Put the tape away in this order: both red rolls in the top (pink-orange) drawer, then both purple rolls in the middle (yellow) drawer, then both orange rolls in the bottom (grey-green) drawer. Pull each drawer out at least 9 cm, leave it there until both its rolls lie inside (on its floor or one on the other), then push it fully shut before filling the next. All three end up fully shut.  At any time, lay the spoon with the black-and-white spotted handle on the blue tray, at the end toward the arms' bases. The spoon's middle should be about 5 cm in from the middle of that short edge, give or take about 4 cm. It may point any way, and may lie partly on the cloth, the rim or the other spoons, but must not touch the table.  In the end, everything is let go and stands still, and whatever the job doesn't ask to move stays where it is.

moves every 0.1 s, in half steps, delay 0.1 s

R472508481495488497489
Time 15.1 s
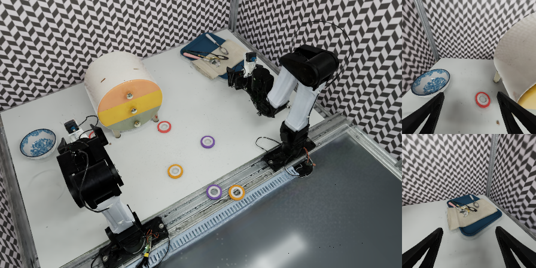C555 R538691467470509595595504530091 L398693389445515582583498556090

R440518463488474493489
R405526436481456489479
R387528420478446487485
R381534410475440483480
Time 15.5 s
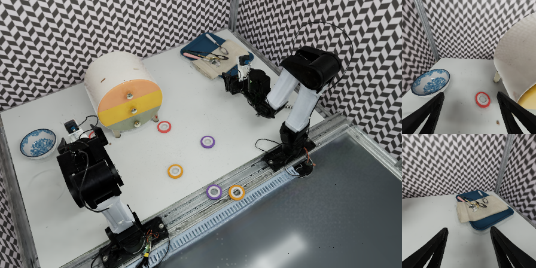C555 R527694459454517587589502546065 L398693389445515582583498556090

R380540405474438480488
R385540399475438476484
R390538395476436474491
R392532391479436472489
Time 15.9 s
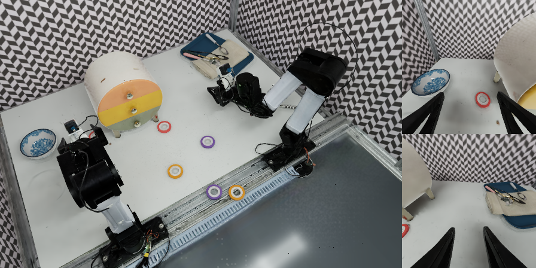C555 R510699446434531568572502569047 L398693389445515582583498556090

R394532388483436469494
R392534384485436466494
R392540384485436461500
R393546389488438456500
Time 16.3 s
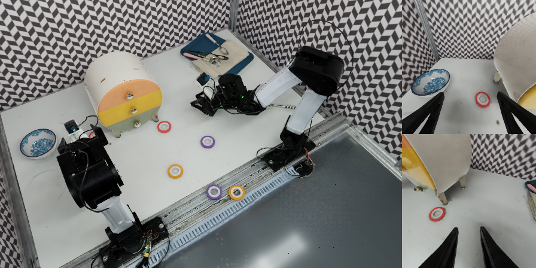C555 R492702430421545540546501589037 L398693389445515582583498556090

R397546394489440455500
R406546406493442452500
R416548417495444449500
R441550434499446446500
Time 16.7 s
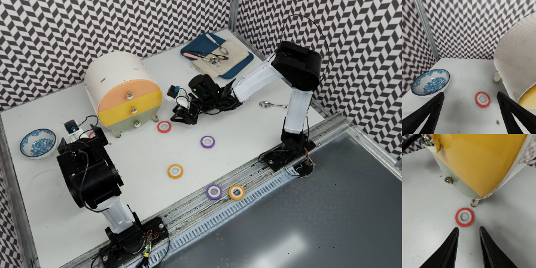C555 R473706415423562514517499599037 L398693389445515582583498556090

R467552446501448443500
R497554461500462456500
R516554472497474468500
R526544476496484479500
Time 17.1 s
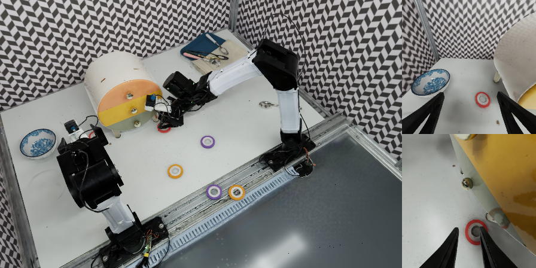C555 R464711410437577499495497600037 L398693389445515582583498556090

R517528482498490487500
R508514486498494492500
R504510489498494496500
R502508489498496496500
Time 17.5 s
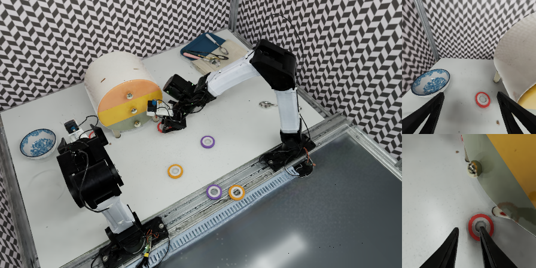C555 R466714409440580497492497600037 L398693389445515582583498556090

R502508489
R501508491
R500506493
R499502497
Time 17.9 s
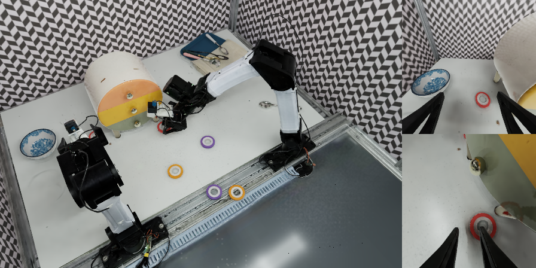C555 R467715408441581496491498600037 L398693389445515582583498556090

hold
R497496501
R496496502
R496496502
R496496502
hold
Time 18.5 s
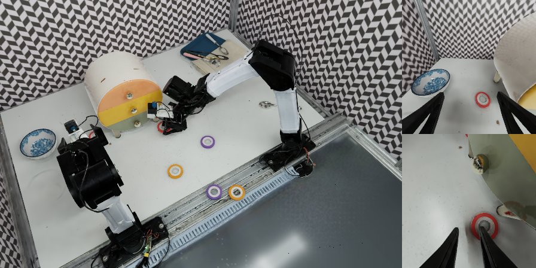C555 R466715408441581495490499600037 L398693389445515582583498556090

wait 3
R499502506
R496504511
R495506516500502500500
R494506518500504500500
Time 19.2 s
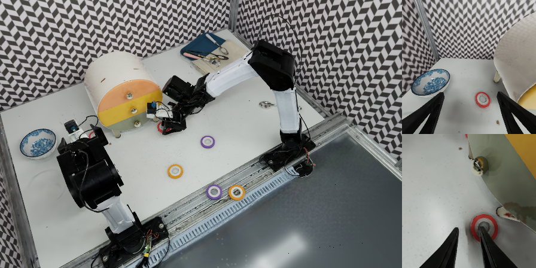C555 R466715408441581495490499599037 L398693389445515582583498556090

R497506517
R498506515
R497506512
R498504511500502500500
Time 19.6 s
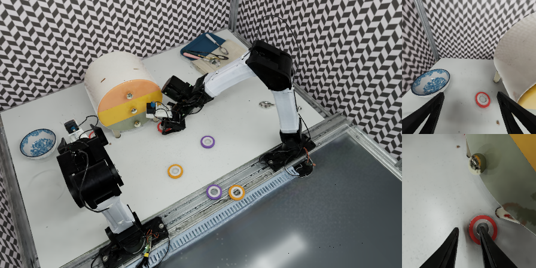C555 R465716409442581495490499600037 L398693389445515582583498556090

R497502510
R497506510500502500500
R499512509499502497500
R500516507
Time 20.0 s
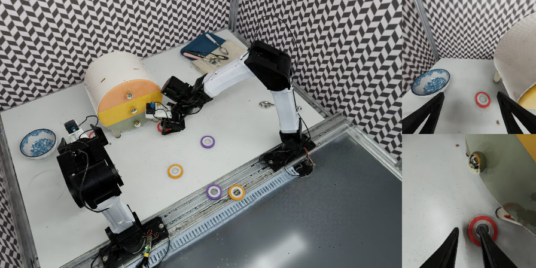C555 R465717409443582495491499600037 L398693389445515582583498556090

R502516508
R502514508499502497500
R502514508
R502514508499502497500
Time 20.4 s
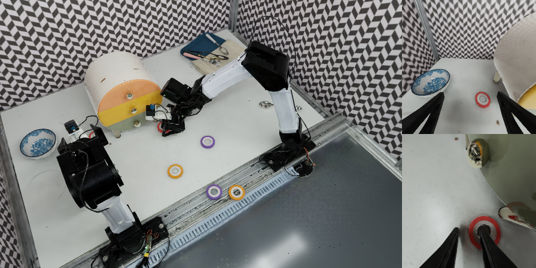C555 R465720409444583495490500600037 L398693389445515582583498556090

R503512506
R502512508499502497500
R503516506
R506518506499502495500
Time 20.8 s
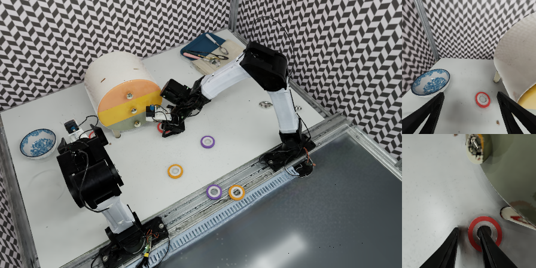C555 R465721409445583495490500600037 L398693389445515582583498556090

R509520505
R511524504499502495500
R512528503498502492500
R514530504498502492500
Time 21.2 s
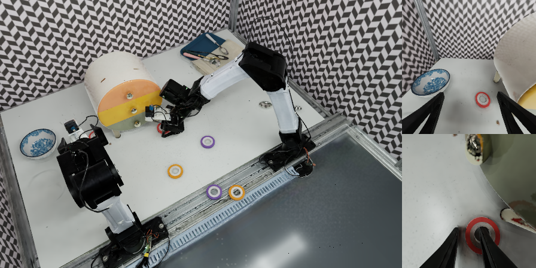C555 R464721409444583495490500600037 L398693389445515582583498556090

R517534503497502489500
R520538502497502489500
R500500500500500500500
R500500500
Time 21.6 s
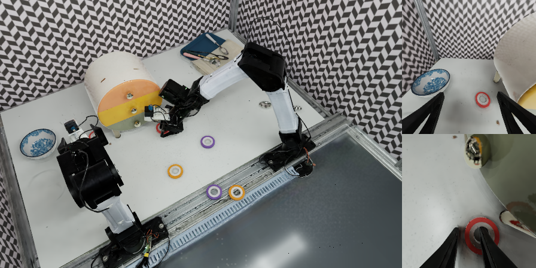C555 R463721409444583495490500600037 L398693389445515582583498556090

hold
R502502504
R502504504500502500472
R502504504500502500472
R503504502500500500486
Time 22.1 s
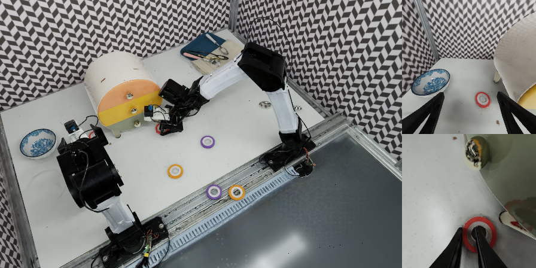C555 R463720409443582495490499600019 L398693389445515582583498556090

R506504501499500497491
R507494500499500497491
R505482499499500497491
R505462499 L524488482498498499483
R505442499 L551476465495498497483
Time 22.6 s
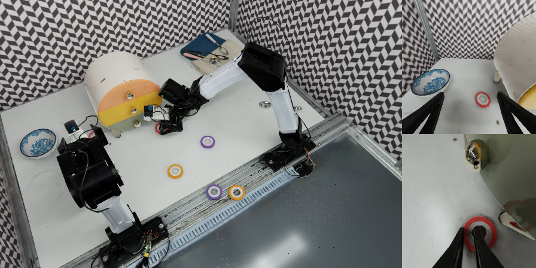C555 R464720409445583494490500600018 L398693389444516582582498557082

R515412490501492498490 L588456472494500499476
R522382483502484501490 L611448492490502497484
R532346472501478505490 L621468519482504492486
R542328467500474507490 L616482530475500490494
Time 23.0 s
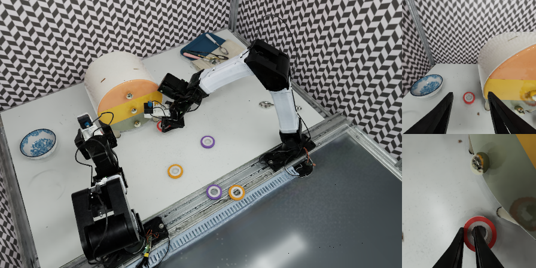C555 R466709408447585492486501599018 L419680389452511587588497548055

R545320471499472509490 L606476536474494492495
R544322477498470508490 L602466531477490496500
R536328491497472510490 L585462521480486498500
R531334502494472510490 L573466514480484498500
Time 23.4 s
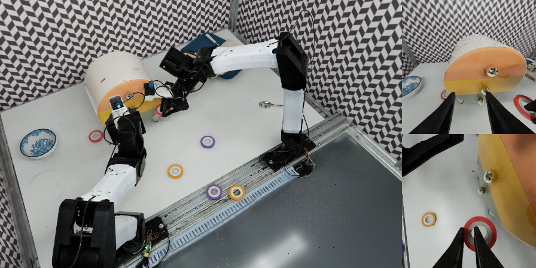C555 R468685406443581486475499597018 L439674396459519589591498542051

R528354507492474509490 L540480511480482498500
R524368507490476510490 L517486514482482499500
R521410500490480506490 L493498508486484501500
R517446498488482500490 L488502500490486501500
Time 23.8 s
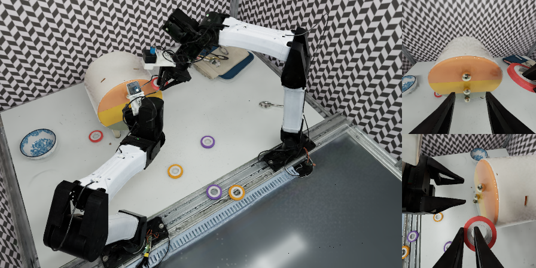C555 R468657410436574479465496594018 L449669401456527586589501545051

R517482491490486494490 L489502496495490501500
R513494489491490495490 L492496498499494502500
R513498489495494497490 L494490499
R509496492 L494488499
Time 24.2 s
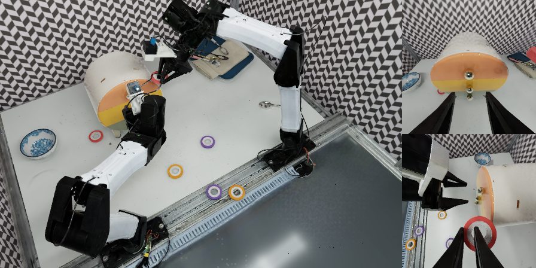C555 R470655410439575474461501592018 L448671400454529584588503548051

R506494494 L496488500
R505492496 L497490501
R505492496 L497494501
R504492498
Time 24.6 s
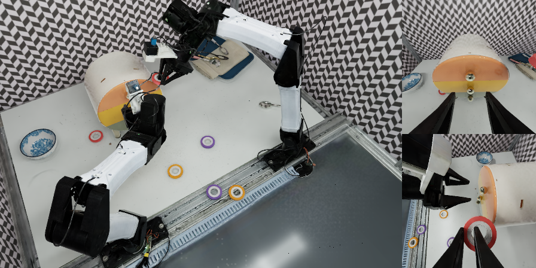C555 R470655410440575472460502592018 L447669400452528583587503549051

R503492499
R502492501
R502494501
R500494500
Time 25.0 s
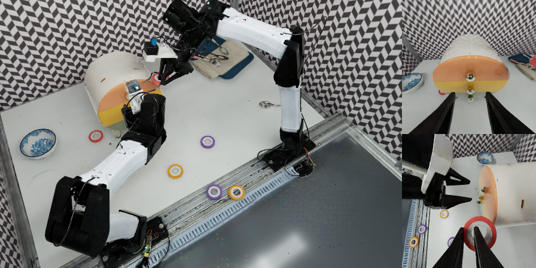C555 R470655410440575472460502591018 L447669400452528583587503549051

R501494498
R501494498
R501494498
R500494500
R501494498
R501494498
R501494498
R500496500
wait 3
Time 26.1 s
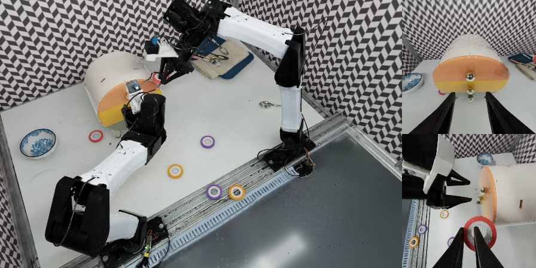C555 R471654410439574472460501591018 L447669400452528583587503549051

L491502523501498498500
L480506546
L473506558
L473502563
L485492549
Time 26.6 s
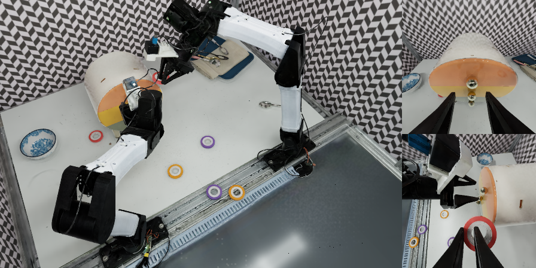C555 R471654410439574472460501591018 L444671406450530582586503551051

L493488540
L499492525
L502496517
L502498513
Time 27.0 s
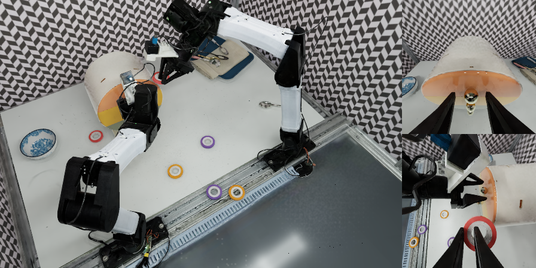C555 R471654410439574472460501591018 L442670410452528583587501550051

L500498512
L498500511
L499500509
L500500507
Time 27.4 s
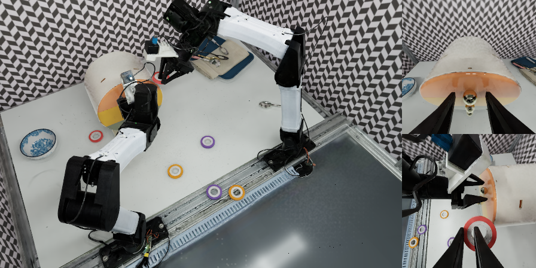C555 R471654410439574472460501591018 L442670411452528583587501550051

L500498504
hold
hold
hold
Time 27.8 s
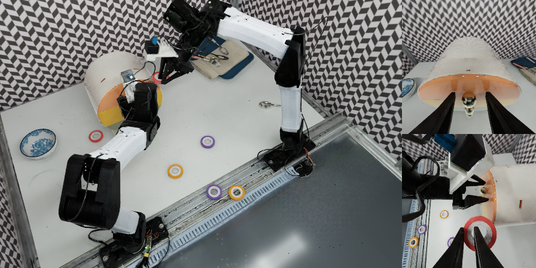C555 R471654410439574472460501591018 L442670412452528583587502549051

hold
L500502500498500499465
L499502502498500499465
L500502500498500499482
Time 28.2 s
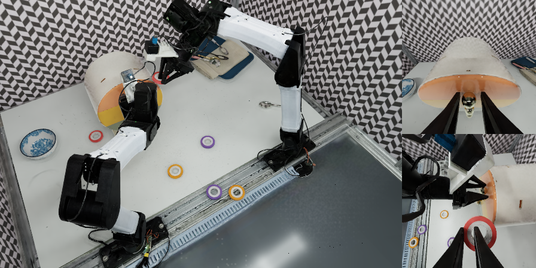C555 R471654410439574472460501591018 L442670412452528583587502550023

L501502498500500500494
L501508478497494498494
L502514457494488499493
L508514442494488499490
L511516430496488500504
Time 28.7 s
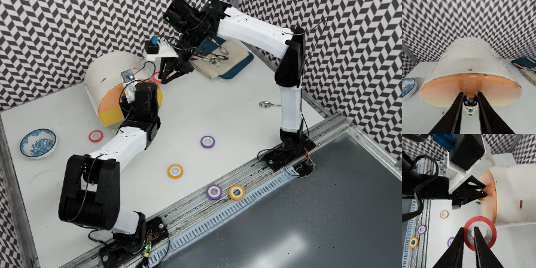C555 R471654410439574472460501591018 L443670410452529583587502550023

L512516424495488501500
L509516424496488502500
R474492485499496502490 L508514426496488502490
R446484469499494502490 L506514425496488502490
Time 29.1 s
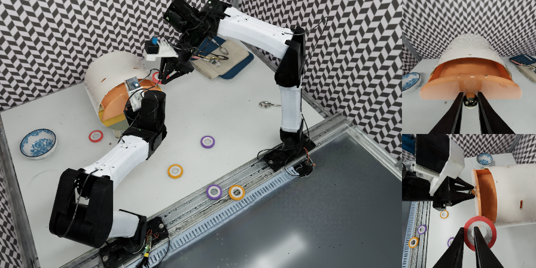C555 R470653410438574472460500591018 L448670401451529582586502550023

R423480453496492502490 L505514427496486502504
R414494436491492499490 L504514426498486503500
R435518441491492492490 L505512427498486503500
R453532454494494487490 L504512429500488504490
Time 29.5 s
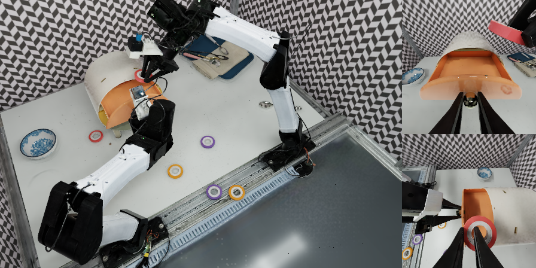C555 R456648402435569469454497589018 L453670393451529582586502550023

R479540476495498485490 L511506442501494503490
R494542490496500486490 L518502457502502501504
R505536496495502488490 L510500471
R505530496497502489490 L504500481
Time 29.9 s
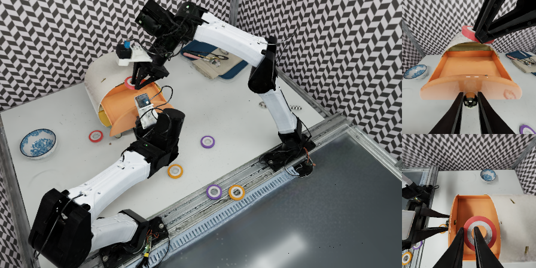C555 R452651399438571467452499588018 L456670387452529583587501550023

R504518498497502494490 L501500487
R502512497 L500500488502500501490
R502510497 L500500488
R502510497 L500500488502500501504
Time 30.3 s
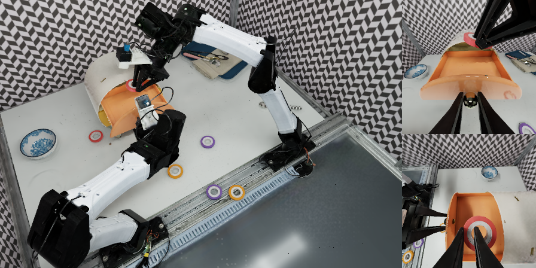C555 R453653399439572467453500588018 L456670386452529583587501550023

R502508497 L499500490
R502506497 L499500495
R502502497
R501496498
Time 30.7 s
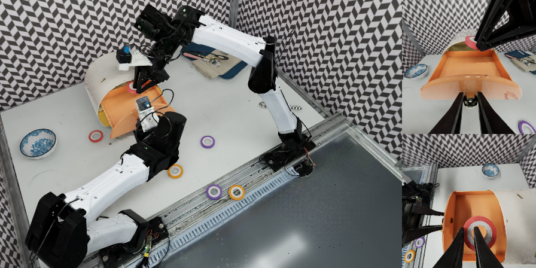C555 R453654399440573466453502588018 L456670385452529583587501549023

R501496498 L498500499502498501490
R501496498
R501496498 L498500499502498501504
hold
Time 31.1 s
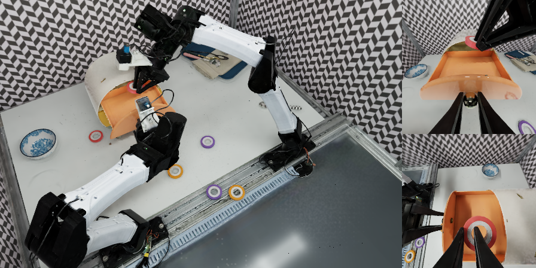C555 R453654399440573466453502588018 L457670385452529583587501549023

hold
hold
hold
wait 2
L497498501500498500490
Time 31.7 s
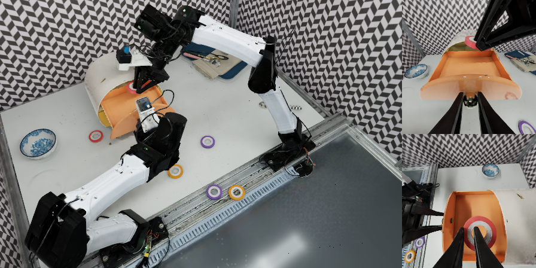C555 R453654399440573466453502588018 L457670385452528583587501549023

R504522500506500494490 L497498501500498500535
R506546501510500487490 L497498501500498500535
R506574506514500480490 L500502500497500501523
R503586511517500478490 L502506501
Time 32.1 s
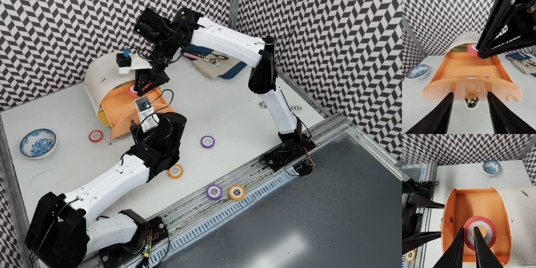C555 R453658399443575467453503588018 L456669385451527583586501551057

R500588516516500480490 L510496478492510498496
R494590518516498480490 L519484455486516496495
R493584517513498482490 L490446446477526491489
R492576514510498483490 L454414448470532487492
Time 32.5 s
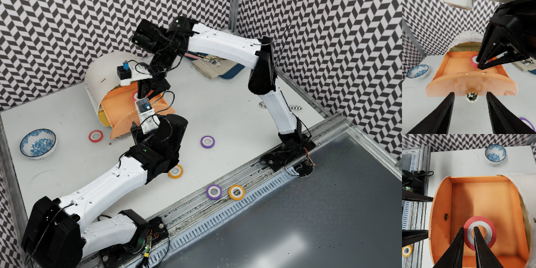C555 R454667400450582473453500588018 L458665381457529585589500545050

R494562510508500486514 L417430459466530492492
R495550509504500489509 L418466466462534499495
R496542507503500490506 L438520483456540504495
R496538507502498492500 L454544496457546503500
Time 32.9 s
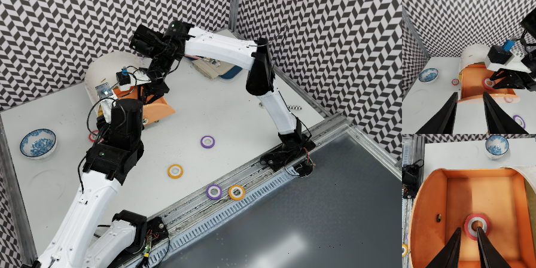C555 R454670400452584475453499588027 L439650375458536583588496547041

R498516503499498497500 L453556510465548496500
R497494501496498502500 L448558523472548493500
R499460497490500510500 L445574542477548491495
R501428494486500520500 L445584558484548491495
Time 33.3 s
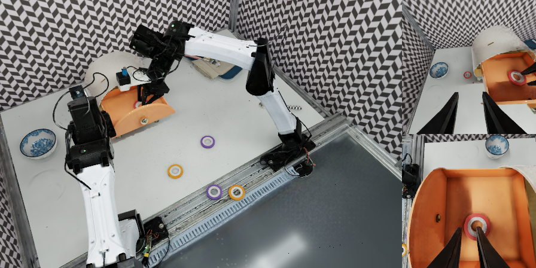C555 R454669400451584475453499588026 L419661374462555574590504543038

R503398490482500527500 L446590573491544492500
R507374488482500531500 L445596579493538496500
R514390499490522522500 L445596586497534498500
R527420506496544507500 L442590591499528502500
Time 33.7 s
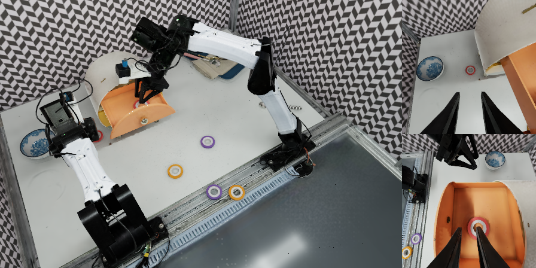C555 R453658398443576470453500588026 L407681384476568569595502531035

R547462518498564492500 L447594596499524502500
R556492530499574486500 L449592600497522501500
R570512543498580483504 L456580599498520503500
R576514556502584485500 L462570598498520503500
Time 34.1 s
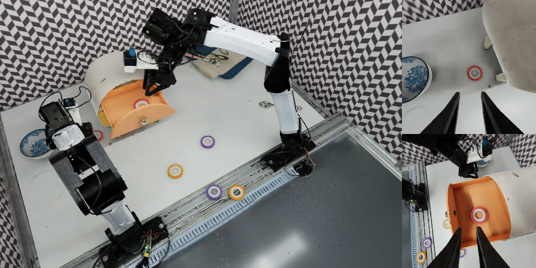C555 R463656399443581487481503598027 L398703395483576563597502524035

R586514564500586488500 L477562575498520503500
R590512564501586491500 L490562557495518501500
R597518563500586493500 L500544532498514503500
R600522567499586495500 L501530522502510501500
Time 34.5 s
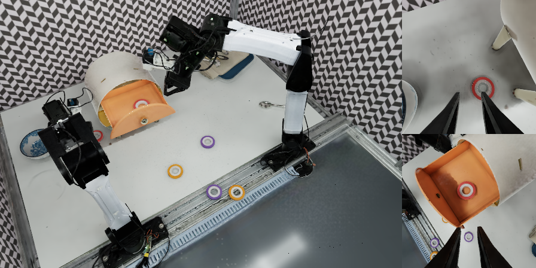C555 R478661406450586508519503598030 L395715403487579559598503518035

R603528569497586494505 L503510515504508500500
R603528569496588495505 L506504513504508500500
R605530570497588498500 L508506509503506499500
R610534566497588498500 L509506508504506498500
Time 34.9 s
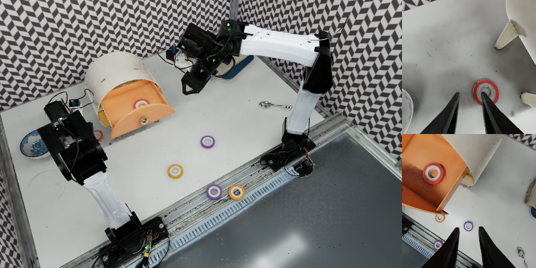C555 R494666413461589523555503583034 L394715404485578560598505517035

R612536562497588498500 L510506506502506497500
R610534561497588498500 L513508505500506496500
R610536557497588498500 L514508504500506496500
R612538554497586498500 L511506504500506496500
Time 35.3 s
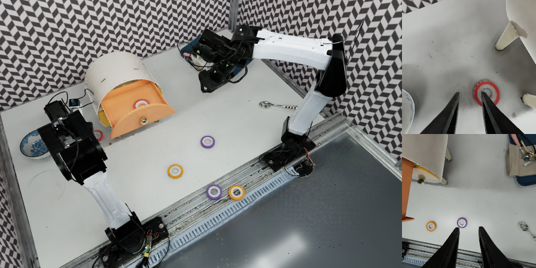C555 R507672419472591532581504559034 L394716405485578561598506517035

R613540549497586498500 L508502502502504497500
R614538547498586499500 L504500500
R613538545498586499500 L502500501
R615538541500584500500
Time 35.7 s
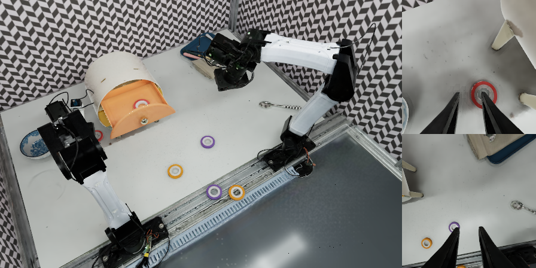C555 R524680426489593536598505517034 L395716405488578561599504514035

R616538539500584500500
R616538535501584498500
R615536532501582498500
R617538529501582498500
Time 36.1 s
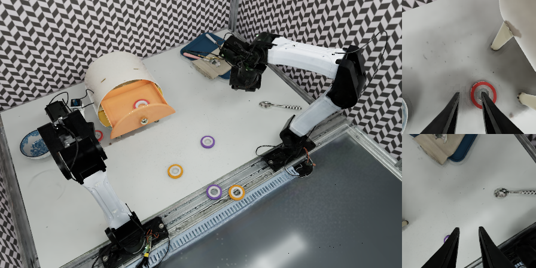C555 R540686432503593536597506476034 L395716405488578562599504514035

R621538526504582498500
R619538525504580498500
R615538525505580499500
R615538525505578499500
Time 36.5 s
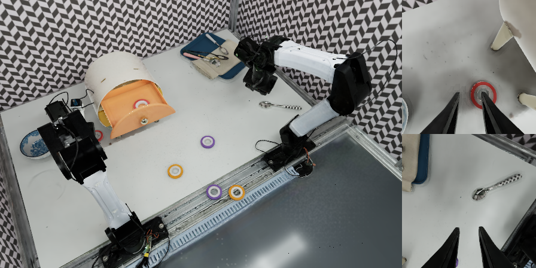C555 R555692435515594531582506443034 L395716405488578562599504514035

R612538521505578499500
R609538519505576499500
R601538517505576499500
R596542514504574498500
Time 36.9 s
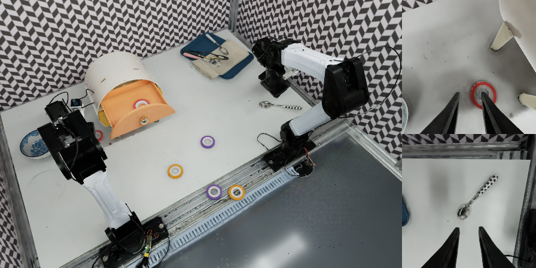C555 R572699439524594523552508415034 L395716405488578562599504514035

R585546512502574497500
R578548508500576496500
R562546504502576497500
R551546500502578497500
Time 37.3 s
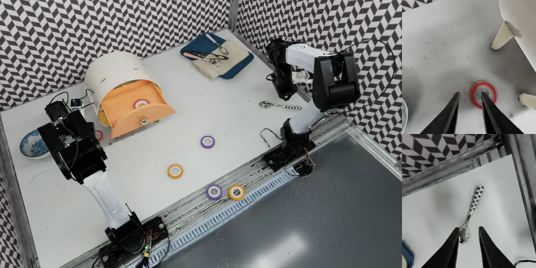C555 R584707442530595512512509401034 L395716405488578562599504514035

R535540495501556494500
R526534492500536493500
R520520489500518493500
R519512488498512492500
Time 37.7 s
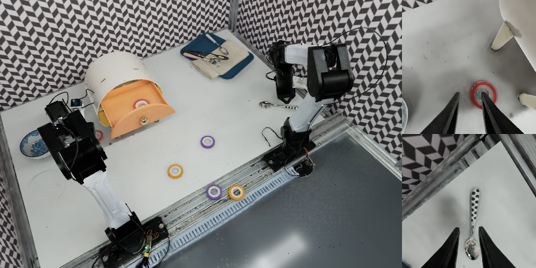C555 R586711443531595508492511401034 L395716405488578562599504514035

R520506486496508491500
R520506486493508492500
R519506483492506491500
R520506482492506491500
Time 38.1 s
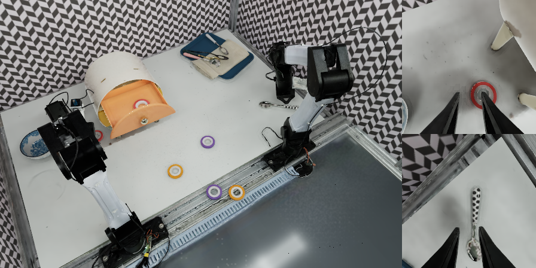C555 R586712444531595509489513401034 L395716405488578562599504514035

R517504482493504492500
R513502485494502494500
R509500489496502495500
R504500493
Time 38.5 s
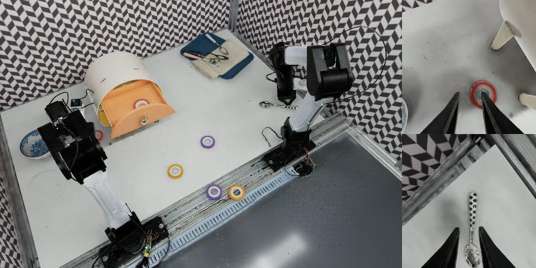C555 R588713442534594506488511401034 L395716405488578562599504514035

hold
hold
hold
hold
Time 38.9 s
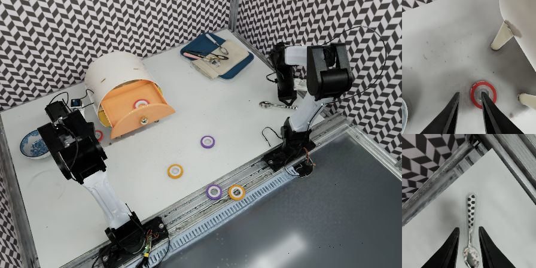C555 R588713442535594505487510401034 L395716405488578562599504514035

hold
R501506503493496500500 L507506500498502499500
R504512505488494500500 L515510502497504498500
R503512506488494500500 L513512501
R501504510493494500500 L513512501
R498502515497496501500 L509508501
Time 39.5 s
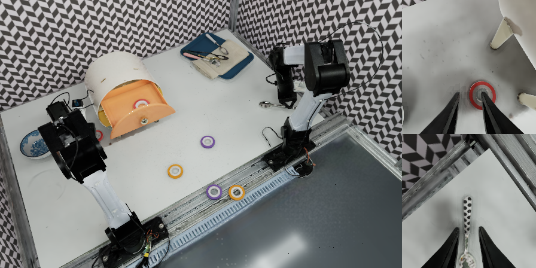C555 R589716440536593499488504401034 L396717405489579561599503514035

R498506515495496501500 L504506500
R496510514493496500500 L503506502498502499500
R496512514493496500500 L503510502
R497510517493498500500 L503512502497502498500
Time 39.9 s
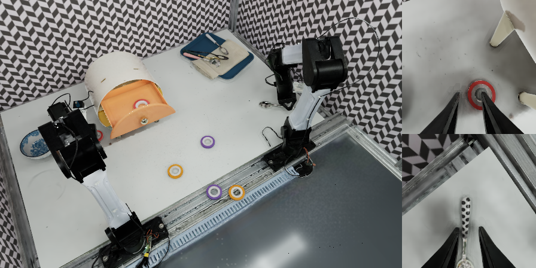C555 R589718440537593493489497401034 L397719405490579560599503513035

R497510517493498500500 L502512504
R496508519495498501500 L501510505498502499500
R497506517495498501500 L501508505498502499500
R496506514 L500506507
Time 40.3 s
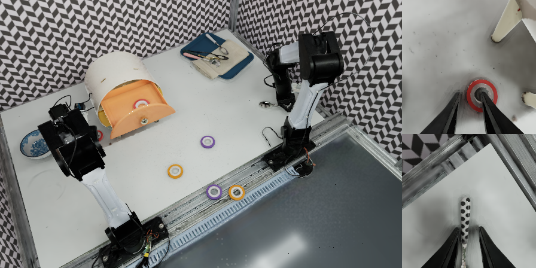C555 R589721440537592489488493401034 L397721405491580559599502513035

R496506514496498502500 L501510505497502498500
R497510512496498502500 L502512504
R497512512495498501500 L503516502496500495500
R496518511 L504518498494500494500
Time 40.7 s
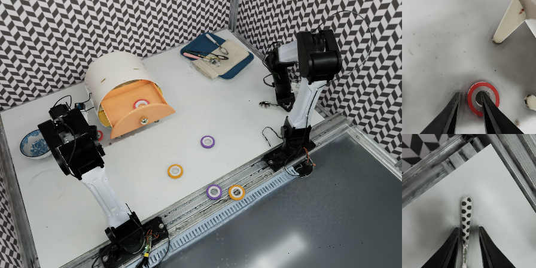C555 R589721440538592486488490401034 L397722406490580559599502513035

R496522511 L505522496492500493500
R497522510498498503472 L505522496491502495473
R495524509500498504472 L506524494491500495473
R494520499495498504487 L509522489491500495487
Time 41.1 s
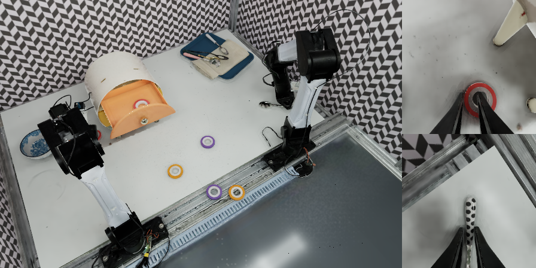C555 R590721442539591487489491401012 L396722407490579560599502513019

R492518493494498506495 L510522487490500494490
R492502493494498506495 L510500487490500494490
R492484493494498506495 L510476487490500494490
R492470493494498506490 L510458487490500494490
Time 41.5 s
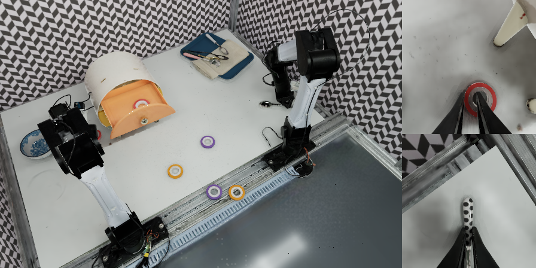C555 R590721442539591487489491401012 L396722407491580560599502513019

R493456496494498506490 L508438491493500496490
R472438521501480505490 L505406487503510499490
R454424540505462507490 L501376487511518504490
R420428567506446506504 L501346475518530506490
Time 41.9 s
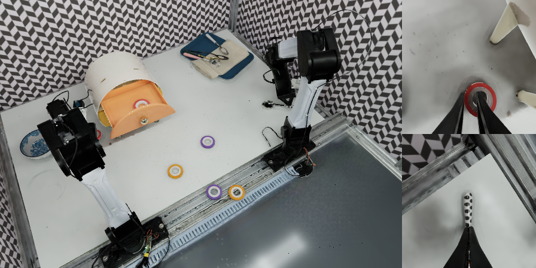C555 R588715444540591488494489401000 L398715404494582557599500510019

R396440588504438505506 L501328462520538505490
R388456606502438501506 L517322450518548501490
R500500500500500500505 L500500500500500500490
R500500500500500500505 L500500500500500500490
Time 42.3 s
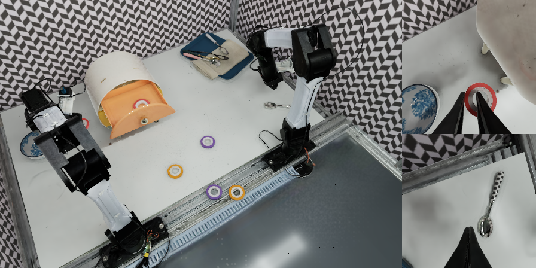C555 R573708456539592502520494402002 L393695401496576564600505500019

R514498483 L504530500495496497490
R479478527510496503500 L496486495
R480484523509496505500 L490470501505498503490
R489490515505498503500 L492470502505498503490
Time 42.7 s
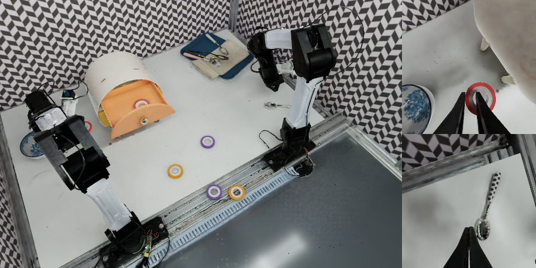C555 R575709453540592499518491402003 L395701400498579561600503500013

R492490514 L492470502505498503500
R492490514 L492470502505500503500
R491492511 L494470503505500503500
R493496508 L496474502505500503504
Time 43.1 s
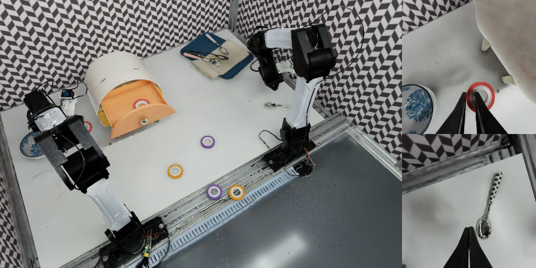C555 R575708455539592500518493402003 L394699401497578562600503501013

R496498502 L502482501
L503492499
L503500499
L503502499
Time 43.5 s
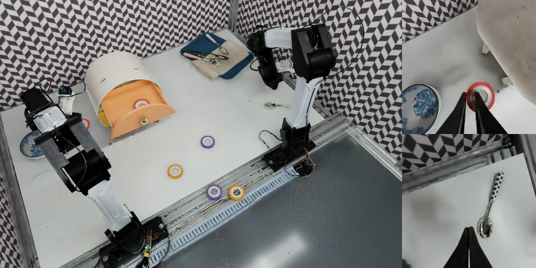C555 R575708455539592501518493402003 L394696401496577563600505501013

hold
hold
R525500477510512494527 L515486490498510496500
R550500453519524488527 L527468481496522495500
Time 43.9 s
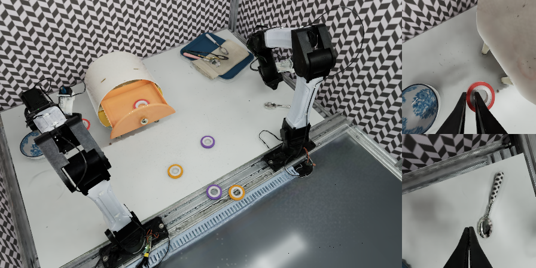C555 R575708455539592501518493402009 L394697401496578563600504500013

R587502430522536485522 L540422470497536498500
R610502430527544486509 L553384461498546499500
R604516449526544487505 L574366460500554500500
R583532465524540491500 L596368458501558498500
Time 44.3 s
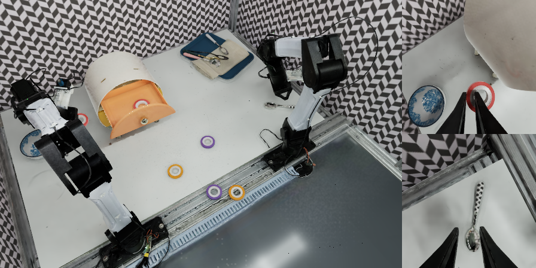C555 R588709443544590503499504400037 L397679398505576564598507483013

R547538486516524493500 L625394464497562494500
R524536498513514494500 L641410473494562490500
R513520505510508494500 L657424489495564488500
R511514502506506494500 L663432498495562488500
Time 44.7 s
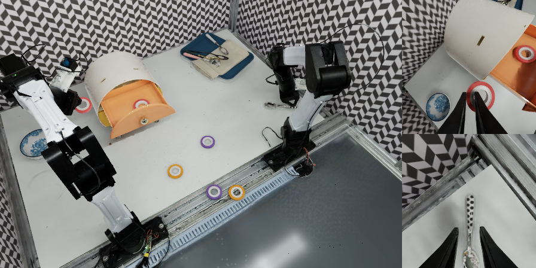C555 R592713442545589505490510401037 L413658396522575563589511457013

R512510495501504494500 L655452504495558488500
R512510491499504495500 L642468511493554489500
R513510489497504494500 L613504512490552490500
R512510486496504495500 L587530513488552493500
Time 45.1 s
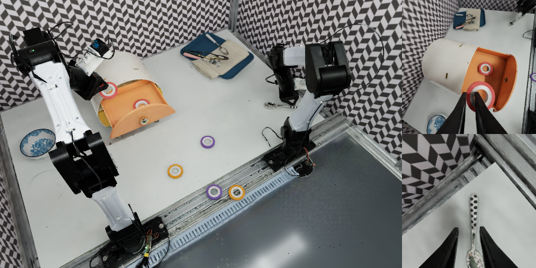C555 R592713443545589506490512401037 L436647399540572557573513433013

R510510487496504495500 L553548505486538492500
R507506492 L530548501490524494500
R506502497 L517536498492512493500
L515528497494508494500
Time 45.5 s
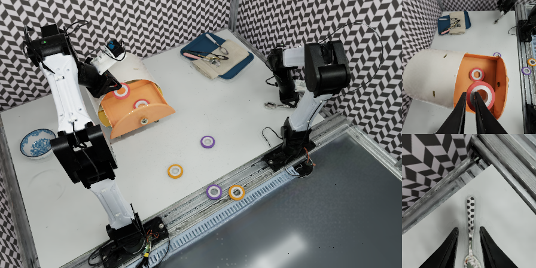C555 R593714441547588504489511401037 L441651399547574548563509423013

L513520501496506495500
L511516502496506495500
L511514502496506495500
L512514503496506495500
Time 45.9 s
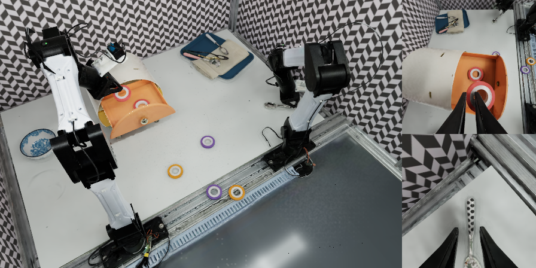C555 R594714441547588504488511401037 L441652399548574547563509423013

L511514502496504495500
L509514501496504495500
L503514502
L499508502
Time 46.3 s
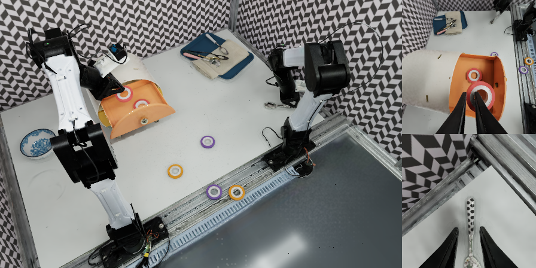C555 R594714441547588504488511401037 L442653399550573546561508421013

L499506502
hold
hold
hold
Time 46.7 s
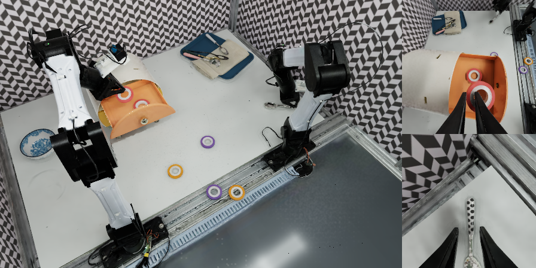C555 R594714441547588504488511401037 L442654399551573545561507421013

R498506499496498500500
R499512502491496499500
R499518502489496498500
R498518503487496499500
R498514508489496498500
R497508510493498500500
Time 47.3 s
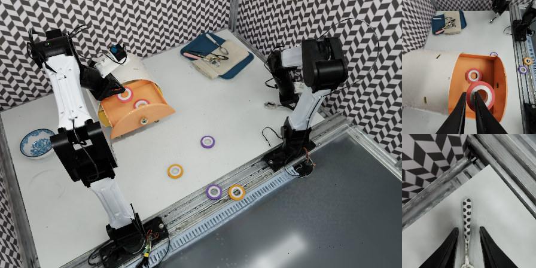C555 R594718440548588497489503401037 L442654399551574545561506421013

R496506514496498500500
R495506516496498500500
R496506514
R496506514496498500500
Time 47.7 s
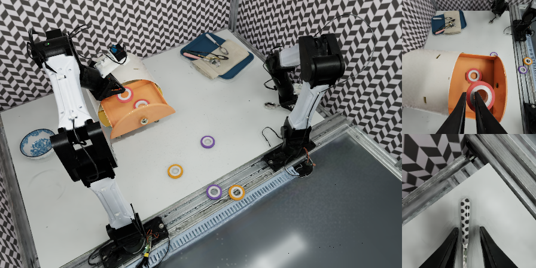C555 R594720440549587493489499401037 L442654399551574545561506421013

R496504514
R496506514496498500500
R496506514
R496510511495498501500
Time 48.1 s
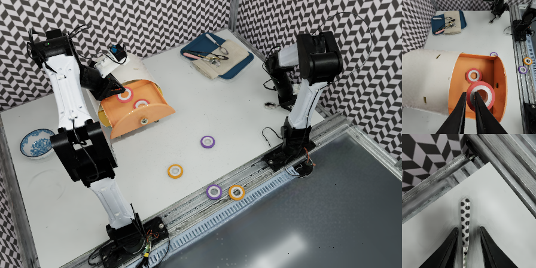C555 R594721440550586492489497401037 L442654399551574545561506421013

R500500500500500500500
R500500500
hold
hold
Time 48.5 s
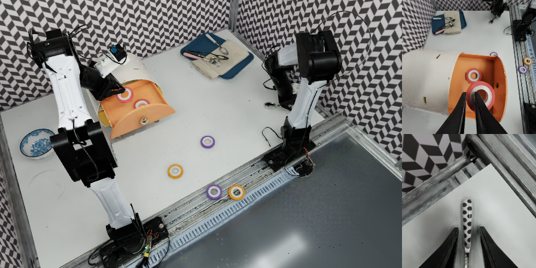C555 R595721441551586491489496401037 L442654399551574545561506421013

R498502499500500500469 L492522493497498505500
R498504499500500500469 L483544486495498509500
R499504497499500502485 L481568485492498514500
R499504497499500502495 L478570490497500521500
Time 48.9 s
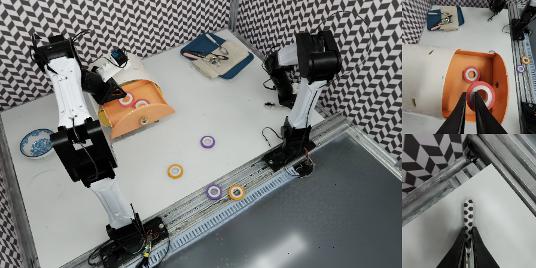C555 R595721441551586492489497401013 L443662397552576539560499420013

R499502497499500502495 L480560498501500526500
R498502496499500502495 L485554505503500527500
R498500496 L488538509507498525500
L491524511506498522500
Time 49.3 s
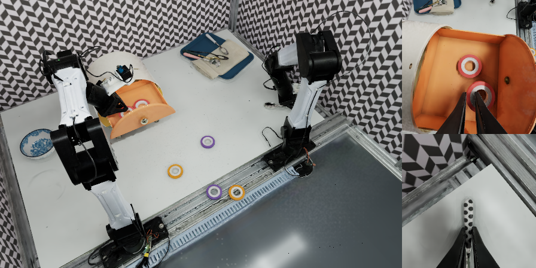C555 R595721441551586492489497401013 L442674396547581535560500420013

R498492496 L490504510509496517514
R499484497 L488492509508496514513
R499470497 L488490505507496511509
R497456498 L490490501506496510500
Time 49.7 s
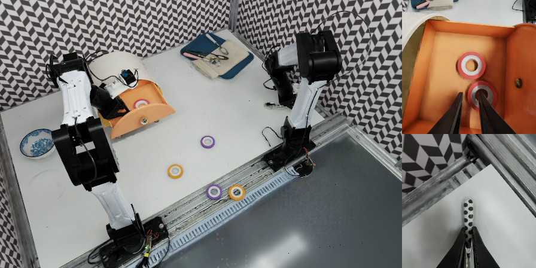C555 R595721440551586491488496401013 L441676397544582536559503420025

R475438520501482498490 L491470499507496504500
R453426545502464497490 L489450498509496501500
R419430576500448496490 L488422497512498495500
R400438597500442493490 L490400497515500490500
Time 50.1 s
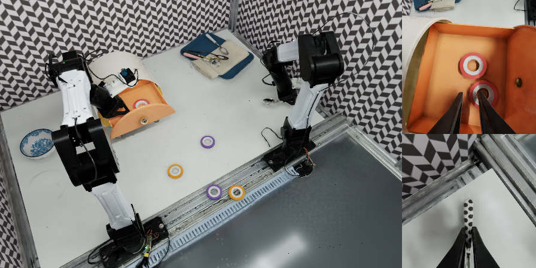C555 R589713445551586499501498400012 L440671398543582539560506420025

R394454612499442495490 L492394491513500485500
R395470617497444494490 L498404487509502480500
R404476622496446495490 L521438473504482481510
R405478632496446495490 L542468460498458483510
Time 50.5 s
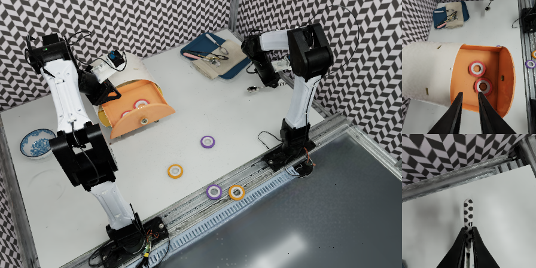C555 R571708464549586514530499404012 L438655397545575547562511423030

R409480641498446496490 L555482444498438483514
R410486644497446498490 L553464452508424491509
R411494645497448498490 L538462462516416493511
R410500647497450501490 L526472471518410492507
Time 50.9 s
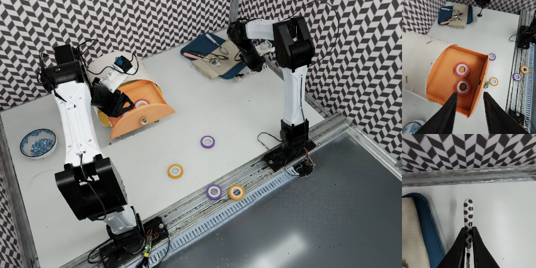C555 R559706487545586525551499414012 L451653384536573557581505442046

R414514637495450501490 L517490478520408489508
R419528624494452503490 L510496483525406489505
R440548583492460502490 L501504491531406490505
R459564550495466501490 L491506499537406492500
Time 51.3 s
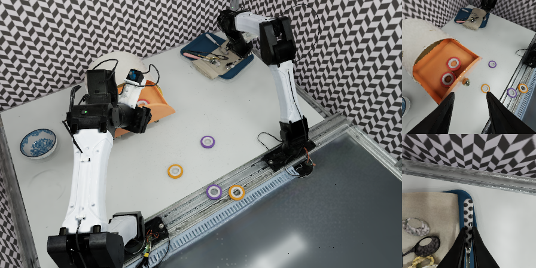C555 R547711508538587533568498427012 L461657375518569570596504471055

R474556522496476502490 L481514512543406493500
R476542518501484503490 L475516520549406496500
R478526517502490504490 L467522529557406498500
R481516517504494505490 L464520535564404498500
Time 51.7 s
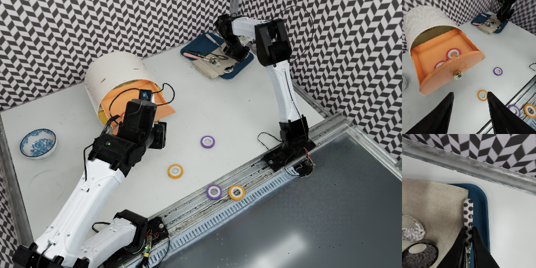C555 R546717509536587533574495433012 L465667372495560580600508501056

R484512512502496504490 L458510540571404502500
R483510509 L457494542574408504500
R486510508 L464462562567438497500
R486510508 L474438577556468491500
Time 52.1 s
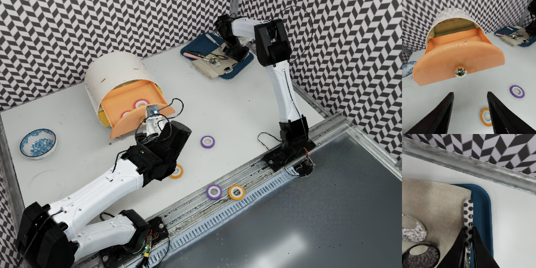C555 R546718509535587533574496433012 L464676377466544583594512532056

R487508506 L469428581545484487500
R490504506 L465436581533490491500
R492498507 L468462576520496498500
R496494507 L470472573515500502500
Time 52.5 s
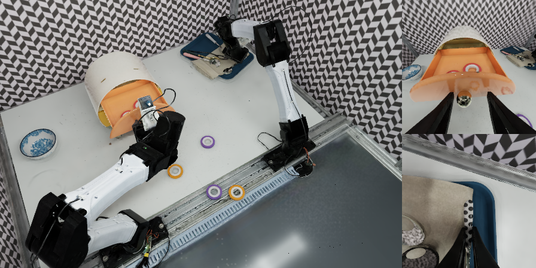C555 R545720510534588533575496434012 L457671389458532585590502544056

R497494505 L468472572513502501500
R498494503 L468470572513502501500
R499496502 L469468574513502501500
L469460577515500502500
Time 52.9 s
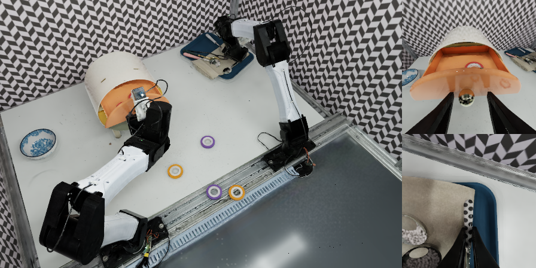C555 R545719510534588534575497434012 L451674398457533584589504544056

L469456577516500500500
L466456575516498500500
L463464560514494499500
L460470546512488500500
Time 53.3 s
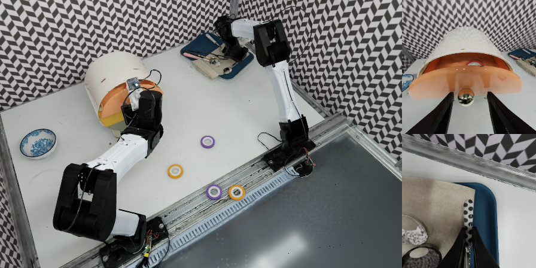C555 R545719510534588534575497434012 L446674407456533584589504545056

L470470529512488500500
L479468520512490500500
L488466514513494501500
L490466513513494501500
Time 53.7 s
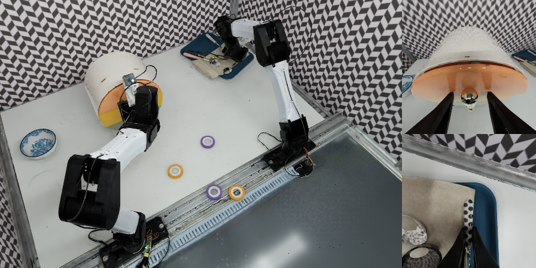C555 R545719510534588534575497434012 L443675410454534582588504547056

L489466512513494501500
L489466512513494501500
L489468512512494500500
L492476509509494501500
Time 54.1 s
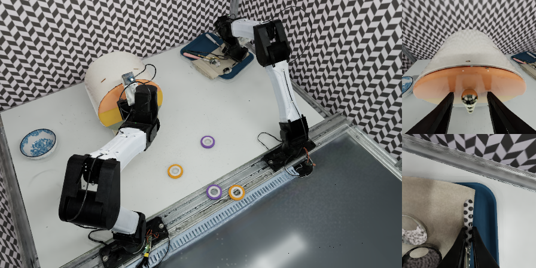C555 R545719510534588534575497434012 L442672411454531583588502548056

L494486503504496500500
L496496500
hold
hold
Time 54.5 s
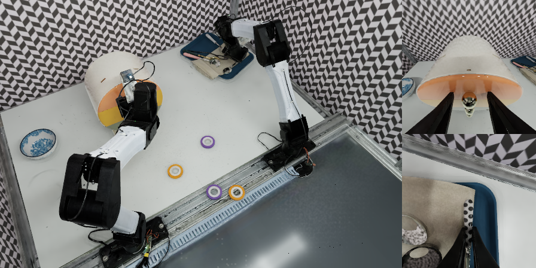C555 R545719510534588534575497434012 L442671412453530583587501549056

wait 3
R500498500500500500515 L507496483501498503500
R500498500500500500515 L516494468
R500498500500500500512 L519524463502498504495
L521562459501502503495
R500488500 L516612465495502501495
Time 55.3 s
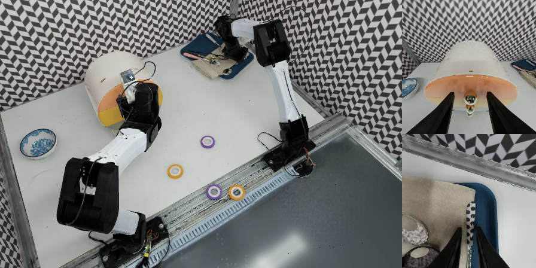C555 R545719510534588534575497434026 L443671408450525583586501551052

R500476500 L512630475494502499500
R501450498 L501594505
R503432495 L492556530
R496434470495478501500 L492516537506504494500
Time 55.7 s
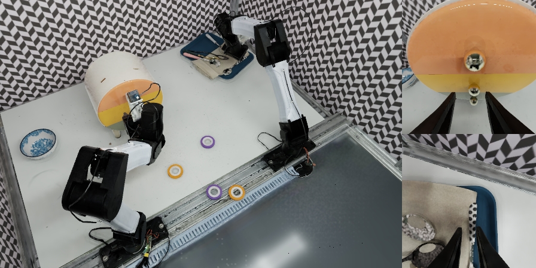C555 R544716511533588535575498434026 L442687406449529581585505552050

R492440447488456505500 L494504534505506496500
R478450402484438507500 L509500521502510497500
R460454382488430509500 L515508511499512497500
R444464366490426510500 L513510505497510498500
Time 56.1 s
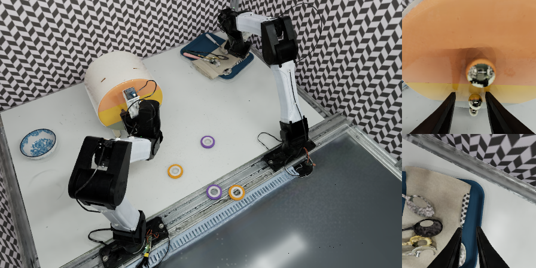C555 R545708501527590534585494448026 L440687411448527581584502554050

R431474360492426509500 L513510505497510498500
R432484359494428510505 L512512503497508498500
R438490355493430508505 L512512503497508498500
R444492354493432508500 L511512502497506498500
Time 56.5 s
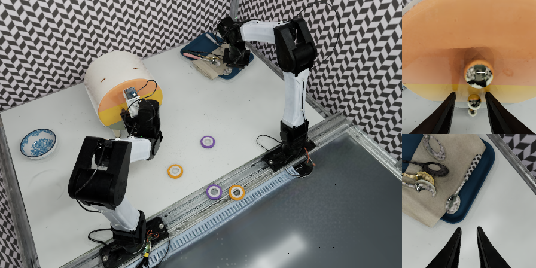C555 R537704477511593535598495482029 L440687411449527582585502552050

R444492354494432506500 L507512500496506500500
R448496350494430506500 L505510499
R452500347494430503500 L502508497
R458506346494430503500 L500508496
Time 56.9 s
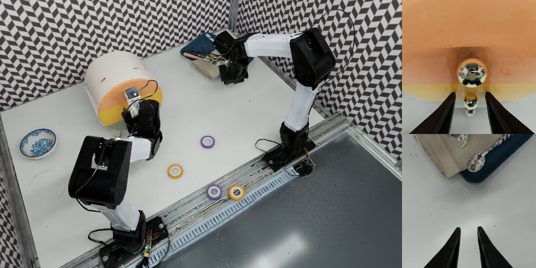C555 R528703451496594533597496523030 L442687412452527583587501550050

R461508343495428501500 L499508497
R467510342495428501500 L498508496
R471510342495428501500 L498506496
R477512344494430499500 L498506496
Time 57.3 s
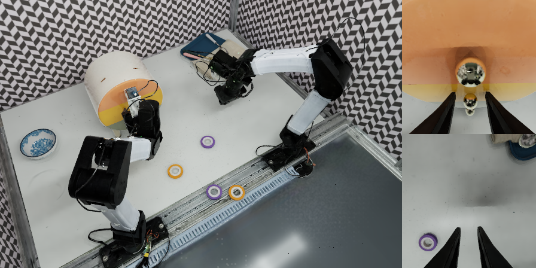C555 R521703426482594528581498558030 L442687412452528583587502549050

R485516343495430497500 L498506496
R490518342495430497500 L498506496
R494520342497432498500 L498506496
R496518343497434498500 L499506497
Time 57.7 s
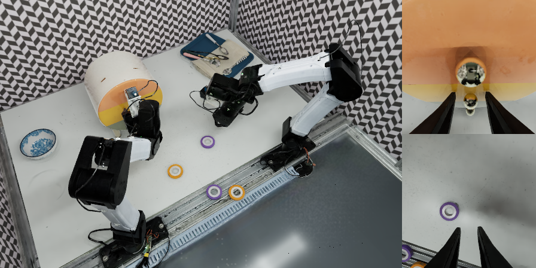C555 R517703401473594519552498586030 L442687412452528583587502550050

R498518344498434499500 L499504497
R499518347497438501500
R497522350499438502500
R496528352499440502500
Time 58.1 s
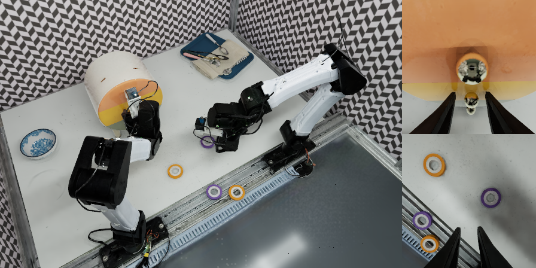C555 R516704374468594506514498599030 L442688411452528583587502550050

R490528353499438502500
R484522364497438505500
R478516370494434510500
R481520394491434511500
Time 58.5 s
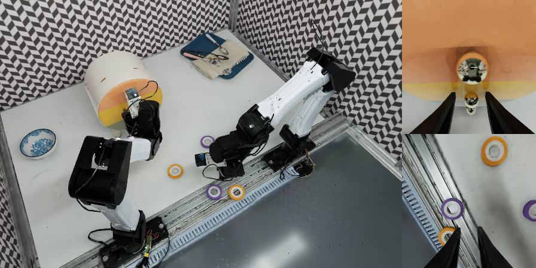C555 R516709356469595498485497599030 L442688411452528583587502550050

R486526413491430511500
R488526445492450507500
R495528465493466505500
R505524480495482501500
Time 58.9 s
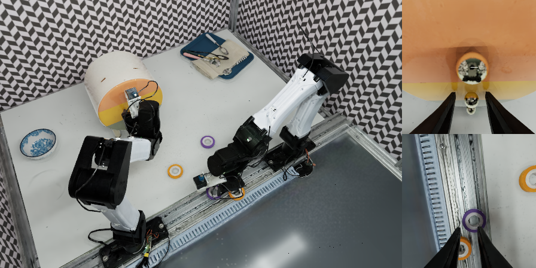C555 R512712344466593486457498590030 L442688411452528583587502550050

R509522489497488498500
R509518492497492498500
R511516493498494496500
R512516495498496496500
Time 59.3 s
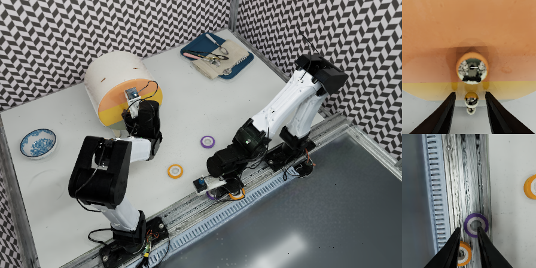C555 R512713344465592484454498589030 L442688411452528583587502550050

R514516496498496496500
R513514498
R509508496
R503504495
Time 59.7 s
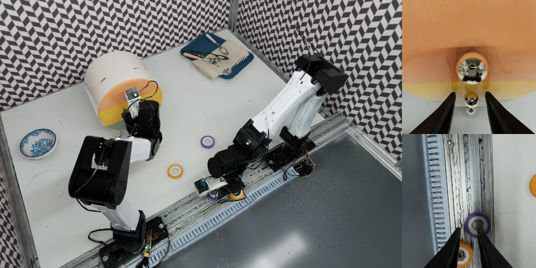C555 R513715344467593484453499588030 L442688411452528583587502550050

hold
hold
hold
hold
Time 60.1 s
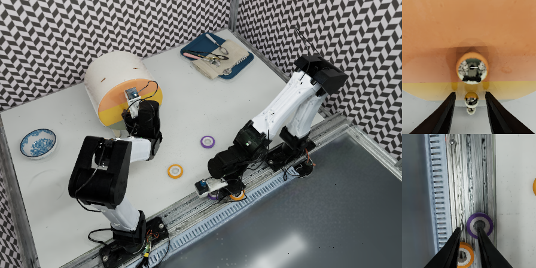C555 R513715343467593483452500588030 L442688411452529583587502550050

hold
R499506506502502497500 L500500500503498499466
R497512510503504495500 L499500502503498499466
R496514507503504495500 L500500500503498499483
R496508507 L500498500502498501494
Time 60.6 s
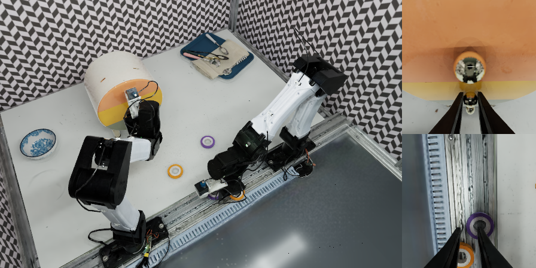C555 R514717343469594484452499588030 L442688411452529583587502549023

R494508503502502497500 L499504478500492500493
R494510503503502495500 L499510458498486499493
R495514501503502495500 L501510443497486501490
R491508499502502497500 L505510436496486500490
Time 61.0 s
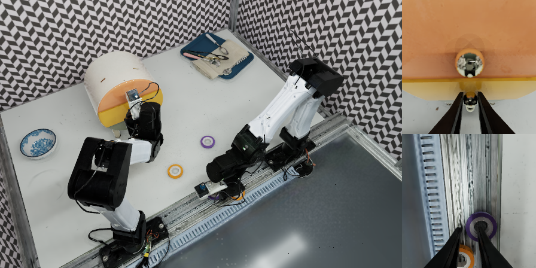C555 R515720344472595486452499588030 L443688408452528583587502550023

R489502498 L506510434496486500504
R487500499501502498500 L506510434496486500500
R488502500 L504510433496486500500
R489508498502502497500 L502508432496486502490
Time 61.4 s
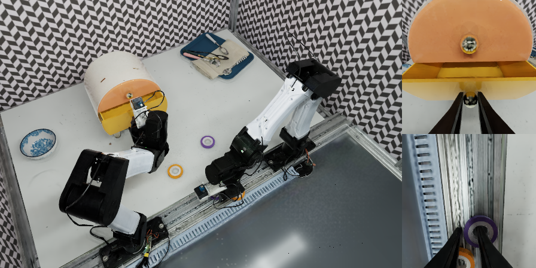C555 R515721343473595487452499588030 L448688401452528583587502550023

R492512502503502495500 L502508432496486502490
R494514503506502494500 L502508432496486502504
R497516505506502494478 L503508435496486502500
R502516508506502494478 L503506435498486503500
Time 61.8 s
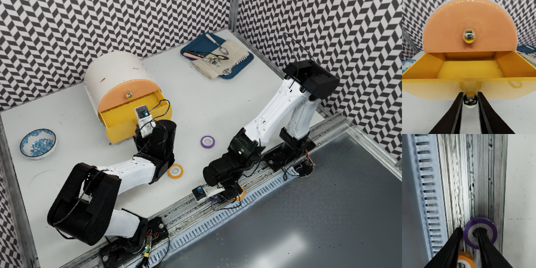C555 R513721342473595486452499588020 L453688392452528583587502550023

R505516512506502494489 L508500449499492502490
R508516514506502494492 L515496462502498501490
R508516514504502493492 L505496475502498501504
R508516514504504493492 L499496486
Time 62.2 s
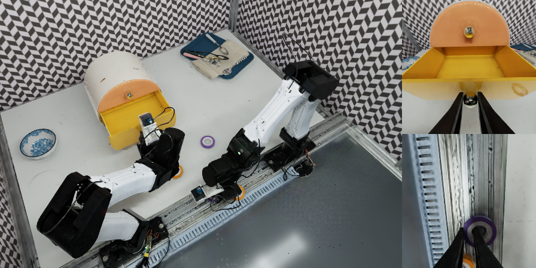C555 R512721342472595486452499588017 L456688386452528583587502549023

R508496514506504494490 L496494491500498500490
R509476512506502494490 L497494494
R509460512504502493490 L497494494500496500504
R506444510503502495490 L496496495
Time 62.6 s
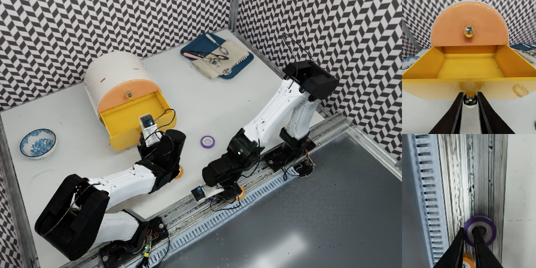C555 R513721343474596487452499588017 L456688385452528583587502549023

R502414513496498507490 L496496495502496501490
R498386515489496519490 L495496497
R502360533484494528490 L494496499500496500504
R505348547483492529490 L496496500
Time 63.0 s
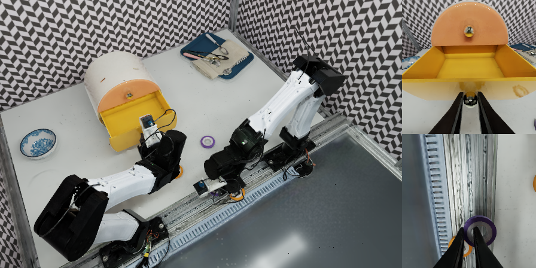C555 R514708345470594485451499587017 L456688385452528583587502549023

R507348564485492526490 L496496500
R506352573487492522490 L497496501502498501490
R489358579489492519490 L497496501
R477368584490492517490 L497496501502498501504
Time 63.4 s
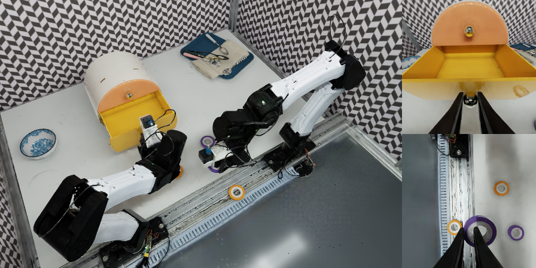C555 R513687357457588478452499588017 L456688385452528583587502549023

R454390587493492512490 L497496501
R439406585493492508490 L499496502
R418428577495490504490 L499496502502498501490
R407444573496490502490 L497496501
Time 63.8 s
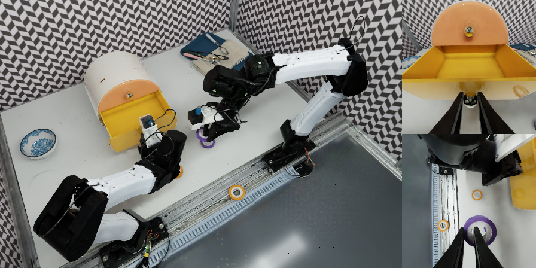C555 R501672374453585477456500590017 L456688385452528583587502549023

R399456571496490502490 L497496501502500501504
R394458571498492503490 L499496502
R390464570498492503490 L499496502502500501490
R390468570499494502490
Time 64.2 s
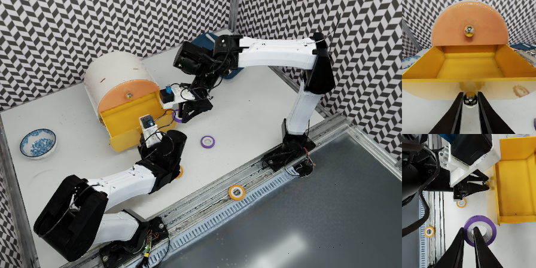C555 R484669386454586477455501590017 L456688385452528583587502549023

R400478565501494498490 L499496502502498501504
R412484560501494494490
R436496546502496492490 L499496502502500501490
R457504535503496488490
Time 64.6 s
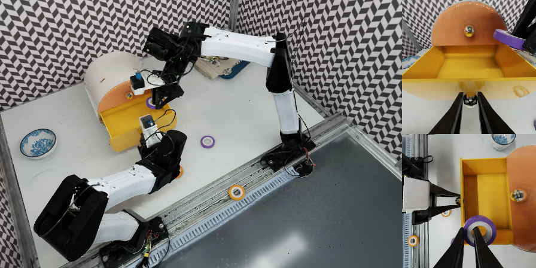C555 R461669398455586478455499589017 L456688385452528583587502549023

R487510518500498488490 L500496500500500500504
R501508510500498493490
R516504505 L500496500500500500490
R513494505
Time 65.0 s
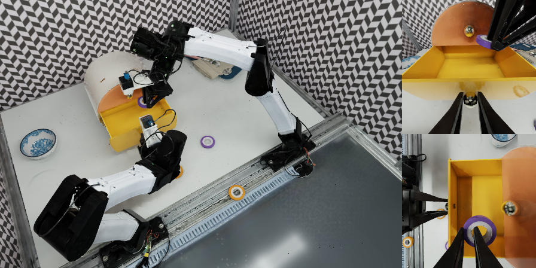C555 R458672400459588477453501588017 L456688385452528583587502549023

R510488506 L500496500500500500504
R508484507
R508484507
R509484508 L500496500500500500490
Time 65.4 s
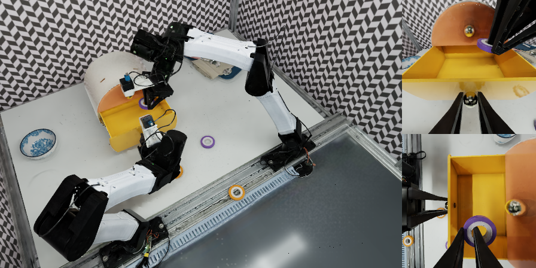C555 R459673400460589477453502588017 L456688385452528583587502549023

R509484505
R508484502 L500496500500500500504
R505484499
R504484498 L500498500502500501490
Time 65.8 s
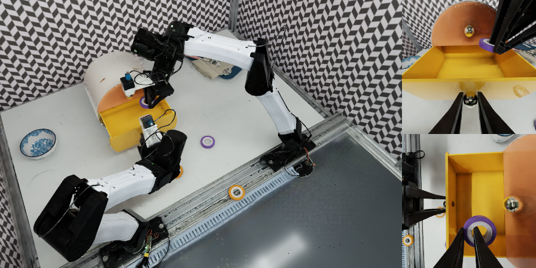C555 R459673401461589477453502588017 L456688385452528583587502549023

R504484498
R501488498 L500498500502500501504
R500492500
L500498500502500501490
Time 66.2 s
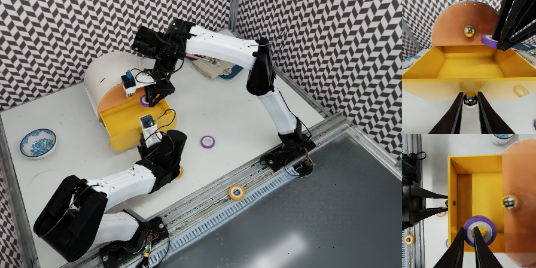C555 R460671401459589478453501588017 L456688385452528583587502549023

hold
L500500500500500500504
R489526503503500495490 L500500500500500500535
R479550504507500488490 L500500500500500500535
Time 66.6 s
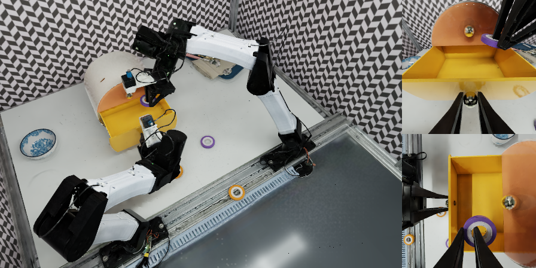C555 R460671401460589478453501588017 L456687385451527583586503550030

R473580507511500481490 L506506501499504497521
R469610510512502475490 L516520505494508494500
R476626505514502469490 L516522505492510493500
R483620502514500469490 L516522505492510493500
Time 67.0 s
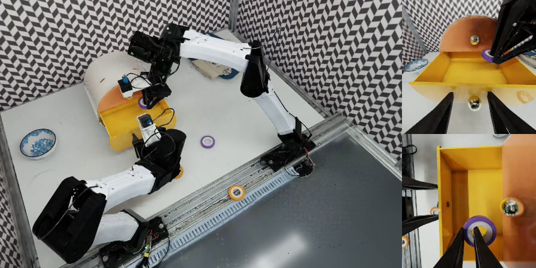C555 R457681403466592482454501589017 L454685384447524582584503554057

R486590501513500478490 L514520504492510493500
R491570504510500483490 L512518503493508496500
R495548501507502488514 L506514501495504497500
R495538501506502490510 L503510499
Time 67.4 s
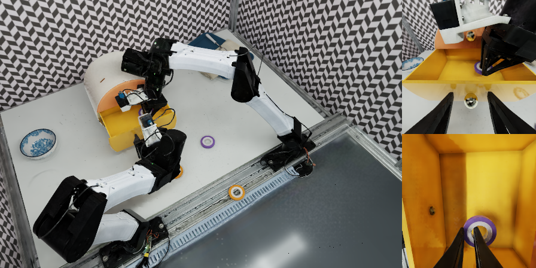C555 R455689403473595486454500589019 L456687385451527583586502550057

R497534498505502491507
R495534497502500492500
R498536496502500492500
R498536496501500491500
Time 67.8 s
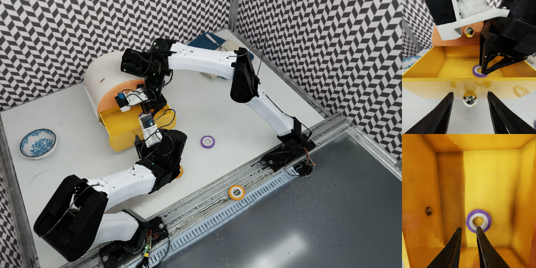C555 R455689403474596487454499589027 L456688385452528583587502550057

R498532496502500492500
R498524496501500494500
R498508499
R502472501496502507500
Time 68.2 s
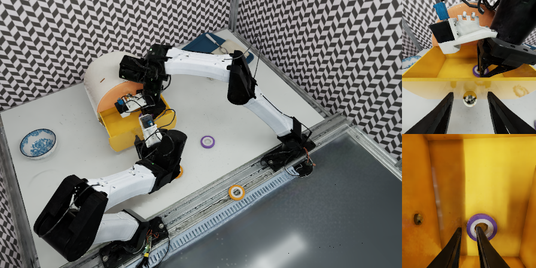C555 R455694402478597487453501588027 L456688385452528583587502550057

R506448501493502512500
R512416500488502521500
R515384495486500529500
R516358496483502537500
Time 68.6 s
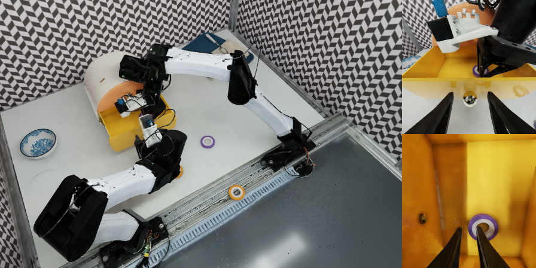C555 R456690402475596485453502588027 L456688385452528583587502550057

R515350497482502538500
R548388498487502527500
R577430498492502514500
R612468498498502503505
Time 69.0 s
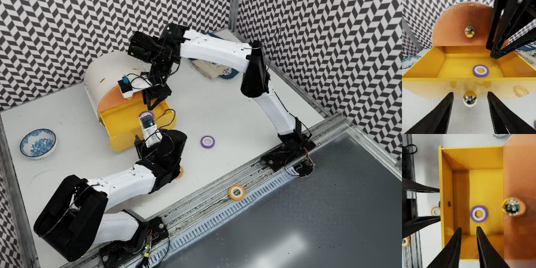C555 R462675402464591480455501589027 L456688385451528583587502550057

R623480499501502505505
R620508496505502507505
R610532494507500511500
R594562490511500513500
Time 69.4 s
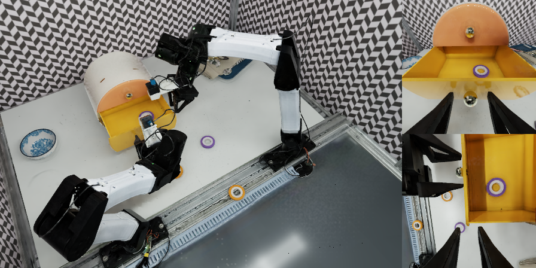C555 R485678399469593481457504590032 L456688385451528583586502550057

R581582487511500513500
R569592485513500514500
R560594484512500516500
R547590483511500518500
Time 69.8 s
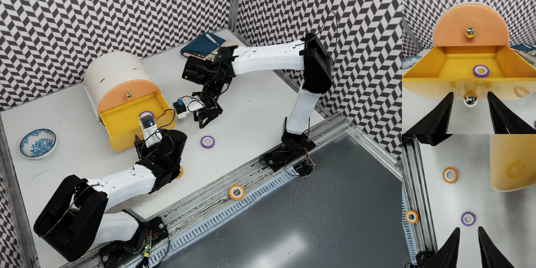C555 R501694396472594483457503590032 L456688385451528583586502550057

R535586483511500518500
R514570492508502518500
R499560497508502518500
R484536504505502519500
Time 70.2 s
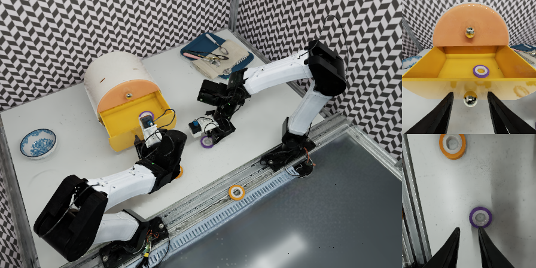C555 R511712393472595486457500590032 L456688385451528583586502550057

R481522505504502516500
R481508505504502514500
R489506503502500508500
R497506501
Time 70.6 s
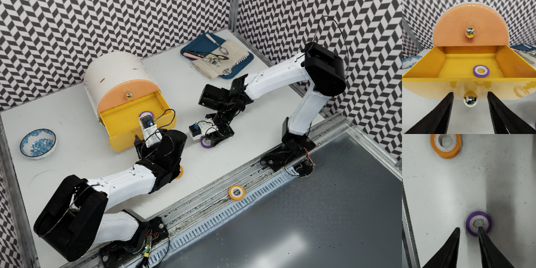C555 R508714393466593488457496590032 L456688385451528583586502550057

R503506499
R504506498
R504506498
R504504498
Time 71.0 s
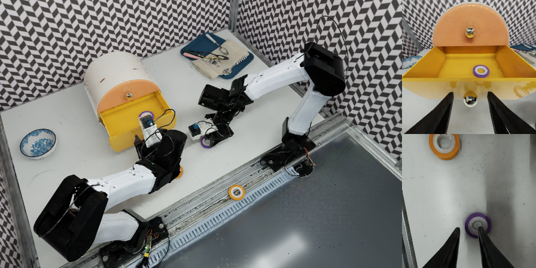C555 R508715393466593488457496590032 L456688385451528583586502550057

hold
hold
hold
R500496500
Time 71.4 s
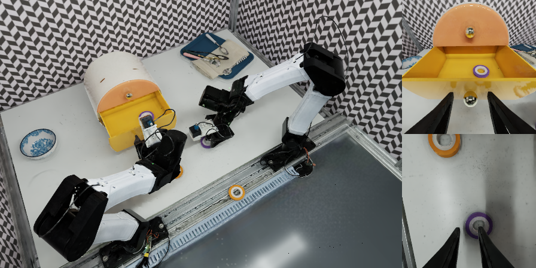C555 R509716393466593488457496590032 L456688385451528583586502550057

R500496500
R500496500
R500496500
hold
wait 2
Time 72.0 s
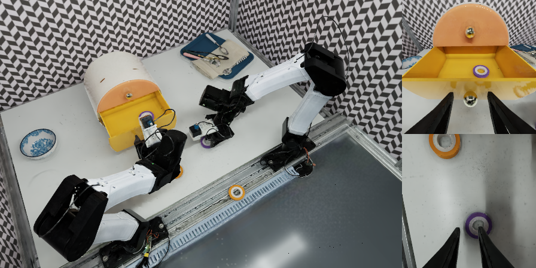C555 R509715393465593488457495590032 L456688385451528583586502550057

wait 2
R500510500499502497500
R501518503498502492500
R501524503497502489500
R501528503497502489500
R496524502498502492500
R494516503497502494500
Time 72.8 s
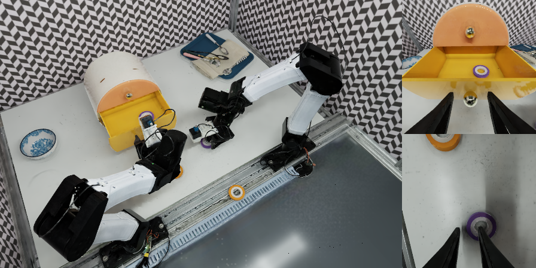C555 R510718393469594488457498590032 L456688385451528583586502550057

R492516502499502495500
R491514504499502495500
R489512503499500495500
R488512505499502495500
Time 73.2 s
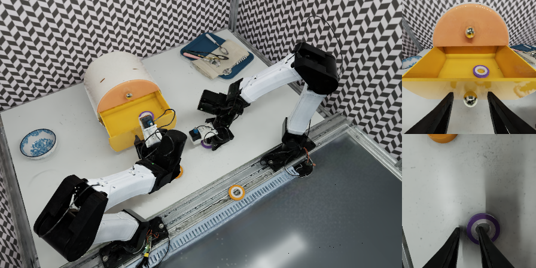C555 R510720393472595487457500590032 L456688385451528583586502550057

R488512505499502495500
R490512506499502495500
R493514505499502495476
R495514504499502495476
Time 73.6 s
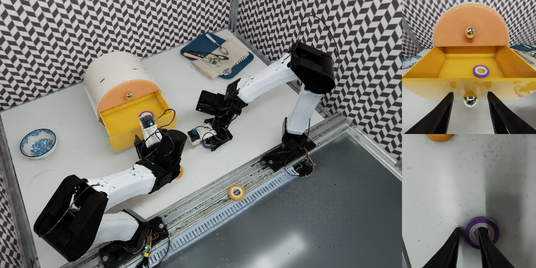C555 R509721393473595487457500590022 L456688385451528583586502550057

R499514502499502495487
R502514501497502494491
R502512501497502494491
R502512501499500495491
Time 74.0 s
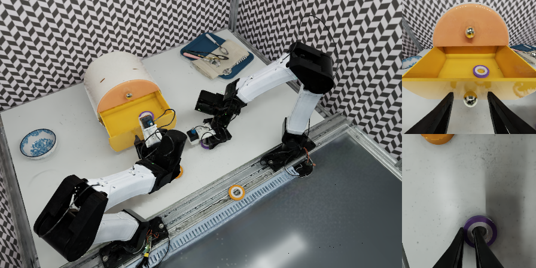C555 R508721393472595487457500590018 L456688385451528583586502550057

R504494498499500495490
R504476498499500495490
R503460499499502495490
R499446502
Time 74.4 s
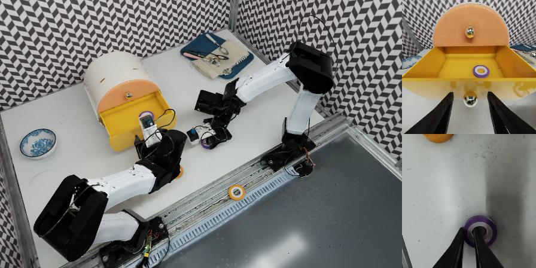C555 R509720393475596486457502590018 L456688385451528583586502550057

R489420507
R483400513498504503490
R466376527496504507490
R460362537495504509490
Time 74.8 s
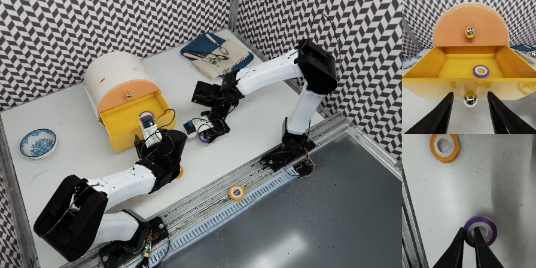C555 R504707395472595487458500591018 L456688385451528583586502550057

R450356543492504509490
R449360540491502508490
R440380528487500506490
R432394518485498505490
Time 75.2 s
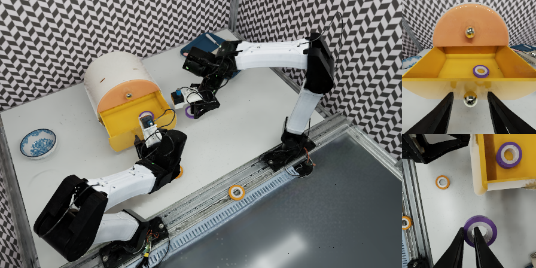C555 R492682404461591487462497592018 L456688385451528583586502550057

R408412502485496505490
R391424492487494506490
R384454484490494501490
R386476473490492497490
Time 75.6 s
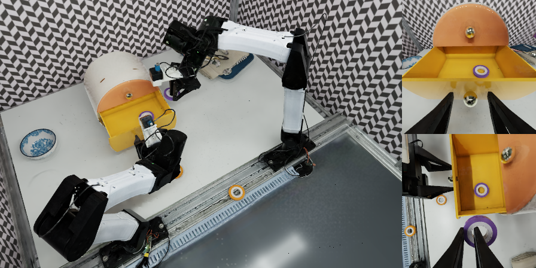C555 R473667406454587483460497592018 L456688385451528583586502550057

R407504469491490492490
R429522475494490490490
R468534484494494490490
R490532490496498491490
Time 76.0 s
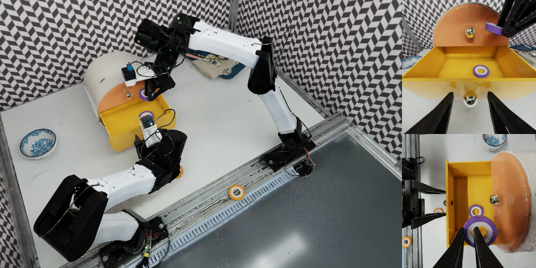C555 R458668404456587480455498589018 L456688385451528583586502550057

R503520490497498494490
R501512491
R500506493
R500506493
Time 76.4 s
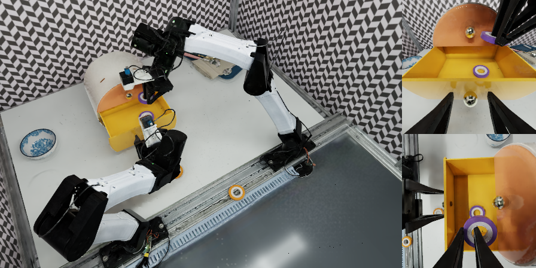C555 R458670403458588479455500589018 L456688385451528583586502550057

R500506493
R500506493
R500506493
R499506495
R499506497
R498506499
R498506499
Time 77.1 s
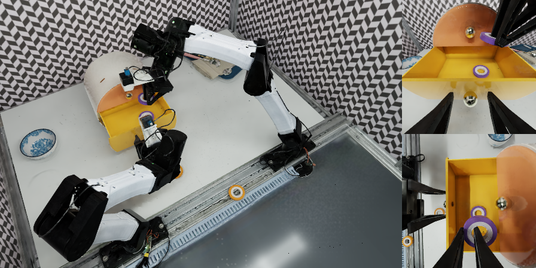C555 R458670402459588478454501589018 L456688385451528583586502550057

R500504500
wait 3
R496524500503500495490
R490548497506500490490
R485576498511500481490
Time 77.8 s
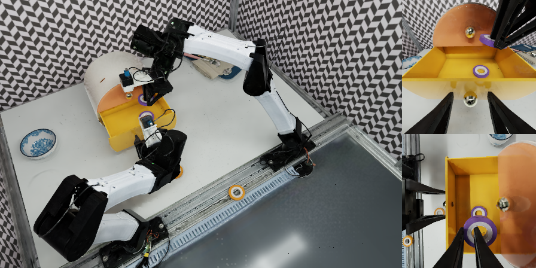C555 R458673401461589477454502589018 L456688385451528583586502550057

R482592503515500479490
R484588512517502478490
R486570517519504483490
R487540518518504489490
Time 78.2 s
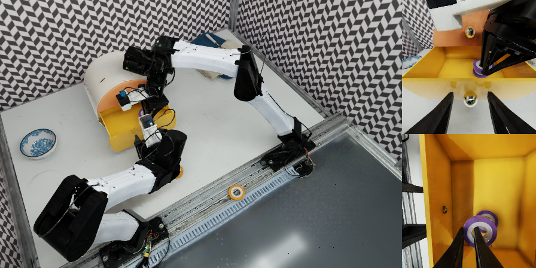C555 R456689400474595481453505588018 L456688385451528583586502550057

R490522517515504495490
R493504517511504497514
R498496515509504501509
R497492512507504500506
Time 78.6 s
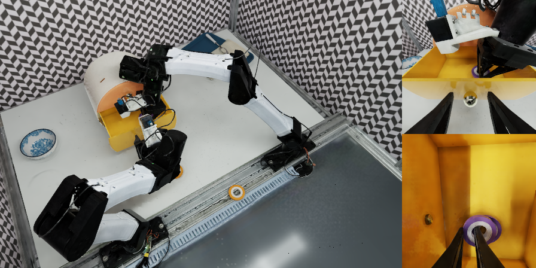C555 R455693401477596484453503588024 L456688385451528583586502550057

R500492512506504501500
R499492509506504501500
R499494509506504501500
R499494509
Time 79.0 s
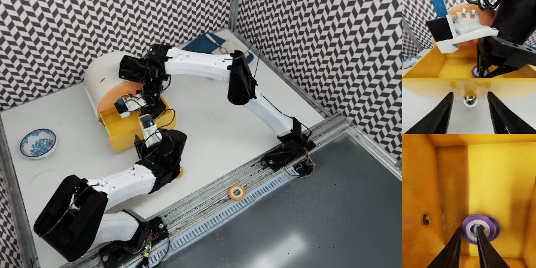C555 R455693401477596486453502588026 L456688385451528583586502550057

R499492506
R498492503
R502472501498500508500
R505452499495500513500
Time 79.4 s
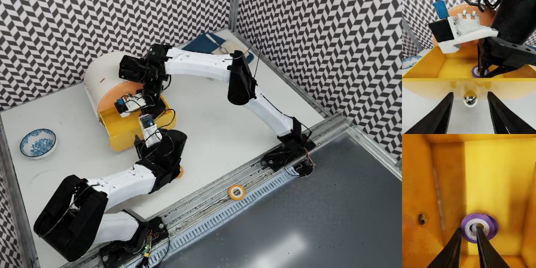C555 R455693402477597487454501589026 L456688385451528583586502550057

R509420496490500522500
R512390495486500529500
R510370494482498536500
R513370498482500536500
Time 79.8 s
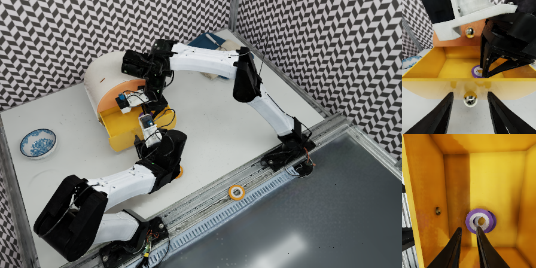C555 R456683401469594484454500589026 L456688385451528583586502550057

R542412487483500525500
R571450474488500516500
R602476455490500510500
R609472452494502515500
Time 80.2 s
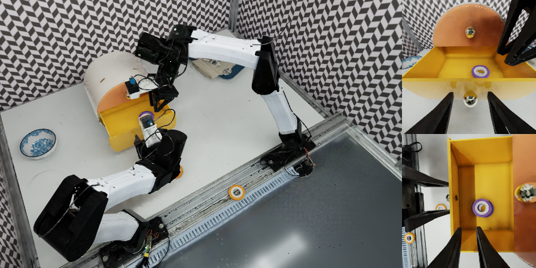C555 R469676399464591479456503590026 L456688385451528583586502550057

R611474444494502518504 L508492530503508499500
R613478436496500519500 L517486558505516499500
R611494432495500516500 L505488575504516500500
R612508431496500514500 L496488579504516500500
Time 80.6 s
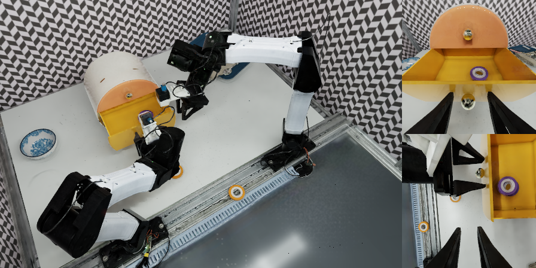C555 R491675389461590478456503590030 L455687390453527584587502549057

R605524427498500511500 L485488574504512500500
R601536425499502509500 L483488573504512500500
R591546419499502506500 L480492574503510499500
R585554417 L478494573502510501500
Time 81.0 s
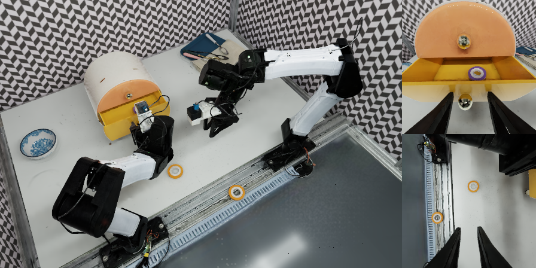C555 R511681375461589477452502588030 L450687400453527584588502548057

R573562413501504503500 L478494570502508501500
R565568413502506501500 L476496569502508501500
R549574411503508499500 L473502554500502500500
R540580410503510499500 L471510539498496499500
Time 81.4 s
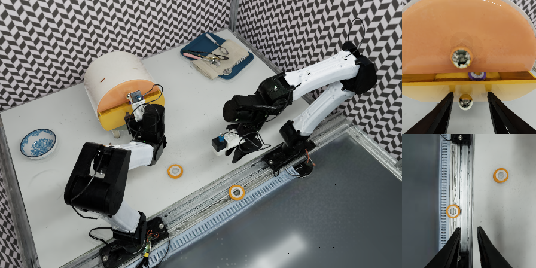C555 R527694358466591476446501584030 L444687410452528583587502549057

R527580418504512498500 L483510522
R516580424504512498500 L493510512
R500574444504512498500 L498508508
R492568458502510497500 L500506507
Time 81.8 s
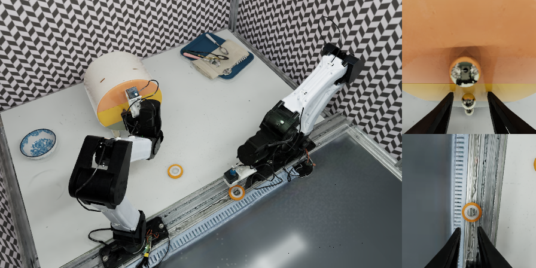C555 R534707347472594481444500583030 L442687412451528582586503551057

R484546477499510502500 L500506507
R484532488498506503500 L500506507
R488514493496504507500 L499506506
R489508496497502505500 L500502504
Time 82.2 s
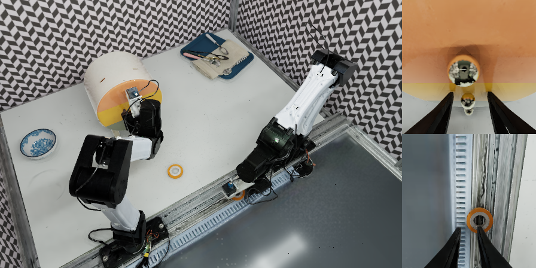C555 R534714343474595483446500584030 L442688412451529582586503550057

R492506498
R496504500
R496506502
R496506502
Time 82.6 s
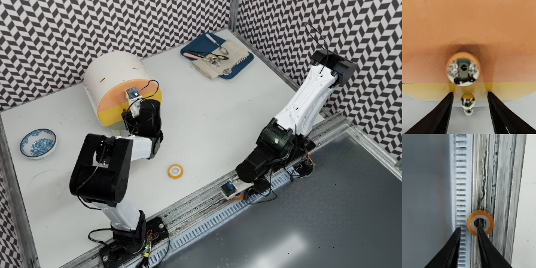C555 R533714343472594482447501585030 L442688412452529583587502550057

R498506503
R499504502
hold
hold
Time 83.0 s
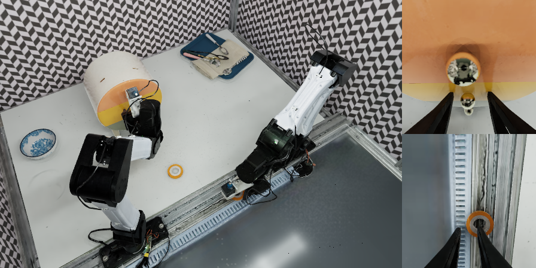C555 R533715343472594482447500585030 L442688412452529583587503550057

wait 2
L506498482
L511498465503500499500
L517528459499500497494
L516562456498500496494
L514602464491498495495
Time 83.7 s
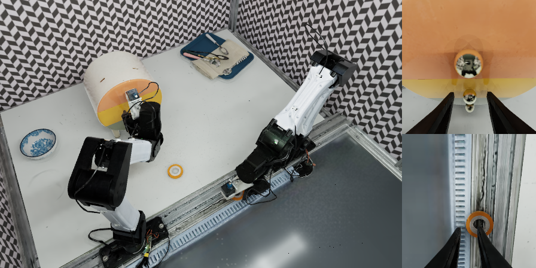C555 R533715343472594482447500585030 L443690409452528583587502550052

L508626470488498493500
L494596494491498492500
L486552517498498492500
L487512530506500494500
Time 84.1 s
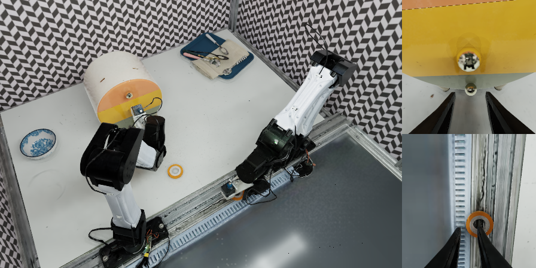C555 R533715343472594482447500585030 L443707408452536580586506550051

L489498531506500494500
L501502514503502495500
L506508501
L506510497
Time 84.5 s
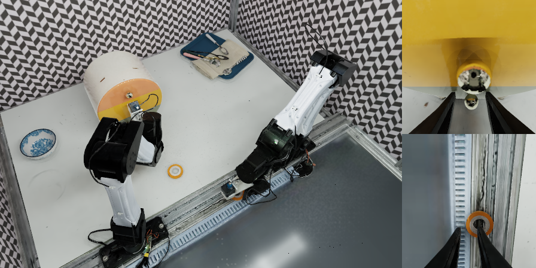C555 R533715343472594482447500585030 L441706412451534581586502551051

L504508498
L505510496
L505508496
L505508496
L503508495
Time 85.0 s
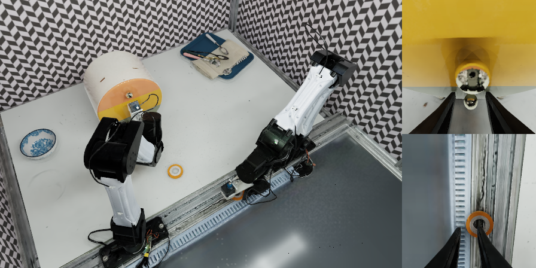C555 R533715343472594482447500585030 L441706412452534581586502551051

L502508497
L502508497
L500506496
L500506496
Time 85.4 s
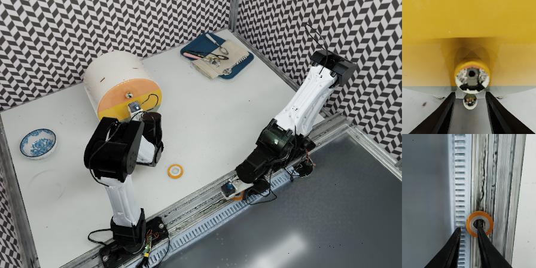C555 R533715343472594482447500585030 L441706412452534581586501551051

L500504496
L500504496
L500504496
L500504496
L500504496
L498504496
L498504496
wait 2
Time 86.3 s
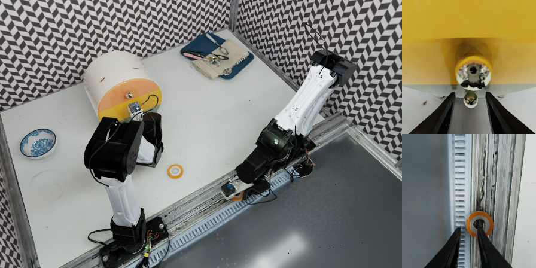C555 R533715343472594482447500585030 L441707412452535581586501551051

hold
hold
R496506502502502497500 L499498502500500500466
R493512505505504496500 L501498503500500500466
R493512505505504496500 L501498503500502500482
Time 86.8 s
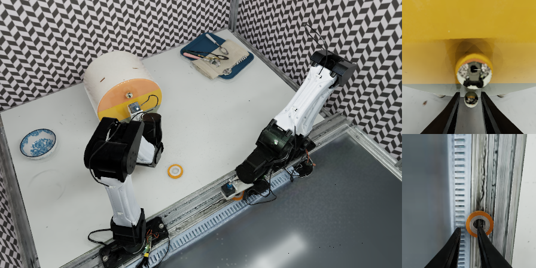C555 R533717343473595484447499585030 L441707412452535581586501550023

R491504499502502497500 L500498500502500501493
R489502496501502498500 L501500482502494501493
R489506496502502497500 L501500462500488500493
R488504493502502497500 L504504445500488500490
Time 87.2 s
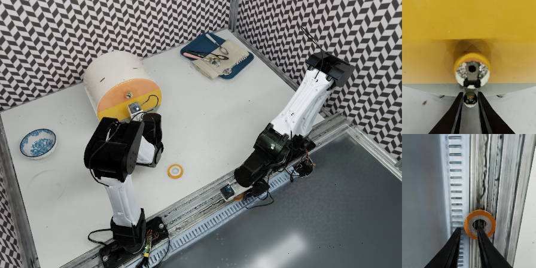C555 R534719344476596487447498585030 L441707411452535581586501550023

R488502493 L508506435497486501490
R486498492500502500500 L506506434497486501504
R485496489500502500500 L506506434497486501500
R486500492501502498500 L504506433498486503500
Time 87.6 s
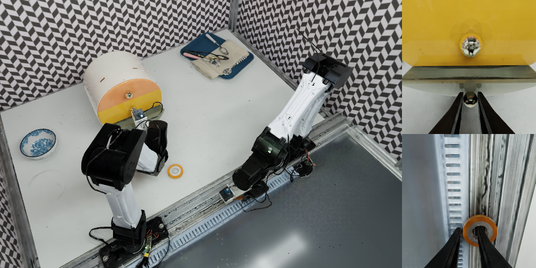C555 R534721344479597490447498585030 L446707403452535581586501550023

R488504493 L502506432498486503490
R491506495502500497500 L501506434498486503490
R493510496 L500506433498486503504
R493512496502500497479 L500504433497486505500
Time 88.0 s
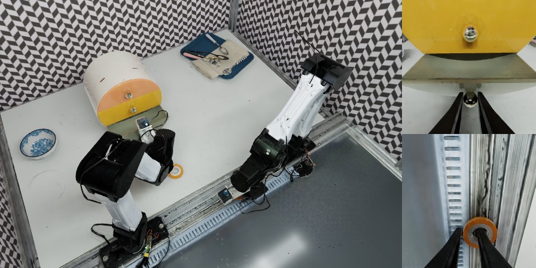C555 R533721344480598491447497585030 L451707394453535581587501550023

R494512499501500498479 L500504433497486505500
R497510494498500496488 L508500447500492504490
R502510497499500495492 L515496462501498503490
R502510497499500495492 L507494476501498503504
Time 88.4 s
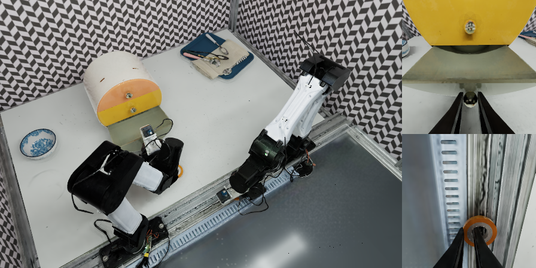C555 R532721344478597492448495585017 L455707387453535581587501550023

R502510497499500495492 L501494487
R502492497 L497494494
R502476497 L496494495501498503490
R502460497 L496494495501498503504
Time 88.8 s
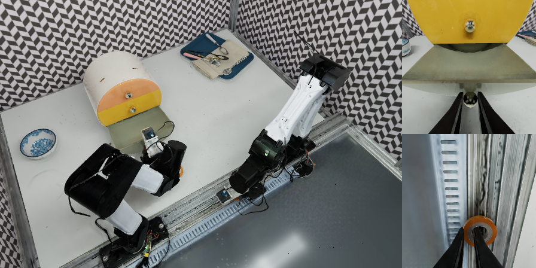C555 R532721344480598493448495585017 L455707386453535581587501550023

R499446495 L496494495
R485420505491494508490 L496496495
R477402519483486518490 L495496497501498503490
R456388553480482523490 L497496498
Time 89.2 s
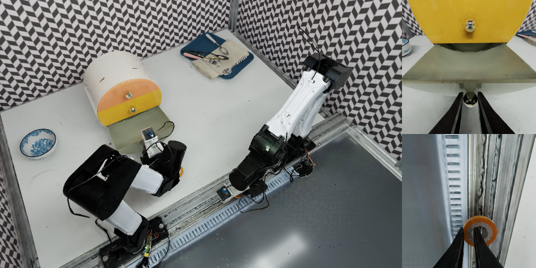C555 R532713345479597491448497585017 L456707385453535581587501550023

R438384575481476524490 L496496500501498503504
R425392590484476520490 L496496500
R421398588486472520490 L496496500
R417406584488472516490 L496496500502498501490
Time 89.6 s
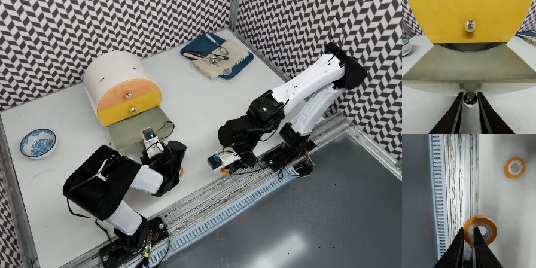C555 R519698362468593483449499586017 L456707385453536581587501550023

R413410579488472516490 L496496500
R402422573490478510490 L496496500502498501504
R399428571491484508490 L496496500
R404438558492488507490 L497496501
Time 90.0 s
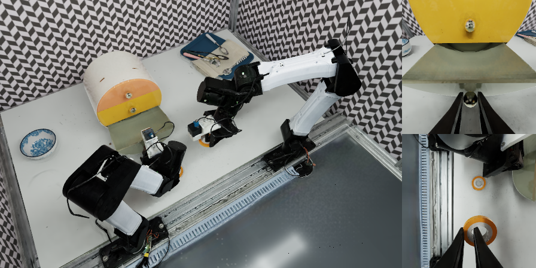C555 R502686378465591479447499585017 L456707385453536581587501550023

R413444551493494508490 L497496501
R433454535494496506490
R445462528495498504490
R469472514495496501490 L499496502502498501490
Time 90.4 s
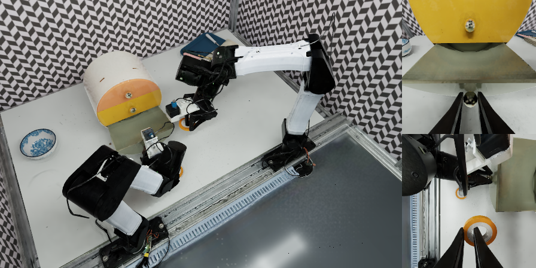C555 R489681386463590478448499586017 L456707385453536581587501550023

R484480504495496501490 L499498502
R497484498496494502490 L499498502502498501504
R497484494495494504490 L497498501
R493482496496496507490
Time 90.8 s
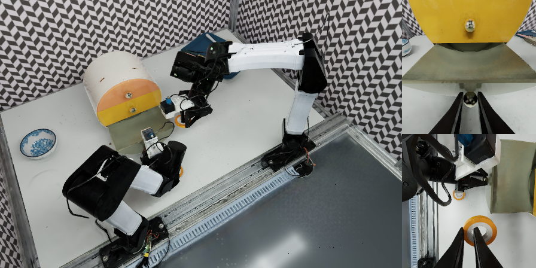C555 R488681387465591478448500586017 L456707385453536581587501550023

R491480495496496507490
R492482498496496507490 L497498501502498501490
R494486499497498505490
R498494499 L497498501502498501504
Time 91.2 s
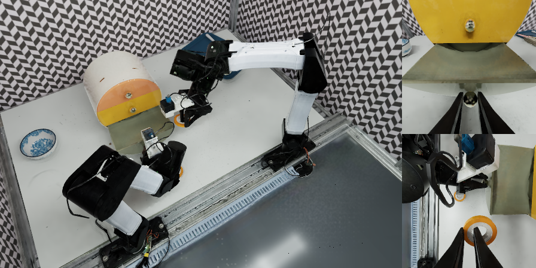C555 R487679387463590476447501585017 L456707385453535581587501550023

hold
hold
L500496500502500501490
hold
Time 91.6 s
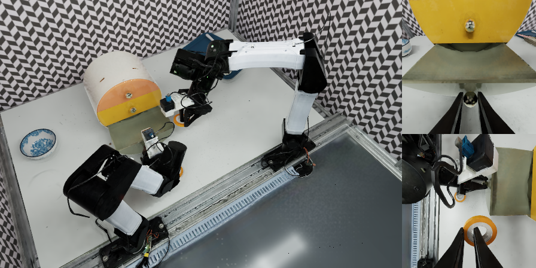C555 R487678387463589475447501585017 L456707385453535581587501550023

L500498500502500501535
L500498500502500501535
L506504501498504496522
L515516502492510493500
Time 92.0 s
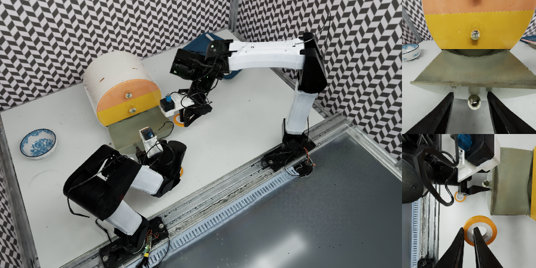C555 R487678387463589475447501585017 L453704385447530580584503554057

L517520503491512492500
L520520502492512491500
L517518503493510492500
L515514502495510493500
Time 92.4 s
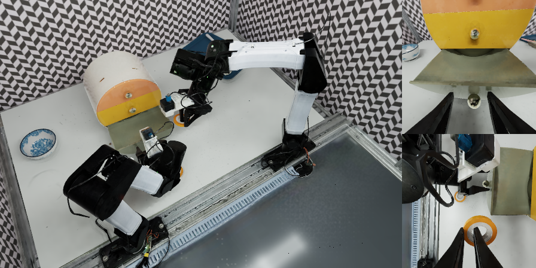C555 R487678387463589475447501585017 L454705385449531580585503553057

L522510478492510493500
L529504454492512493500
L515496442486520492500
L491496439479524492500
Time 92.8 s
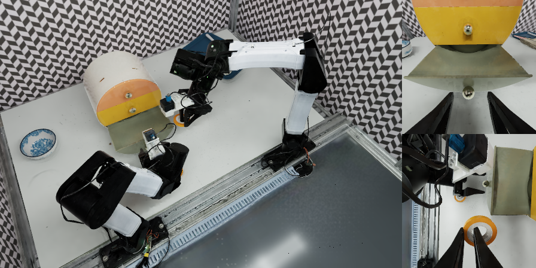C555 R487678387463589475447501585017 L459704381459535584590499545057

L459500444471524497500
L447506448467528502500
R470506508512498500490 L439520451463530508500
R440512516521498500490 L438532452460534509500
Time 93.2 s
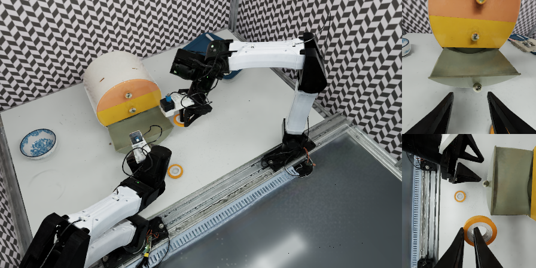C555 R487678387462590476447501585017 L449697374467540585591492540057

R396524528532498500490 L443538458462536510500
R373542532542498499490 L454542464464538509500
R372550534545500498490 L470530471474542506500
R380546535545502498490 L478516478482544503500
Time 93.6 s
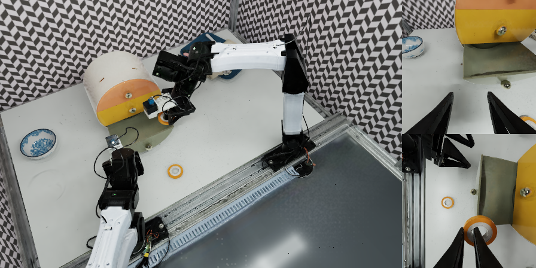C555 R472680390462591488446489584017 L435700368468550580592499538057

R406540535542504499490 L486498488492542502500
R426540536540504498490 L491482495501542503500
R460542530528504495490 L509474508505538503500
R475540523519502495490 L519474515507532504500
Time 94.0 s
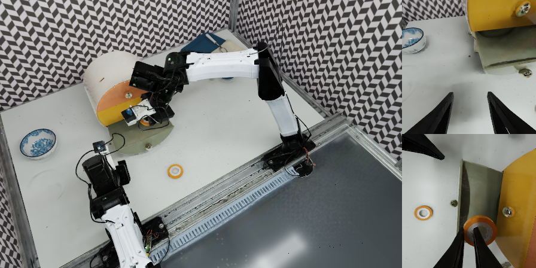C555 R457686394461592506447472580017 L427703363475557578595500530057

R487530515511500497490 L522476517508526507500
R488522509508500498490 L514476515508518507500
R489522507505500499490 L506476513506512506500
R493524505 L503478511506508506500
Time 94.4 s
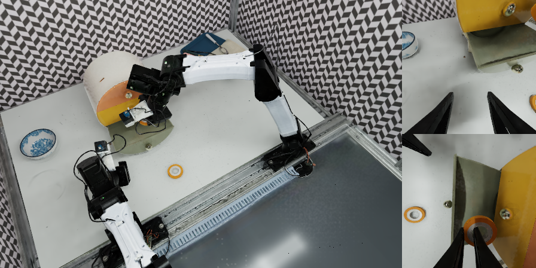C555 R456687395461592509448470580017 L430702364482556581598500522057

R493524505 L501480510504504505500
R495524504505500496490 L499488506
R498526503503500495490 L498492503
R499522502503500495490 L496496502
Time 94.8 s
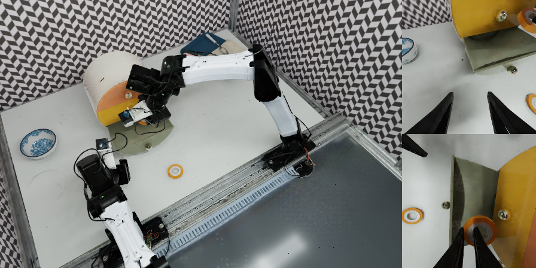C555 R456688396461591510448469579017 L430700365483555582598501519057

R500514500 L496496502
R501504498 L496498502
L495496501
L495498501
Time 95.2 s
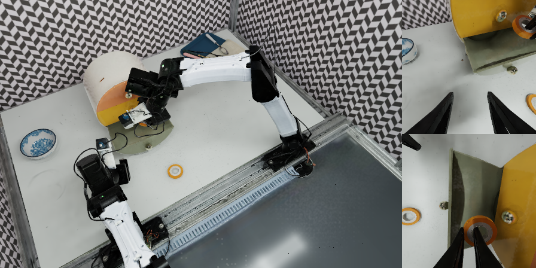C555 R455690396462592511448469579017 L430700365483555582598502519057

L496498500
hold
hold
hold
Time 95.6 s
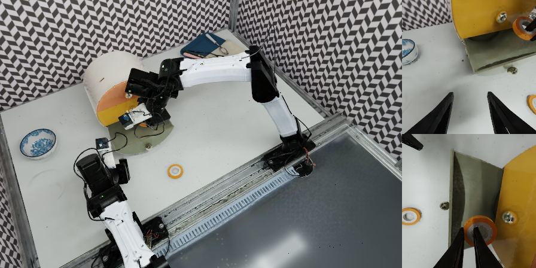C555 R455690396462592511447469579017 L430700365483555582598502519057

hold
R497520510
R492540518498500499490
R486560529
R477568535
R475566539
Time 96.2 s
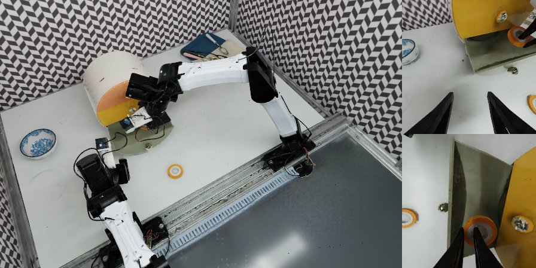C555 R455698397464593511446469578017 L430700365483555582598502519057

R474558536
R478538526497498505490
R480526518497498505490
R484512512497498505514
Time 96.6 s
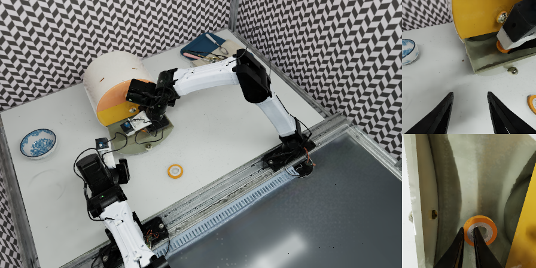C555 R453706402465593512446469579017 L430700365483555582598502519057

R491506508496500502510
R494504506496500502507
R497506505
R497504505
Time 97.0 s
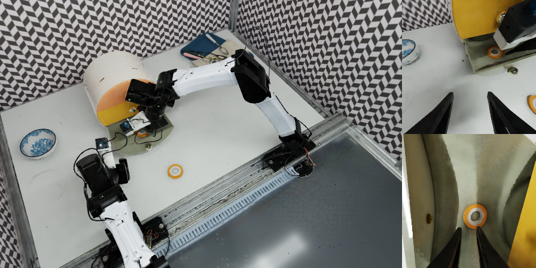C555 R452706402463592511446469578026 L430700365483555582598502519057

R499506506
R500504504
R500504504
hold
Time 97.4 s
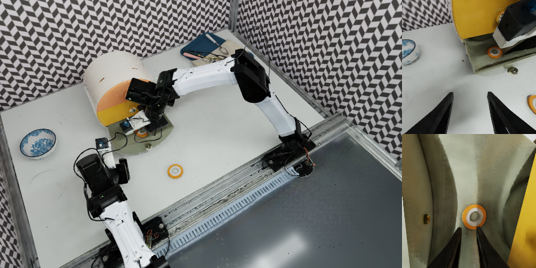C555 R451707403463592510447469579026 L430700365483555582598502519057

R505486491
R509468484
R515442474
R523416469
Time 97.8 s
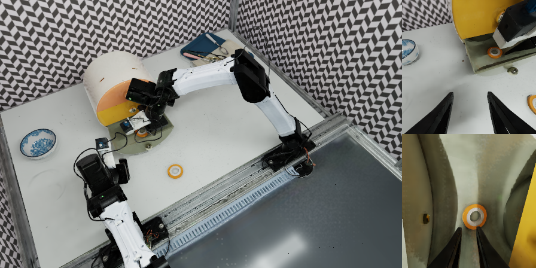C555 R453707403465593510446471579026 L430700365483555582598502519057

R521388459
R521364456502502508500
R534374446492502509504
R549396439483502509500
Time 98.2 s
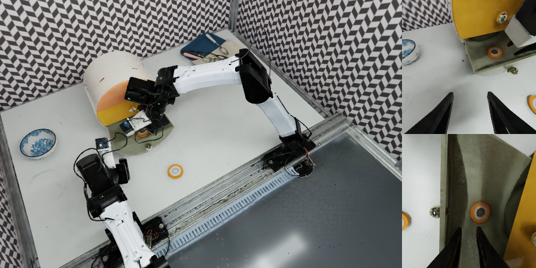C555 R455697396465593508444472578027 L430700365483555582598502519057

R575452414478502501506
R592500389475500495500
R594536374475500490500
R581544371476500493500
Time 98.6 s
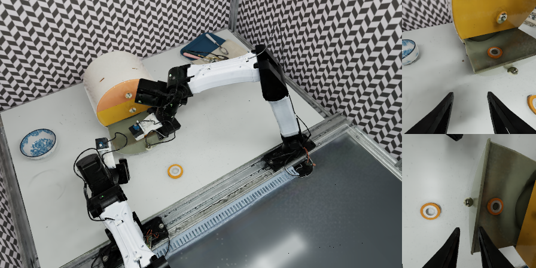C555 R467697385469595500442481580033 L430700365483555582598502519057

R562542388478504499500
R550538402478506501500
R528532428481508505500
R512530447483508506500
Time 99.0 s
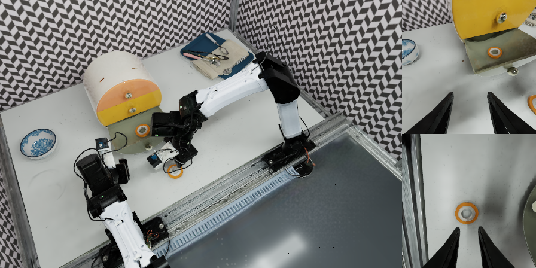C555 R482712366480598490440496580033 L430700365483555582598502519057

R495514469485508510500
R488506481490506510500
R487494486494504510500
R492490491496502507500
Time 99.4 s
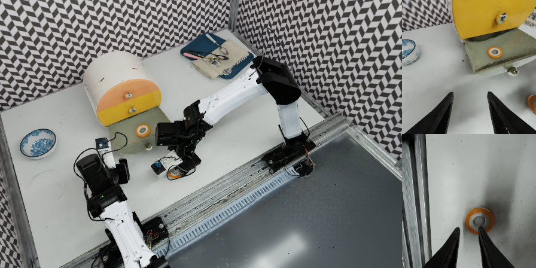C555 R482716364477596486442498581033 L430700365483555582598502519057

R496490491
R498488492
R500490493
R501490494
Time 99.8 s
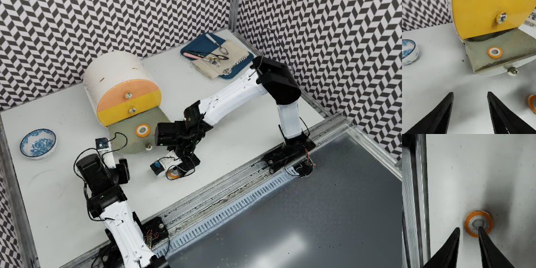C555 R481716364476596485442498581033 L430700365483555582598502519057

R501490494
R501490494
R500490496
R501490498
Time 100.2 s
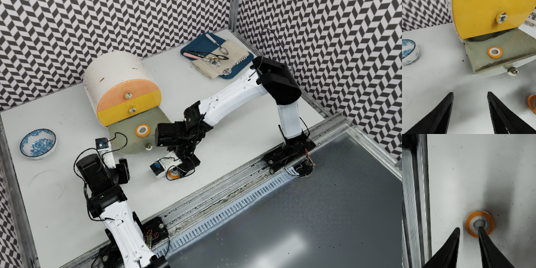C555 R481716363476596485442499582033 L430700365483555582598502519057

R500490500
R500490500
R500492500
R500496500
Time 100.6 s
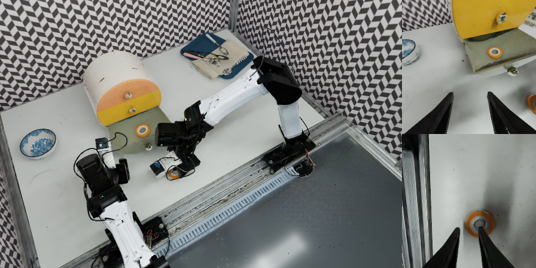C555 R481715363475596485442498582033 L430700365483555582598502519057

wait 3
R499510502502500497500
R496518502
R496524502501500494500
R496530502502500492500
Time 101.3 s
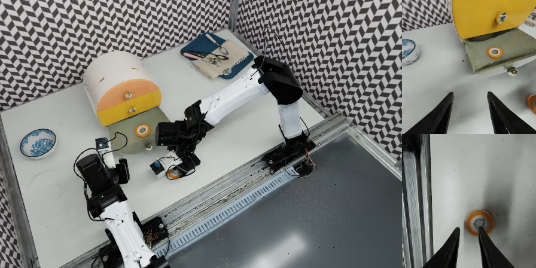C555 R481715363476596485442498582033 L430700365483555582598502519057

R496534502502500492500
R495534501502500492500
R494530503502500492500
R492528502501500494500
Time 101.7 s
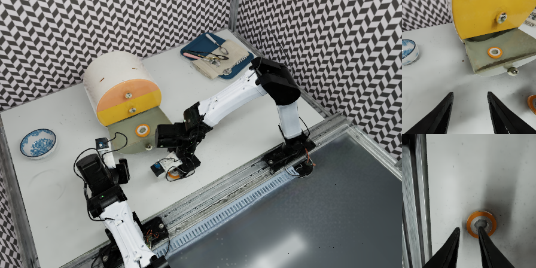C555 R482717363478596485442499582033 L430700365483555582598502519057

R492528502501500494500
R492528502501500494500
R490528501501500494500
R490528501
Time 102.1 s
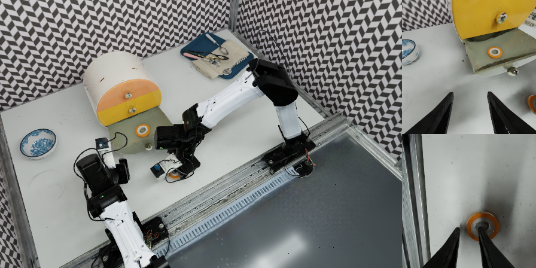C555 R482720363480597486442500582033 L430700365483555582598502519057

R492528502501500494500
R492528502501500494500
R492530502501500494500
R492530502501500494500
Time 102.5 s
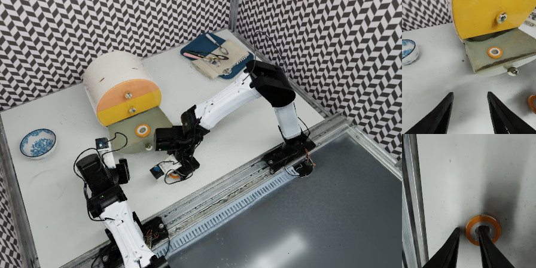C555 R482721363481597486442501582033 L430700365483555582598502519057

R494530503501500494476
R494530503501500494476
R496530502501500494487
R502532504502502492491
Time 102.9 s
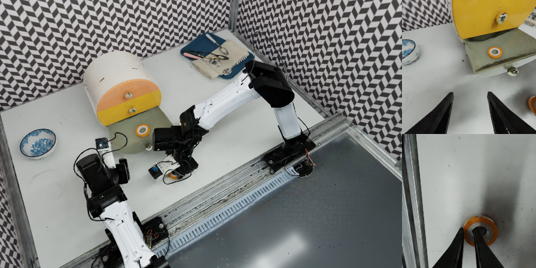C555 R480721363480597486442500582018 L430700365483555582598502519057

R502530504502502492491
R502530504502502492491
R502500504502500492490
R504472505501500494490
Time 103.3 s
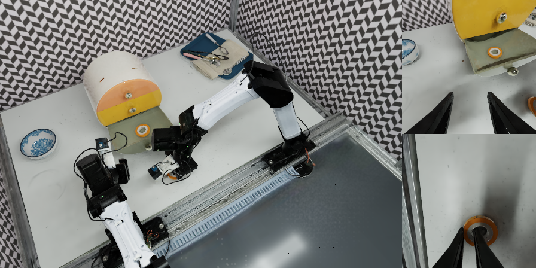C555 R480721362481597486443501582018 L430700365483555582598502519057

R506454506503500495490
R504438505
R490416517506500506490
R478396529512500511490
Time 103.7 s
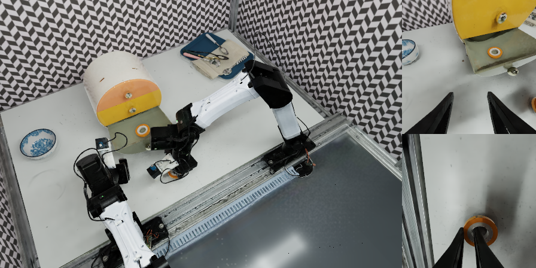C555 R481717363486598487443503582018 L430700365483555582598502519057

R455372557516502521490
R439356581520500525490
R431362608523502527490
R430376621526500527490
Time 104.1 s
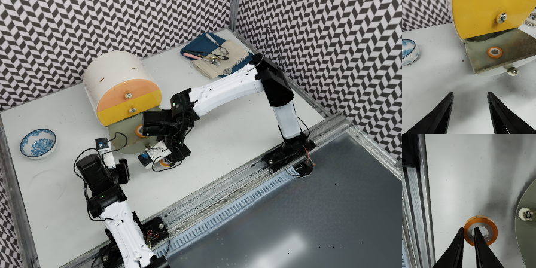C555 R471699370475597493444492583018 L430700365483555582598502519057

R436408622527498521490
R437438616529498514490
R448480602528498507490
R458508584527498502490
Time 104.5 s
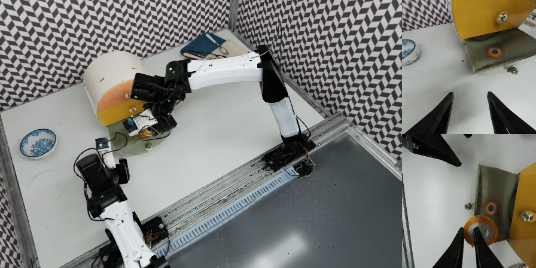C555 R459686388463593503448476582018 L430700365483555582598502519057

R476518558521496500490
R481514540515496502490
R485500526510498506490
R486496520508498507490
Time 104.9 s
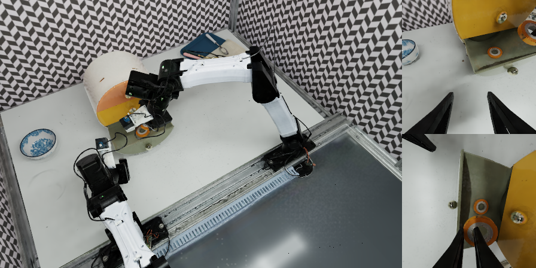C555 R457690393465593508446473580018 L430700365483555582598502519057

R488498516507500504490
R493498517505500503490
R493498517
R494498515
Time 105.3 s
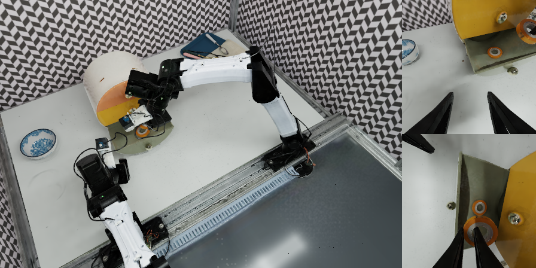C555 R457690393464593509446472579018 L430700365483555582598502519057

R493498512
R493500508
R495500504
hold
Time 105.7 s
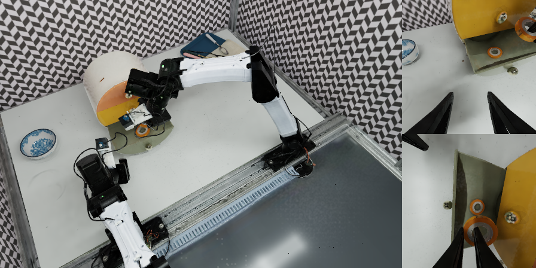C555 R456690395463592510447470579018 L430700365483555582598502519057

hold
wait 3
R494518510
R490538522
R484560532
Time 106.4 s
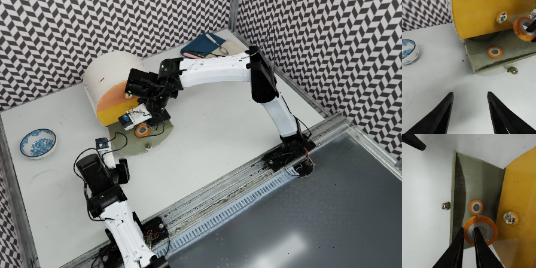C555 R455691396462592511447469579018 L430700365483555582598502519057

R484578535
R484578528
R482568519
R482546511
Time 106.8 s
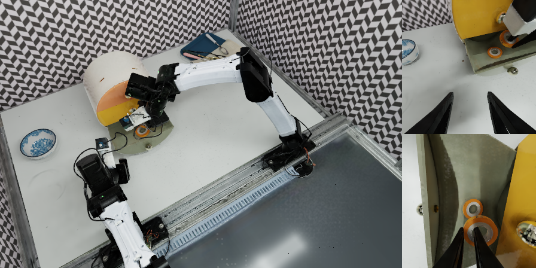C555 R453703403465593513448469579018 L430700365483555582598502519057

R485532505497498505490
R494520499496498502514 L521502508501496498500
R499514495496498502509 L542506515501492498500
R500508493496498500506 L557508521503488499500
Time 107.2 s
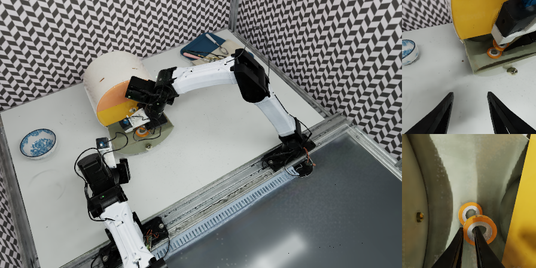C555 R451706405462592513448468579029 L435700366486554583599502516057

R505510491 L545510519503474499500
R509492484 L530504520508462502500
R515476479 L524498523512456503500
R522450466 L525500528519450504500
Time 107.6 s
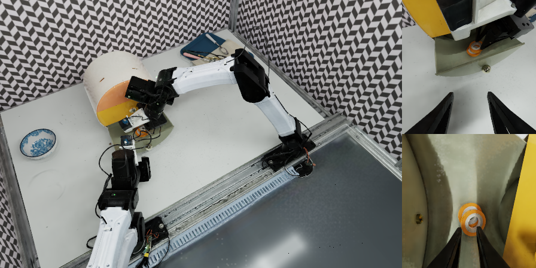C555 R451706404463592512448468579027 L450703369488556582599502513057

R525422461 L529498533526448503500
R524396454 L526494538534444506500
R523374449499500506500 L521486544544442504500
R536372474487502506511 L505474556552440502500
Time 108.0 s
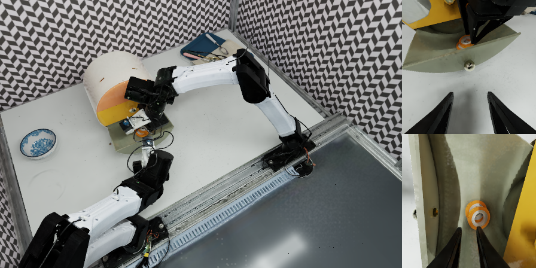C555 R453700400465593511446471579027 L460711372474555579596511525057

R547384499476504505511 L498460571560438500500
R568398523464508502513 L495446560554452494500
R582406538456510500507 L495446541543468493500
R582410534456508500505 L497444549536488491500
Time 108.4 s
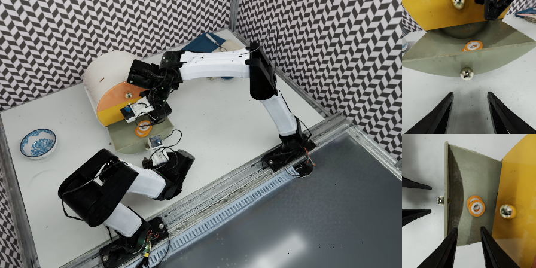C555 R460687404465594501450480584043 L460711379456541580589507545057

R576412516457504503500 L500454567525502493500
R561424498463500504500 L488464576518506497500
R553432489467498504500 L478476578511506502500
R535444479478496506500 L476478577510506503500
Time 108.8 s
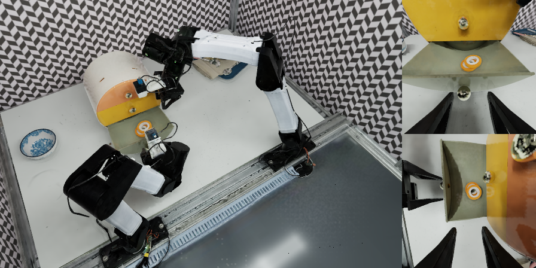C555 R468681411465593487456496590045 L457708387456536582588501547057

R523450476485494505500 L478480578507506504500
R516454477492494507500 L476482577507506504500
R514458480494496506500 L475482576506506501500
R512462484496498507500 L473484575506504501500
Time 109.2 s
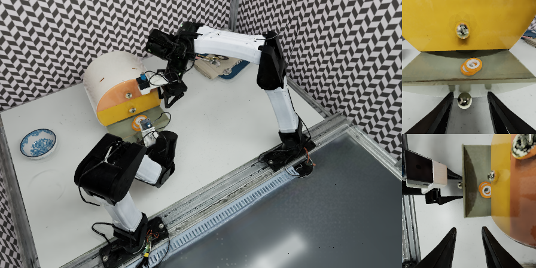C555 R470679409466592482454501589045 L451707397456536582588502547057

R512462486496498507500 L472486572505504503500
R510464487499498506500 L471490571
R508476491 L468494567502502504500
R503490495 L466496554502496501500
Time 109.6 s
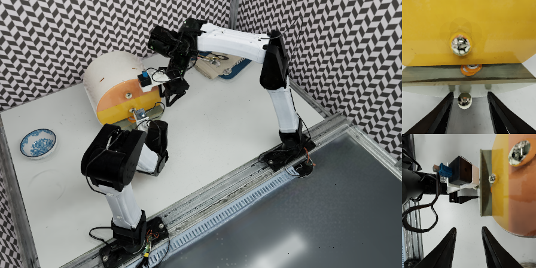C555 R471674408463591480454500589045 L446707407456536582588502547057

L463496543502490501500
R499506502 L474498524502492501500
R497506501 L483502513501494503500
R497504501 L490504506
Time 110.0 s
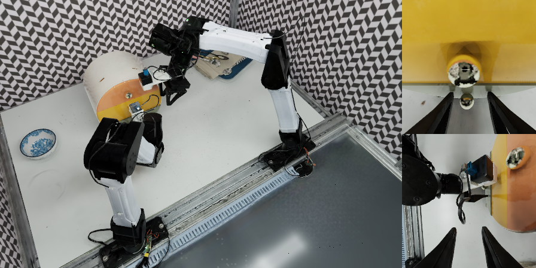C555 R472674408463591480454500589045 L442707412454535581587500549057

R497504501 L493502505
R499504502 L493500505
R499504502 L493500505
R499504502 L493498505
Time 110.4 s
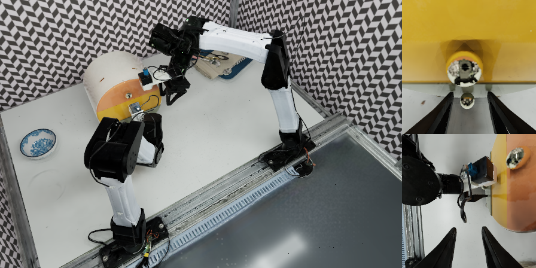C555 R472674408463591480454500589045 L442708412453536581587501550057

R499504502 L494494506
R499504502 L495492504
R499504502 L496492502
R499504502 L497496501
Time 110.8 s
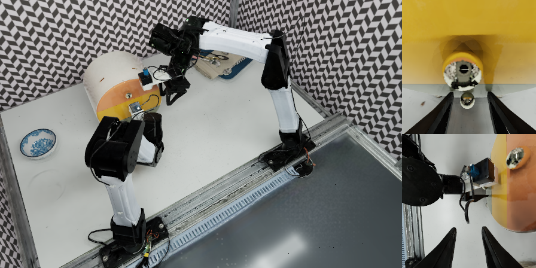C555 R472674408463591480454500589045 L442707412453535581587502550057

R499504502 L497496501
R499504502
R499504502
R499504502
R497504501
R497504501
R499504502
R499504502
R499504502
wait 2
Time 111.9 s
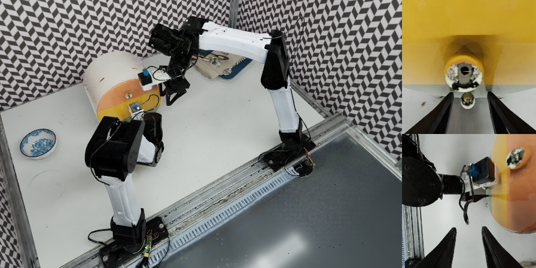C555 R471674408463591480454501589045 L441707412452535581586502550057

hold
hold
hold
hold
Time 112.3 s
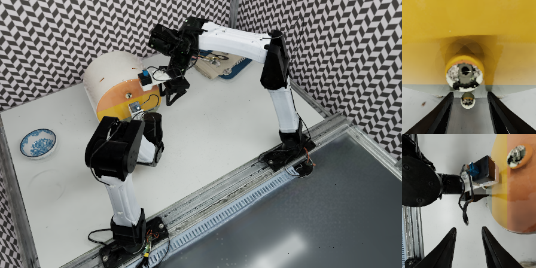C555 R471674408463591480454501589045 L441707412452535581586502550057

hold
L509498484
L519498467
L531496446
L542496427
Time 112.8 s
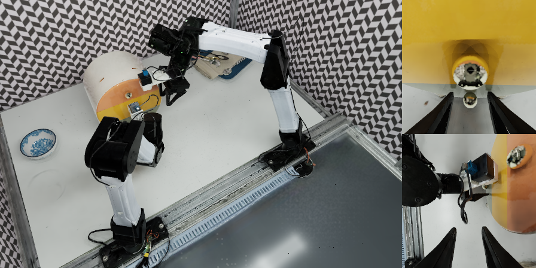C555 R471674408463591480454500589045 L441706410450533580585503553057

L546500429
L536508433493502496500
L519520451489500498500
L509526464487502499500
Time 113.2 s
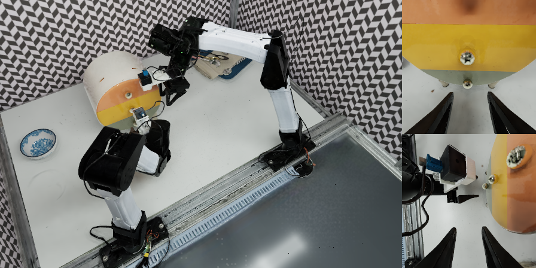C555 R471674408463591480454500589045 L447702403450530582585499552057

L504530472486502501500
L507530476487504499500
L509528477487506499500
L510528478488506500500
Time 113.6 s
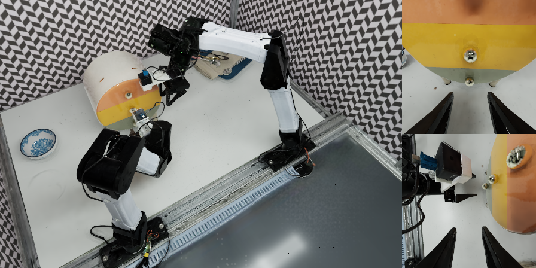C555 R471674408463591480454500589045 L447702402449531580584500554057

L510524483489506498500
L509516492494506499500
L506508497
L504502500
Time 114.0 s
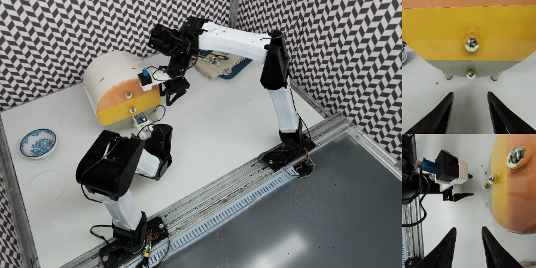C555 R471674408463591480454500589045 L447706399450535580585502552057

L504500500
L503498502
hold
hold
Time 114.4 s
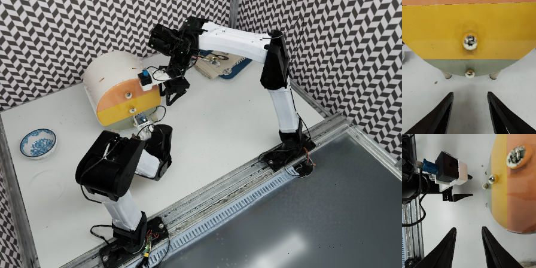C555 R471674408463591480454500589045 L448706399451535580586502551057

hold
hold
hold
hold
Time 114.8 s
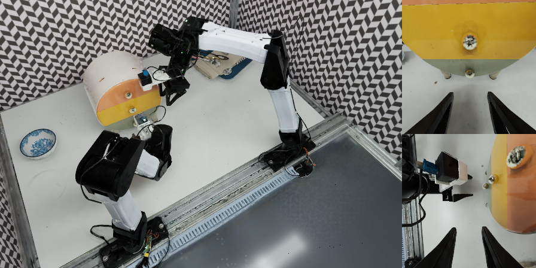C555 R471674408463591480454500589045 L448706399452535580586502551057

hold
hold
hold
hold
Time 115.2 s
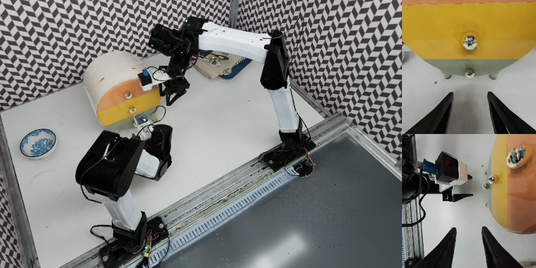C555 R471674408463591480454500589045 L448706399452535580586502551057

hold
hold
hold
hold
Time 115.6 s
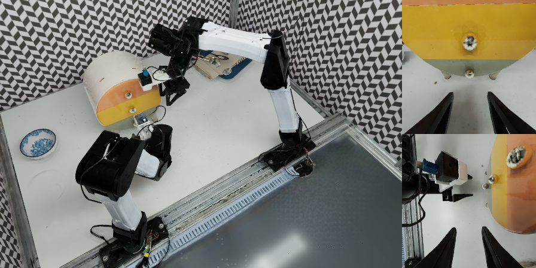C555 R471674408463591480454500589045 L448706399452535580586501551057

done
